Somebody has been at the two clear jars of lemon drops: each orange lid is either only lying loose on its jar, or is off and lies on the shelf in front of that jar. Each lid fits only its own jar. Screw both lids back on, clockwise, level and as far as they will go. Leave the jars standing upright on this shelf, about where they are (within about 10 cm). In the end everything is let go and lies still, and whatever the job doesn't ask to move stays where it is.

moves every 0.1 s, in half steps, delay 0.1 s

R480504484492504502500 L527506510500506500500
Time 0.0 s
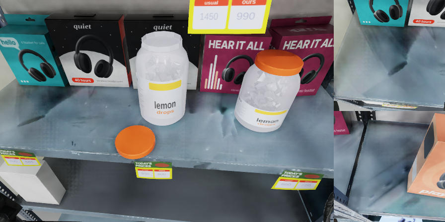C541 R660555296505555584600497495094 L393555328503556583600500496094

R458508468486508503500 L552512523500514500500
R413514442473514500500 L604522536500526498500
R379512425462518496500 L636528541502532498500
R355512430453514484500 L656530537503536495500
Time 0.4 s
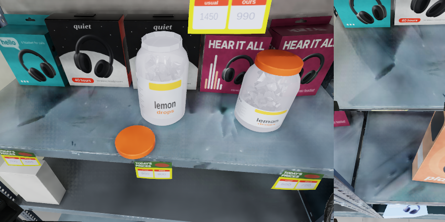C541 R653557290510561579599498489094 L404558332513556582599500484094

R346516444450510476500 L653530531505536495500
R353526474449500475500 L647526526506536492500
R364530496449492475500 L645524523508536490500
R379530525460482484500 L641518517510534490500
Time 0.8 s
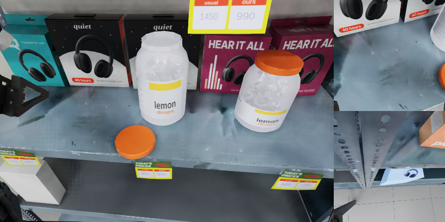C541 R632559282528576559596477484094 L434565336539555574589499455094

R389530543470478496500 L639512516512532491500
R394526559485476514500 L632504511514526491500
R396524565494478530500 L625496511516520490500
R402520557501486541500 L611490512518514488500
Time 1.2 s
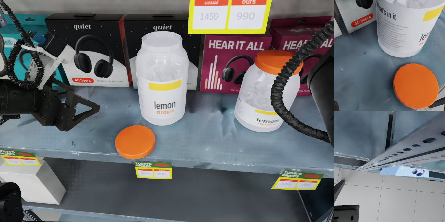C541 R615562290526582551594467505094 L461570333561552560572497430094

R409518549502496545500 L602486514519508485500
R416518544502502545500 L598486515519504483500
R422518544503502542500 L599486513518504482500
R432518554513502540500 L609480512520504479500
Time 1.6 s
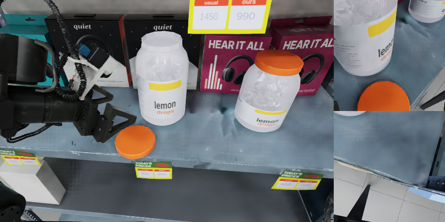C541 R598565300498584554597488523094 L480574329571549550559497419094

R440516569520502536500 L618476514521504477500
R443506593540496534500 L630472520522502472500
R442492616559492534500 L635466525526500468500
R457472627573490531500 L629458535527496465500
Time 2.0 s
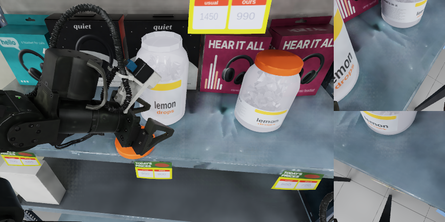C541 R586570306478581554595504532094 L498579326577547543550496414094

R464452631580486527500 L627438545530494458500
R477430624585484522500 L628420559531492454500
R479416615586480518500 L629416565532492452500
R486408602584476516500 L625422564530492452500
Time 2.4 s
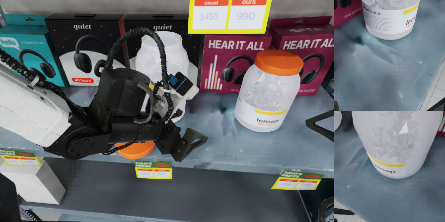C541 R580574323463558573592509539094 L519586329581541542546498411094

R486404591579474515500 L619430563528494453500
R489414576567472514500 L608436562526492453500
R490418564558472514500 L600438560525492455500
R491422549550474511500 L585442549523492458500
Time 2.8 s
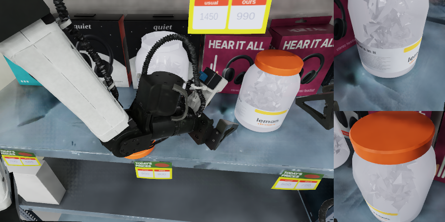C541 R578569335451533581587508549094 L536585337585526545547500412094

R494432538543478511500 L571448541520494461500
R493442524538482506500 L552454531517494465500
R495450515531484503500 L539458526514494470500
R495456507527488500500 L524458517511494477500
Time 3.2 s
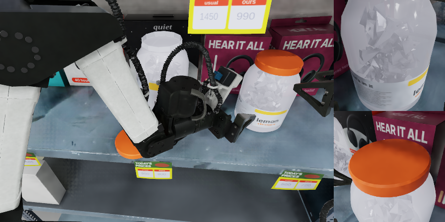C541 R578565341442520579581509557094 L547585343587513547547501412094

R497464503522492499500 L515458513508494480500
R496468501520494496500 L510464508507494484500
R498476500516496496500 L510468508505496487500
R500478500512498497500 L510472506505496487500
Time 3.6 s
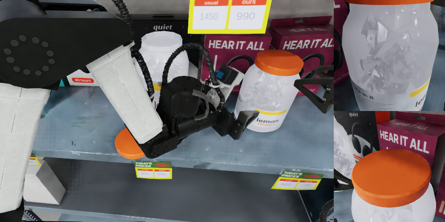C541 R577563342440515578580506560094 L548583344587508548548501412094

R500484500510498498500 L510472506503496487500
R500490500506500499500 L507478505504496489500
R500494500 L503486503501496494500
L501494504
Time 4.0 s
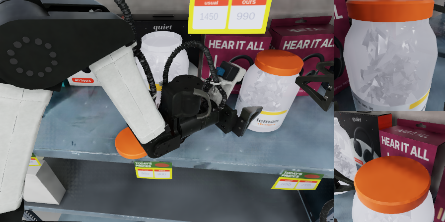C541 R577561342439512578579503561094 L549580345587503549549501413094

hold
hold
hold
hold
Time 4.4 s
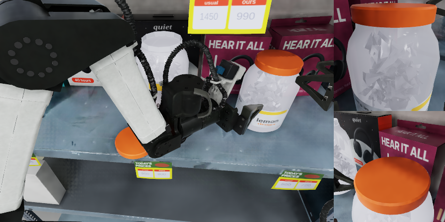C541 R577560342439511578579503561094 L549579345586502550550500413094

hold
hold
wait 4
R499498506500494500500 L509504504
R499496515500488500500 L516502509
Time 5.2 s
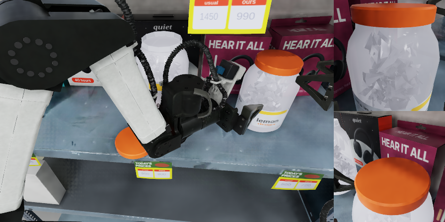C541 R577560342439511578579503561094 L550579345587502550550500413094

R499492521500482500500 L521504512
R500480527503478497500 L521512510
R499464521511482493500 L518518508497502505500
R496462511513488493500 L516520507497502507500
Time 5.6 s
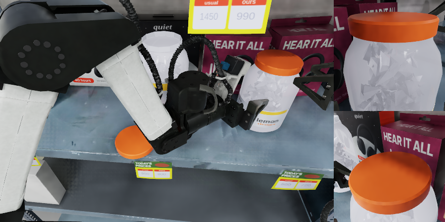C541 R577562345434513574575508565094 L553577347587499550550500413094

R498468509509492496500 L512518506497500507500
R499470513505494497500 L512516506497500507500
R494470520505494497500 L512516506497500507500
R487474525503494497500 L512516506497500507500
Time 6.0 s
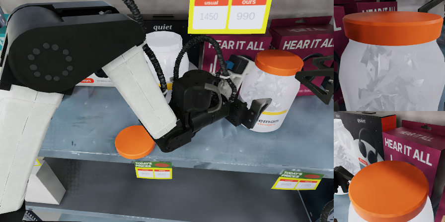C541 R577559346433512573574505567094 L555577348587500550550500413094

R481486527 L505518505497500507500
R480490529 L502518502497500507500
R486492530 L500518500497500505500
R490492529507504496500 L500518500
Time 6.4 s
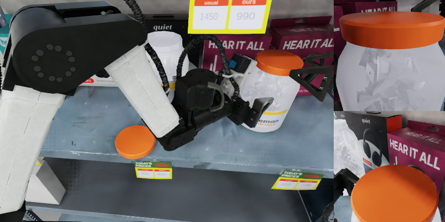C541 R574560348430513570571506570094 L556577349587500550550500413094

R496494526507504496500 L500516500
R495498522506504499500 L500514500
R496502517 L500510500
R495506513 L500508500
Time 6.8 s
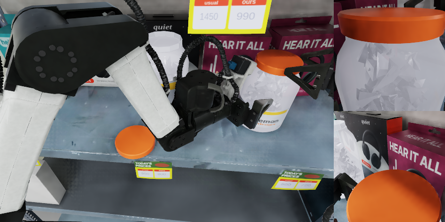C541 R572559350430512570571504570094 L556579349587501550550500413094

R498506511 L500506500
R500504510
R500504508
R500504508
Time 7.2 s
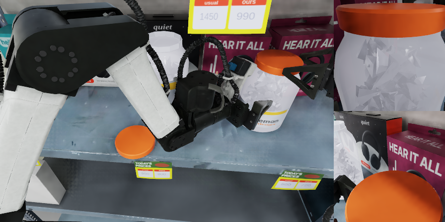C541 R572559350430511571571504570094 L556579349587502550550500413094

R500504508
R499504506
R499502504
hold
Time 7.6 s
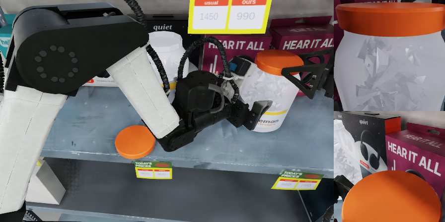C541 R572560351431511571572504569094 L556580349587502550550500413094

hold
hold
hold
R500500500500500500478
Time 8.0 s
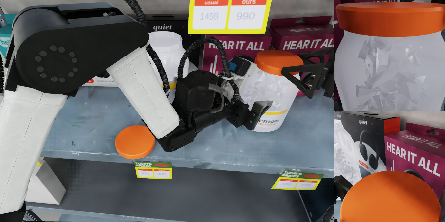C541 R572560351431511572572503569094 L556580349587502550550500413094

R500500500500500500478
R500500500500500498487
R502500500500500498488
R502500500500500500488
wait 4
R498506498500500498490 L502500502
R493512495 L505500505500502500500
R490516494497502497490 L509498504500504500500
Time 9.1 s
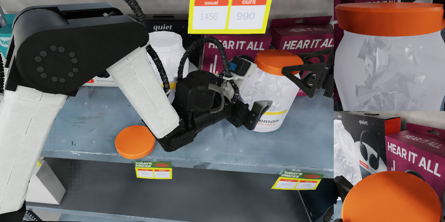C541 R572560351431511571572503569085 L556580349587502550550500413094

R490520492495504497490 L513500505
R488520490495510497490 L513502501500506502500
R486520491494514499490 L510506498500506502500
R486522491492522500490 L509506496500506502500
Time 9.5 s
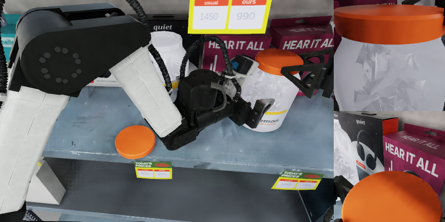C541 R572560351434511574575500566085 L558579349587501550550500413094

R488522494490528502490 L511504495500508502500
R488524494489530505490 L511504493500508502500
R488524494489530505490 L511504493500508502500
R490524494488530503490 L511506493500508502500
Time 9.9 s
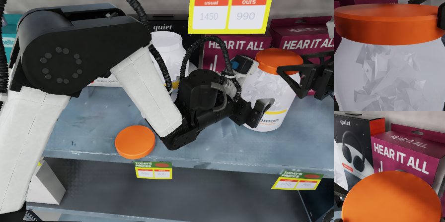C541 R571560351447511584584499554085 L558579350587501550550500413094

R490526492488530503490 L510504492500508502500
R490526492490530502490 L510504492500510502500
R490524494490530502490 L510506492498510502500
R490524494490530502490 L510506492498510502500
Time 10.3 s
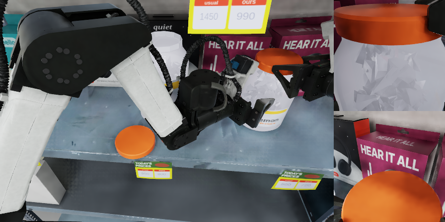C541 R570560350462511592593499538085 L558579350586501550550500414094

R490522494490530502490 L508504490499508504500
R490522492492530502490 L508504488499508504500
R490522492492528502490 L508506488500508502500
R488520490494526501490 L506506488500506502500
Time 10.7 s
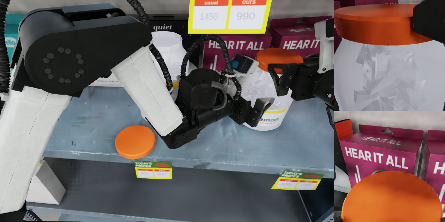C541 R569560350480511597598500520085 L558579350587501550550500413094

R484520491494524501490 L506504488500506502500
R480516492494516499490 L504504489
R474516494496508499490 L503504493
R481514496495496497490 L498504498498498502500
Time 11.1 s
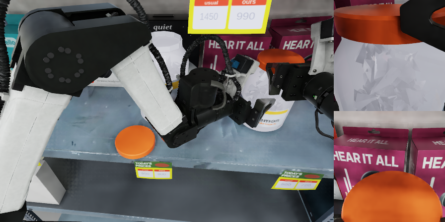C541 R569560349495510599600501505085 L558579350588501547547500412094

R487512495493490497490 L492504502498494502500
R491508496495488497490 L482504502498492502500
R497510497493488497490 L473504500498490502500
R493512497493488495490 L475504499498492502500
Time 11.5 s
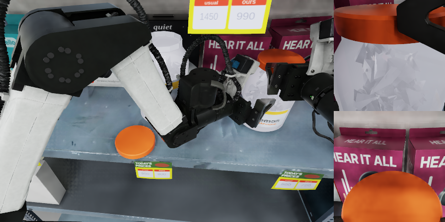C541 R569560349497510599600501503085 L558579350588502547547500412094

R491512496493490495490 L475504499500492502500
R491514496493492495490 L477494505500490500500
R491512496493492495490 L477494507500490498500
R491512496495492495490 L477494507500490498500
R491514498495492495490 L477492507500490498500
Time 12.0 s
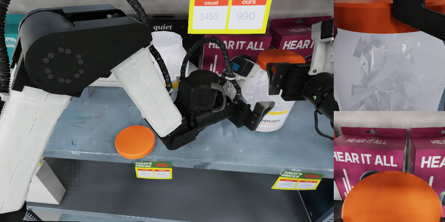C541 R569560349495511599600502505085 L558580349588503547547500411094

R491512498495492495490 L478484513502490498500
R491512498495492497490 L482472520505488493500
R491512498495494497490 L484466522505490493500
R491512498495496497490 L488468521505490493500
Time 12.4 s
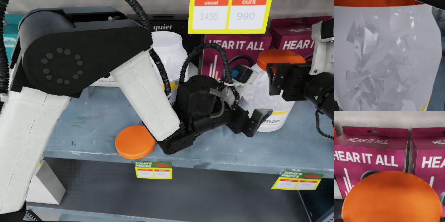C541 R569560349494511599600501506085 L557583346589506546546500411094

R494512499495496497490 L491474516505492493500
R496510499 L492486512503494495500
R496508499 L496494509
R496508499 L497496507
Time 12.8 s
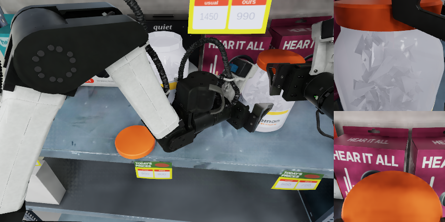C541 R569560349493511599600501507085 L556580347588504548548500412094

R496508499 L497498505
R496508499 L499500504
R496506499
R498506498
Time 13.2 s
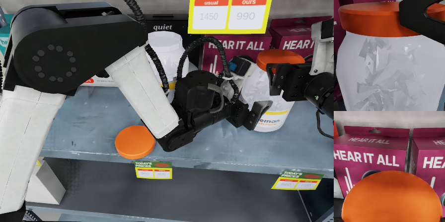C541 R569560349493511599600501507085 L556579348587502549549500413094

L502504498
L502504498
L502504500
L502504498
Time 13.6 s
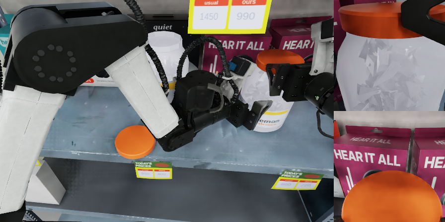C541 R568560349492511599600501508085 L556579348587502549549500413094

L502504498
L502504498
R500502500500502500514 L502504500
R500502500500502500511 L502504500
R500498500500502500508 L500504500
R507472505512506506500 L502504500
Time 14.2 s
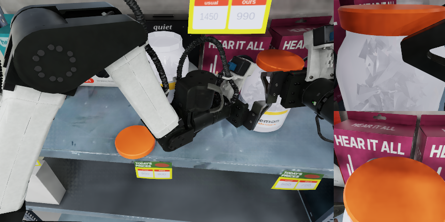C541 R567564348490517598599498511093 L556579348587502549549500413094

R508468506512506508500 L502504500
R508470506512506508500 L502504500
R509472502512506508500 L500504500
R508474500512504508500 L502504500
R509480494510504506500 L500504500
R510488488507504505500
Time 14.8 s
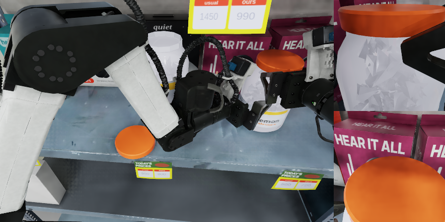C541 R567564348490518598599497511094 L556579348587502549549500413094

R512488479507506505500
R513488475505506503500
R514490472503508503500
R516490472503508503500
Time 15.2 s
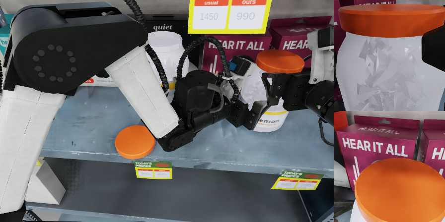C541 R566562345487514598599498513094 L556579348587502549549500413094

R503500469498486502500
R492510465494464499500
R495504470498444498500
R498498474503430497500
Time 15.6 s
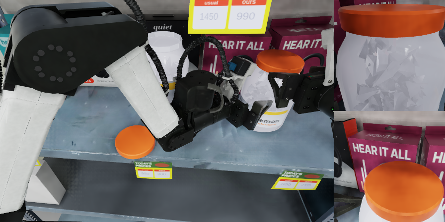C541 R568559340480510597598501520094 L556579348587502549549500413094

R501496485505424495500
R492492492508418492500
R483488506509416494500
R483464516516418496500
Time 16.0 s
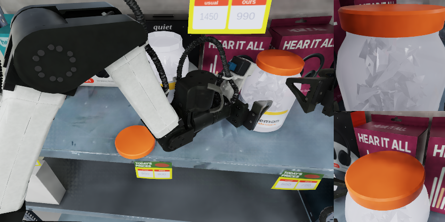C541 R576563341463515592593504537094 L556579348587502549549500413094

R485438524525434494500
R494434528527452494500
R497446513527472492500
R499458506521484493500
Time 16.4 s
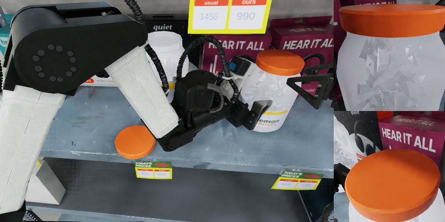C541 R575565346436517575577512563094 L556579348587502549549500413094

R504466501517492494500
R507470505515496495500
R510472506513498495500
R510472508513500495500
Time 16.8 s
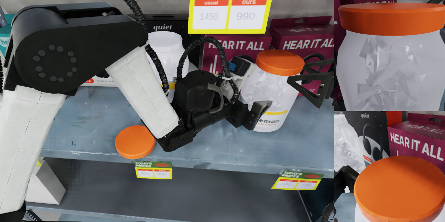C541 R574563346431514571572508569094 L556579348587502549549500413094

R510478506511500495500
R505486505505500497500
R502494502
hold
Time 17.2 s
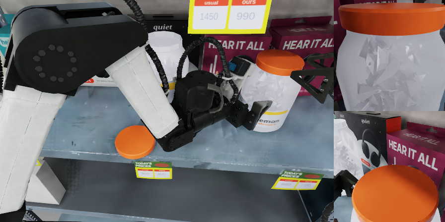C541 R575559347431511571572503569094 L556579348587502549549500413094

R500506500
R500506498
R500506498
R500506498
R500506498
R500504500
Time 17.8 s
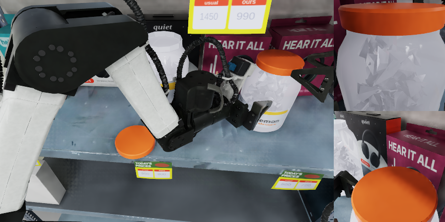C541 R575559347431511571572502569094 L556579348587502549549500413094

hold
hold
hold
hold
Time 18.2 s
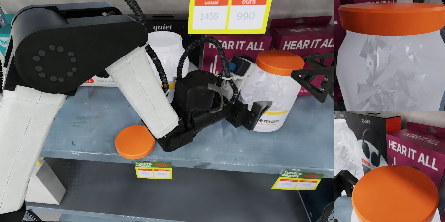C541 R575559347431512571572503569094 L556579348587502549549500413094

R504492509
R508482517
R503480522
R497486521
R488500519
R484506520
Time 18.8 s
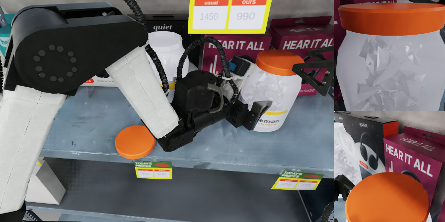C541 R576557349431511571572502569094 L556579348587502549549500413094

R484506520
R490504519504504499500
R491506516504506499500
R492508512504506499500
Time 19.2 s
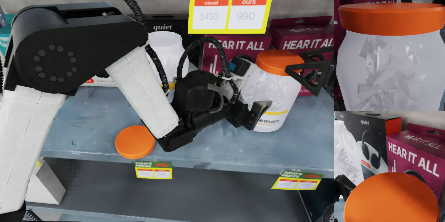C541 R573559351430513570571504571094 L556579348587502549549500413094

R494512508
R495516505
R495518503
R495516503
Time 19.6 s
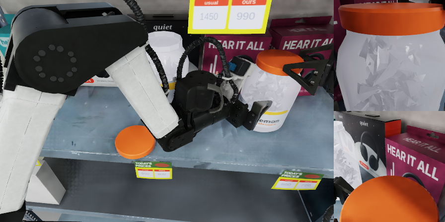C541 R572558352430512571571502570094 L556579348587502549549500413094

R496514501
R496514501
R496516501
R496516501
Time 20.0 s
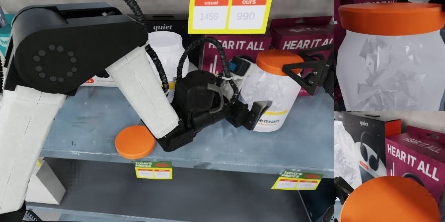C541 R572559352430511571571501570094 L556579348587502549549500413094

R498512502
R500504502
hold
hold
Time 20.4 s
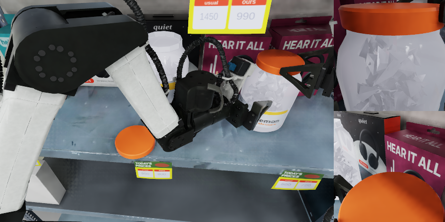C541 R572560352431512571572503569094 L556579348587502549549500413094

R500500502500500500478
R500500500500500500478
R500500500500500500480
R502500500500500500480
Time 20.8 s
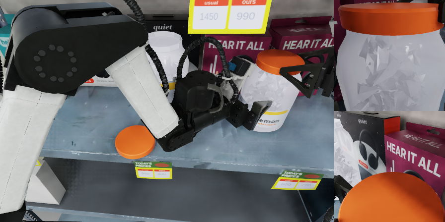C541 R572560352431512571572503569092 L556579348587502549549500413094

R502500500500500500481
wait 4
R498506498 L508500500
R493512495498500498490 L515500501
R490516494498502498490 L520498500500504500500
R490518492495504497490 L526494498
R488520492494510499490 L525494494500506500500
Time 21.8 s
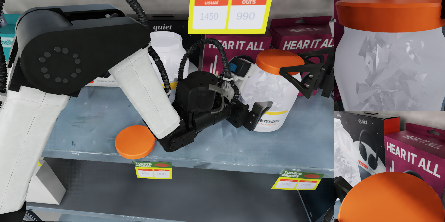C541 R572560352431511572572501569092 L557580349587502549549500413094

R488520492492516500490 L523498491500506500500
R488520492492524500490 L518500490498506502500
R490522494490530500490 L516500490498506502500
R491522496490534500490 L517500492498506502500
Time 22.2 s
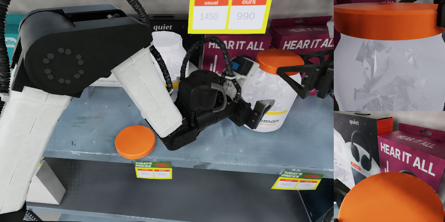C541 R571560352439511579579501561092 L558579349587502549549500413094

R491524496492534500490 L517500492498506502500
R493524495491534498490 L517500492498506502500
R495524495491534498490 L516500490498506502500
R495524495489534498490 L516500490498506502500
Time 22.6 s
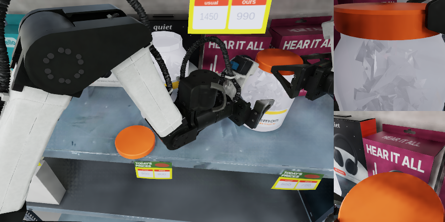C541 R570560352455510589589501545092 L558579350587502549549500413094

R495524495491532498490 L516500490500506502500
R493522495491532496490 L514500489500506500500
R490522494493530495490 L511500487500506500500
R488520492493528495490 L509500486500506500500
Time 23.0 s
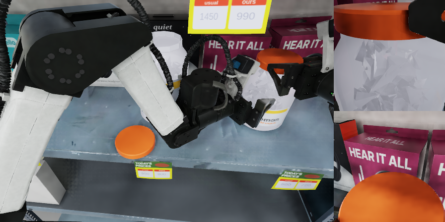C541 R570560352473511596596502527092 L558579350587502549549500413094

R486520491493526495490 L509500486500506500500
R481522490493518495490 L509500486500506500500
R475522491492508494490 L509500486
R482516492493498495490 L503500493500502500500
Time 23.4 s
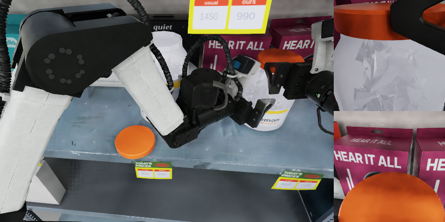C541 R569560351489510599599502510092 L559579350587502549549501413095

R486512493495490495490 L496500499500498500500
R492508494495488495490 L485500497
R497512495494488493490 L474500496500494500500
R493512495492488494490 L476500495
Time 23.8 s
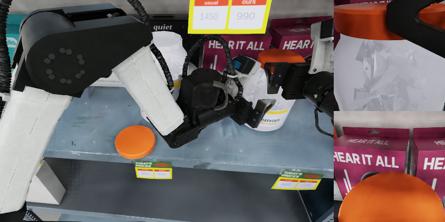C541 R569560351492510599600502508092 L559579350588503548548501412095

R492514494492488494490 L475500497
R492512494494490493490 L478494501
R493512495494492493490 L478494501
R493512495494492493490 L478494501500494498500
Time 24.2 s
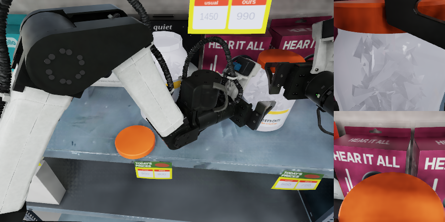C541 R570560351490511599599503510092 L559580349588503548548501412095

R491512496494492493490 L478494501
R491512496494492493490 L479486507501494496500
R493512495495494495490 L483472516503492493500
R493512497495494495490 L487466517504492491500
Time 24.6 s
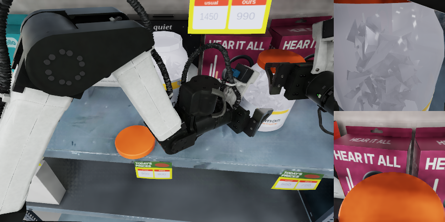C541 R569560351488511599599502511092 L557584347588507547547501412095

R493512497495496495490 L491466514504494491500
R494512499495496495490 L494476510503496493500
R496512499495498495490 L494492510
R498512498495498497490 L494502510
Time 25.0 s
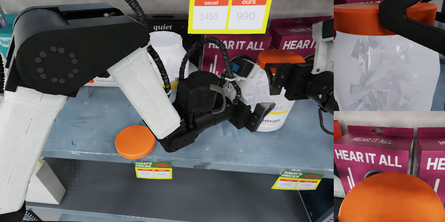C541 R569560350487511599599502512092 L557579347588502547547500412095

R498510498 L494506510
R498508500 L495506507
R498508500 L497506505
R500508500 L500506502
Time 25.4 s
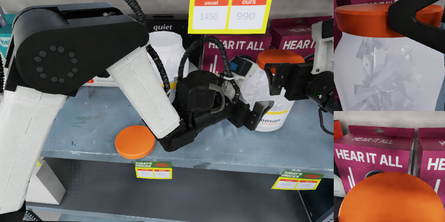C541 R569560350487511599599501513092 L557579348587502549549500413095

R500506500 L500504500
R500508500 L500504500
R500508500 L500504500
R500506500 L500504500
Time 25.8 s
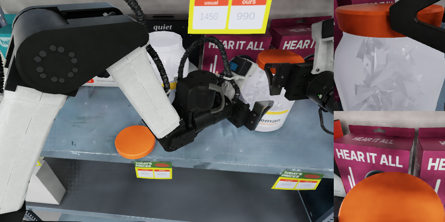C541 R569560350487511598599501513092 L557579348587502549549500413095

R500504498 L500504500
L500504500
L500504500
R500506500 L500504500
R500504500 L502504498
L502504498
L502504500
R500502500500500500514 L502504498
hold
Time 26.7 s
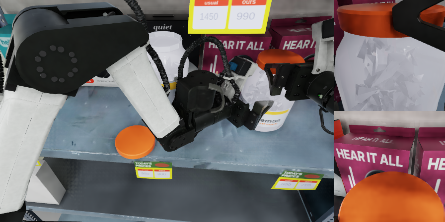C541 R569560350487511598599501513092 L557579348587502549549500413095

L502504500
R500480502508502506500
R501470504512504510500
R501470504512504510500
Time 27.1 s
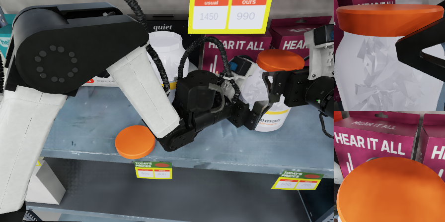C541 R569565350486518597599497515094 L557579348587502549549500413095

R502474502512504510500
R504476499514504509500
R505480493512504508500
R505484487508504506500
R506488480505504505500
R509488475503504505500
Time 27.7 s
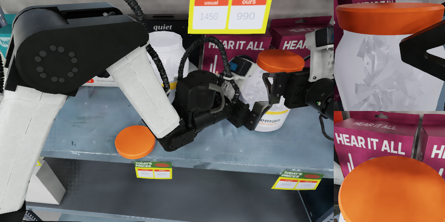C541 R569565348486517597599498515094 L557579348587503549549500413095

R510482473507504505500
R513474475510506506500
R500478463507484505500
R490484455503466503500
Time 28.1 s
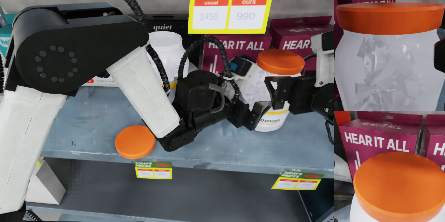C541 R568564344482516597598499518094 L557580348587503549549500413095

R498476462507448503500
R502472471510436500500
R506478488509432496500
R493470497515424495500
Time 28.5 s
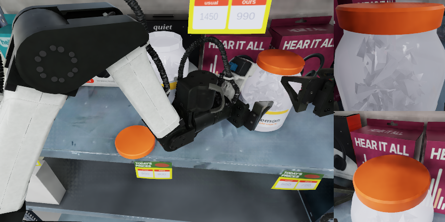C541 R574562340469514594595503531094 L557580348587503549549500413095

R486456511520424496500
R489430525529428493500
R492416530537444490500
R499426533534458488500
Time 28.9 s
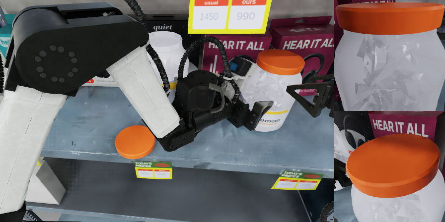C541 R576568343441519579581515557094 L557580348587503549549500413095

R500440518530474489500
R505450513526486490500
R506456509524494490500
R508460510523498491500
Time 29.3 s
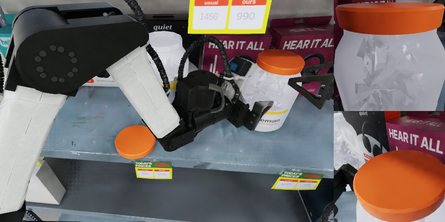C541 R574564345431515570572513568094 L557579348587503549549500413095

R511462512520500489500
R513464511518502490500
R511470512517502492500
R508480506511502495500
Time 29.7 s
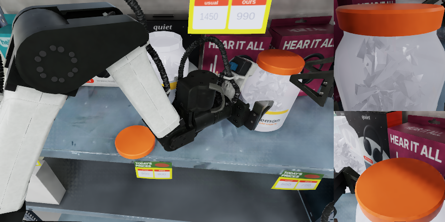C541 R575562346430513570571508569094 L557579348587502549549500413095

R503490503505502497500
R502496502
hold
hold
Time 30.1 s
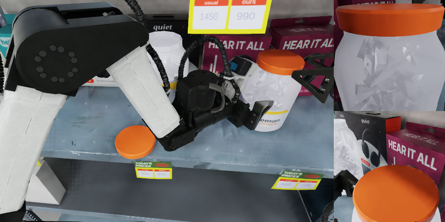C541 R575559347431511571572503569094 L557579348587502549549500413095

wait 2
R506490509
R512480516
R506482519
R500496516
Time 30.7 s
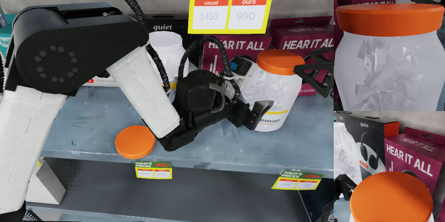C541 R576556348431510572572500569094 L557579348587502549549500413095

R490516512491500504500
R489524515491502504500
R485524514493502504500
R487524513495502503500
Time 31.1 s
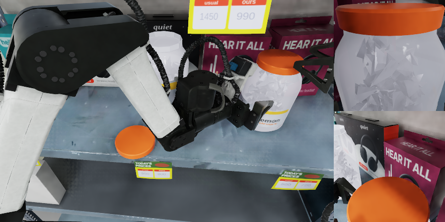C541 R576555350430510571571500570094 L557579348587502549549500413095

R490526510495504503500
R492532508493504504500
R491534504493504504500
R490538502491502504500
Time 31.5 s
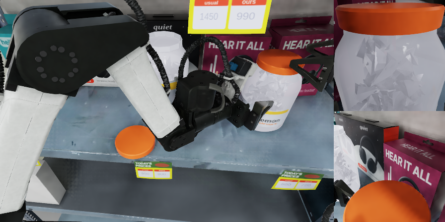C541 R575555351430510571571498570094 L557579348587503549549500413095

R492538500489502505500
R494534499489504505500
R494532499491504504500
R493532497491502504500
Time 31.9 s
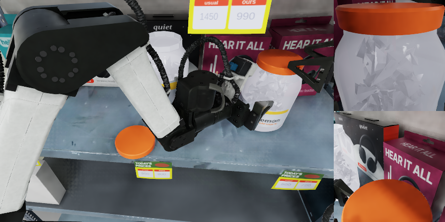C541 R574556351430510571571498570094 L557579348587503549549500413095

R493530497491502504500
R493530497491502504500
R496526499491502504500
R498516500495502503500
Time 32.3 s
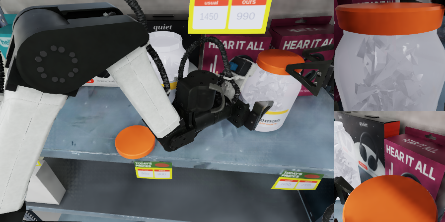C541 R574558351431511571572501570094 L557579348587503549549500413095

R500506502
hold
hold
hold
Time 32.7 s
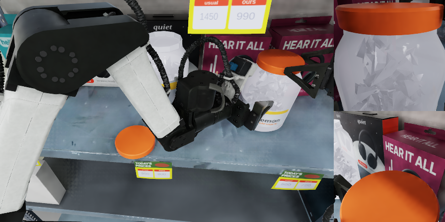C541 R574560351431511572572503569094 L557579348587503549549500413094

hold
hold
R500500498500500500478
R500500498500500500478
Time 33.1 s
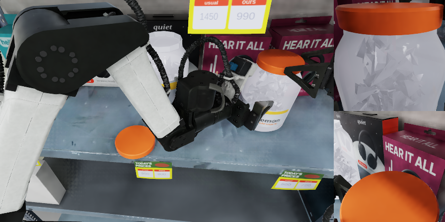C541 R573560351431511571572503569089 L557579348587503549549500413094

R500500500500500500488
R500500500500500500491
R500500500500500500492
R500500500500500500492
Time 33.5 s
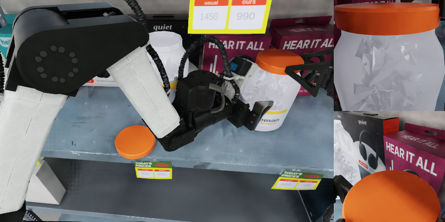C541 R573560351431511571572503569080 L557579348587503549549500413094

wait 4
R500500500500500500515
R500500500500500500515
R500500500500500500511
hold
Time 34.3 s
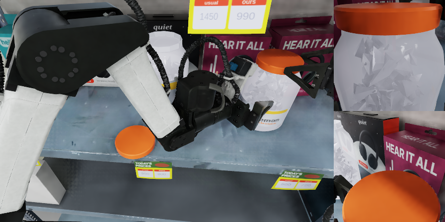C541 R573560351431511571572503569093 L557579348587503549549500413094

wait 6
R505500493
R511500487
R513498483500508500500
R512492479500514500500
R507490478500518500500
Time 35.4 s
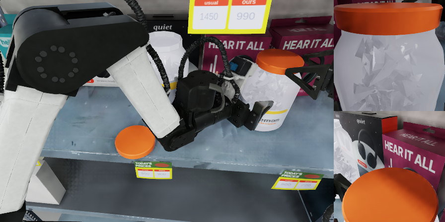C541 R574560351432511572573503568093 L557579348587503549549500413094

R509492486498522500500
R509500494494518501500
R508506498493514504500
R504506501493508504500
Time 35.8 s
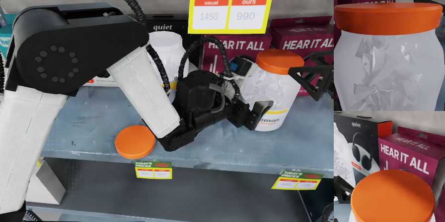C541 R575558347438510578578499562093 L557579348587503549549500413094

R502506500493504504500
hold
hold
hold
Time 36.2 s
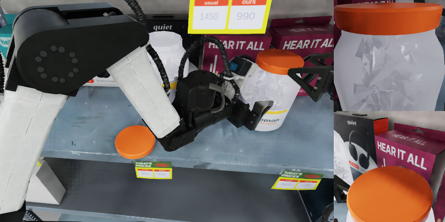C541 R575559348440512579580502560093 L557579348587503549549500413094

R500496498
hold
hold
R500496500
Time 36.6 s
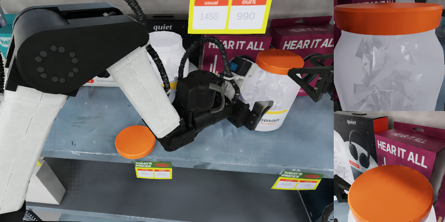C541 R575559347440512579580503560093 L557579348587503549549500413094

R500496500
R500494502
R499488506
R499480513
R498478517
R497478521
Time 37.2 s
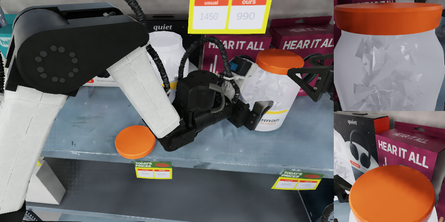C541 R575559347440512579580503560093 L557579348587503549549500413094

R497492521
R495500522
R496502519
R496500517506504499500
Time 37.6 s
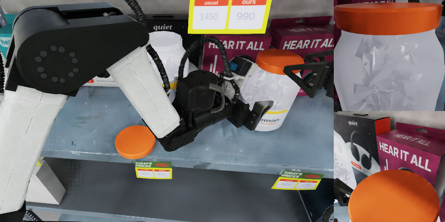C541 R573559349439513578579505561093 L557579348587503549549500413094

R500498516508504498500
R499502513508504498500
R500506510506502499500
R499510506
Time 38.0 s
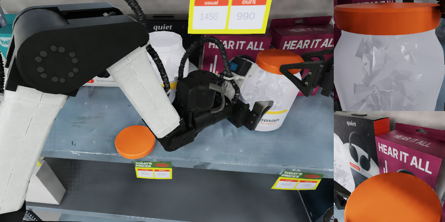C541 R572559351440513579580504560093 L557579348587503549549500413094

R501512504
R500510502
R500508502
R500508502
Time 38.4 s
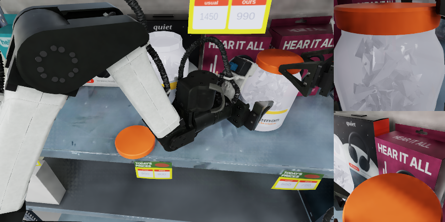C541 R572559351440512579580503560093 L557579348587503549549500413094

R500508502
R502504502
hold
hold
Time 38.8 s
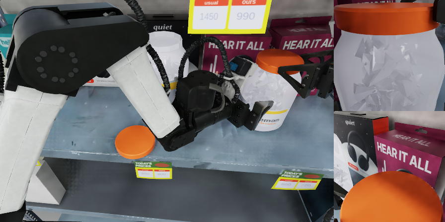C541 R572560351440512579580503560093 L557579348587503549549500413094

hold
hold
hold
R500502500498500500479
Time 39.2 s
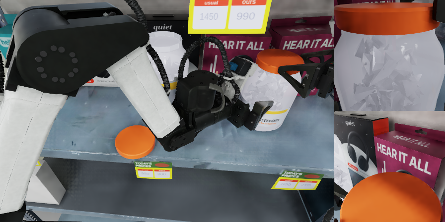C541 R572560352440511579580502560093 L557579348587503549549500413094

R500502498498500500479
R500502498498500500485
R500502500498500500486
R500502500498500500486
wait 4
R497506497498500498490 L504500501
R493512495 L509500504
R491516496495502497490 L516500507500502500500
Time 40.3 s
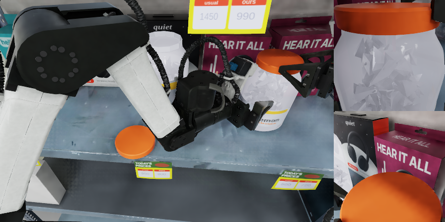C541 R572560352440511579580502560087 L557579348587502549549500413094

R488520494493504497490 L518500508
R488520494493512497490 L515504503498504502500
R488522492494516499490 L516506496498506502500
R490522494494524499490 L515506493498508502500
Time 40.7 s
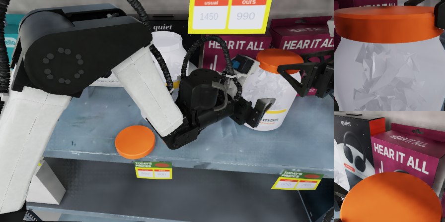C541 R572560352444512582583502556087 L558579350587501550550500413094

R492522494492530500490 L514506491498508502500
R492522494493534497490 L513506493498508502500
R492524494493536497490 L513506493498508502500
R493522495493536497490 L513506493498508502500
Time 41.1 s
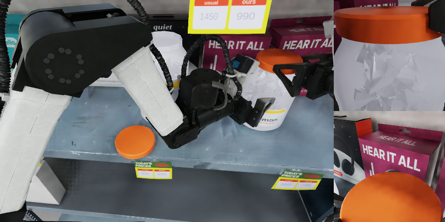C541 R571560351458511590591502542087 L558579350587501550550500413094

R493522495493534497490 L512506491498508502500
R493520495493534497490 L512506491498506502500
R492520494495534497490 L512506491498506502500
R490518494495532497490 L512506489498506502500
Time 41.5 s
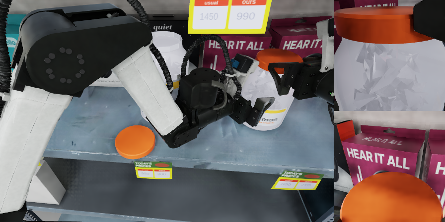C541 R570560351477511597597502523087 L558579351587501549549500413095

R488518492495530497490 L512506489498506502500
R482518494495520495490 L512504489
R476514495495510495490 L510504492
R481512496495500495490 L503504497500500502500
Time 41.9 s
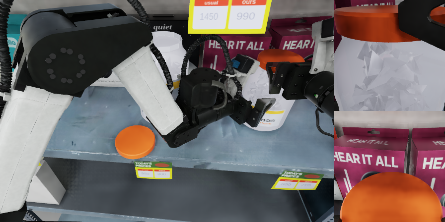C541 R569560350494511599600502506086 L559579350588502547547500412095

R487510497495490495490 L497504503500496502500
R491508498495488495490 L484502502500494502500
R498506498495490495490 L475502497500492502500
R491510498492488494490 L475504497500494502500
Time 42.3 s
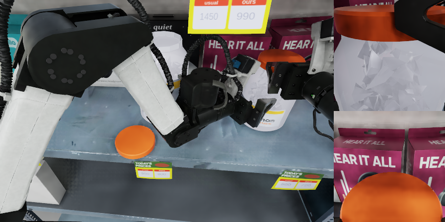C541 R569560350496510599600502504086 L559579350588502547547500412095

R491512498492490494490 L475504497500494502500
R491512498494490493490 L478496501500492500500
R491512498495492495490 L478492503502492500500
R491512498495492495490 L478492503502492500500
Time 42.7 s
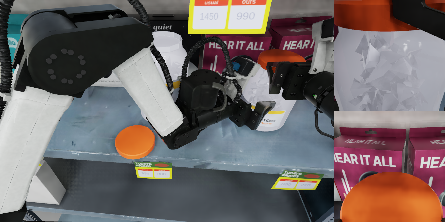C541 R570560350495511599600502505086 L559581349588503547547500412095

R491512498495492495490 L478492503502492500500
R491512498495492495490 L482486504502494498500
R491512498495494495490 L489474507505496495500
R492510500495494495490 L493468506505496493500
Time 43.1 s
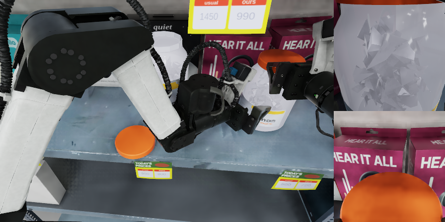C541 R570560350494511599600502506086 L557584349587507548549500413095

R492510500495496495490 L495468505505498493500
R494510499495496495490 L497480503503498495500
R494508499497496497490 L498492502
R496508499
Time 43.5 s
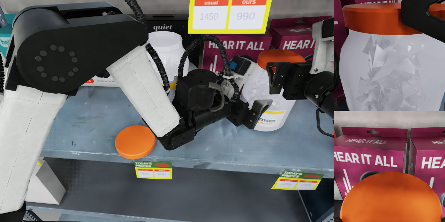C541 R569560350493511599600502506086 L556579349587503550550500413095

R496506499 L498506500
R496506499 L500506500
R498506500 L500504500
R498506500
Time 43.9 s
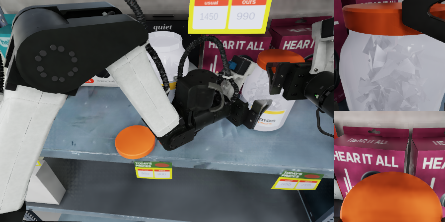C541 R569560350492511599600501507086 L556579349587503550550500413095

hold
hold
hold
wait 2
R500500500500500500514
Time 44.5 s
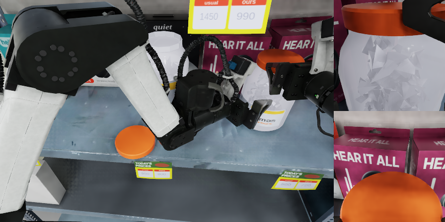C541 R569560350492511599600501508086 L556579349587503550550500413095

R500500500500500500509
R500500500500502500507
R505478503508506506500
R507470505512506510500
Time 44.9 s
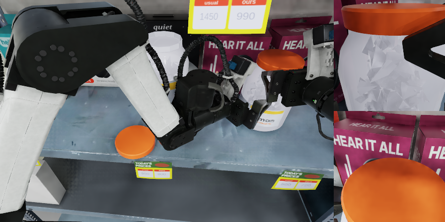C541 R568564349490518598599497511094 L556579349587503550550500413095

R507470505512506510500
R506472501512506510500
R506476499512506510500
R506480492510506508500
R508488488508506506500
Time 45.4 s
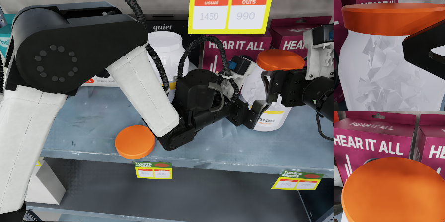C541 R568564349490518598599497510094 L556579349587503550550500413095

R510488479507504505500
R513490475505506503500
R514486472507506505500
R514486470505508505500
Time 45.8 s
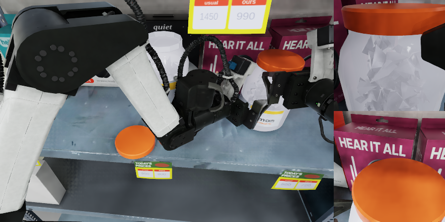C541 R567562346488515598599498512094 L556579349587503550550500413095

R505498466500486502500
R492506463496464501500
R497502468500444500500
R498496472505428497500
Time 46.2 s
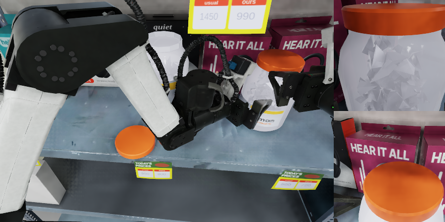C541 R568559341480511597598501520094 L556579349587503550550500413095

R501494485507424494500
R492490492510418492500
R485484505511416493500
R485460516520420496500
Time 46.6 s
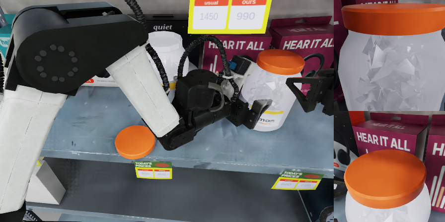C541 R576565342459518589591507541094 L556579349587503550550500413095

R489436525528436496500
R496436528529454493500
R497446513527470492500
R499456506524484490500
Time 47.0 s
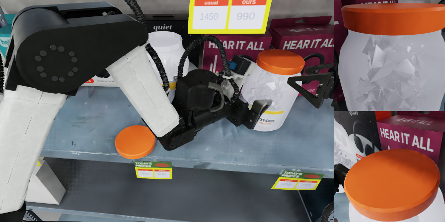C541 R576564347435516574576512564094 L556579349587503550550500413095

R502466502521492491500
R507470503517496492500
R507472505515498495500
R510474506513500495500
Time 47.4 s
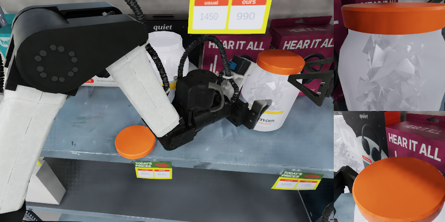C541 R575562347431514571572509569094 L556579349587503550550500413095

R510478506511500495500
R507484505507500496500
R503492503
hold
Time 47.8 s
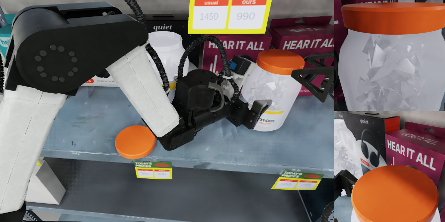C541 R576559348431511571572503569094 L556580349587503550550500413095

hold
hold
R502492508
R505482515
R500482518
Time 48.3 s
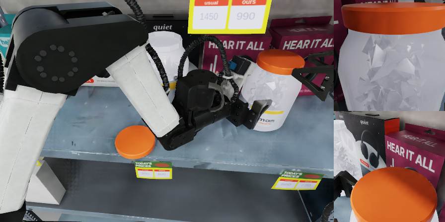C541 R576558348431511571572502569094 L556580349587503550550500413095

R493494516
R488510511493502504500
R484516512491502504500
R487518513493504504500
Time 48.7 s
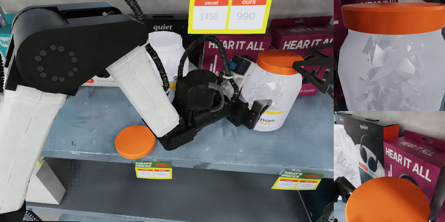C541 R575556350430510570571500571094 L556580349587503550550500413095

R490520512494506501500
R494522510494508501500
R493524506494508501500
R495528503493508504500
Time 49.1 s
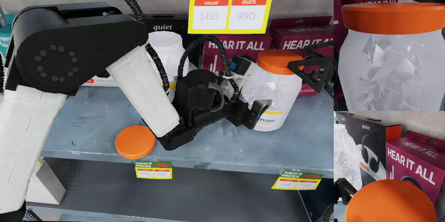C541 R574556351429510570570499571094 L556580349587503550550500413095

R494534501491506504500
R496534501489506505500
R496530501489506505500
R496528499489506505500
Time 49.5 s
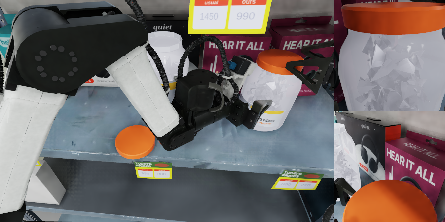C541 R573556352429509570570498571094 L556580349587503550550500413095

R498528498489506505500
R498528498489506505500
R498528498489506505500
R498524498491506504500
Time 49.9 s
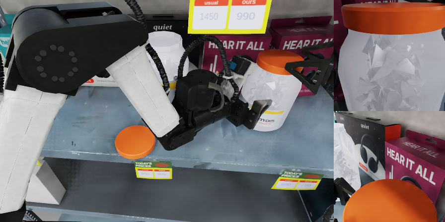C541 R573557352430510570571499571094 L556580349587503550550500413095

R500514500494504501500
R500506502
hold
hold
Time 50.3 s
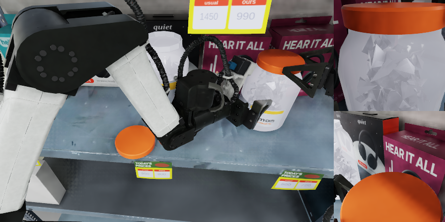C541 R573560352431511572572502569094 L556579349587503550550500413095

hold
hold
R500500498500500500478
R500500498500500500478
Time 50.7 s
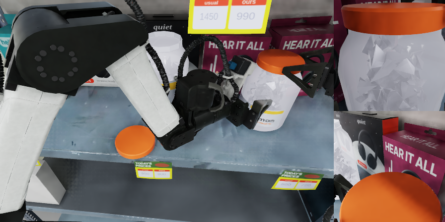C541 R573560352431512572572502569091 L556579349587503550550500413095

R500500500500500500485
R500500500500500500485
R500500500500500500485
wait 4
R497506497 L506502501
R493512495498500498490 L513500501500502500500
R490514494496502499490 L516502500
R488518492 L518510500498504502500
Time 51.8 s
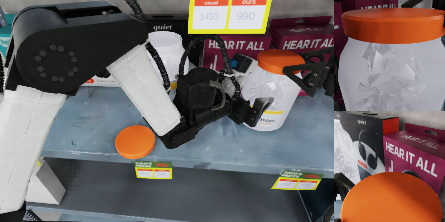C541 R573560352431511572572502569088 L557577350587501550550500413095

R488518490496510499490 L516520496499506504500
R488518490494514499490 L515524493497506505500
R488520490494522499490 L512522491497506505500
R488520492494528499490 L512522491497506505500
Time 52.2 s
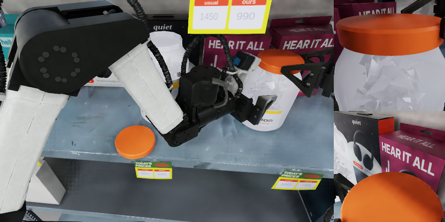C541 R572560352436512576577502564088 L559577350587500549549500413095

R488522492494530499490 L512522491497506505500
R488522494494530499490 L512522491497504505500
R488522494493530497490 L512522489497504505500
R490524494491530498490 L512520489497504505500
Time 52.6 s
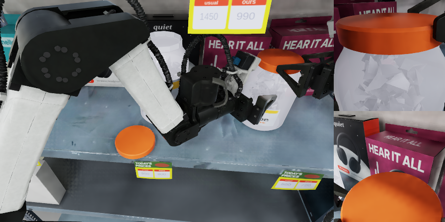C541 R572560351451511586587502550087 L559577351587500549549500413095

R490524492491530498490 L511520487497506505500
R490524492491530498490 L511518487497506505500
R490524492491528498490 L509516486497506505500
R488522492493528497490 L507514486497504503500
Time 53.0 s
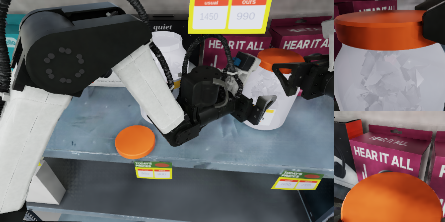C541 R571560351467511594594501533087 L559578351587501549549501413095

R488522492493528497490 L507512486497504503500
R488522492493528497490 L507512486
R486522493494524499490 L505510487
R482520494494522499490 L505508487
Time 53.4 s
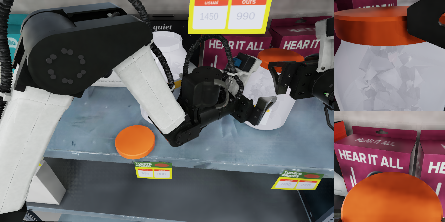C541 R570559351484511598599501516086 L559578351587501549549500413095

R478516493494514499490 L504506489
R472516496493506497490 L502506491
R477514497493496497490 L495504497500500500500
R483512498493488495490 L490502502500496500500
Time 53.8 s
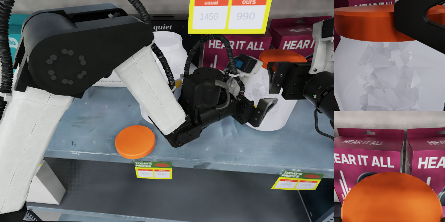C541 R570560350497510599600502503086 L560579350588502548548500412095

R487508499495486495490 L480502500
R493506497495486495490 L469502497500494500500
R489512498493486495490 L469502497500494500500
R489512498492486494490 L472496502500494498500
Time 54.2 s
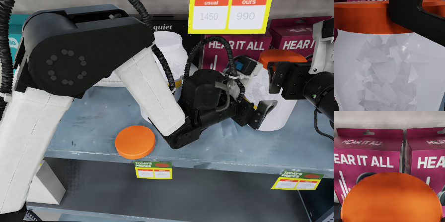C541 R570560350497510599600502503086 L560581348588504548548500412095

R487512499494488493490 L475478516503492493500
R487512499494488493490 L473476518503492493500
R487512499494490493490 L473474518503492493500
R487512499494490493490 L473474518503492493500
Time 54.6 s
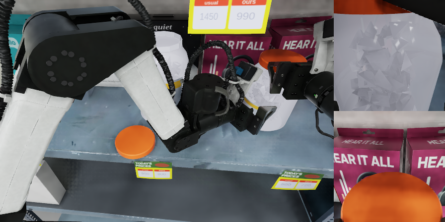C541 R570560350496511599600502504086 L559583347588506547547500412095

R487512497495490495490 L478470519505492493500
R487512497495490495490 L484460520506492490500
R489512498495492495490 L489456517506494488500
R491512498495494495490 L489460517506494488500
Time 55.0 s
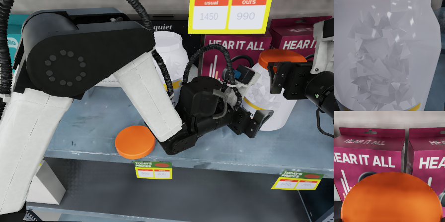C541 R570560350494511599600502505086 L558584346588507547547500412095

R493512497495496495490 L491472514505494493500
R494510499495496497490 L494490510
R496510499 L497502505
R498510498 L497506503
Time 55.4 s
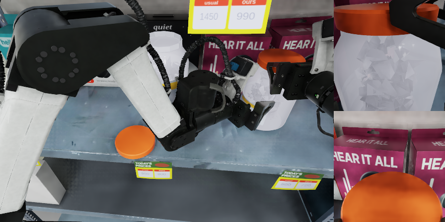C541 R569560350493511599600501507086 L557579348588502548548501412095

R498508498 L498506502
R500508500 L500504502
R500506500
hold
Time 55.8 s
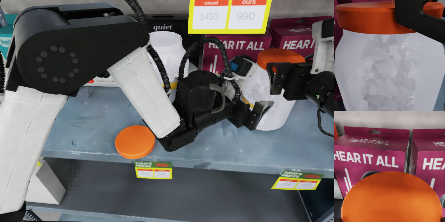C541 R569560349492511599600500508086 L557579348587502549549501413095

hold
hold
R502502500500502500514
R500502500500502500510
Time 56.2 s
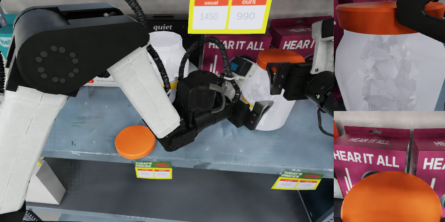C541 R569560349492511599600500508086 L557579348587502549549501413095

R502502500500502500508
R505484503507504505500
R505472505512506508500
R505470505512506508500
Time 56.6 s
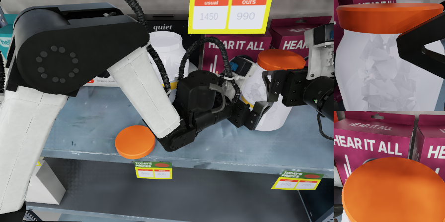C541 R569564349491518598599497510094 L557579348587502549549501413095

R504472501512504508500
R506474499514504507500
R506480492512504508500
R507486486510504506500
R510486479507506505500
R513482475507506505500
R515478474507508505500
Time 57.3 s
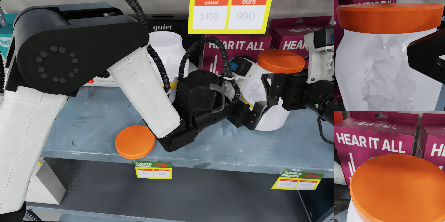C541 R567564347488517598599498513094 L557579348587502549549501413095

R519480473508510506500
R509480465507474505500
R499480457505440505500
R521484493503442503500
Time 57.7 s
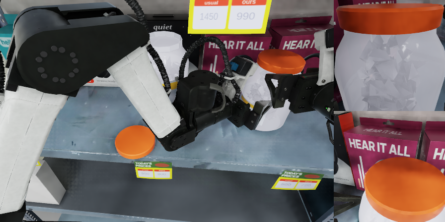C541 R569560342482513598598500518094 L557579349587502549549501413095

R519498529498446498500
R494500528498454498500
R479458515514464499500
R472416502534476496500
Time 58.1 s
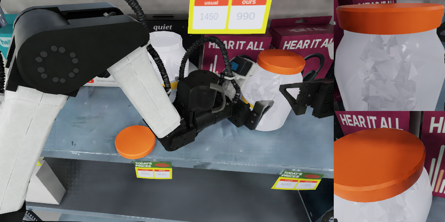C541 R577570345468526591595509530094 L557579349587503549549501413095

R487408507538488494500
R500422508532496495500
R502430510528498496500
R504440509524500497500
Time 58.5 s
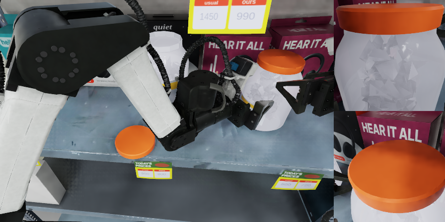C541 R572566344457520588590507542094 L557579349587503549549501413095

R506460507516502496500
R507482503508504498500
R507496503
R506502501
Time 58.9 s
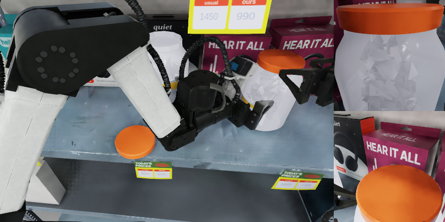C541 R572559345457512589590502544094 L557579349587503549549501413095

R507506503
R507508503
R504508501
R504508501
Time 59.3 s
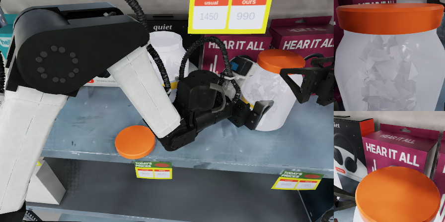C541 R572559345457511590590501543094 L557579349587503549549501413095

R502508500
R502508500
R502508500
R502506500
R506496507
R509486514
R507484521
R499484523
R490500521
R488500519
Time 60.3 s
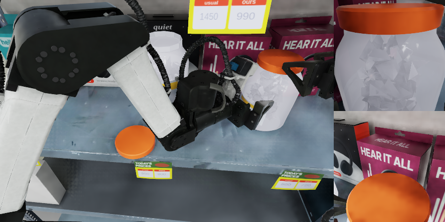C541 R574557348459512590591502541094 L557579349587503549549501413095

R486494518
R485492516506498501500
R487492513508498500500
R488494511508498500500
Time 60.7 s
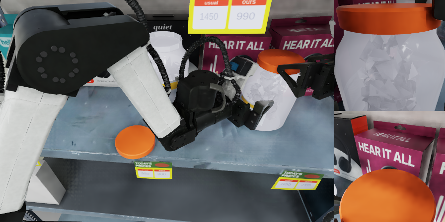C541 R573559350459515590591503541094 L557579349587503549549501413095

R489498507506498501500
R491502504
R492504502
R492506502
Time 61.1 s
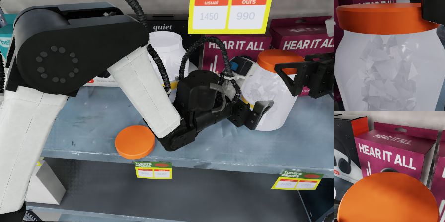C541 R572559351458513590591502542094 L557579349587503549549501413095

R494506499
R494508499
R496508499
R496508499
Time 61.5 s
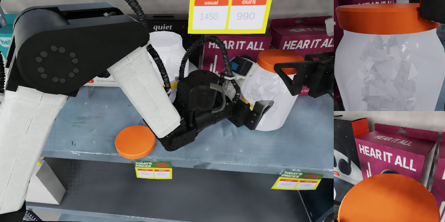C541 R572559351458513590591501542094 L557579349587503549549501413095

R496508499
R496508499
R498508498
R498508498
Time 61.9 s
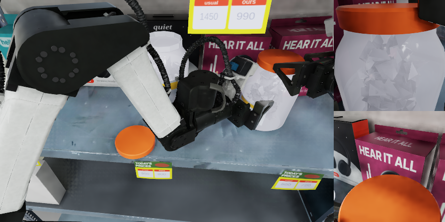C541 R572559352459512590591501542094 L557579349587503549549501413095

R498506498
R498504498
hold
hold
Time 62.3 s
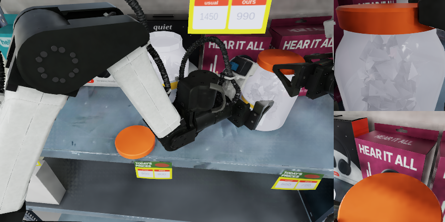C541 R572560351459512590591502542094 L557579349587503549549501413095

R498502498498498500478
R500502498498498500478
R500502500498500500482
R500502500498500500482
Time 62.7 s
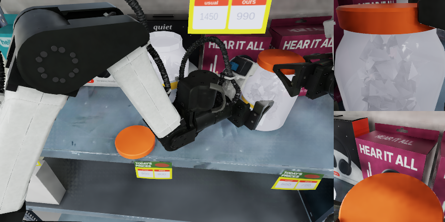C541 R571560351458512590591502542090 L557579349587503549549501413095

R500502500498500500482
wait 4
R496506499498500498490 L504500501500508500500
R491512498498502498490 L511500504500516500500
R489516496495504497490 L518500506500516500500
R487520495495504497490 L520500508500512500500
R486520493495508497490 L518502498498512500500
R484520491493512497490 L520502489498512502500
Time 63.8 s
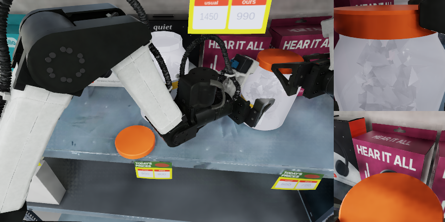C541 R571560352462512592593502538090 L559579351589501546546501411095

R483520489496516499490 L519502483498514502500
R484520491495520497490 L520502481498514502500
R484520491496520499488 L518502482498512502500
R484518493496522499489 L518502482498510502500
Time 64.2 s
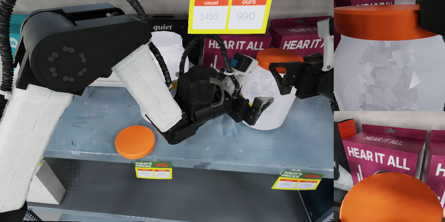C541 R570560352474512596596501526088 L559579352589502545545500411095

R482518492494520499490 L520502481498510502500
R480518492496518499490 L520502479498510500500
R476518493493510497490 L520502479500510500500
R470518494493504497490 L520502479500510500500
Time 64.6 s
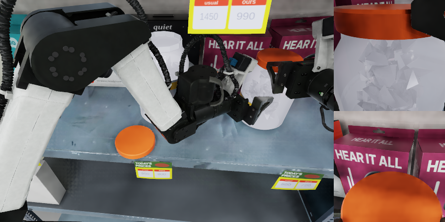C541 R570560351488512599599501512085 L559579352589502545545500411095

R478512495496494499490 L509500486500504502500
R485510495496486499490 L500500492500500502500
R491506498498484498504 L488500490500498502500
R498506498498486498500 L475502489500496502500
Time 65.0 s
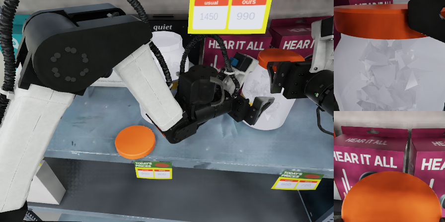C541 R570560351493511599600501507084 L559579352590502544544500410095

R495510497495488497500 L475502489
R493510495495490497500 L475498491
R493512495495492497500 L480484500
R493510495495492497500 L480480504503494497500
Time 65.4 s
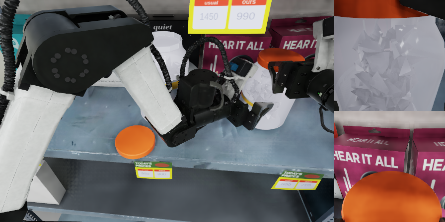C541 R570560351490512599600501510084 L559582350590504543543500410095

R493510497495492497500 L480480504503494497500
R491510498495492497500 L480480504503494497500
R491510498495494497500 L482476504503496495500
R491510498496494499500 L489470505505496493500
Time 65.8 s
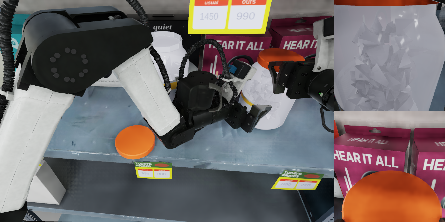C541 R570560351489512599599501511083 L558584349590506543543499410095

R493510497496494499500 L492468508505496493500
R493510497496494499500 L495478507505496495500
R493510497 L495492505
R496510499 L497502503
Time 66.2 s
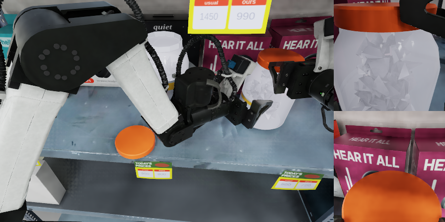C541 R570560351488512599599501512083 L557579349590502544544500410095

R496510499 L498506502
R496510499 L500504502
R496510499
R496508499
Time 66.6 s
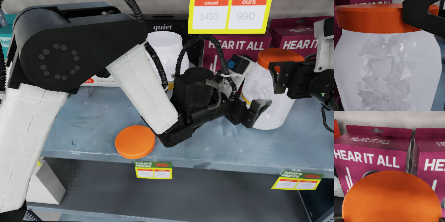C541 R570560351487512598599501513083 L557579349589502545545500411095

R496508499
R496506499
R498504498
R498504498
R498504498
R498506500
R498504500
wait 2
R500502498500500500514
R500502500500500500512
R500502500500502500509
R510476506511508502500
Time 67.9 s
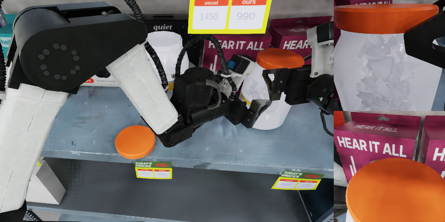C541 R569564350484518597599500516094 L557579349589502545545500411095

R512472506513508503500
R509472504513508503500
R511476502513508503500 L498502498
R512478499513508503500 L495502497
R513482495509506502500 L490502494
R514490491506506501500 L486502491
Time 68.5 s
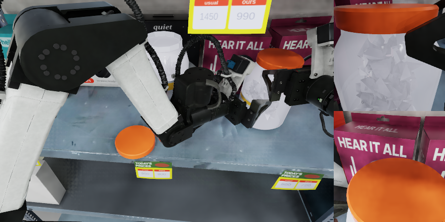C541 R568564349484517597599500516094 L557579349589502545545500411095

R514490482504506501500 L477502487
R515492476502506500500 L472500484
R517486474504506499500 L467488483
R519484473504508501500 L465474481503502493500
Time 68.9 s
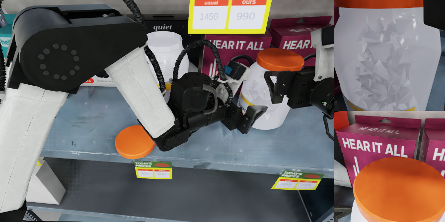C541 R568562346483515597598500518094 L554583348589506545545500411095

R519492477502510500500 L472468486505502493500
R520496481500510500500 L482468492504502491500
R506500480502504500500 L473474488499490496500
R492498475504498499500 L456482479497480503500
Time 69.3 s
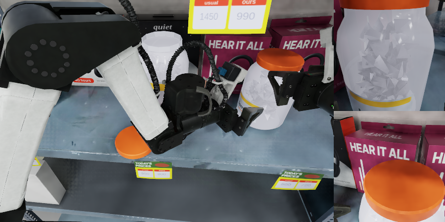C541 R568560343481512597598501519094 L551582346589506545545500411095

R466492467506486501500 L426488463488460511500
R452484462511478502500 L407494453483446516500
R444482468511474502500 L387510445478434519500
R441482476509472502500 L371524455476424522500
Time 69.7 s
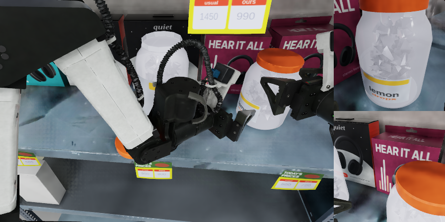C541 R559559336467508594594501533094 L542579339580511559559501419095

R433480495507468503500 L350542460474416520500
R422472507509462502500 L333552460475412518500
R415458521512458506500 L315558460483412514500
R412434528517454511500 L304560460489414513500
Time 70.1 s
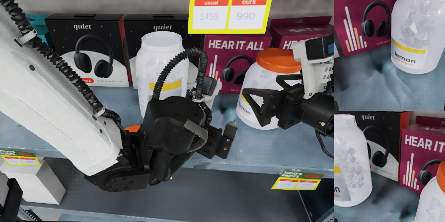C541 R548564335451515586587501549094 L524580329556523580582499443095

R413406534526456517500 L304560468500420510500
R418390537532458522500 L310556475510428508500
R430396534532462522500 L331558487514440507500
R442400532531468520500 L351556495517450504500
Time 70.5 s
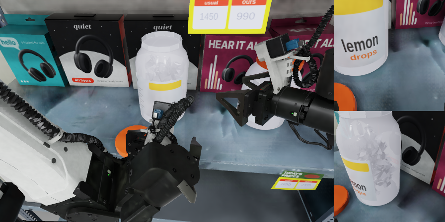C541 R534566339433519572574505567094 L501588322527527593596501472095

R453406529531474518500 L377552501517460502500
R461416527528478516500 L394554501515470505500
R475428524525484513500 L410542502514478507500
R482434522523490511500 L425530503512484506500
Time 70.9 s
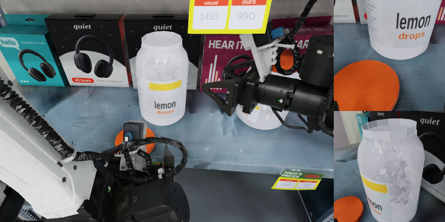C541 R526562341422513562563507578094 L487596321510522597599499490095

R492436520523494511500 L443516501510488508500
R499440521521500510500 L455508500510492510500
R502444520518502508500 L463502500509494512500
R505446521518504508500 L469500501509496512500
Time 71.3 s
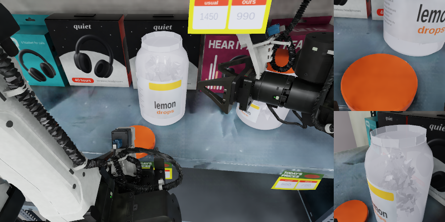C541 R524561342419510558558506581094 L483598322506521598600496495095

R505448521518504508500 L471498500509498514500
R507448521518504508500 L473498500509498514500
R506456517515504505500 L475500499507498515500
R505474511509502504500 L477502499505498513500
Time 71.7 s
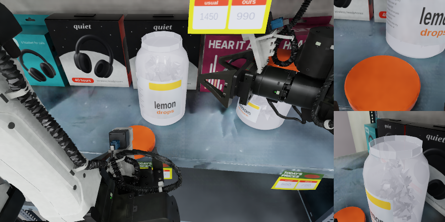C541 R524556343419505559559504581094 L482598322505519598600497496095

R501490504 L484502500502500510500
L490502500501500506500
L496502501
R500506500
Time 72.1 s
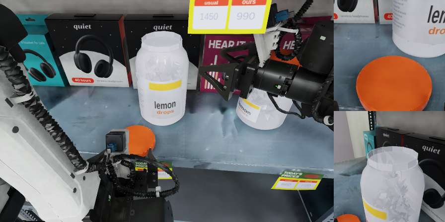C541 R525553344420502559559502580094 L479598322503517598600502497095

R500506500
R500504500
R500504500
hold
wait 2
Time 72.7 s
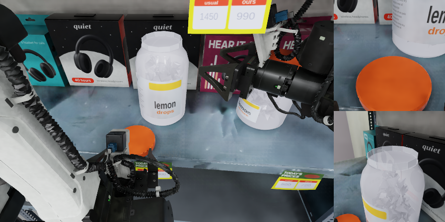C541 R525554344420502559559502580094 L479598322503517598600502496095

hold
hold
hold
L509504504500500498500
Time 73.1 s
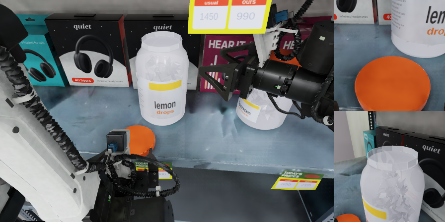C541 R525554344420502559559502580094 L479598322503517598600502496095

L516508507499502496500
L515514511
L512516516
L510516518499500494500
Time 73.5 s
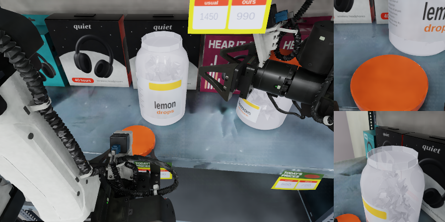C541 R525554344420502559559502580094 L480600322504517599600503495095

L514514517498502492500
L514512515496502493500
L514510515496502491500
L513510511496502493500
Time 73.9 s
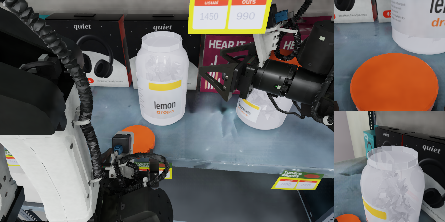C541 R525554344420502559559502580094 L479603325503516599600505497095

L506512509495504495500
L508508506495504495500
L509504504494504493500
L511504504494504493500
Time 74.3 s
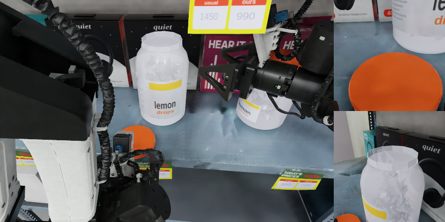C541 R525554344420502559559502580094 L479604326502515599600505497095

L511506502495504495500
L509506502495504495500
L506506501495502497500
L504506501495502497500
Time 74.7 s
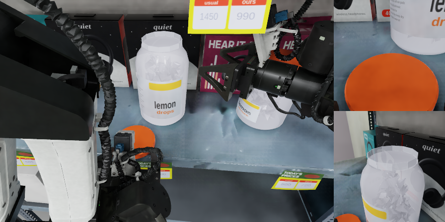C541 R525554344420502559559502580094 L480604326503516599600504496095

L502504500
hold
hold
hold
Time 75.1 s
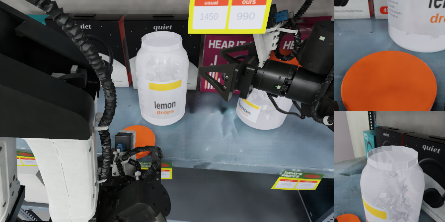C541 R525554344420502559559502580094 L480604326504518598600504495095

hold
hold
L502496502
L502496502
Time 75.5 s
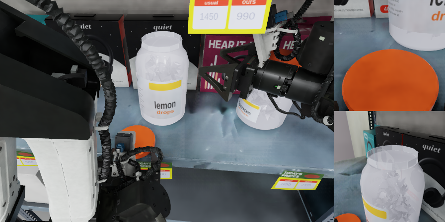C541 R525554344420502559559502580094 L480605326504518598600504495095

L502496502
L504496499
L504496499
hold
hold
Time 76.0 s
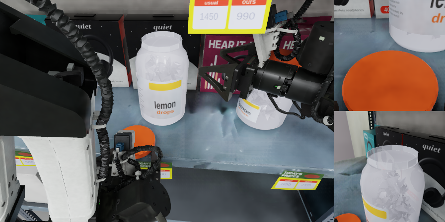C541 R525554344420502559559502580094 L480604326504518598600503495095

hold
hold
L503498503
L506496507502502498500
L505496511
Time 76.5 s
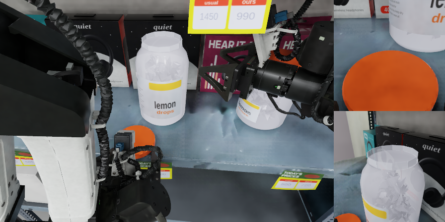C541 R525554344420502559559502580094 L480604326504518598600503495095

L503500514
L497506513
L496508511499502506500
L496508509499502506500
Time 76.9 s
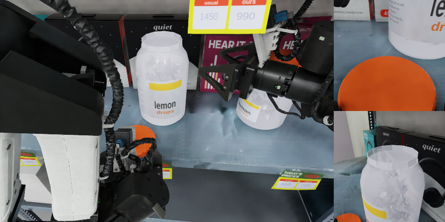C541 R525554344420502559559502580094 L481603328504517599600499496095

L497510507497504507500
L495512505497504507500
L495512503497504507500
L494512501497504507500
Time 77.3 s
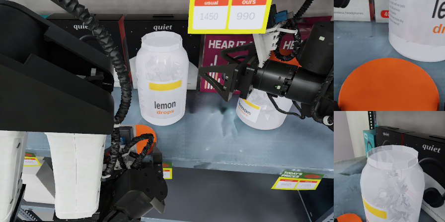C541 R525554344420502559559502580094 L481603330503517599600499497095

L494510501497504507500
L494510499497502507500
L494512499498502509500
L494512499498502509500
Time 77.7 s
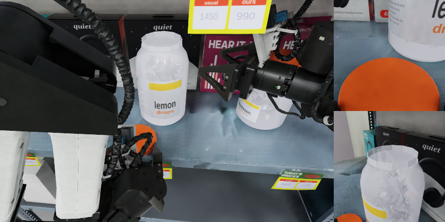C541 R525554344420502559559502580094 L481603330504517599600499496095

L494510499498502509500
L494506499
hold
hold
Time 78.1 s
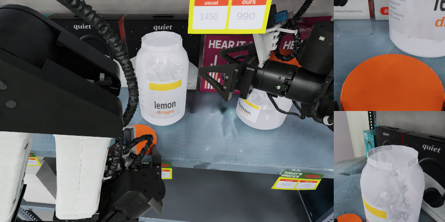C541 R525554344420502559559502580094 L480605330504518598600502496095

hold
hold
L500500500500500500480
L500500500500500500480
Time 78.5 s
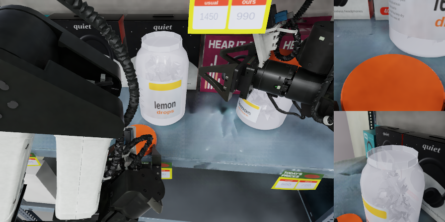C541 R525554344420502559559502580094 L480605330504518598600502495092

L498500500500500500486
L498500500500500500487
L500500500500500500487
hold
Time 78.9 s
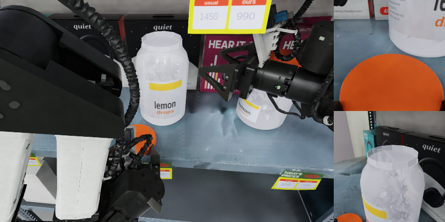C541 R525554344420502559559502580094 L480605330504518598600502495089

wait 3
L500488498
L497476497
L496456493
L498440490502502498490
L499424486506508499490
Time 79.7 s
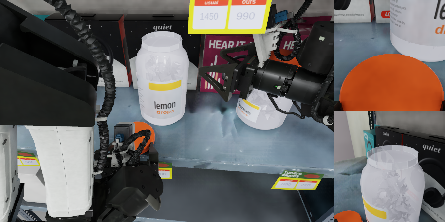C541 R525554344420502559559502580094 L480600330504518598600502495089

L498416484509510502490
L507402484512518506490
L515386486515524505490
L522380487518530506490
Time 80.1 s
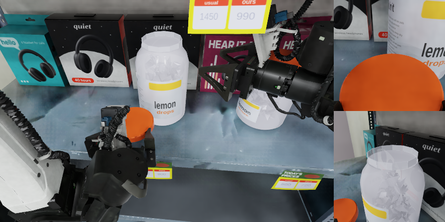C541 R525554344420502559559502580094 L480586328510513599599498490089

L529376485518534508490
L535378484518534506490
L533386484516532509490
L534410488511526512490
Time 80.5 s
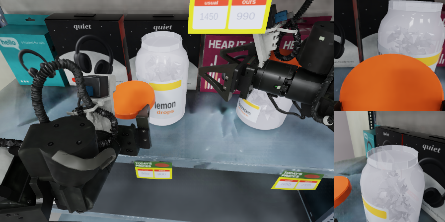C541 R525554344420502559559502580094 L481567327522504597597497478089

L533422491508522510490
L527450492504516509490
L521470493503512505490
L517478494500510502490
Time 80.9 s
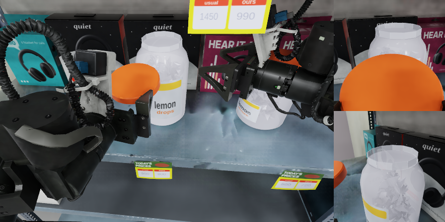C541 R525554344420502559559502580094 L484558326529501596596502470089

L515476495501508496490
L513472495501506494490
L513468495502506489490
L511470495502506489490
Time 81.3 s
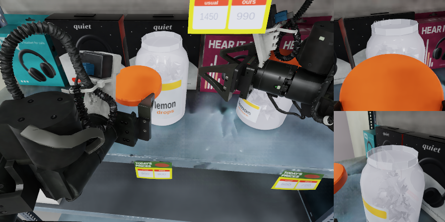C541 R525554344420502559559502580094 L484559326531503595595506469089

L507480496501504494490
L504490499
hold
hold
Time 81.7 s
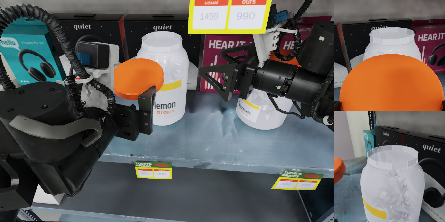C541 R525554344420502559559502580094 L485555326533501595595503467089

hold
hold
L501474506507500496490
L503448514513502495490
L507432523516504490490
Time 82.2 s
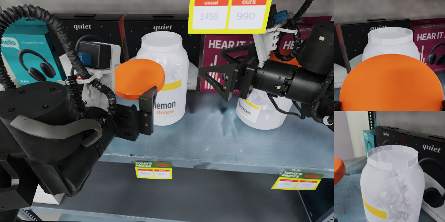C541 R525554344420502559559502580094 L486555326533501594594504467089

L507424531518504488490
L513442540514506491490
L521458549511508493490
L527476555507510494490
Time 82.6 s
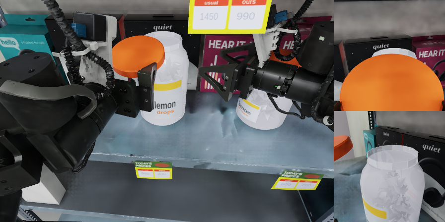C541 R525554344420502559559502580094 L486546332533493594595502467089

L534486558505512497490
L535490554503512495490
L534486550504512491490
L531480546503510487490
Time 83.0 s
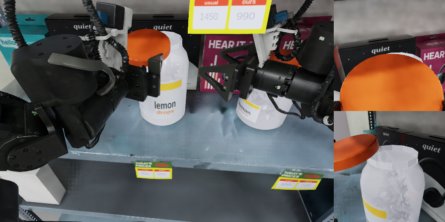C541 R525554344420502559559502580094 L489547342534496594594507466089

L529484545503508485490
L524484542503508485490
L521486538501506485490
L517486531501506485490
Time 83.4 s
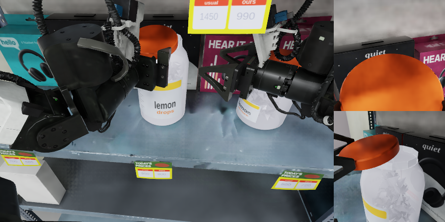C541 R525554344420502559559502580094 L493547350537497593593507464089

L514486524501504485490
L510490518501502487490
L508492517501502487490
L505490513501500487490
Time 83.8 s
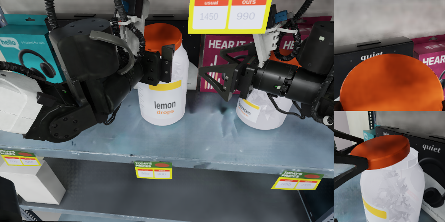C541 R525554344420502559559502580094 L495548353538498592592506462089

L500486510501500487490
L499484506503500487490
L499486506504500489490
L497488507504500489490
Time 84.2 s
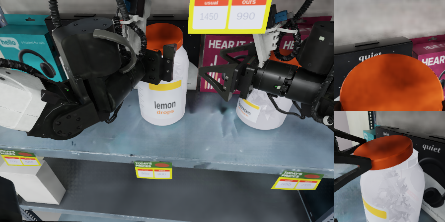C541 R525554344420502559559502580094 L496548354539498592592506461089

L497488507504498489490
L497490505502498489490
L498492502501500494490
L498494500
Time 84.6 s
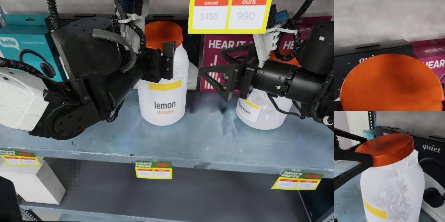C541 R525554344420502559559502580094 L496547354538496592592503462089

hold
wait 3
L501498504
L501500506
L504500509
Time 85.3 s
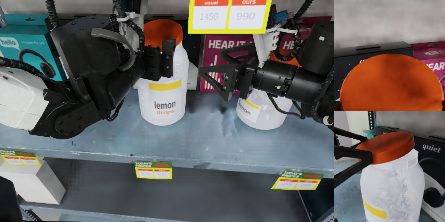C541 R525554344420502559559502580094 L496546355538495592592502462089

L507504511
L507506513
L507508513
L507508511
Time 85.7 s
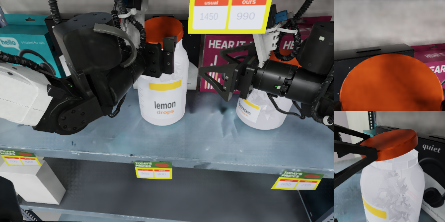C541 R525554344420502559559502580094 L496545356538495592592501462089

L506508509
L506508509
L506508509
L506514507495500503490
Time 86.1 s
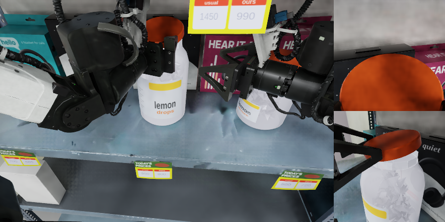C541 R525554344420502559559502580094 L497546358538495592593502462089

L505520505491500506490
L505522503486500509490
L505524503482500510490
L502526502480500513490
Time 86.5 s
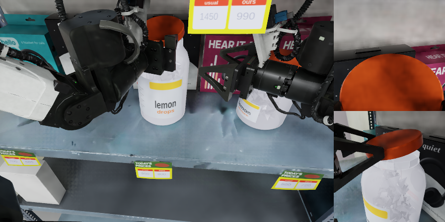C541 R525554344420502559559502580094 L497545358538496593593501462089

L500526498478500513490
L499522496482500512490
L499518496484500510490
L500516498487500507490
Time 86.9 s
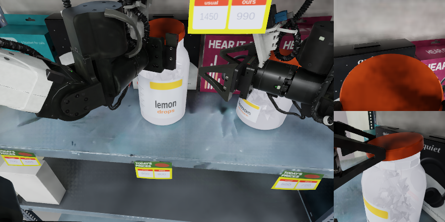C541 R525554344420502559559502580094 L497546359538502593593501462089

L500514498491500506490
L500510498495500505490
L499506496
L499502496
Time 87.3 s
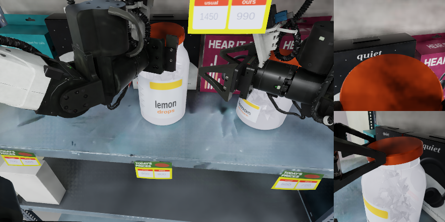C541 R525554344420502559559502580094 L497547359538507592593501462089

L500500498
hold
hold
hold
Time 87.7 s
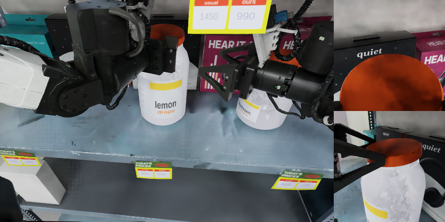C541 R525554344420502559559502580094 L497548358538508592593502462089

hold
L500498500500500500514
L498498500500500500507
L500498500500500500505
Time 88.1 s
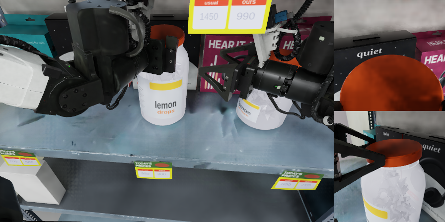C541 R525554344420502559559502580094 L497548359538508592593502462091

hold
L498504498
L498504498
L498504498
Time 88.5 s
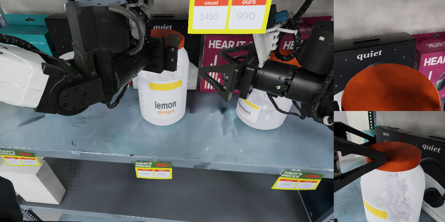C541 R525554344420502559559502580094 L497547359538508592593502462094

L500506498
L500506498
L500506498
L498506500
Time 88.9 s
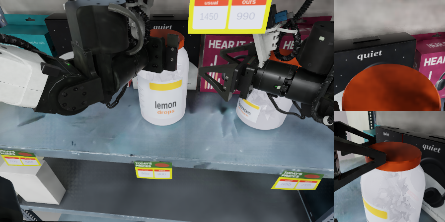C541 R525554344420502559559502580094 L497547359538508592593502462094

L498504500
L500504498
L500504498
hold
L498504500
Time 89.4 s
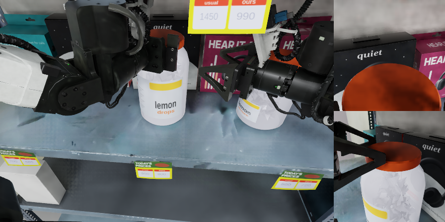C541 R525554344420502559559502580094 L497547359538508592593502462094

L500504500
L500504500
L500504500
L500504500
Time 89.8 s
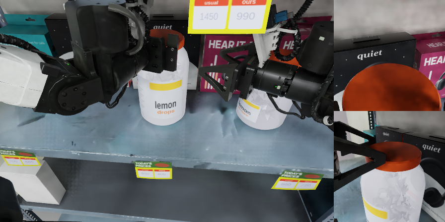C541 R525554344420502559559502580094 L497547358538508592593502462094

L500504500
L500504500
L500504500
L500504500
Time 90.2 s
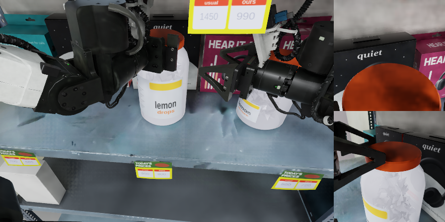C541 R525554344420502559559502580094 L497547358538508592593502462094

L500506500502500502500
L500506500504500501500
L500506500509500502500
L503498503513500501500
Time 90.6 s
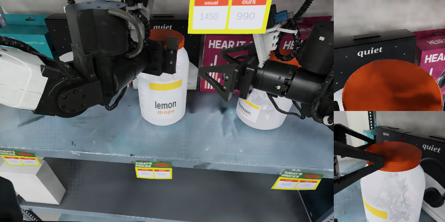C541 R525554344420502559559502580094 L497548358538508592593502462094

L505496505513500501500
L505498505513502503500
L505498503511500504500
L505498503509500504500
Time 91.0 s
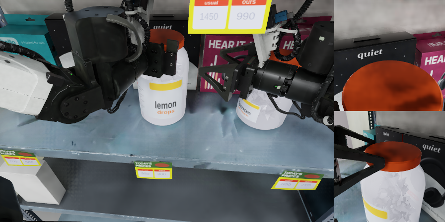C541 R525554344420502559559502580094 L497549358538505592592503462094

L505498503507500503500
L503498503505500503500
L503502503
L502504502
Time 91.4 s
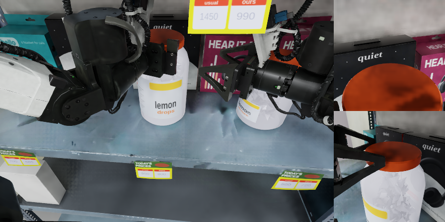C541 R525554344420502559559502580094 L497548358538502593592504462094

hold
hold
hold
hold
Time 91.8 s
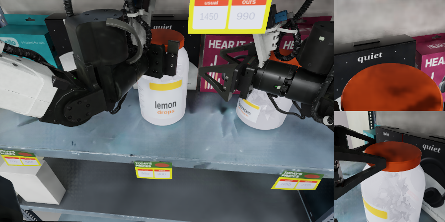C541 R525554344420502559559502580094 L497548359538502593592506462094

hold
hold
L500500500500500500481
L500500500500500500481
L500500500500500500486
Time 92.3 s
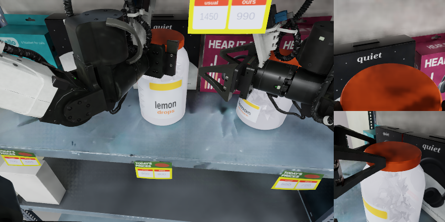C541 R525554344420502559559502580094 L498548359538502592592506462089

L500500500500500500486
L500500500500500500486
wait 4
L496500501500494500490
L495500503500488500490
L493502504500478500490
L493504504500470500490
L493504504498466500490
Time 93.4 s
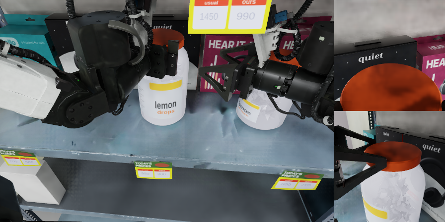C541 R525554344420502559559502580094 L498548358535501594594505465089

L493504504498464502490
L495502503496466501490
L495502503496464499490
L495502503495466497490
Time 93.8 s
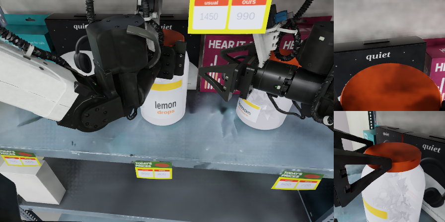C541 R525554344420502559559502580094 L498549358522500598597505478089

L497502503497466495490
L498500502497472497490
L503500503497478497490
L501500504497486497490
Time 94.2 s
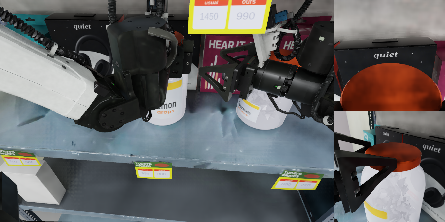C541 R525554344420502559559502580094 L499549358509500600600504491089

L500500502497490497490
L500500502497494497490
L500500502498494498490
L500500502498494498490
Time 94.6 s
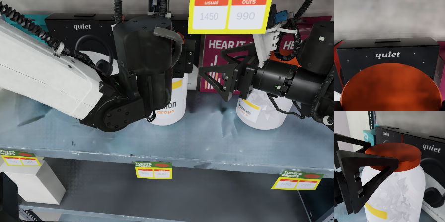C541 R525554344420502559559502580094 L499549358507500600600503493089

L498500502498494498490
hold
hold
hold
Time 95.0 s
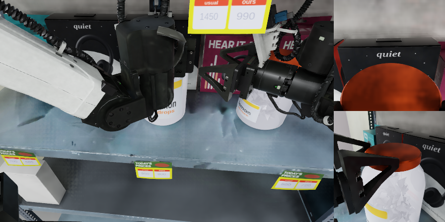C541 R525554344420502559559502580094 L499549358505500600600503495089

hold
hold
hold
hold
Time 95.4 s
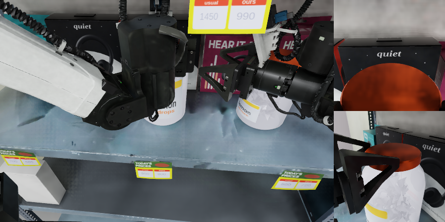C541 R525554344420502559559502580094 L499549358504501600600503496089

L500500502500500500514
L500500502500500500506
L502500500500500500505
hold
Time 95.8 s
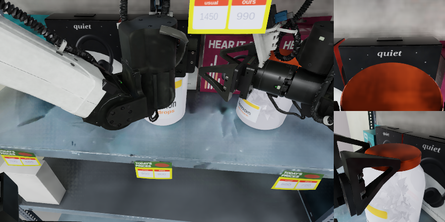C541 R525554344420502559559502580094 L499549358504501600600503496094

L502496500
L502496502
hold
hold
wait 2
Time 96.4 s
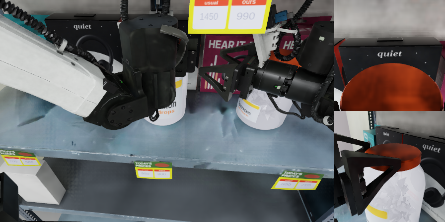C541 R525554344420502559559502580094 L499549359503501600600503496094

L502500500500502500480
L502500500500502500480
L500500500500502500484
L500500500500502500484
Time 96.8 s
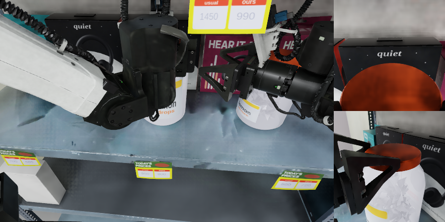C541 R525554344420502559559502580094 L499549359504501600600503496090

L502500500500502500484
L502500498
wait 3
L504502499498510500490
L508506498498518500490
L507506496498532500490
L507508494498544500490
L507510494498550500490
L509510494498550502490
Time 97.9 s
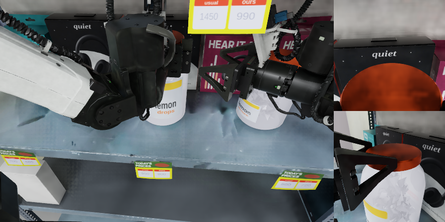C541 R525554344420502559559502580094 L499549359515501599599502485090

L509510494497550503490
L509510494497550503490
L508512492497550503490
L508512490498550502490
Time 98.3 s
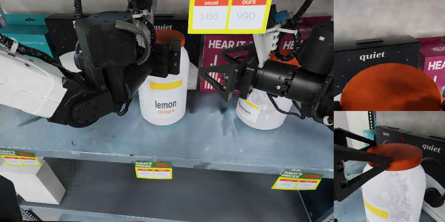C541 R525554344420502559559502580094 L498549359535502594594502465090

L508512488498550502490
L507512486498550502490
L507512486497550503490
L509512484497552503490
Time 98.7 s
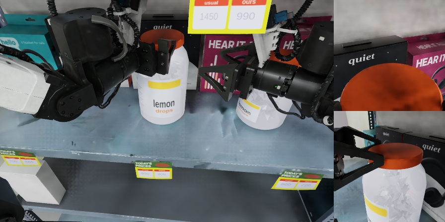C541 R525554344420502559559502580094 L496549361552501585585501447090

L512512481497554503490
L513512477498556502490
L517512474498556502490
L521510473498558500490
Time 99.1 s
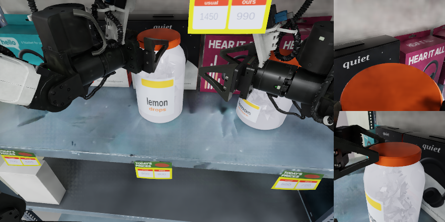C541 R525554344420502559559502580094 L494549362567502574574501433090

L521510477498558500490
L521510477496558501490
L521508477496558501490
L519508477496558501490
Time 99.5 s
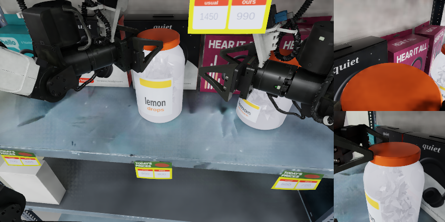C541 R525554344420502559559502580094 L493549363579501562562501421090

L518510480496558501490
L516510480494556501490
L514508482494546501490
L513508483494538501490
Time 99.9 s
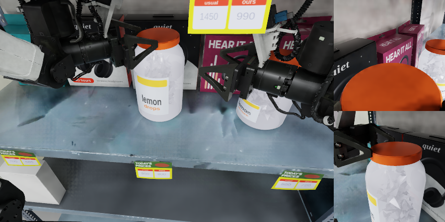C541 R525554344420502559559502580094 L492549365590501543543501410090

L514508480494528501490
L514508478494522499490
L514508478494518499490
L514508478494518499490
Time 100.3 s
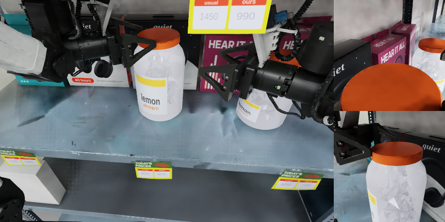C541 R525554344420502559559502580094 L492549366593501537537501407090

L514508478494518499490
L514508478494518499490
L512508479494516499490
L512508479494514499490
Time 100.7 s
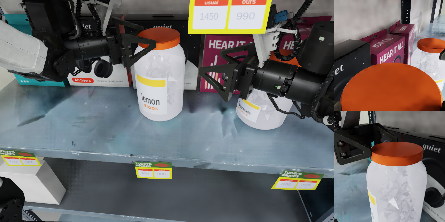C541 R525554344420502559559502580094 L492549365594501535535501406090

L510508479494512499490
L508508482494510501490
L505508487494506501490
L505508493494502501490
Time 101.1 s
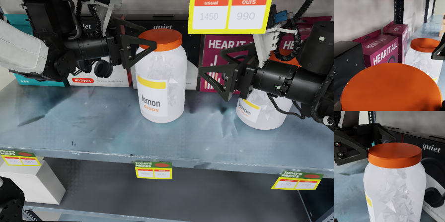C541 R525554344420502559559502580094 L493549364595501530530501405090

L503508497494500501490
L502508498494498501490
L502508498
L502506498
L500506498
L500506500
L500506500
L500506500
L500506500
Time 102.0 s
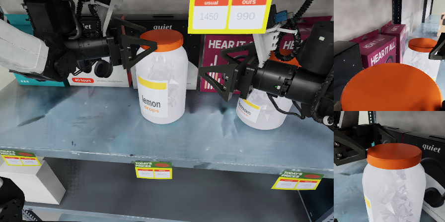C541 R525554344420502559559502580094 L493549363596501529529501404090

L500506500
L498506500
L498504500
L498506500
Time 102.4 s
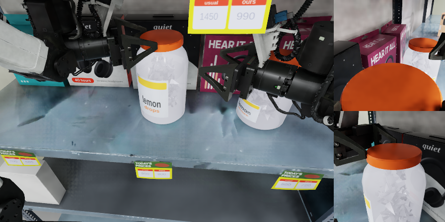C541 R525554344420502559559502580094 L494549363595501530530501405090

L498504500496500501514
L498504500498500500505
L498504500
L497496505506500499500
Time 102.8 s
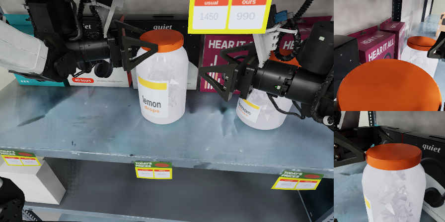C541 R525554344420502559559502580094 L494551362596503529529495405094

L497490505512500499500
L497490505512500499500
L497490505512500499500
L497490505510500500500
L499490504510500500500
L499490504510500500500
L499490504510500500500
L497490505510500500500
L499490504508498498500
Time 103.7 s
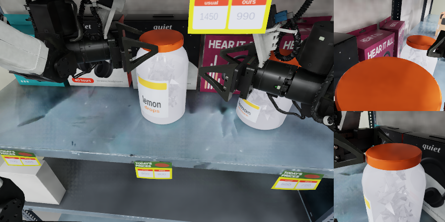C541 R525554344420502559559502580094 L494551362596503529529495404094

L499490504508498498500
L499490504506498499500
L499490504
L499490504
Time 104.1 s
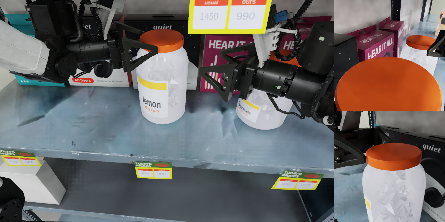C541 R525554344420502559559502580094 L494551362596503529529496404094

L499490504
L498492502
L498492502
L498492502
L498492502
L498494502
L498494502
L498494502
L498494502
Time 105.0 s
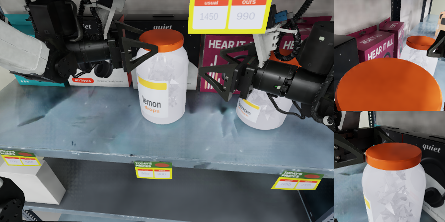C541 R525554344420502559559502580094 L494551362596502529529497404094

L498496502
L498496502
L498496502
L498496502
L498496502
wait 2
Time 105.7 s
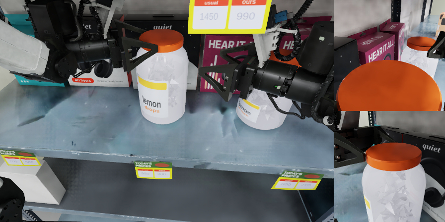C541 R525554344420502559559502580094 L494550362596502529529498404094

hold
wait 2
R492510502500506500500 L498502500
R484522502500512500500 L496500499498500498500
R480530502500518500500 L489502498
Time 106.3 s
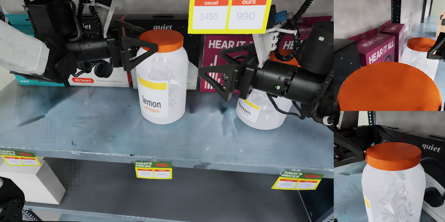C541 R524555344420503560560502580094 L494550362596501529529499404094

R480532504502524500500 L487502495
R486524511504528501500 L481502488
R489518515507530503500 L473502488
R491518514507532505500 L468506487
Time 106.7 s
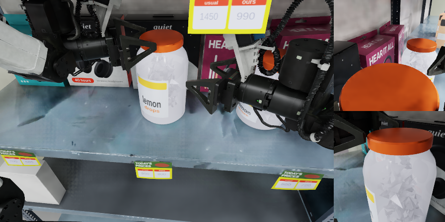C541 R519562344424506565565502576094 L493548362596500529529501404094

R492516512507532505500 L466512487492500500500
R492516512507532505500 L465516489490484500500
R495512513508532506500 L465518491488468501500
R493508516508528506500 L471520488486446501500
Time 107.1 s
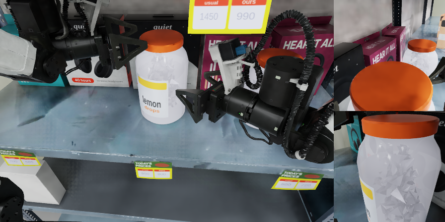C541 R515568344432508573573501569094 L488547360595499531531502405094

R494500520508526508500 L474524494486428501500
R491484525510520508500 L484530493484418500500
R486472530510514510500 L488532501485414499500
R483464533510510510500 L488530511485410499500
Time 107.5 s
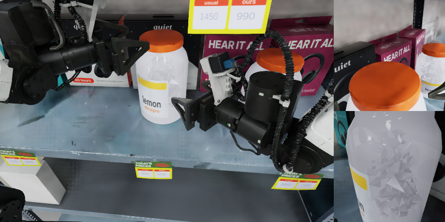C541 R514573345439509579579499562094 L488545354584498555555503416094

R480468531508506510500 L484524518488406501500
R484476528508506506500 L489524523490408500500
R486480528506504507500 L491520523492410500500
R487478523505504505500 L497522525492428502500
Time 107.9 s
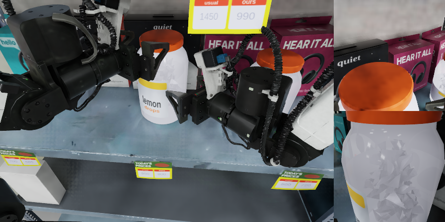C541 R511571349440506579580500560094 L494546350562500578578501438094

R489478523505504505500 L504512528496444501500
R489482523505504505500 L492496526502460498500
R491488525503504503500 L484490522503472495500
R495492522 L485492514503482495500
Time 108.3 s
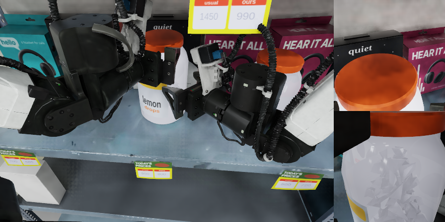C541 R509570350440505580580500560094 L497549352544504590590503456094

R498488517 L490494510501488496500
R497490513 L496496509502492498500
R499492513 L498498509502494498500
R499492513 L501498506
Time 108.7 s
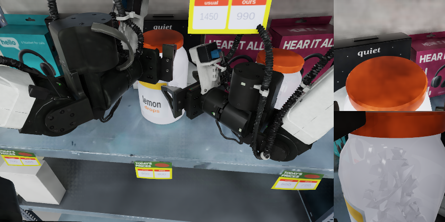C541 R508570351440504580580500560094 L495548353539502592592502461094

R499490513
R498490511
R499492506
hold
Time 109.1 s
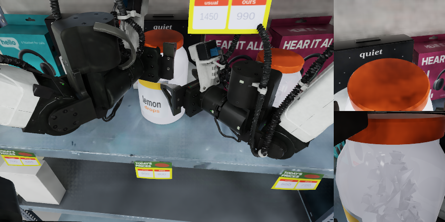C541 R508569352440503580580500560094 L495547354538501593593502462094

L502504500
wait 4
L500494502
L499486506
L503486512
L504492516
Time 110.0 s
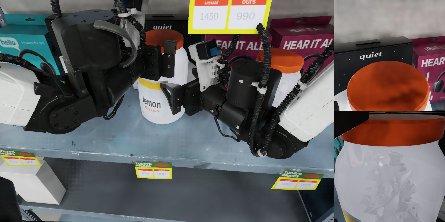C541 R508569353441503581581500559094 L496546354538500593593501462094

L506506517
L505508521
L502512520
L502514518
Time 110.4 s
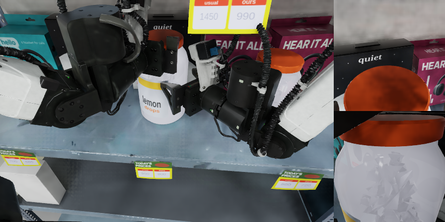C541 R508569353441503581581500559094 L497546356537501593593502463094

L501512514
L501510512
L500506508
L498508509
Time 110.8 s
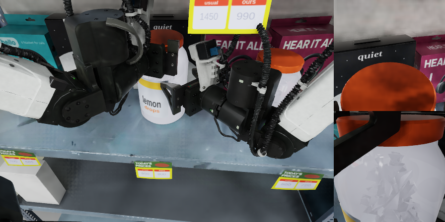C541 R508569353441503581581500559094 L497548358537502593593502463094

L497506507
L497508505
L497508503
L497508503
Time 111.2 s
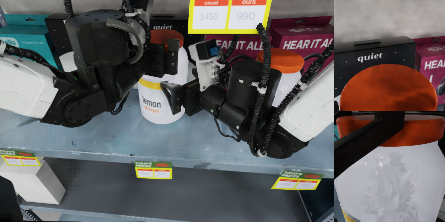C541 R508569353441503581581500559094 L497548358537501593593502463094

L497510503
L497510503
L498510500
L500510498
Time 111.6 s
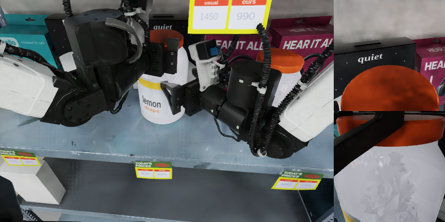C541 R508569353441503581581500559094 L497548359538501593593501462094

L500510498
L498510498
L496510499
L498508498
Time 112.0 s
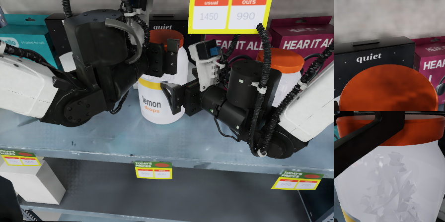C541 R508569353441503581581500559094 L497548359539501592592502461094

hold
hold
hold
L500500500500498500478
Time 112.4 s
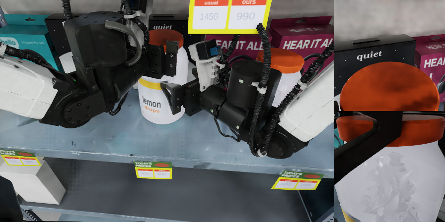C541 R508569353441503581581500559094 L497549359539502592592502461094

L500500500500498500478
L502500500498500500487
L502500500498500500487
L500500500498500500487
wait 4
R497500507 L504506499
R493500516500502500500 L509510496
R491502523 L515514495496500501490
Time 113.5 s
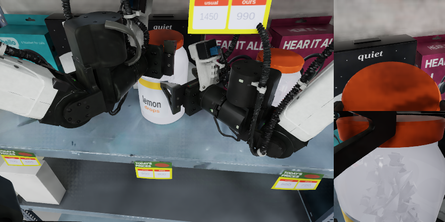C541 R508568353441503581581500559094 L497549359538502593593502462086

R491504525500504498500 L521518493
R496506519 L526518490496510501490
R502508518 L532518487495518503490
R506508517499506496500 L531518483495532503490
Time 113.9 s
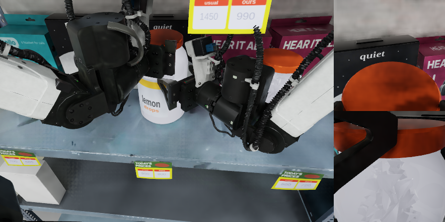C541 R506568356441502581581501559094 L497549359536501593593501464086

R508508519499508496500 L529518481495544503490
R508508517497508497500 L526518480495552503490
R509508514497506497500 L525520474495556503490
R509508512497506497500 L524518470495556503490
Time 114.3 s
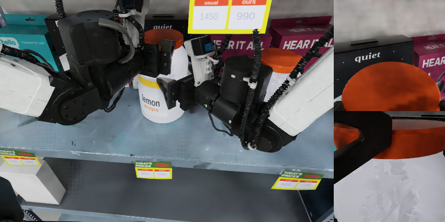C541 R506568356441501581581501559094 L496549360545501589589501455086

R509508512497506497500 L524518468497556503490
R509508512497506497500 L524518468497556503490
R509508512497506497500 L521518467497556503490
R509508512497506497500 L519518465497556503490
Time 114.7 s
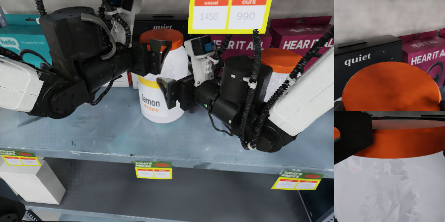C541 R506568356442501581581501558094 L495549361560502580580501440085

R509508512497506497500 L518518463497556503490
R508508510497506497500 L518518463497556503490
R511508512498506498500 L521518465497558503490
R513508511498508498500 L521518467497558503490
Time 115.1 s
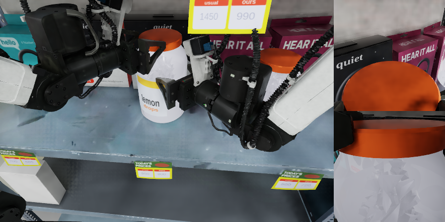C541 R505568356441502581581500559094 L493549361573501569569501427084

R513508511498508498500 L523518464495560503490
R513508511498508498500 L522518462495560503490
R512508510498508498500 L520518461495560503490
R510508510498508498500 L518518461495558503490
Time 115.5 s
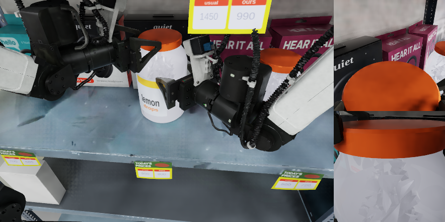C541 R505568357441502581581500559094 L493549362583501556556501417084

R510508510500508498500 L516518462494558501490
R510508510500506498500 L514516464494552501490
R512508508500506498500 L512516464494548501490
R509508502499504496500 L510514473494538501490
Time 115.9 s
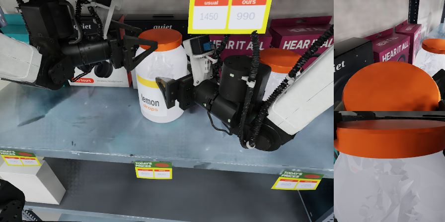C541 R505568357441501581581501559094 L492549363590501543543501410084

R505508495499502496500 L508512482494532501490
R507508484499500496500 L507510486494526499490
R508508472499498496500 L506506490494522499490
R508508472 L506508490494518499490
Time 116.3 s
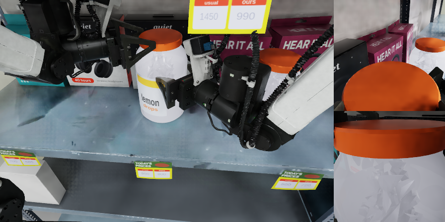C541 R505568357441502581581501559094 L492549363593501536536501407084

R508508474 L506506488494514499490
R506508474 L506508488494512499490
R506508474 L506506488494512499490
R506508474 L504506489494512499490
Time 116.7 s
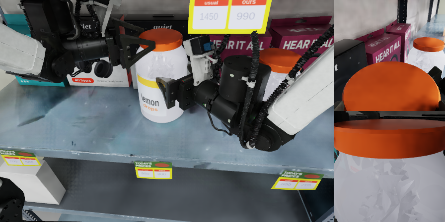C541 R505568357441502581581501559094 L492549364594501534534501406084

R506508474 L504506489494512499490
R503502475 L506506488494510499490
R493496479500492500500 L506506488494508499490
R486490483502490502500 L504506491494508499490
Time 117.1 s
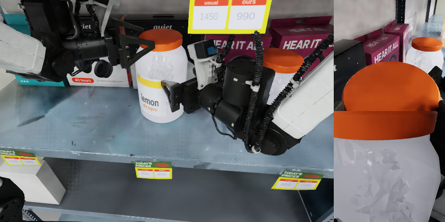C541 R509570356445504583583500555094 L492549363595501532532501405084

R482490486503490503500 L503506493494506499490
R482492486502490502500 L503506493494504499490
R485492489502490502500 L501506496
R490492492503492503500 L501506496
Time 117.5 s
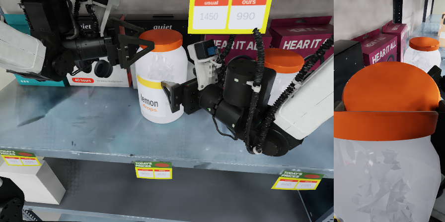C541 R509570355444504583583499556094 L492549363595501530530501405084

R490494494501494504500 L502506498
R493494495 L502506498
R495494497 L502506498
R498494498 L500506498
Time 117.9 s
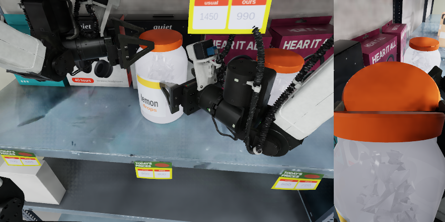C541 R508570354443504582582499558094 L492549363595501530530501405084

R498494500 L502506498
R500496500 L502506498
L500506498
L502506498
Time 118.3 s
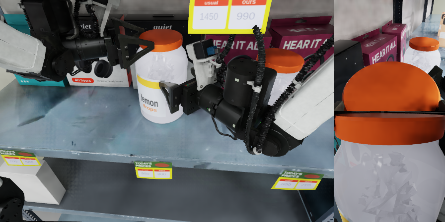C541 R507569354442503581581500558094 L492549363595501530530501405084

L502506498
L500506498
L500506498
L500506498496500499514
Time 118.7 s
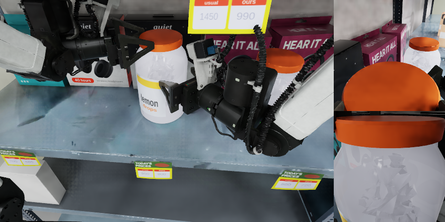C541 R507569354442503581581500558094 L492549363595501530530501405084

L500504498496500501512
L500504500500500502509
L499506506507494505500
L499502506513494503500
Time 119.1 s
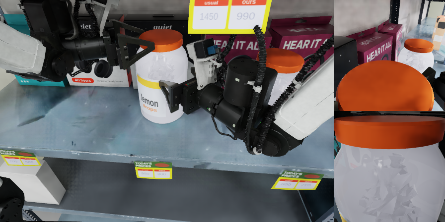C541 R507569354442503581581500558094 L492549362596501527527493404094

L499500506513494503500
L496494509517496502500
L494484510518498500500
L489484507518498500500
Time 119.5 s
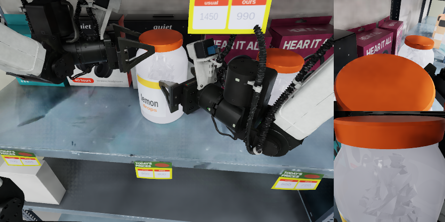C541 R507569354442503581581500558094 L492551362596503528528491404094

L483484506518498500500
L476484501516498500500
L470482496516500500500
L464480496516498500500
L461474499518496500500
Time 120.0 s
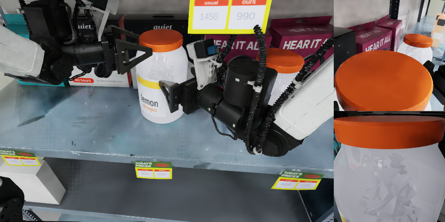C541 R507569354442503581581500558094 L491553361596504527527490404094

L462468502520478500500
L465462508523460501500
L467458507525438503500
L468454511526420504500
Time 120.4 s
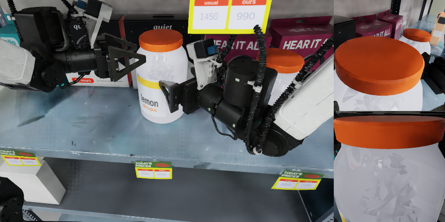C541 R507569354442503581581500558094 L487555357595506532532486406094

L476454512526410504500
L475452518526404504500
L476450528523400503500
L471446533523398501500
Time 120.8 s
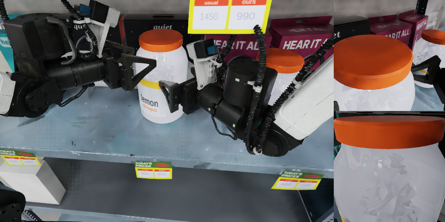C541 R507569354442503581581500558094 L490555351581509558558492419094

L473444537522400499500
L476442538524400497500
L482440539523418495500
L489430541523436491500
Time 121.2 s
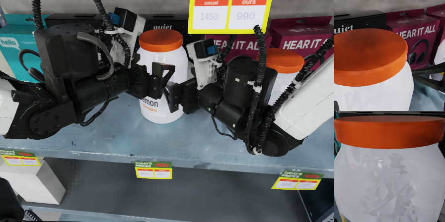C541 R508570354443504582582500557094 L496557349558513580581500442094

R492486500 L486420536524456486500
R485480497505494503500 L488422527521470485500
R483480496505492505500 L490426521521480485500
R483480496505492505500 L494426518519486485500
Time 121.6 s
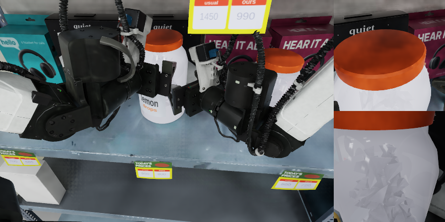C541 R510571355445506583583499555094 L496557352542512590590504457094

R485480495505494505500 L496428517519488485500
R485480497505494503500 L496428517519490485500
R489484498505496503500 L497436513517492486500
R494490499 L498448509516496488500
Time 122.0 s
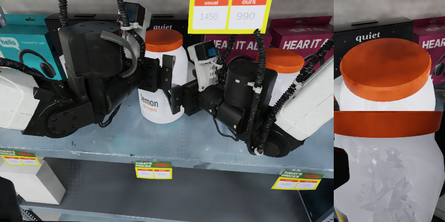C541 R507569354441503581581500559094 L495553353539509591592503460094

R512504508 L493466506510496492500
R519512510497508497500 L493478504507496494500
R519512510497508497500 L493484504505496497500
R516512509497508497500 L495490503
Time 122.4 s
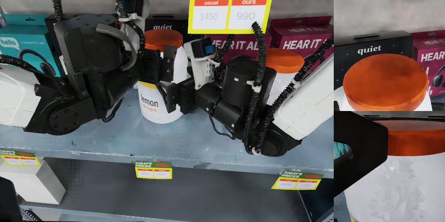C541 R505567353439501579579501561094 L496549354539503592592502461094

R514512507497506497500 L496494501
R514512507497506497500
R512512506497506497500
R512510506497504497500
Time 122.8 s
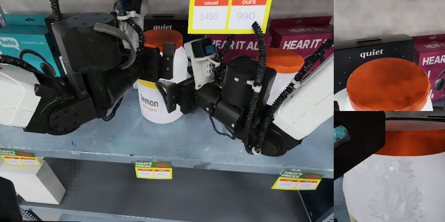C541 R505567353439501579579501561094 L495548354538501593593502462094

R509510504
R509510502
R506510499
R504510499
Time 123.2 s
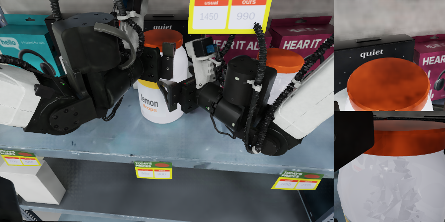C541 R506568354440501580580500560094 L495548354538501593593502462094

R502508500
R500504500
R500504500
hold
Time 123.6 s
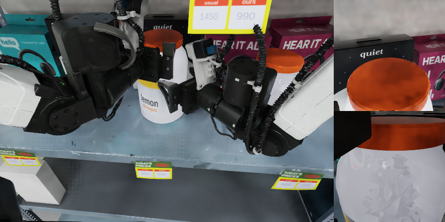C541 R507569354441502580580500559094 L495548354538501593593502462094

hold
hold
hold
hold
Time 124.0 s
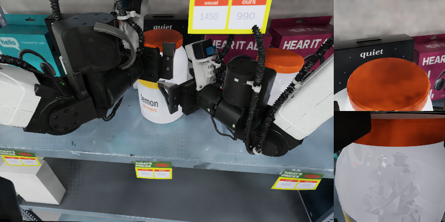C541 R507569354441503580580500559094 L495548354538501593593502462094

L499492504
L498486509
L503484514
L506488517
L506498519
L509508521
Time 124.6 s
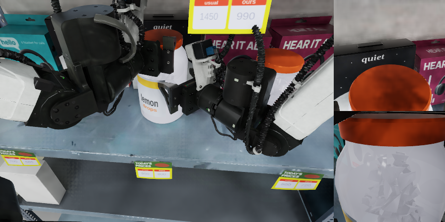C541 R507569354441503580580500559094 L495545356537501593593501463094

L513512520
L514514517
L511514514
L511510512500506498500
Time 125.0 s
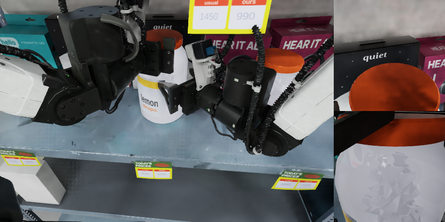C541 R507569354441503580580500559094 L495547358536503593593502464094

L510508510502506498500
L510508508502506498500
L510508506
L507508505
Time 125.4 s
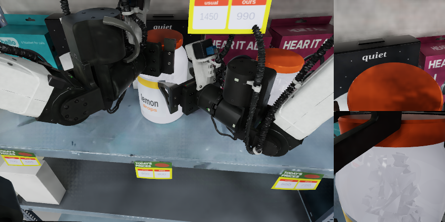C541 R507569354441503580580500559094 L496548359536502593593502464094

L507508505
L507510505
L507510505
L505510503
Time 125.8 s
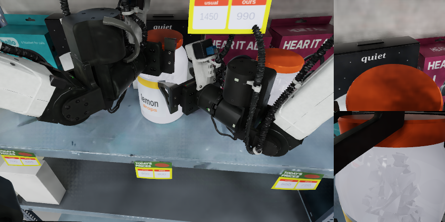C541 R507569354441503580580500559094 L496548360537501593593502463094

L504506501
hold
hold
hold
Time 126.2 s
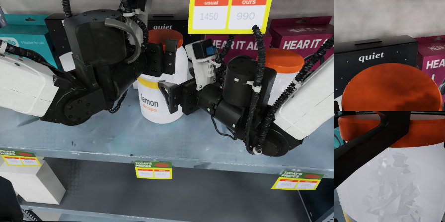C541 R507569354441503580580500559094 L497549360538502592592502462094

hold
hold
L498502498498500500478
L498504498498500500478
L500502498498500500482
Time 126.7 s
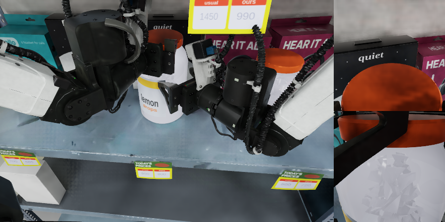C541 R507569354441503580581500559094 L497549360538501592592502462090

L500502498498500500483
L500502498498500500483
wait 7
R499500506 L504506499
R497500513500502500500 L508512498
R494500520 L514514497496500501490
R491500523500504500500 L519518494
R489500523 L524518490496508501490
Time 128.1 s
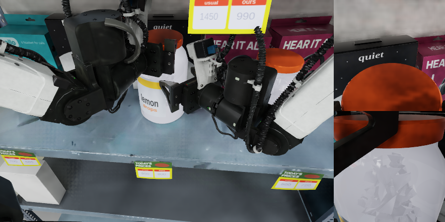C541 R507568355442503581581500558094 L497549360538502592592502462090

R490506521500504500500 L532518489497516503490
R493510522 L530518487497528503490
R493510522498506498500 L529518485497540503490
R495510522 L527520482497548503490
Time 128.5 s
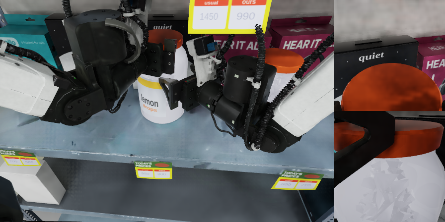C541 R507567356442502581581500558094 L497549360539502592592502461090

R496510519 L527520475497554503490
R498512517 L527520473497556503490
R498512519498506498500 L524520472497556503490
R498512519498506498500 L524518470497556503490
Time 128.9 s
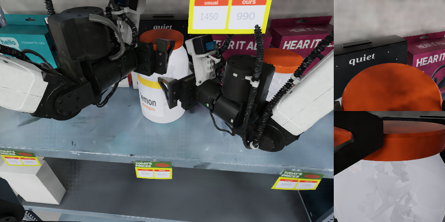C541 R506567356442502581581500558094 L496549361554502584584501446090

R502512516498506498500 L524520468496556501490
R505512513498506498500 L523518466496556501490
R507510513498506498500 L523518464496558501490
R507512513498508498500 L525518464496558501490
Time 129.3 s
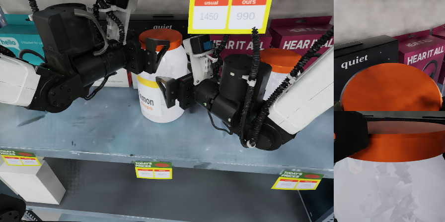C541 R505567357441501581581500559094 L494549361566502575575501434090

R511510512498508498500 L525518464496560501490
R513510513498510498500 L527518465496560501490
R515508513498510498500 L529518465496562501490
R515506513498510498500 L529518465494562501490
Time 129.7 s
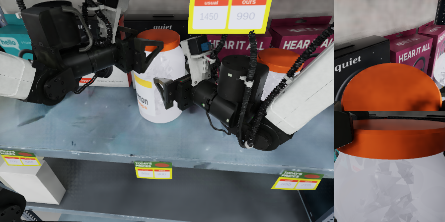C541 R504568357440502580580500560095 L492549362577502564564501423090

R517506511498508498500 L526518461494564501490
R516506509498508498500 L524518462494564501490
R514504509500508498500 L522518462494562501490
R514504509500506498500 L520518463494556501490
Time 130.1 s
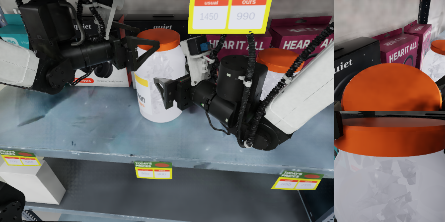C541 R504568357441502581581500559095 L492549363587502550550501413090

R514502507 L518518463494550501490
R508502500 L516514472494542499490
R505502495500500500500 L512512481494536499490
R508502482 L511510485494530499490
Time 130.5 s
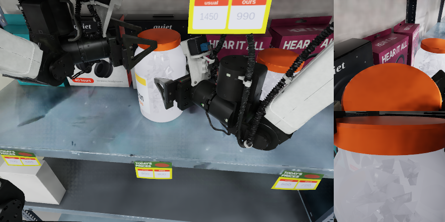C541 R505569357442503581581500558095 L492549364592502540540501408090

R508502470500496500500 L508508490494526499490
R508502472 L510508490494522499490
R506500472 L510508488494520499490
R500494471502492502500 L510508488494516499490
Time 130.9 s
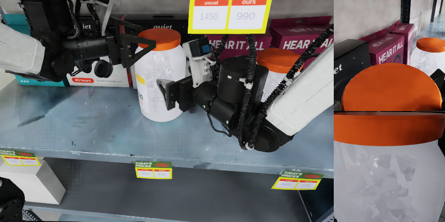C541 R506570357444504582583500556095 L492549365593502536536501407090

R498494472502492500500 L509508486494516499490
R498492472502492502500 L509508486494516499490
R496492472502490502500 L509508486494516499490
R490488476502488502500 L509508486494516499490
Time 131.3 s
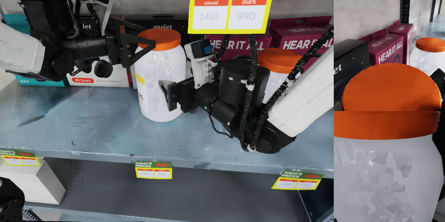C541 R507570357445504583583500555095 L492549365594502535535501406089

R481482478503486503500 L508508488494512499490
R479480480503486503500 L506506490494508499490
R480490482502488502500 L506508492494504499490
R482500486500488500500 L506506492494504499490
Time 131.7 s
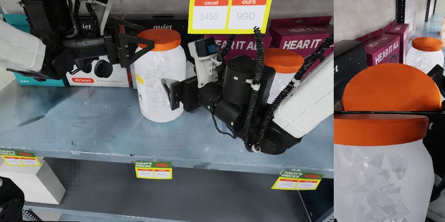C541 R509569356446503584584500554095 L492549364595502531531501405089

R483504487500490500500 L505506493494504499490
R487504489500492500500 L505506493494504499490
R490502492 L505506493496504499490
R495502497 L505506495494502499490
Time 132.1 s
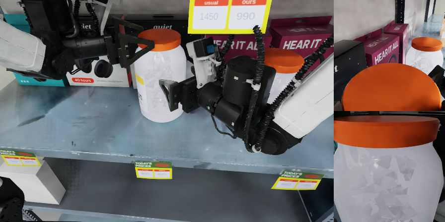C541 R507568355443503582582500557095 L492549364595501531531501405089

L503506495
L503506497
L503506497
L503506497
L503506497
L503506497
L503506497
L502504498
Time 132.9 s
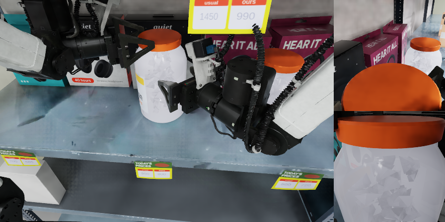C541 R507568355442503581581500558095 L492549364595501530530501405089

L500504498
L500504500
L498504500
L498504500
L498504500
L498504500
L498504500
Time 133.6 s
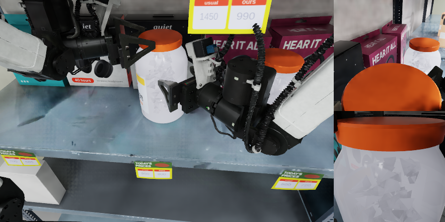C541 R507568355442503581581500558095 L493549363595501530530501405089

L498504500
L498504500
L498504500
L498504500
L498504500498500500514
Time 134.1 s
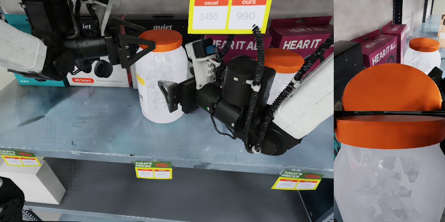C541 R507569355442503581581500558095 L493549363595501530530501405089

L498504500498500500506
L498504500498500500505
L499496504515498503500
L499494504522498505500
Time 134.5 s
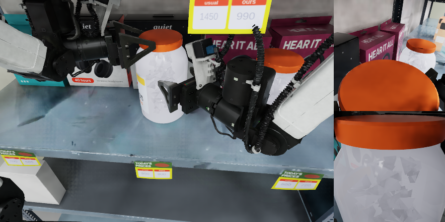C541 R507569355442503581581500558095 L493550363596502529529489405094

L499494504524498505500
L497494503526500504500
L495494503525500503500
L488494501523500503500
L483496498521502503500
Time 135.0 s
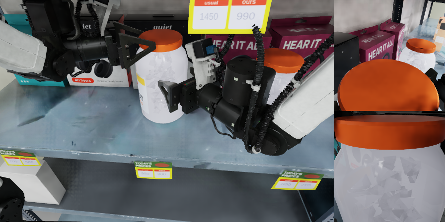C541 R507569355442503581581500558095 L493550363596502529529489405094

L476494495519502504500
L470488494521500501500
L463482498523498501500
L459478499523496501500
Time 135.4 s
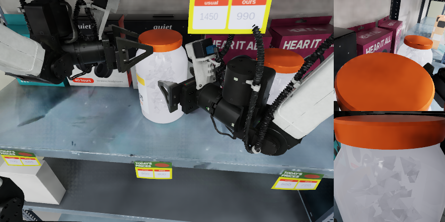C541 R507569355442503581581500558095 L491552361596503527527488404094

L457476501523482503500
L452474507523466503500
L459466507526444504500
L463460517528426506500
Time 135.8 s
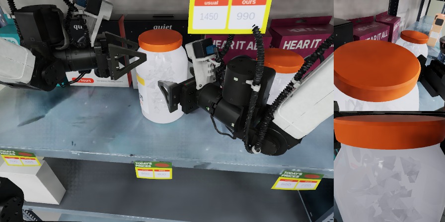C541 R507569355442503581581500558095 L487554356595505529530485406094

L479452527532416507500
L493444534534416507500
L499446541532428505500
L498444544531440503500
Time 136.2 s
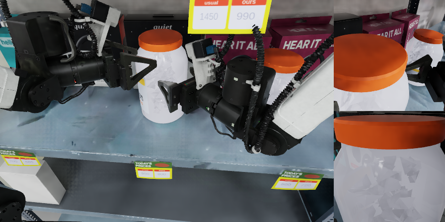C541 R507569355442503581581500558095 L491555351585509551552488415094

L489446541529458502500
L482448537529470500500
L479446533529478500500
L480446531528480498500
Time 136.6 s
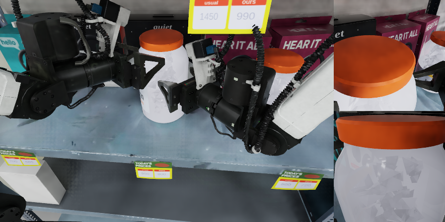C541 R507569355442503581581500558095 L493555353578510562563491423094

L480446531528480498500
L480446529528482498500
L479446527526484498500
L485448524526488498500
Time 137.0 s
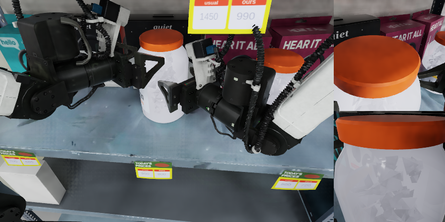C541 R507569355442503581581500558095 L492555354575510565566492425094

L490448519524490497500
L495452513520494496500
L498460509515498495500
L498476502509500496500
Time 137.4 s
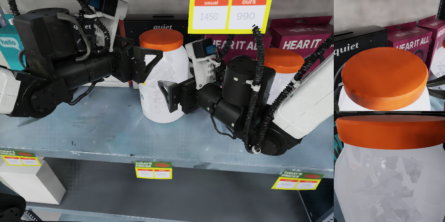C541 R507569355442503581581500558095 L491550356573505569569498427094

L498490500
hold
hold
L500504498
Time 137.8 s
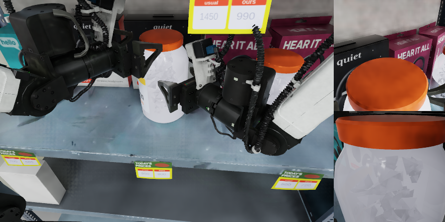C541 R507569355442503581581500558095 L491548356572501569569500428094

L502504498
L502504498
L502504498
L502504498
L502504498
L500504500
L500504500
L499496506
L499486513
L505486515
L512492516
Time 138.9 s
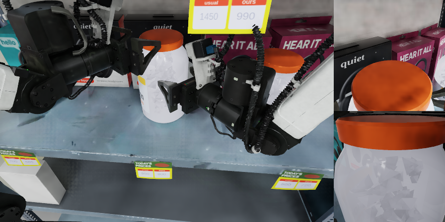C541 R507569355442503581581500558095 L490546358572500570570501428094

L518506514494502501500
L520508514
L519512512
L517514511
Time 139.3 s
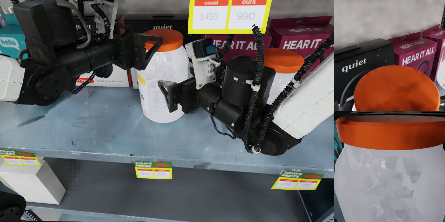C541 R507569355442503581581500558095 L491546361572502570570500428094

L514510507
L513502505
L513502503
L511504504
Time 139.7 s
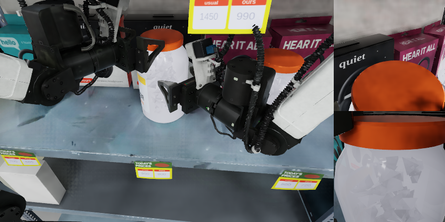C541 R507569355442503581581500558095 L492548362572503569569500428094

L509504504
L507504503
L507504503
L507506503
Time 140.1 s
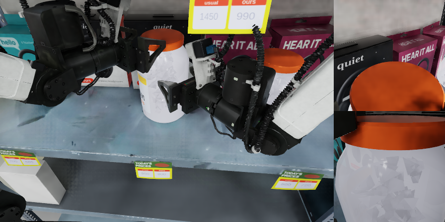C541 R507569355442503581581500558095 L493548362572502569569500428094

L507504503
L505504503
L500504502
L500504502
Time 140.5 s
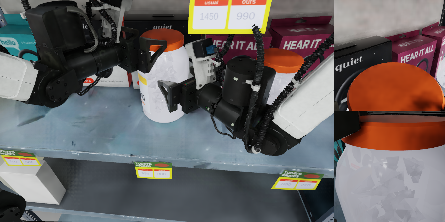C541 R507569355442503581581500558095 L494548362573501569569500427094

L498506502
L498504502
L498504502
L498504502
L498504502
L498504502
L498504502
L498504502
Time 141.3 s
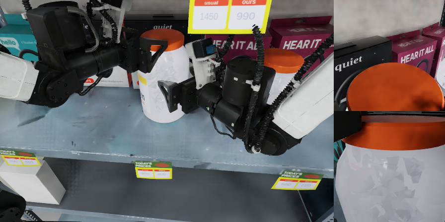C541 R507569355442503581581500558095 L494548362572501569569500428094

L498504502500500502478
L498504502500500502478
L497504503500498502486
L497504503498500502487
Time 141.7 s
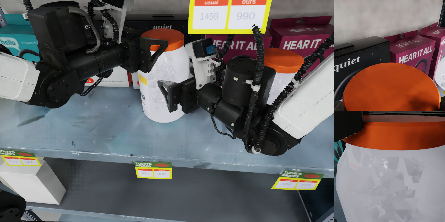C541 R507569355442503581581500558095 L495548361573501568568499427086

L497504503498500502487
L498504500
L498504500
L498504500
L498504500
L498504500
L498504500
L498504500
L498504500
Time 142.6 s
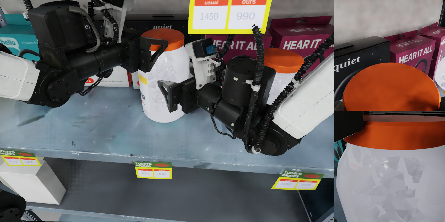C541 R507569355442503581581500558095 L495548361573502568568499427086

L498504500
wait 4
R500500508 L503508497
R500500516 L507512494
R499502525500502500500 L512516489498500502490
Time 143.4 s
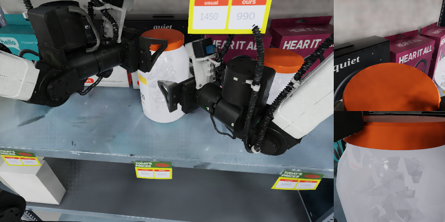C541 R506568355442503581581500558095 L495548362573502568568499427086

R502502528500504498500 L515518484
R503504524 L518518480497506503490
R504502518500504498500 L519518475497512503490
R506502519 L519518473497522503490
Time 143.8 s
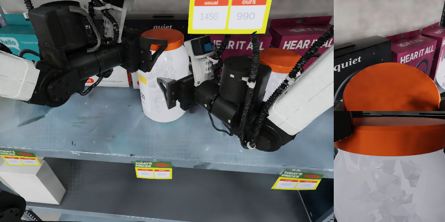C541 R506568357442502582582500558095 L495548362572502569569499428086

R507502521 L516518472498530502490
R506502519 L518518471498538502490
R508502519 L520518469498544502490
R508502517 L522518468498546502489
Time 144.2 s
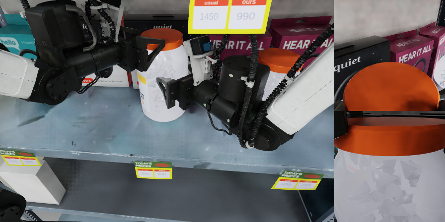C541 R506568358442502582582500558095 L494548362576502565565499424084

R509504514 L521516467498546502490
R509504514 L523516466498546502491
R509504512498506498500 L523516464497548503491
R508504510498506498500 L523516464497548503490
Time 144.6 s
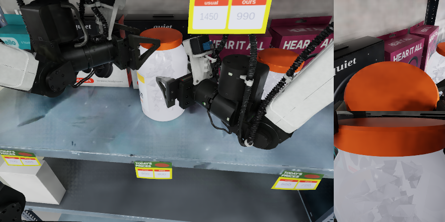C541 R506568358442502581581500558095 L492548363582502557557500418081

R510504508500506498500 L522516462497550503490
R510504506 L522516460496550501490
R509504504 L522516460496550501504
R509504504 L522516460496544501500
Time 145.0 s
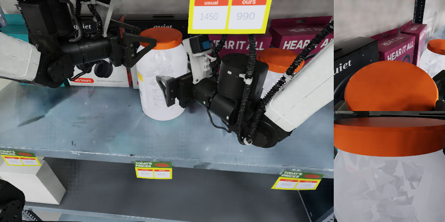C541 R506568359442502582582500558095 L491548365589502546546500411078

R507504503 L522516460496540501500
R503504497500500500500 L520512469496534499500
R500504490500498500500 L518510480493528497500
R501504479 L517508484493526497500
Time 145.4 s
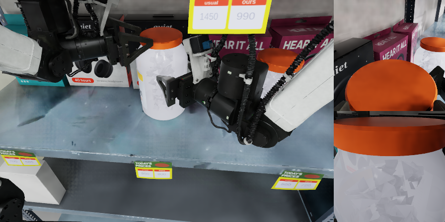C541 R506568359443502582582500557095 L491549365592502538538501408075

R500504465500494500500 L516506488493522497500
R500504465500492500500 L517506484493518497500
R494498466500490500500 L516506482493516497500
R489486470503488503500 L518506480493514497500
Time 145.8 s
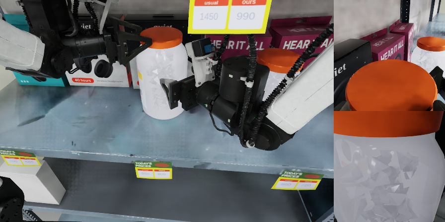C541 R508571359445505584584499555095 L491549366594502534534501406075

R485484471503488503500 L518506480493514497500
R485484469503488503500 L516506480493514497500
R485484469503488503500 L516506480493514497500
R488482474503488503500 L514506482493512497500
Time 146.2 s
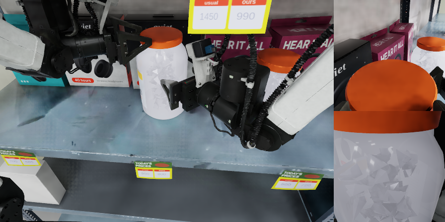C541 R509571359445505584584499555095 L491549366594502534534501406075

R485482479503490505500 L513506483493510497500
R486488485503492503500 L511506483493510497500
R489496488500492502500 L511504483494510499500
R492498494 L511504483494508499500
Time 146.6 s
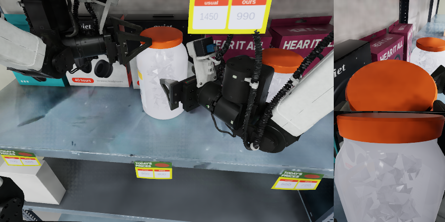C541 R508569357444504582582500557095 L491549366594501533533501406075

R495498497 L509506484494508499500
R498496498 L509506486494508499500
L509506486494508499500
L507506486496506499500
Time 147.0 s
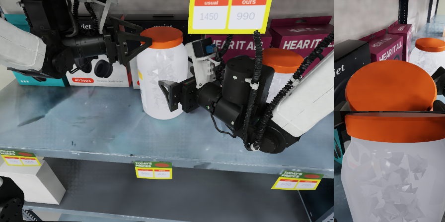C541 R507569356442504581581500558095 L491548366595501533533500405075

L508506488496506501500
L506506490
L506506490
L505504495
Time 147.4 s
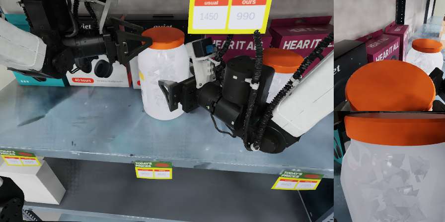C541 R507569356441503581581500559095 L491548365595501530530499405073

L502504498
hold
L500504500
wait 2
L498504500
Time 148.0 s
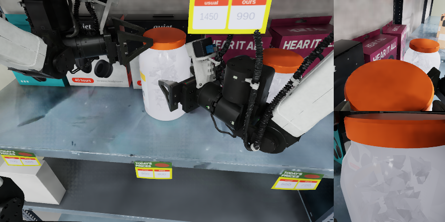C541 R507569356441503581581500559095 L492548364596501529529498404073

hold
hold
L500502500500498500521
L500502500500498500521
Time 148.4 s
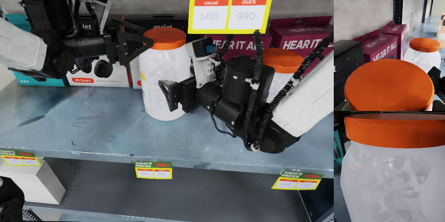C541 R507569356441503581581500559095 L492549364596501529529499404078

L497498505502496500511
L492490512506494499500
L492488512506494499500
L492488510506494499500
L490490508505496497500
L488488509505498497500
L483490506505498497500
L476492503505498497500
L469490501505498497500
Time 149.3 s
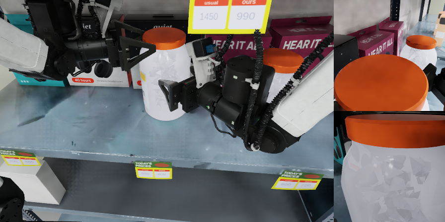C541 R507569356441503581581500559095 L493551363596503527527496404094

L467486497505500497500
L467478501510498498500
L467470507512494497500
L466468514514474497500
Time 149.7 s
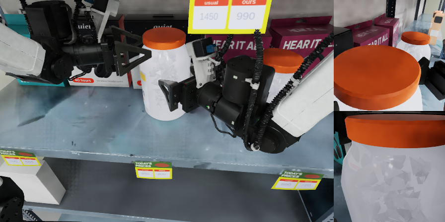C541 R507569356441503581581500559095 L491553361597504524524492403094

L463470519514456499500
L462470515514434499500
L463464519515416501500
L473462516515408501500
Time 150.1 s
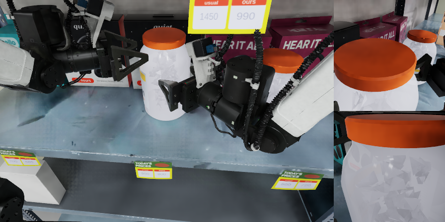C541 R507569356441503581581500559095 L488554357593506537537492407094

L472460523516402500500
L472462531516398498500
L468462538514394497500
L473456543513396495500
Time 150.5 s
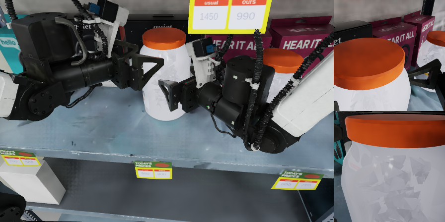C541 R507569356441503581581500559095 L494554351577508563563498423094

L473450545515398493500
L480446546516416490500
L488440546516434488500
R493494495 L482442539515452486500
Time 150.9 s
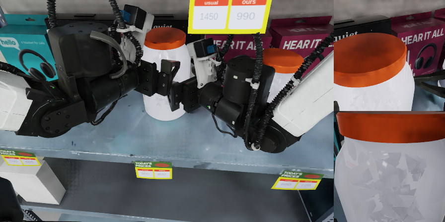C541 R508570357443505582582500557094 L499555351554511584584504446094

R493492495 L471444537515462484500
R493492495 L465446535515470484500
R493492495 L468448532513474487500
R493492495 L472448531513476487500
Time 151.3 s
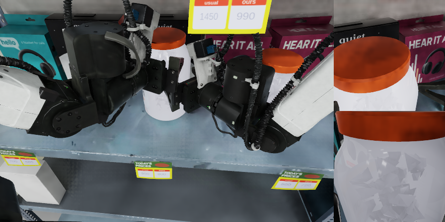C541 R508570357443505582582500557094 L500555352546510588588504453094

R493492495 L474450528513478487500
R495494497 L479452523513482487500
L485460516512488489500
R503502503 L488466511508492492500
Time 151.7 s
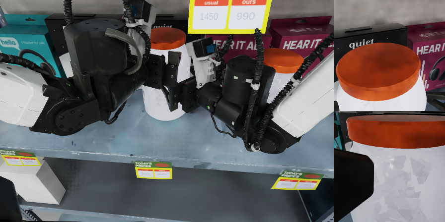C541 R507569355441502581581500559094 L498552354541506591591503459094

R503506505 L494474508507496494500
R503506505 L498484502
R503506503 L500492500
R503506503
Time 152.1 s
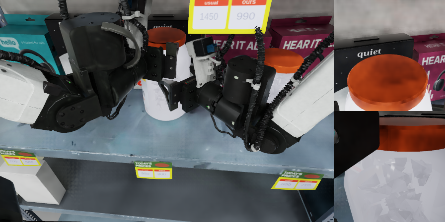C541 R507568355441502581581501559094 L497548355538502593593501462094

R503506503
R503506503
R503506503
R503506503
R503506503
R500506502
R500506502
R500506502
R500506502
R500506502
R500504500
R500504500
R500506500
R500504500
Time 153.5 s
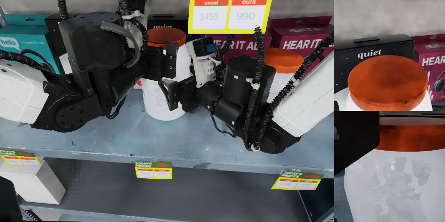C541 R507568355441502581581500559094 L497548356538502593593502462094

R500504500
R500504500
R500504500
R500504500
R500504500 L499492506
R500504500 L499484513
L502482518
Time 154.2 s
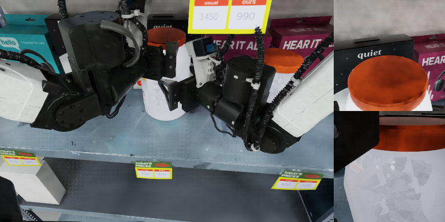C541 R507568355441502581581500559094 L497548356538502593593502462094

R500504500 L508490519
L511504520
L514506524
R500492500 L514508524
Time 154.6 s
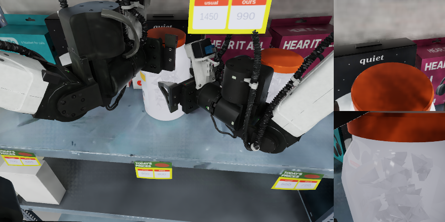C541 R507570356441505581581500559094 L496546359538502593593502462094

R500490500 L513512520
R500490500 L512514516
R500490500 L509514514
R500490500 L508510510
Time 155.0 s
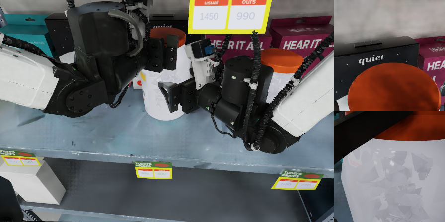C541 R507570356441505581581500559094 L497548361538504593593502462094

R500490500 L506508509
R500492500 L506506507
R500496500 L505508505
L505508505
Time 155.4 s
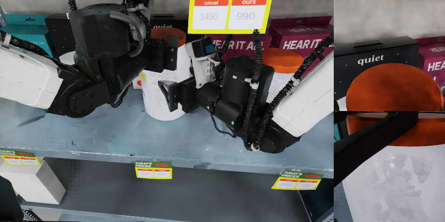C541 R507569356441504581581500559094 L498548362538503592592502462094

L505510505
L505510505
R500504500 L505510505
R500506500 L503508503
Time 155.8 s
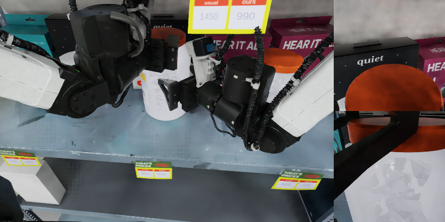C541 R507568356441502581581500559094 L498548363538502592592502462094

R500506500 L502504502
R500504500
R500504500
R500504500 L500504498
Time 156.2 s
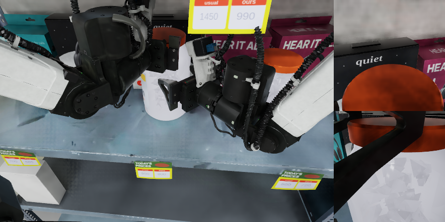C541 R507568356441502581581500559094 L498548363538501592592501462094

R500504500 L500506498
R500504500 L500506498
R500504500 L500506498
R500504500 L500506498
R500504500 L498506498
R500504500 L498506498
R500504500 L500506498498500500478
R500504500 L500506498498500500478
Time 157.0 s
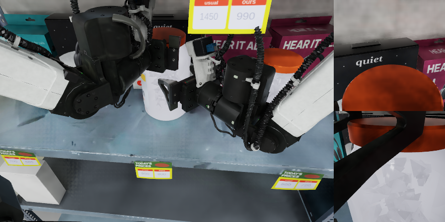C541 R507568356441502581581500559094 L498548363538501592592501462092

R500504500 L498506498498500500482
R500504500 L498506498498500500482
L498506498498500500482
L498506498
L498504498
L498504498
L498504498
L498504498
L500506498
L498504498
L500504500
L500504500
L500504500
L500504500
L500504500
L500504500
R502500508 L503508497
R504500518500502500500 L509512496497498503490
R504500528 L515514495497500503490
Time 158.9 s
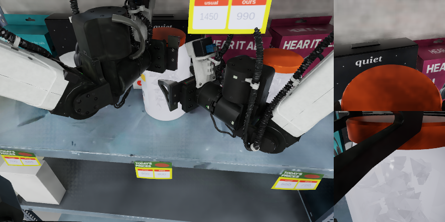C541 R507569356441503581581500559094 L498548363538501592592501462090

R506496534502504500500 L517518494
R502490528502504502500 L524518490495508503490
R502488520 L530518489495516503490
R504488520502506502500 L530518487495528503490
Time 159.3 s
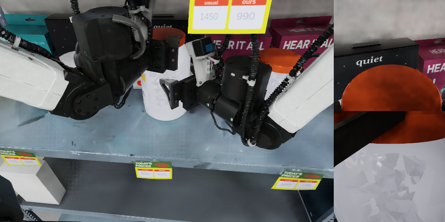C541 R508570359442504581581500558094 L498548363538501593593501462090

R507488521502508502500 L528518486495538503490
R507488521502508502500 L525518482495548503490
R506488519502506502500 L530518477495554503490
R508488519503508503500 L531518475495556503490
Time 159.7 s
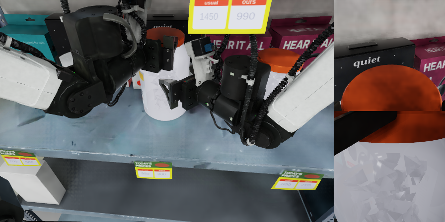C541 R507570359441505581581500559095 L497548363546501589589501454090

R511486520503510503500 L531518475495556503490
R512486518503510503500 L533518472495558503490
R514488515503510503500 L532518470495560503490
R516488515503510503500 L534518468495560503490
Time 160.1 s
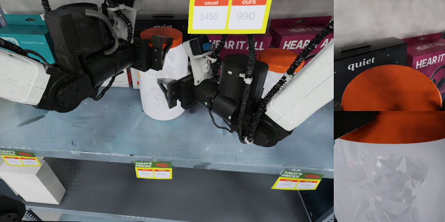C541 R506570360440505580580500560095 L495548364559501581581501441090

R515490513503510503500 L533518466495560503490
R515490513503510503500 L533518466495562503490
R517490513503510503500 L533518466495562503490
R520490514503512503500 L536518467495564503490
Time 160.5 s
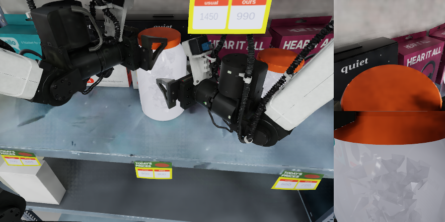C541 R505570359439505579579500561095 L494548364571501571571501429090

R520492514502512502500 L534518468495564503490
R520492514502512502500 L534516468495566503490
R520492514502512502500 L531518466495566503490
R520492514502510502500 L527518465495564503490
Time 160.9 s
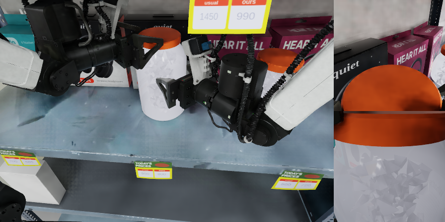C541 R505570359440505580580500560095 L493548365582501558557501418090

R517494513502510502500 L525516466494564501490
R515494511502508502500 L523516466494558501490
R515494511502508502500 L521516467494552501490
R511494504502504502500 L517514476494542501490
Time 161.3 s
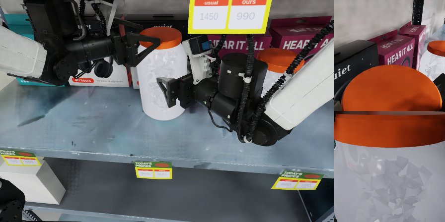C541 R506570360441504580580500559095 L493548366589501545545501411090

R507494496502502502500 L515512484494536501490
R507494484502500502500 L514510489494532501490
R506496472502498502500 L511508493494528501490
R506496472 L510508492494524499490
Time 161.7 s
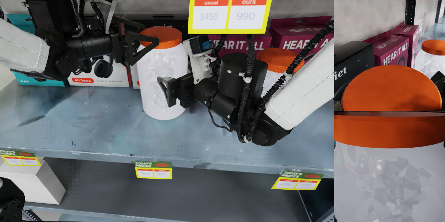C541 R506569360442504581581500558095 L493548367592501538538501408090

R504496472 L510508490494522499490
R498496474500494500500 L512508489494520499490
R496496474500492500500 L512508489494518499490
R496498474500492500500 L512508489494518499490
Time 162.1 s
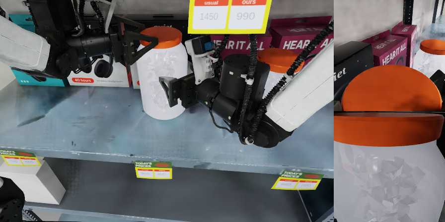C541 R508569360443503582582500557095 L493548367593501537537501407090

R492498475500492500500 L511508487494518499490
R485498477500488500500 L511508487494516499490
R479498478500486500500 L510508488494514501490
R475500479500484500500 L506506490494510501490
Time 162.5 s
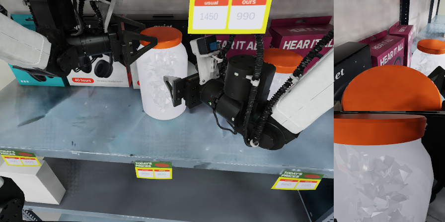C541 R510569360446503584584500554095 L493548367594501533533501406090

R475502481500484500500 L506506490494506501490
R478502482500486500500 L506504492496504501490
R480502486500488500500 L506506492496504501490
R483504487498490498500 L505504493
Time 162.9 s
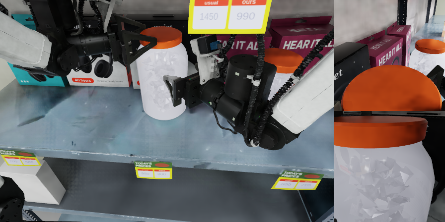C541 R510568359445502584584500555095 L493548367595501531531501405090

R485504489498492498500 L505504493
R490506492498494498500 L505504493
R495506495 L505504493
R498506498 L505504493
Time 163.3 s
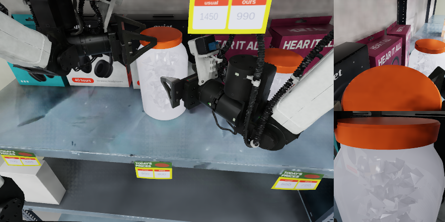C541 R508568358442502581581500558095 L493548367595501531531501405090

R500506500 L505504495
R500506500 L503504495
R502506502 L503504495
R502506502 L503504495
R502504502 L503504495
L503504495
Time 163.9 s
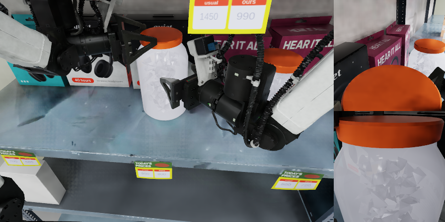C541 R508569358441503581581500559095 L493548367595501531531501405090

L503504495
L503504495
L503504495
L503504495
L502504498
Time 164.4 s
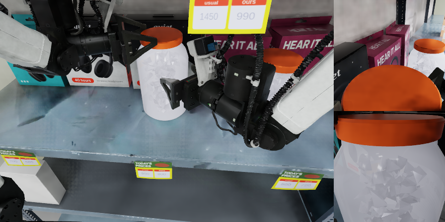C541 R508569358441503581581500559095 L493548367595501530530501405090

L502504498
L500504498
L500504498
L500504500
L500504498
L500504500
L500504500
L500504500
hold
L500504500498500498514
L500504500498500498506
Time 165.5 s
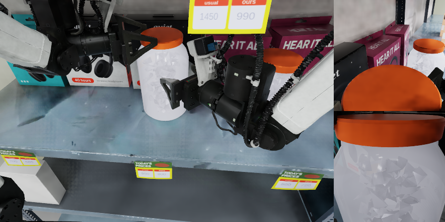C541 R508569358441503581581500559095 L494548367595501530530501405090

L500504500498500498505
L500506502
L498506502
L498508502
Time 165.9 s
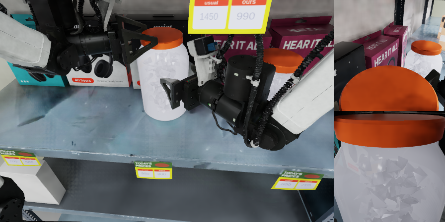C541 R508569358441503581581500559095 L494548366596501529529497404094

R502500498 L497506503506498501500
R503500495 L493506504506500501500
R506500490 L488508501506500501500
R508498488 L483508498506500501500
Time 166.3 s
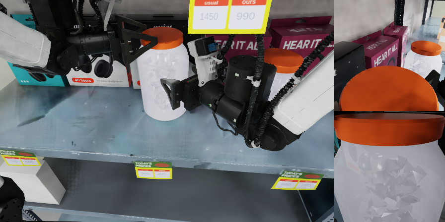C541 R508569357441504581581500559095 L494548366596501529529496404094

R511498483 L474508496506500501500
R512496479 L466506495506498501500
R515496474 L461506499507496503500
R514492470 L456504504509494502500
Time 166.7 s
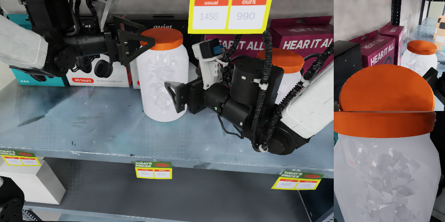C541 R511570355441505581581500559095 L492548364596501527527495404094

R517490467 L454502506511492502500
R519488467505502505500 L454482514525488501500
R520488471505502505500 L448476516529484500500
R517486474505504505500 L440470518533482501500
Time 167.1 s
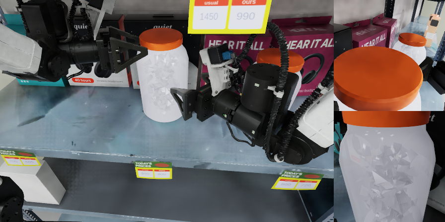C541 R514571349440506580580499560095 L489553360598504522522485404094

R514482480505504505500 L439462522537482500500
R511482483505504505500 L441452528541480501500
R508484492505504505500 L446446533548478502500
R503490497505502505500 L445442539551474501500
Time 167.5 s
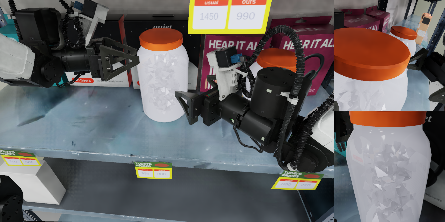C541 R516570346441505580580499560095 L485556356598505517517476405094

R502490500505502505500 L453438545556472502500
R500490500503502503500 L460440550556470502500
R500492500 L463438553558470503500
R500494500 L463438553558470503500
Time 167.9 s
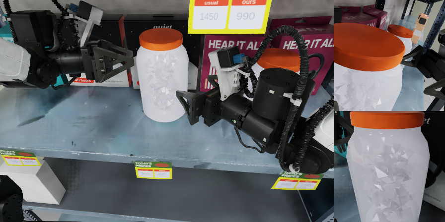C541 R517569345441505580580500559095 L483557354599505515516473405094

R500494500 L463438553558470503500
R500494500 L463438555558468503500
R498494500 L471440552556470504500
R498496500 L481446545554476504500
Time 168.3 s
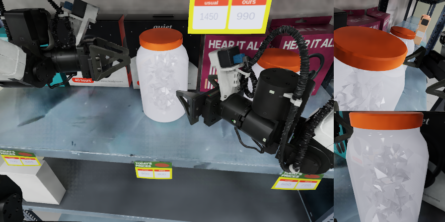C541 R517569345441504581581500559095 L481555355598504518519476405094

R498496500 L488454540546480504500
L491462533537484502500
L493474524527488500500
L495482513518492500500
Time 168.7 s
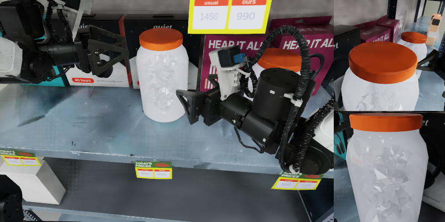C541 R517569345441504581581500559095 L479551359597503524525490404094

L498488509510496500500
L499494504
hold
hold
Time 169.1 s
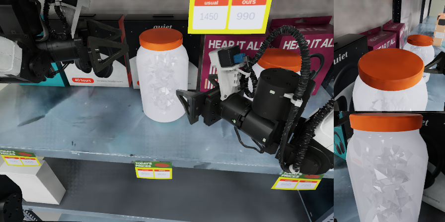C541 R517569345441504581581500559095 L479549361596500528528499404094

L502504498
L502504498
L500504498
L502504498
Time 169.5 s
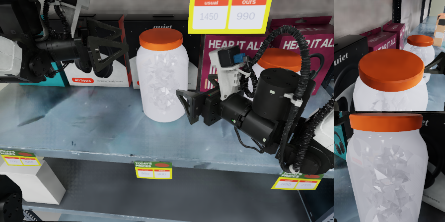C541 R517569345441504581581500559095 L479548361596500528528499404094

L502504498
L500504500
L502504498
L502504498
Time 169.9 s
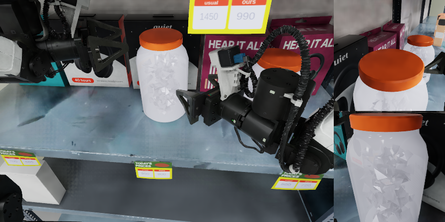C541 R517569345441504581581500559095 L479548361596500528528499404094

L500504500
L502504498
L502504498
L500504500
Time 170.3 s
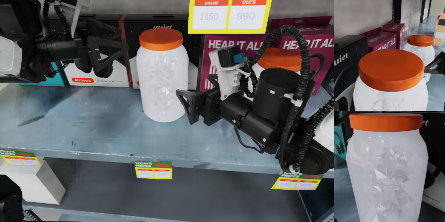C541 R517569345441504581581500559095 L479548361596500528528499404094

L500504500
L500504500
done
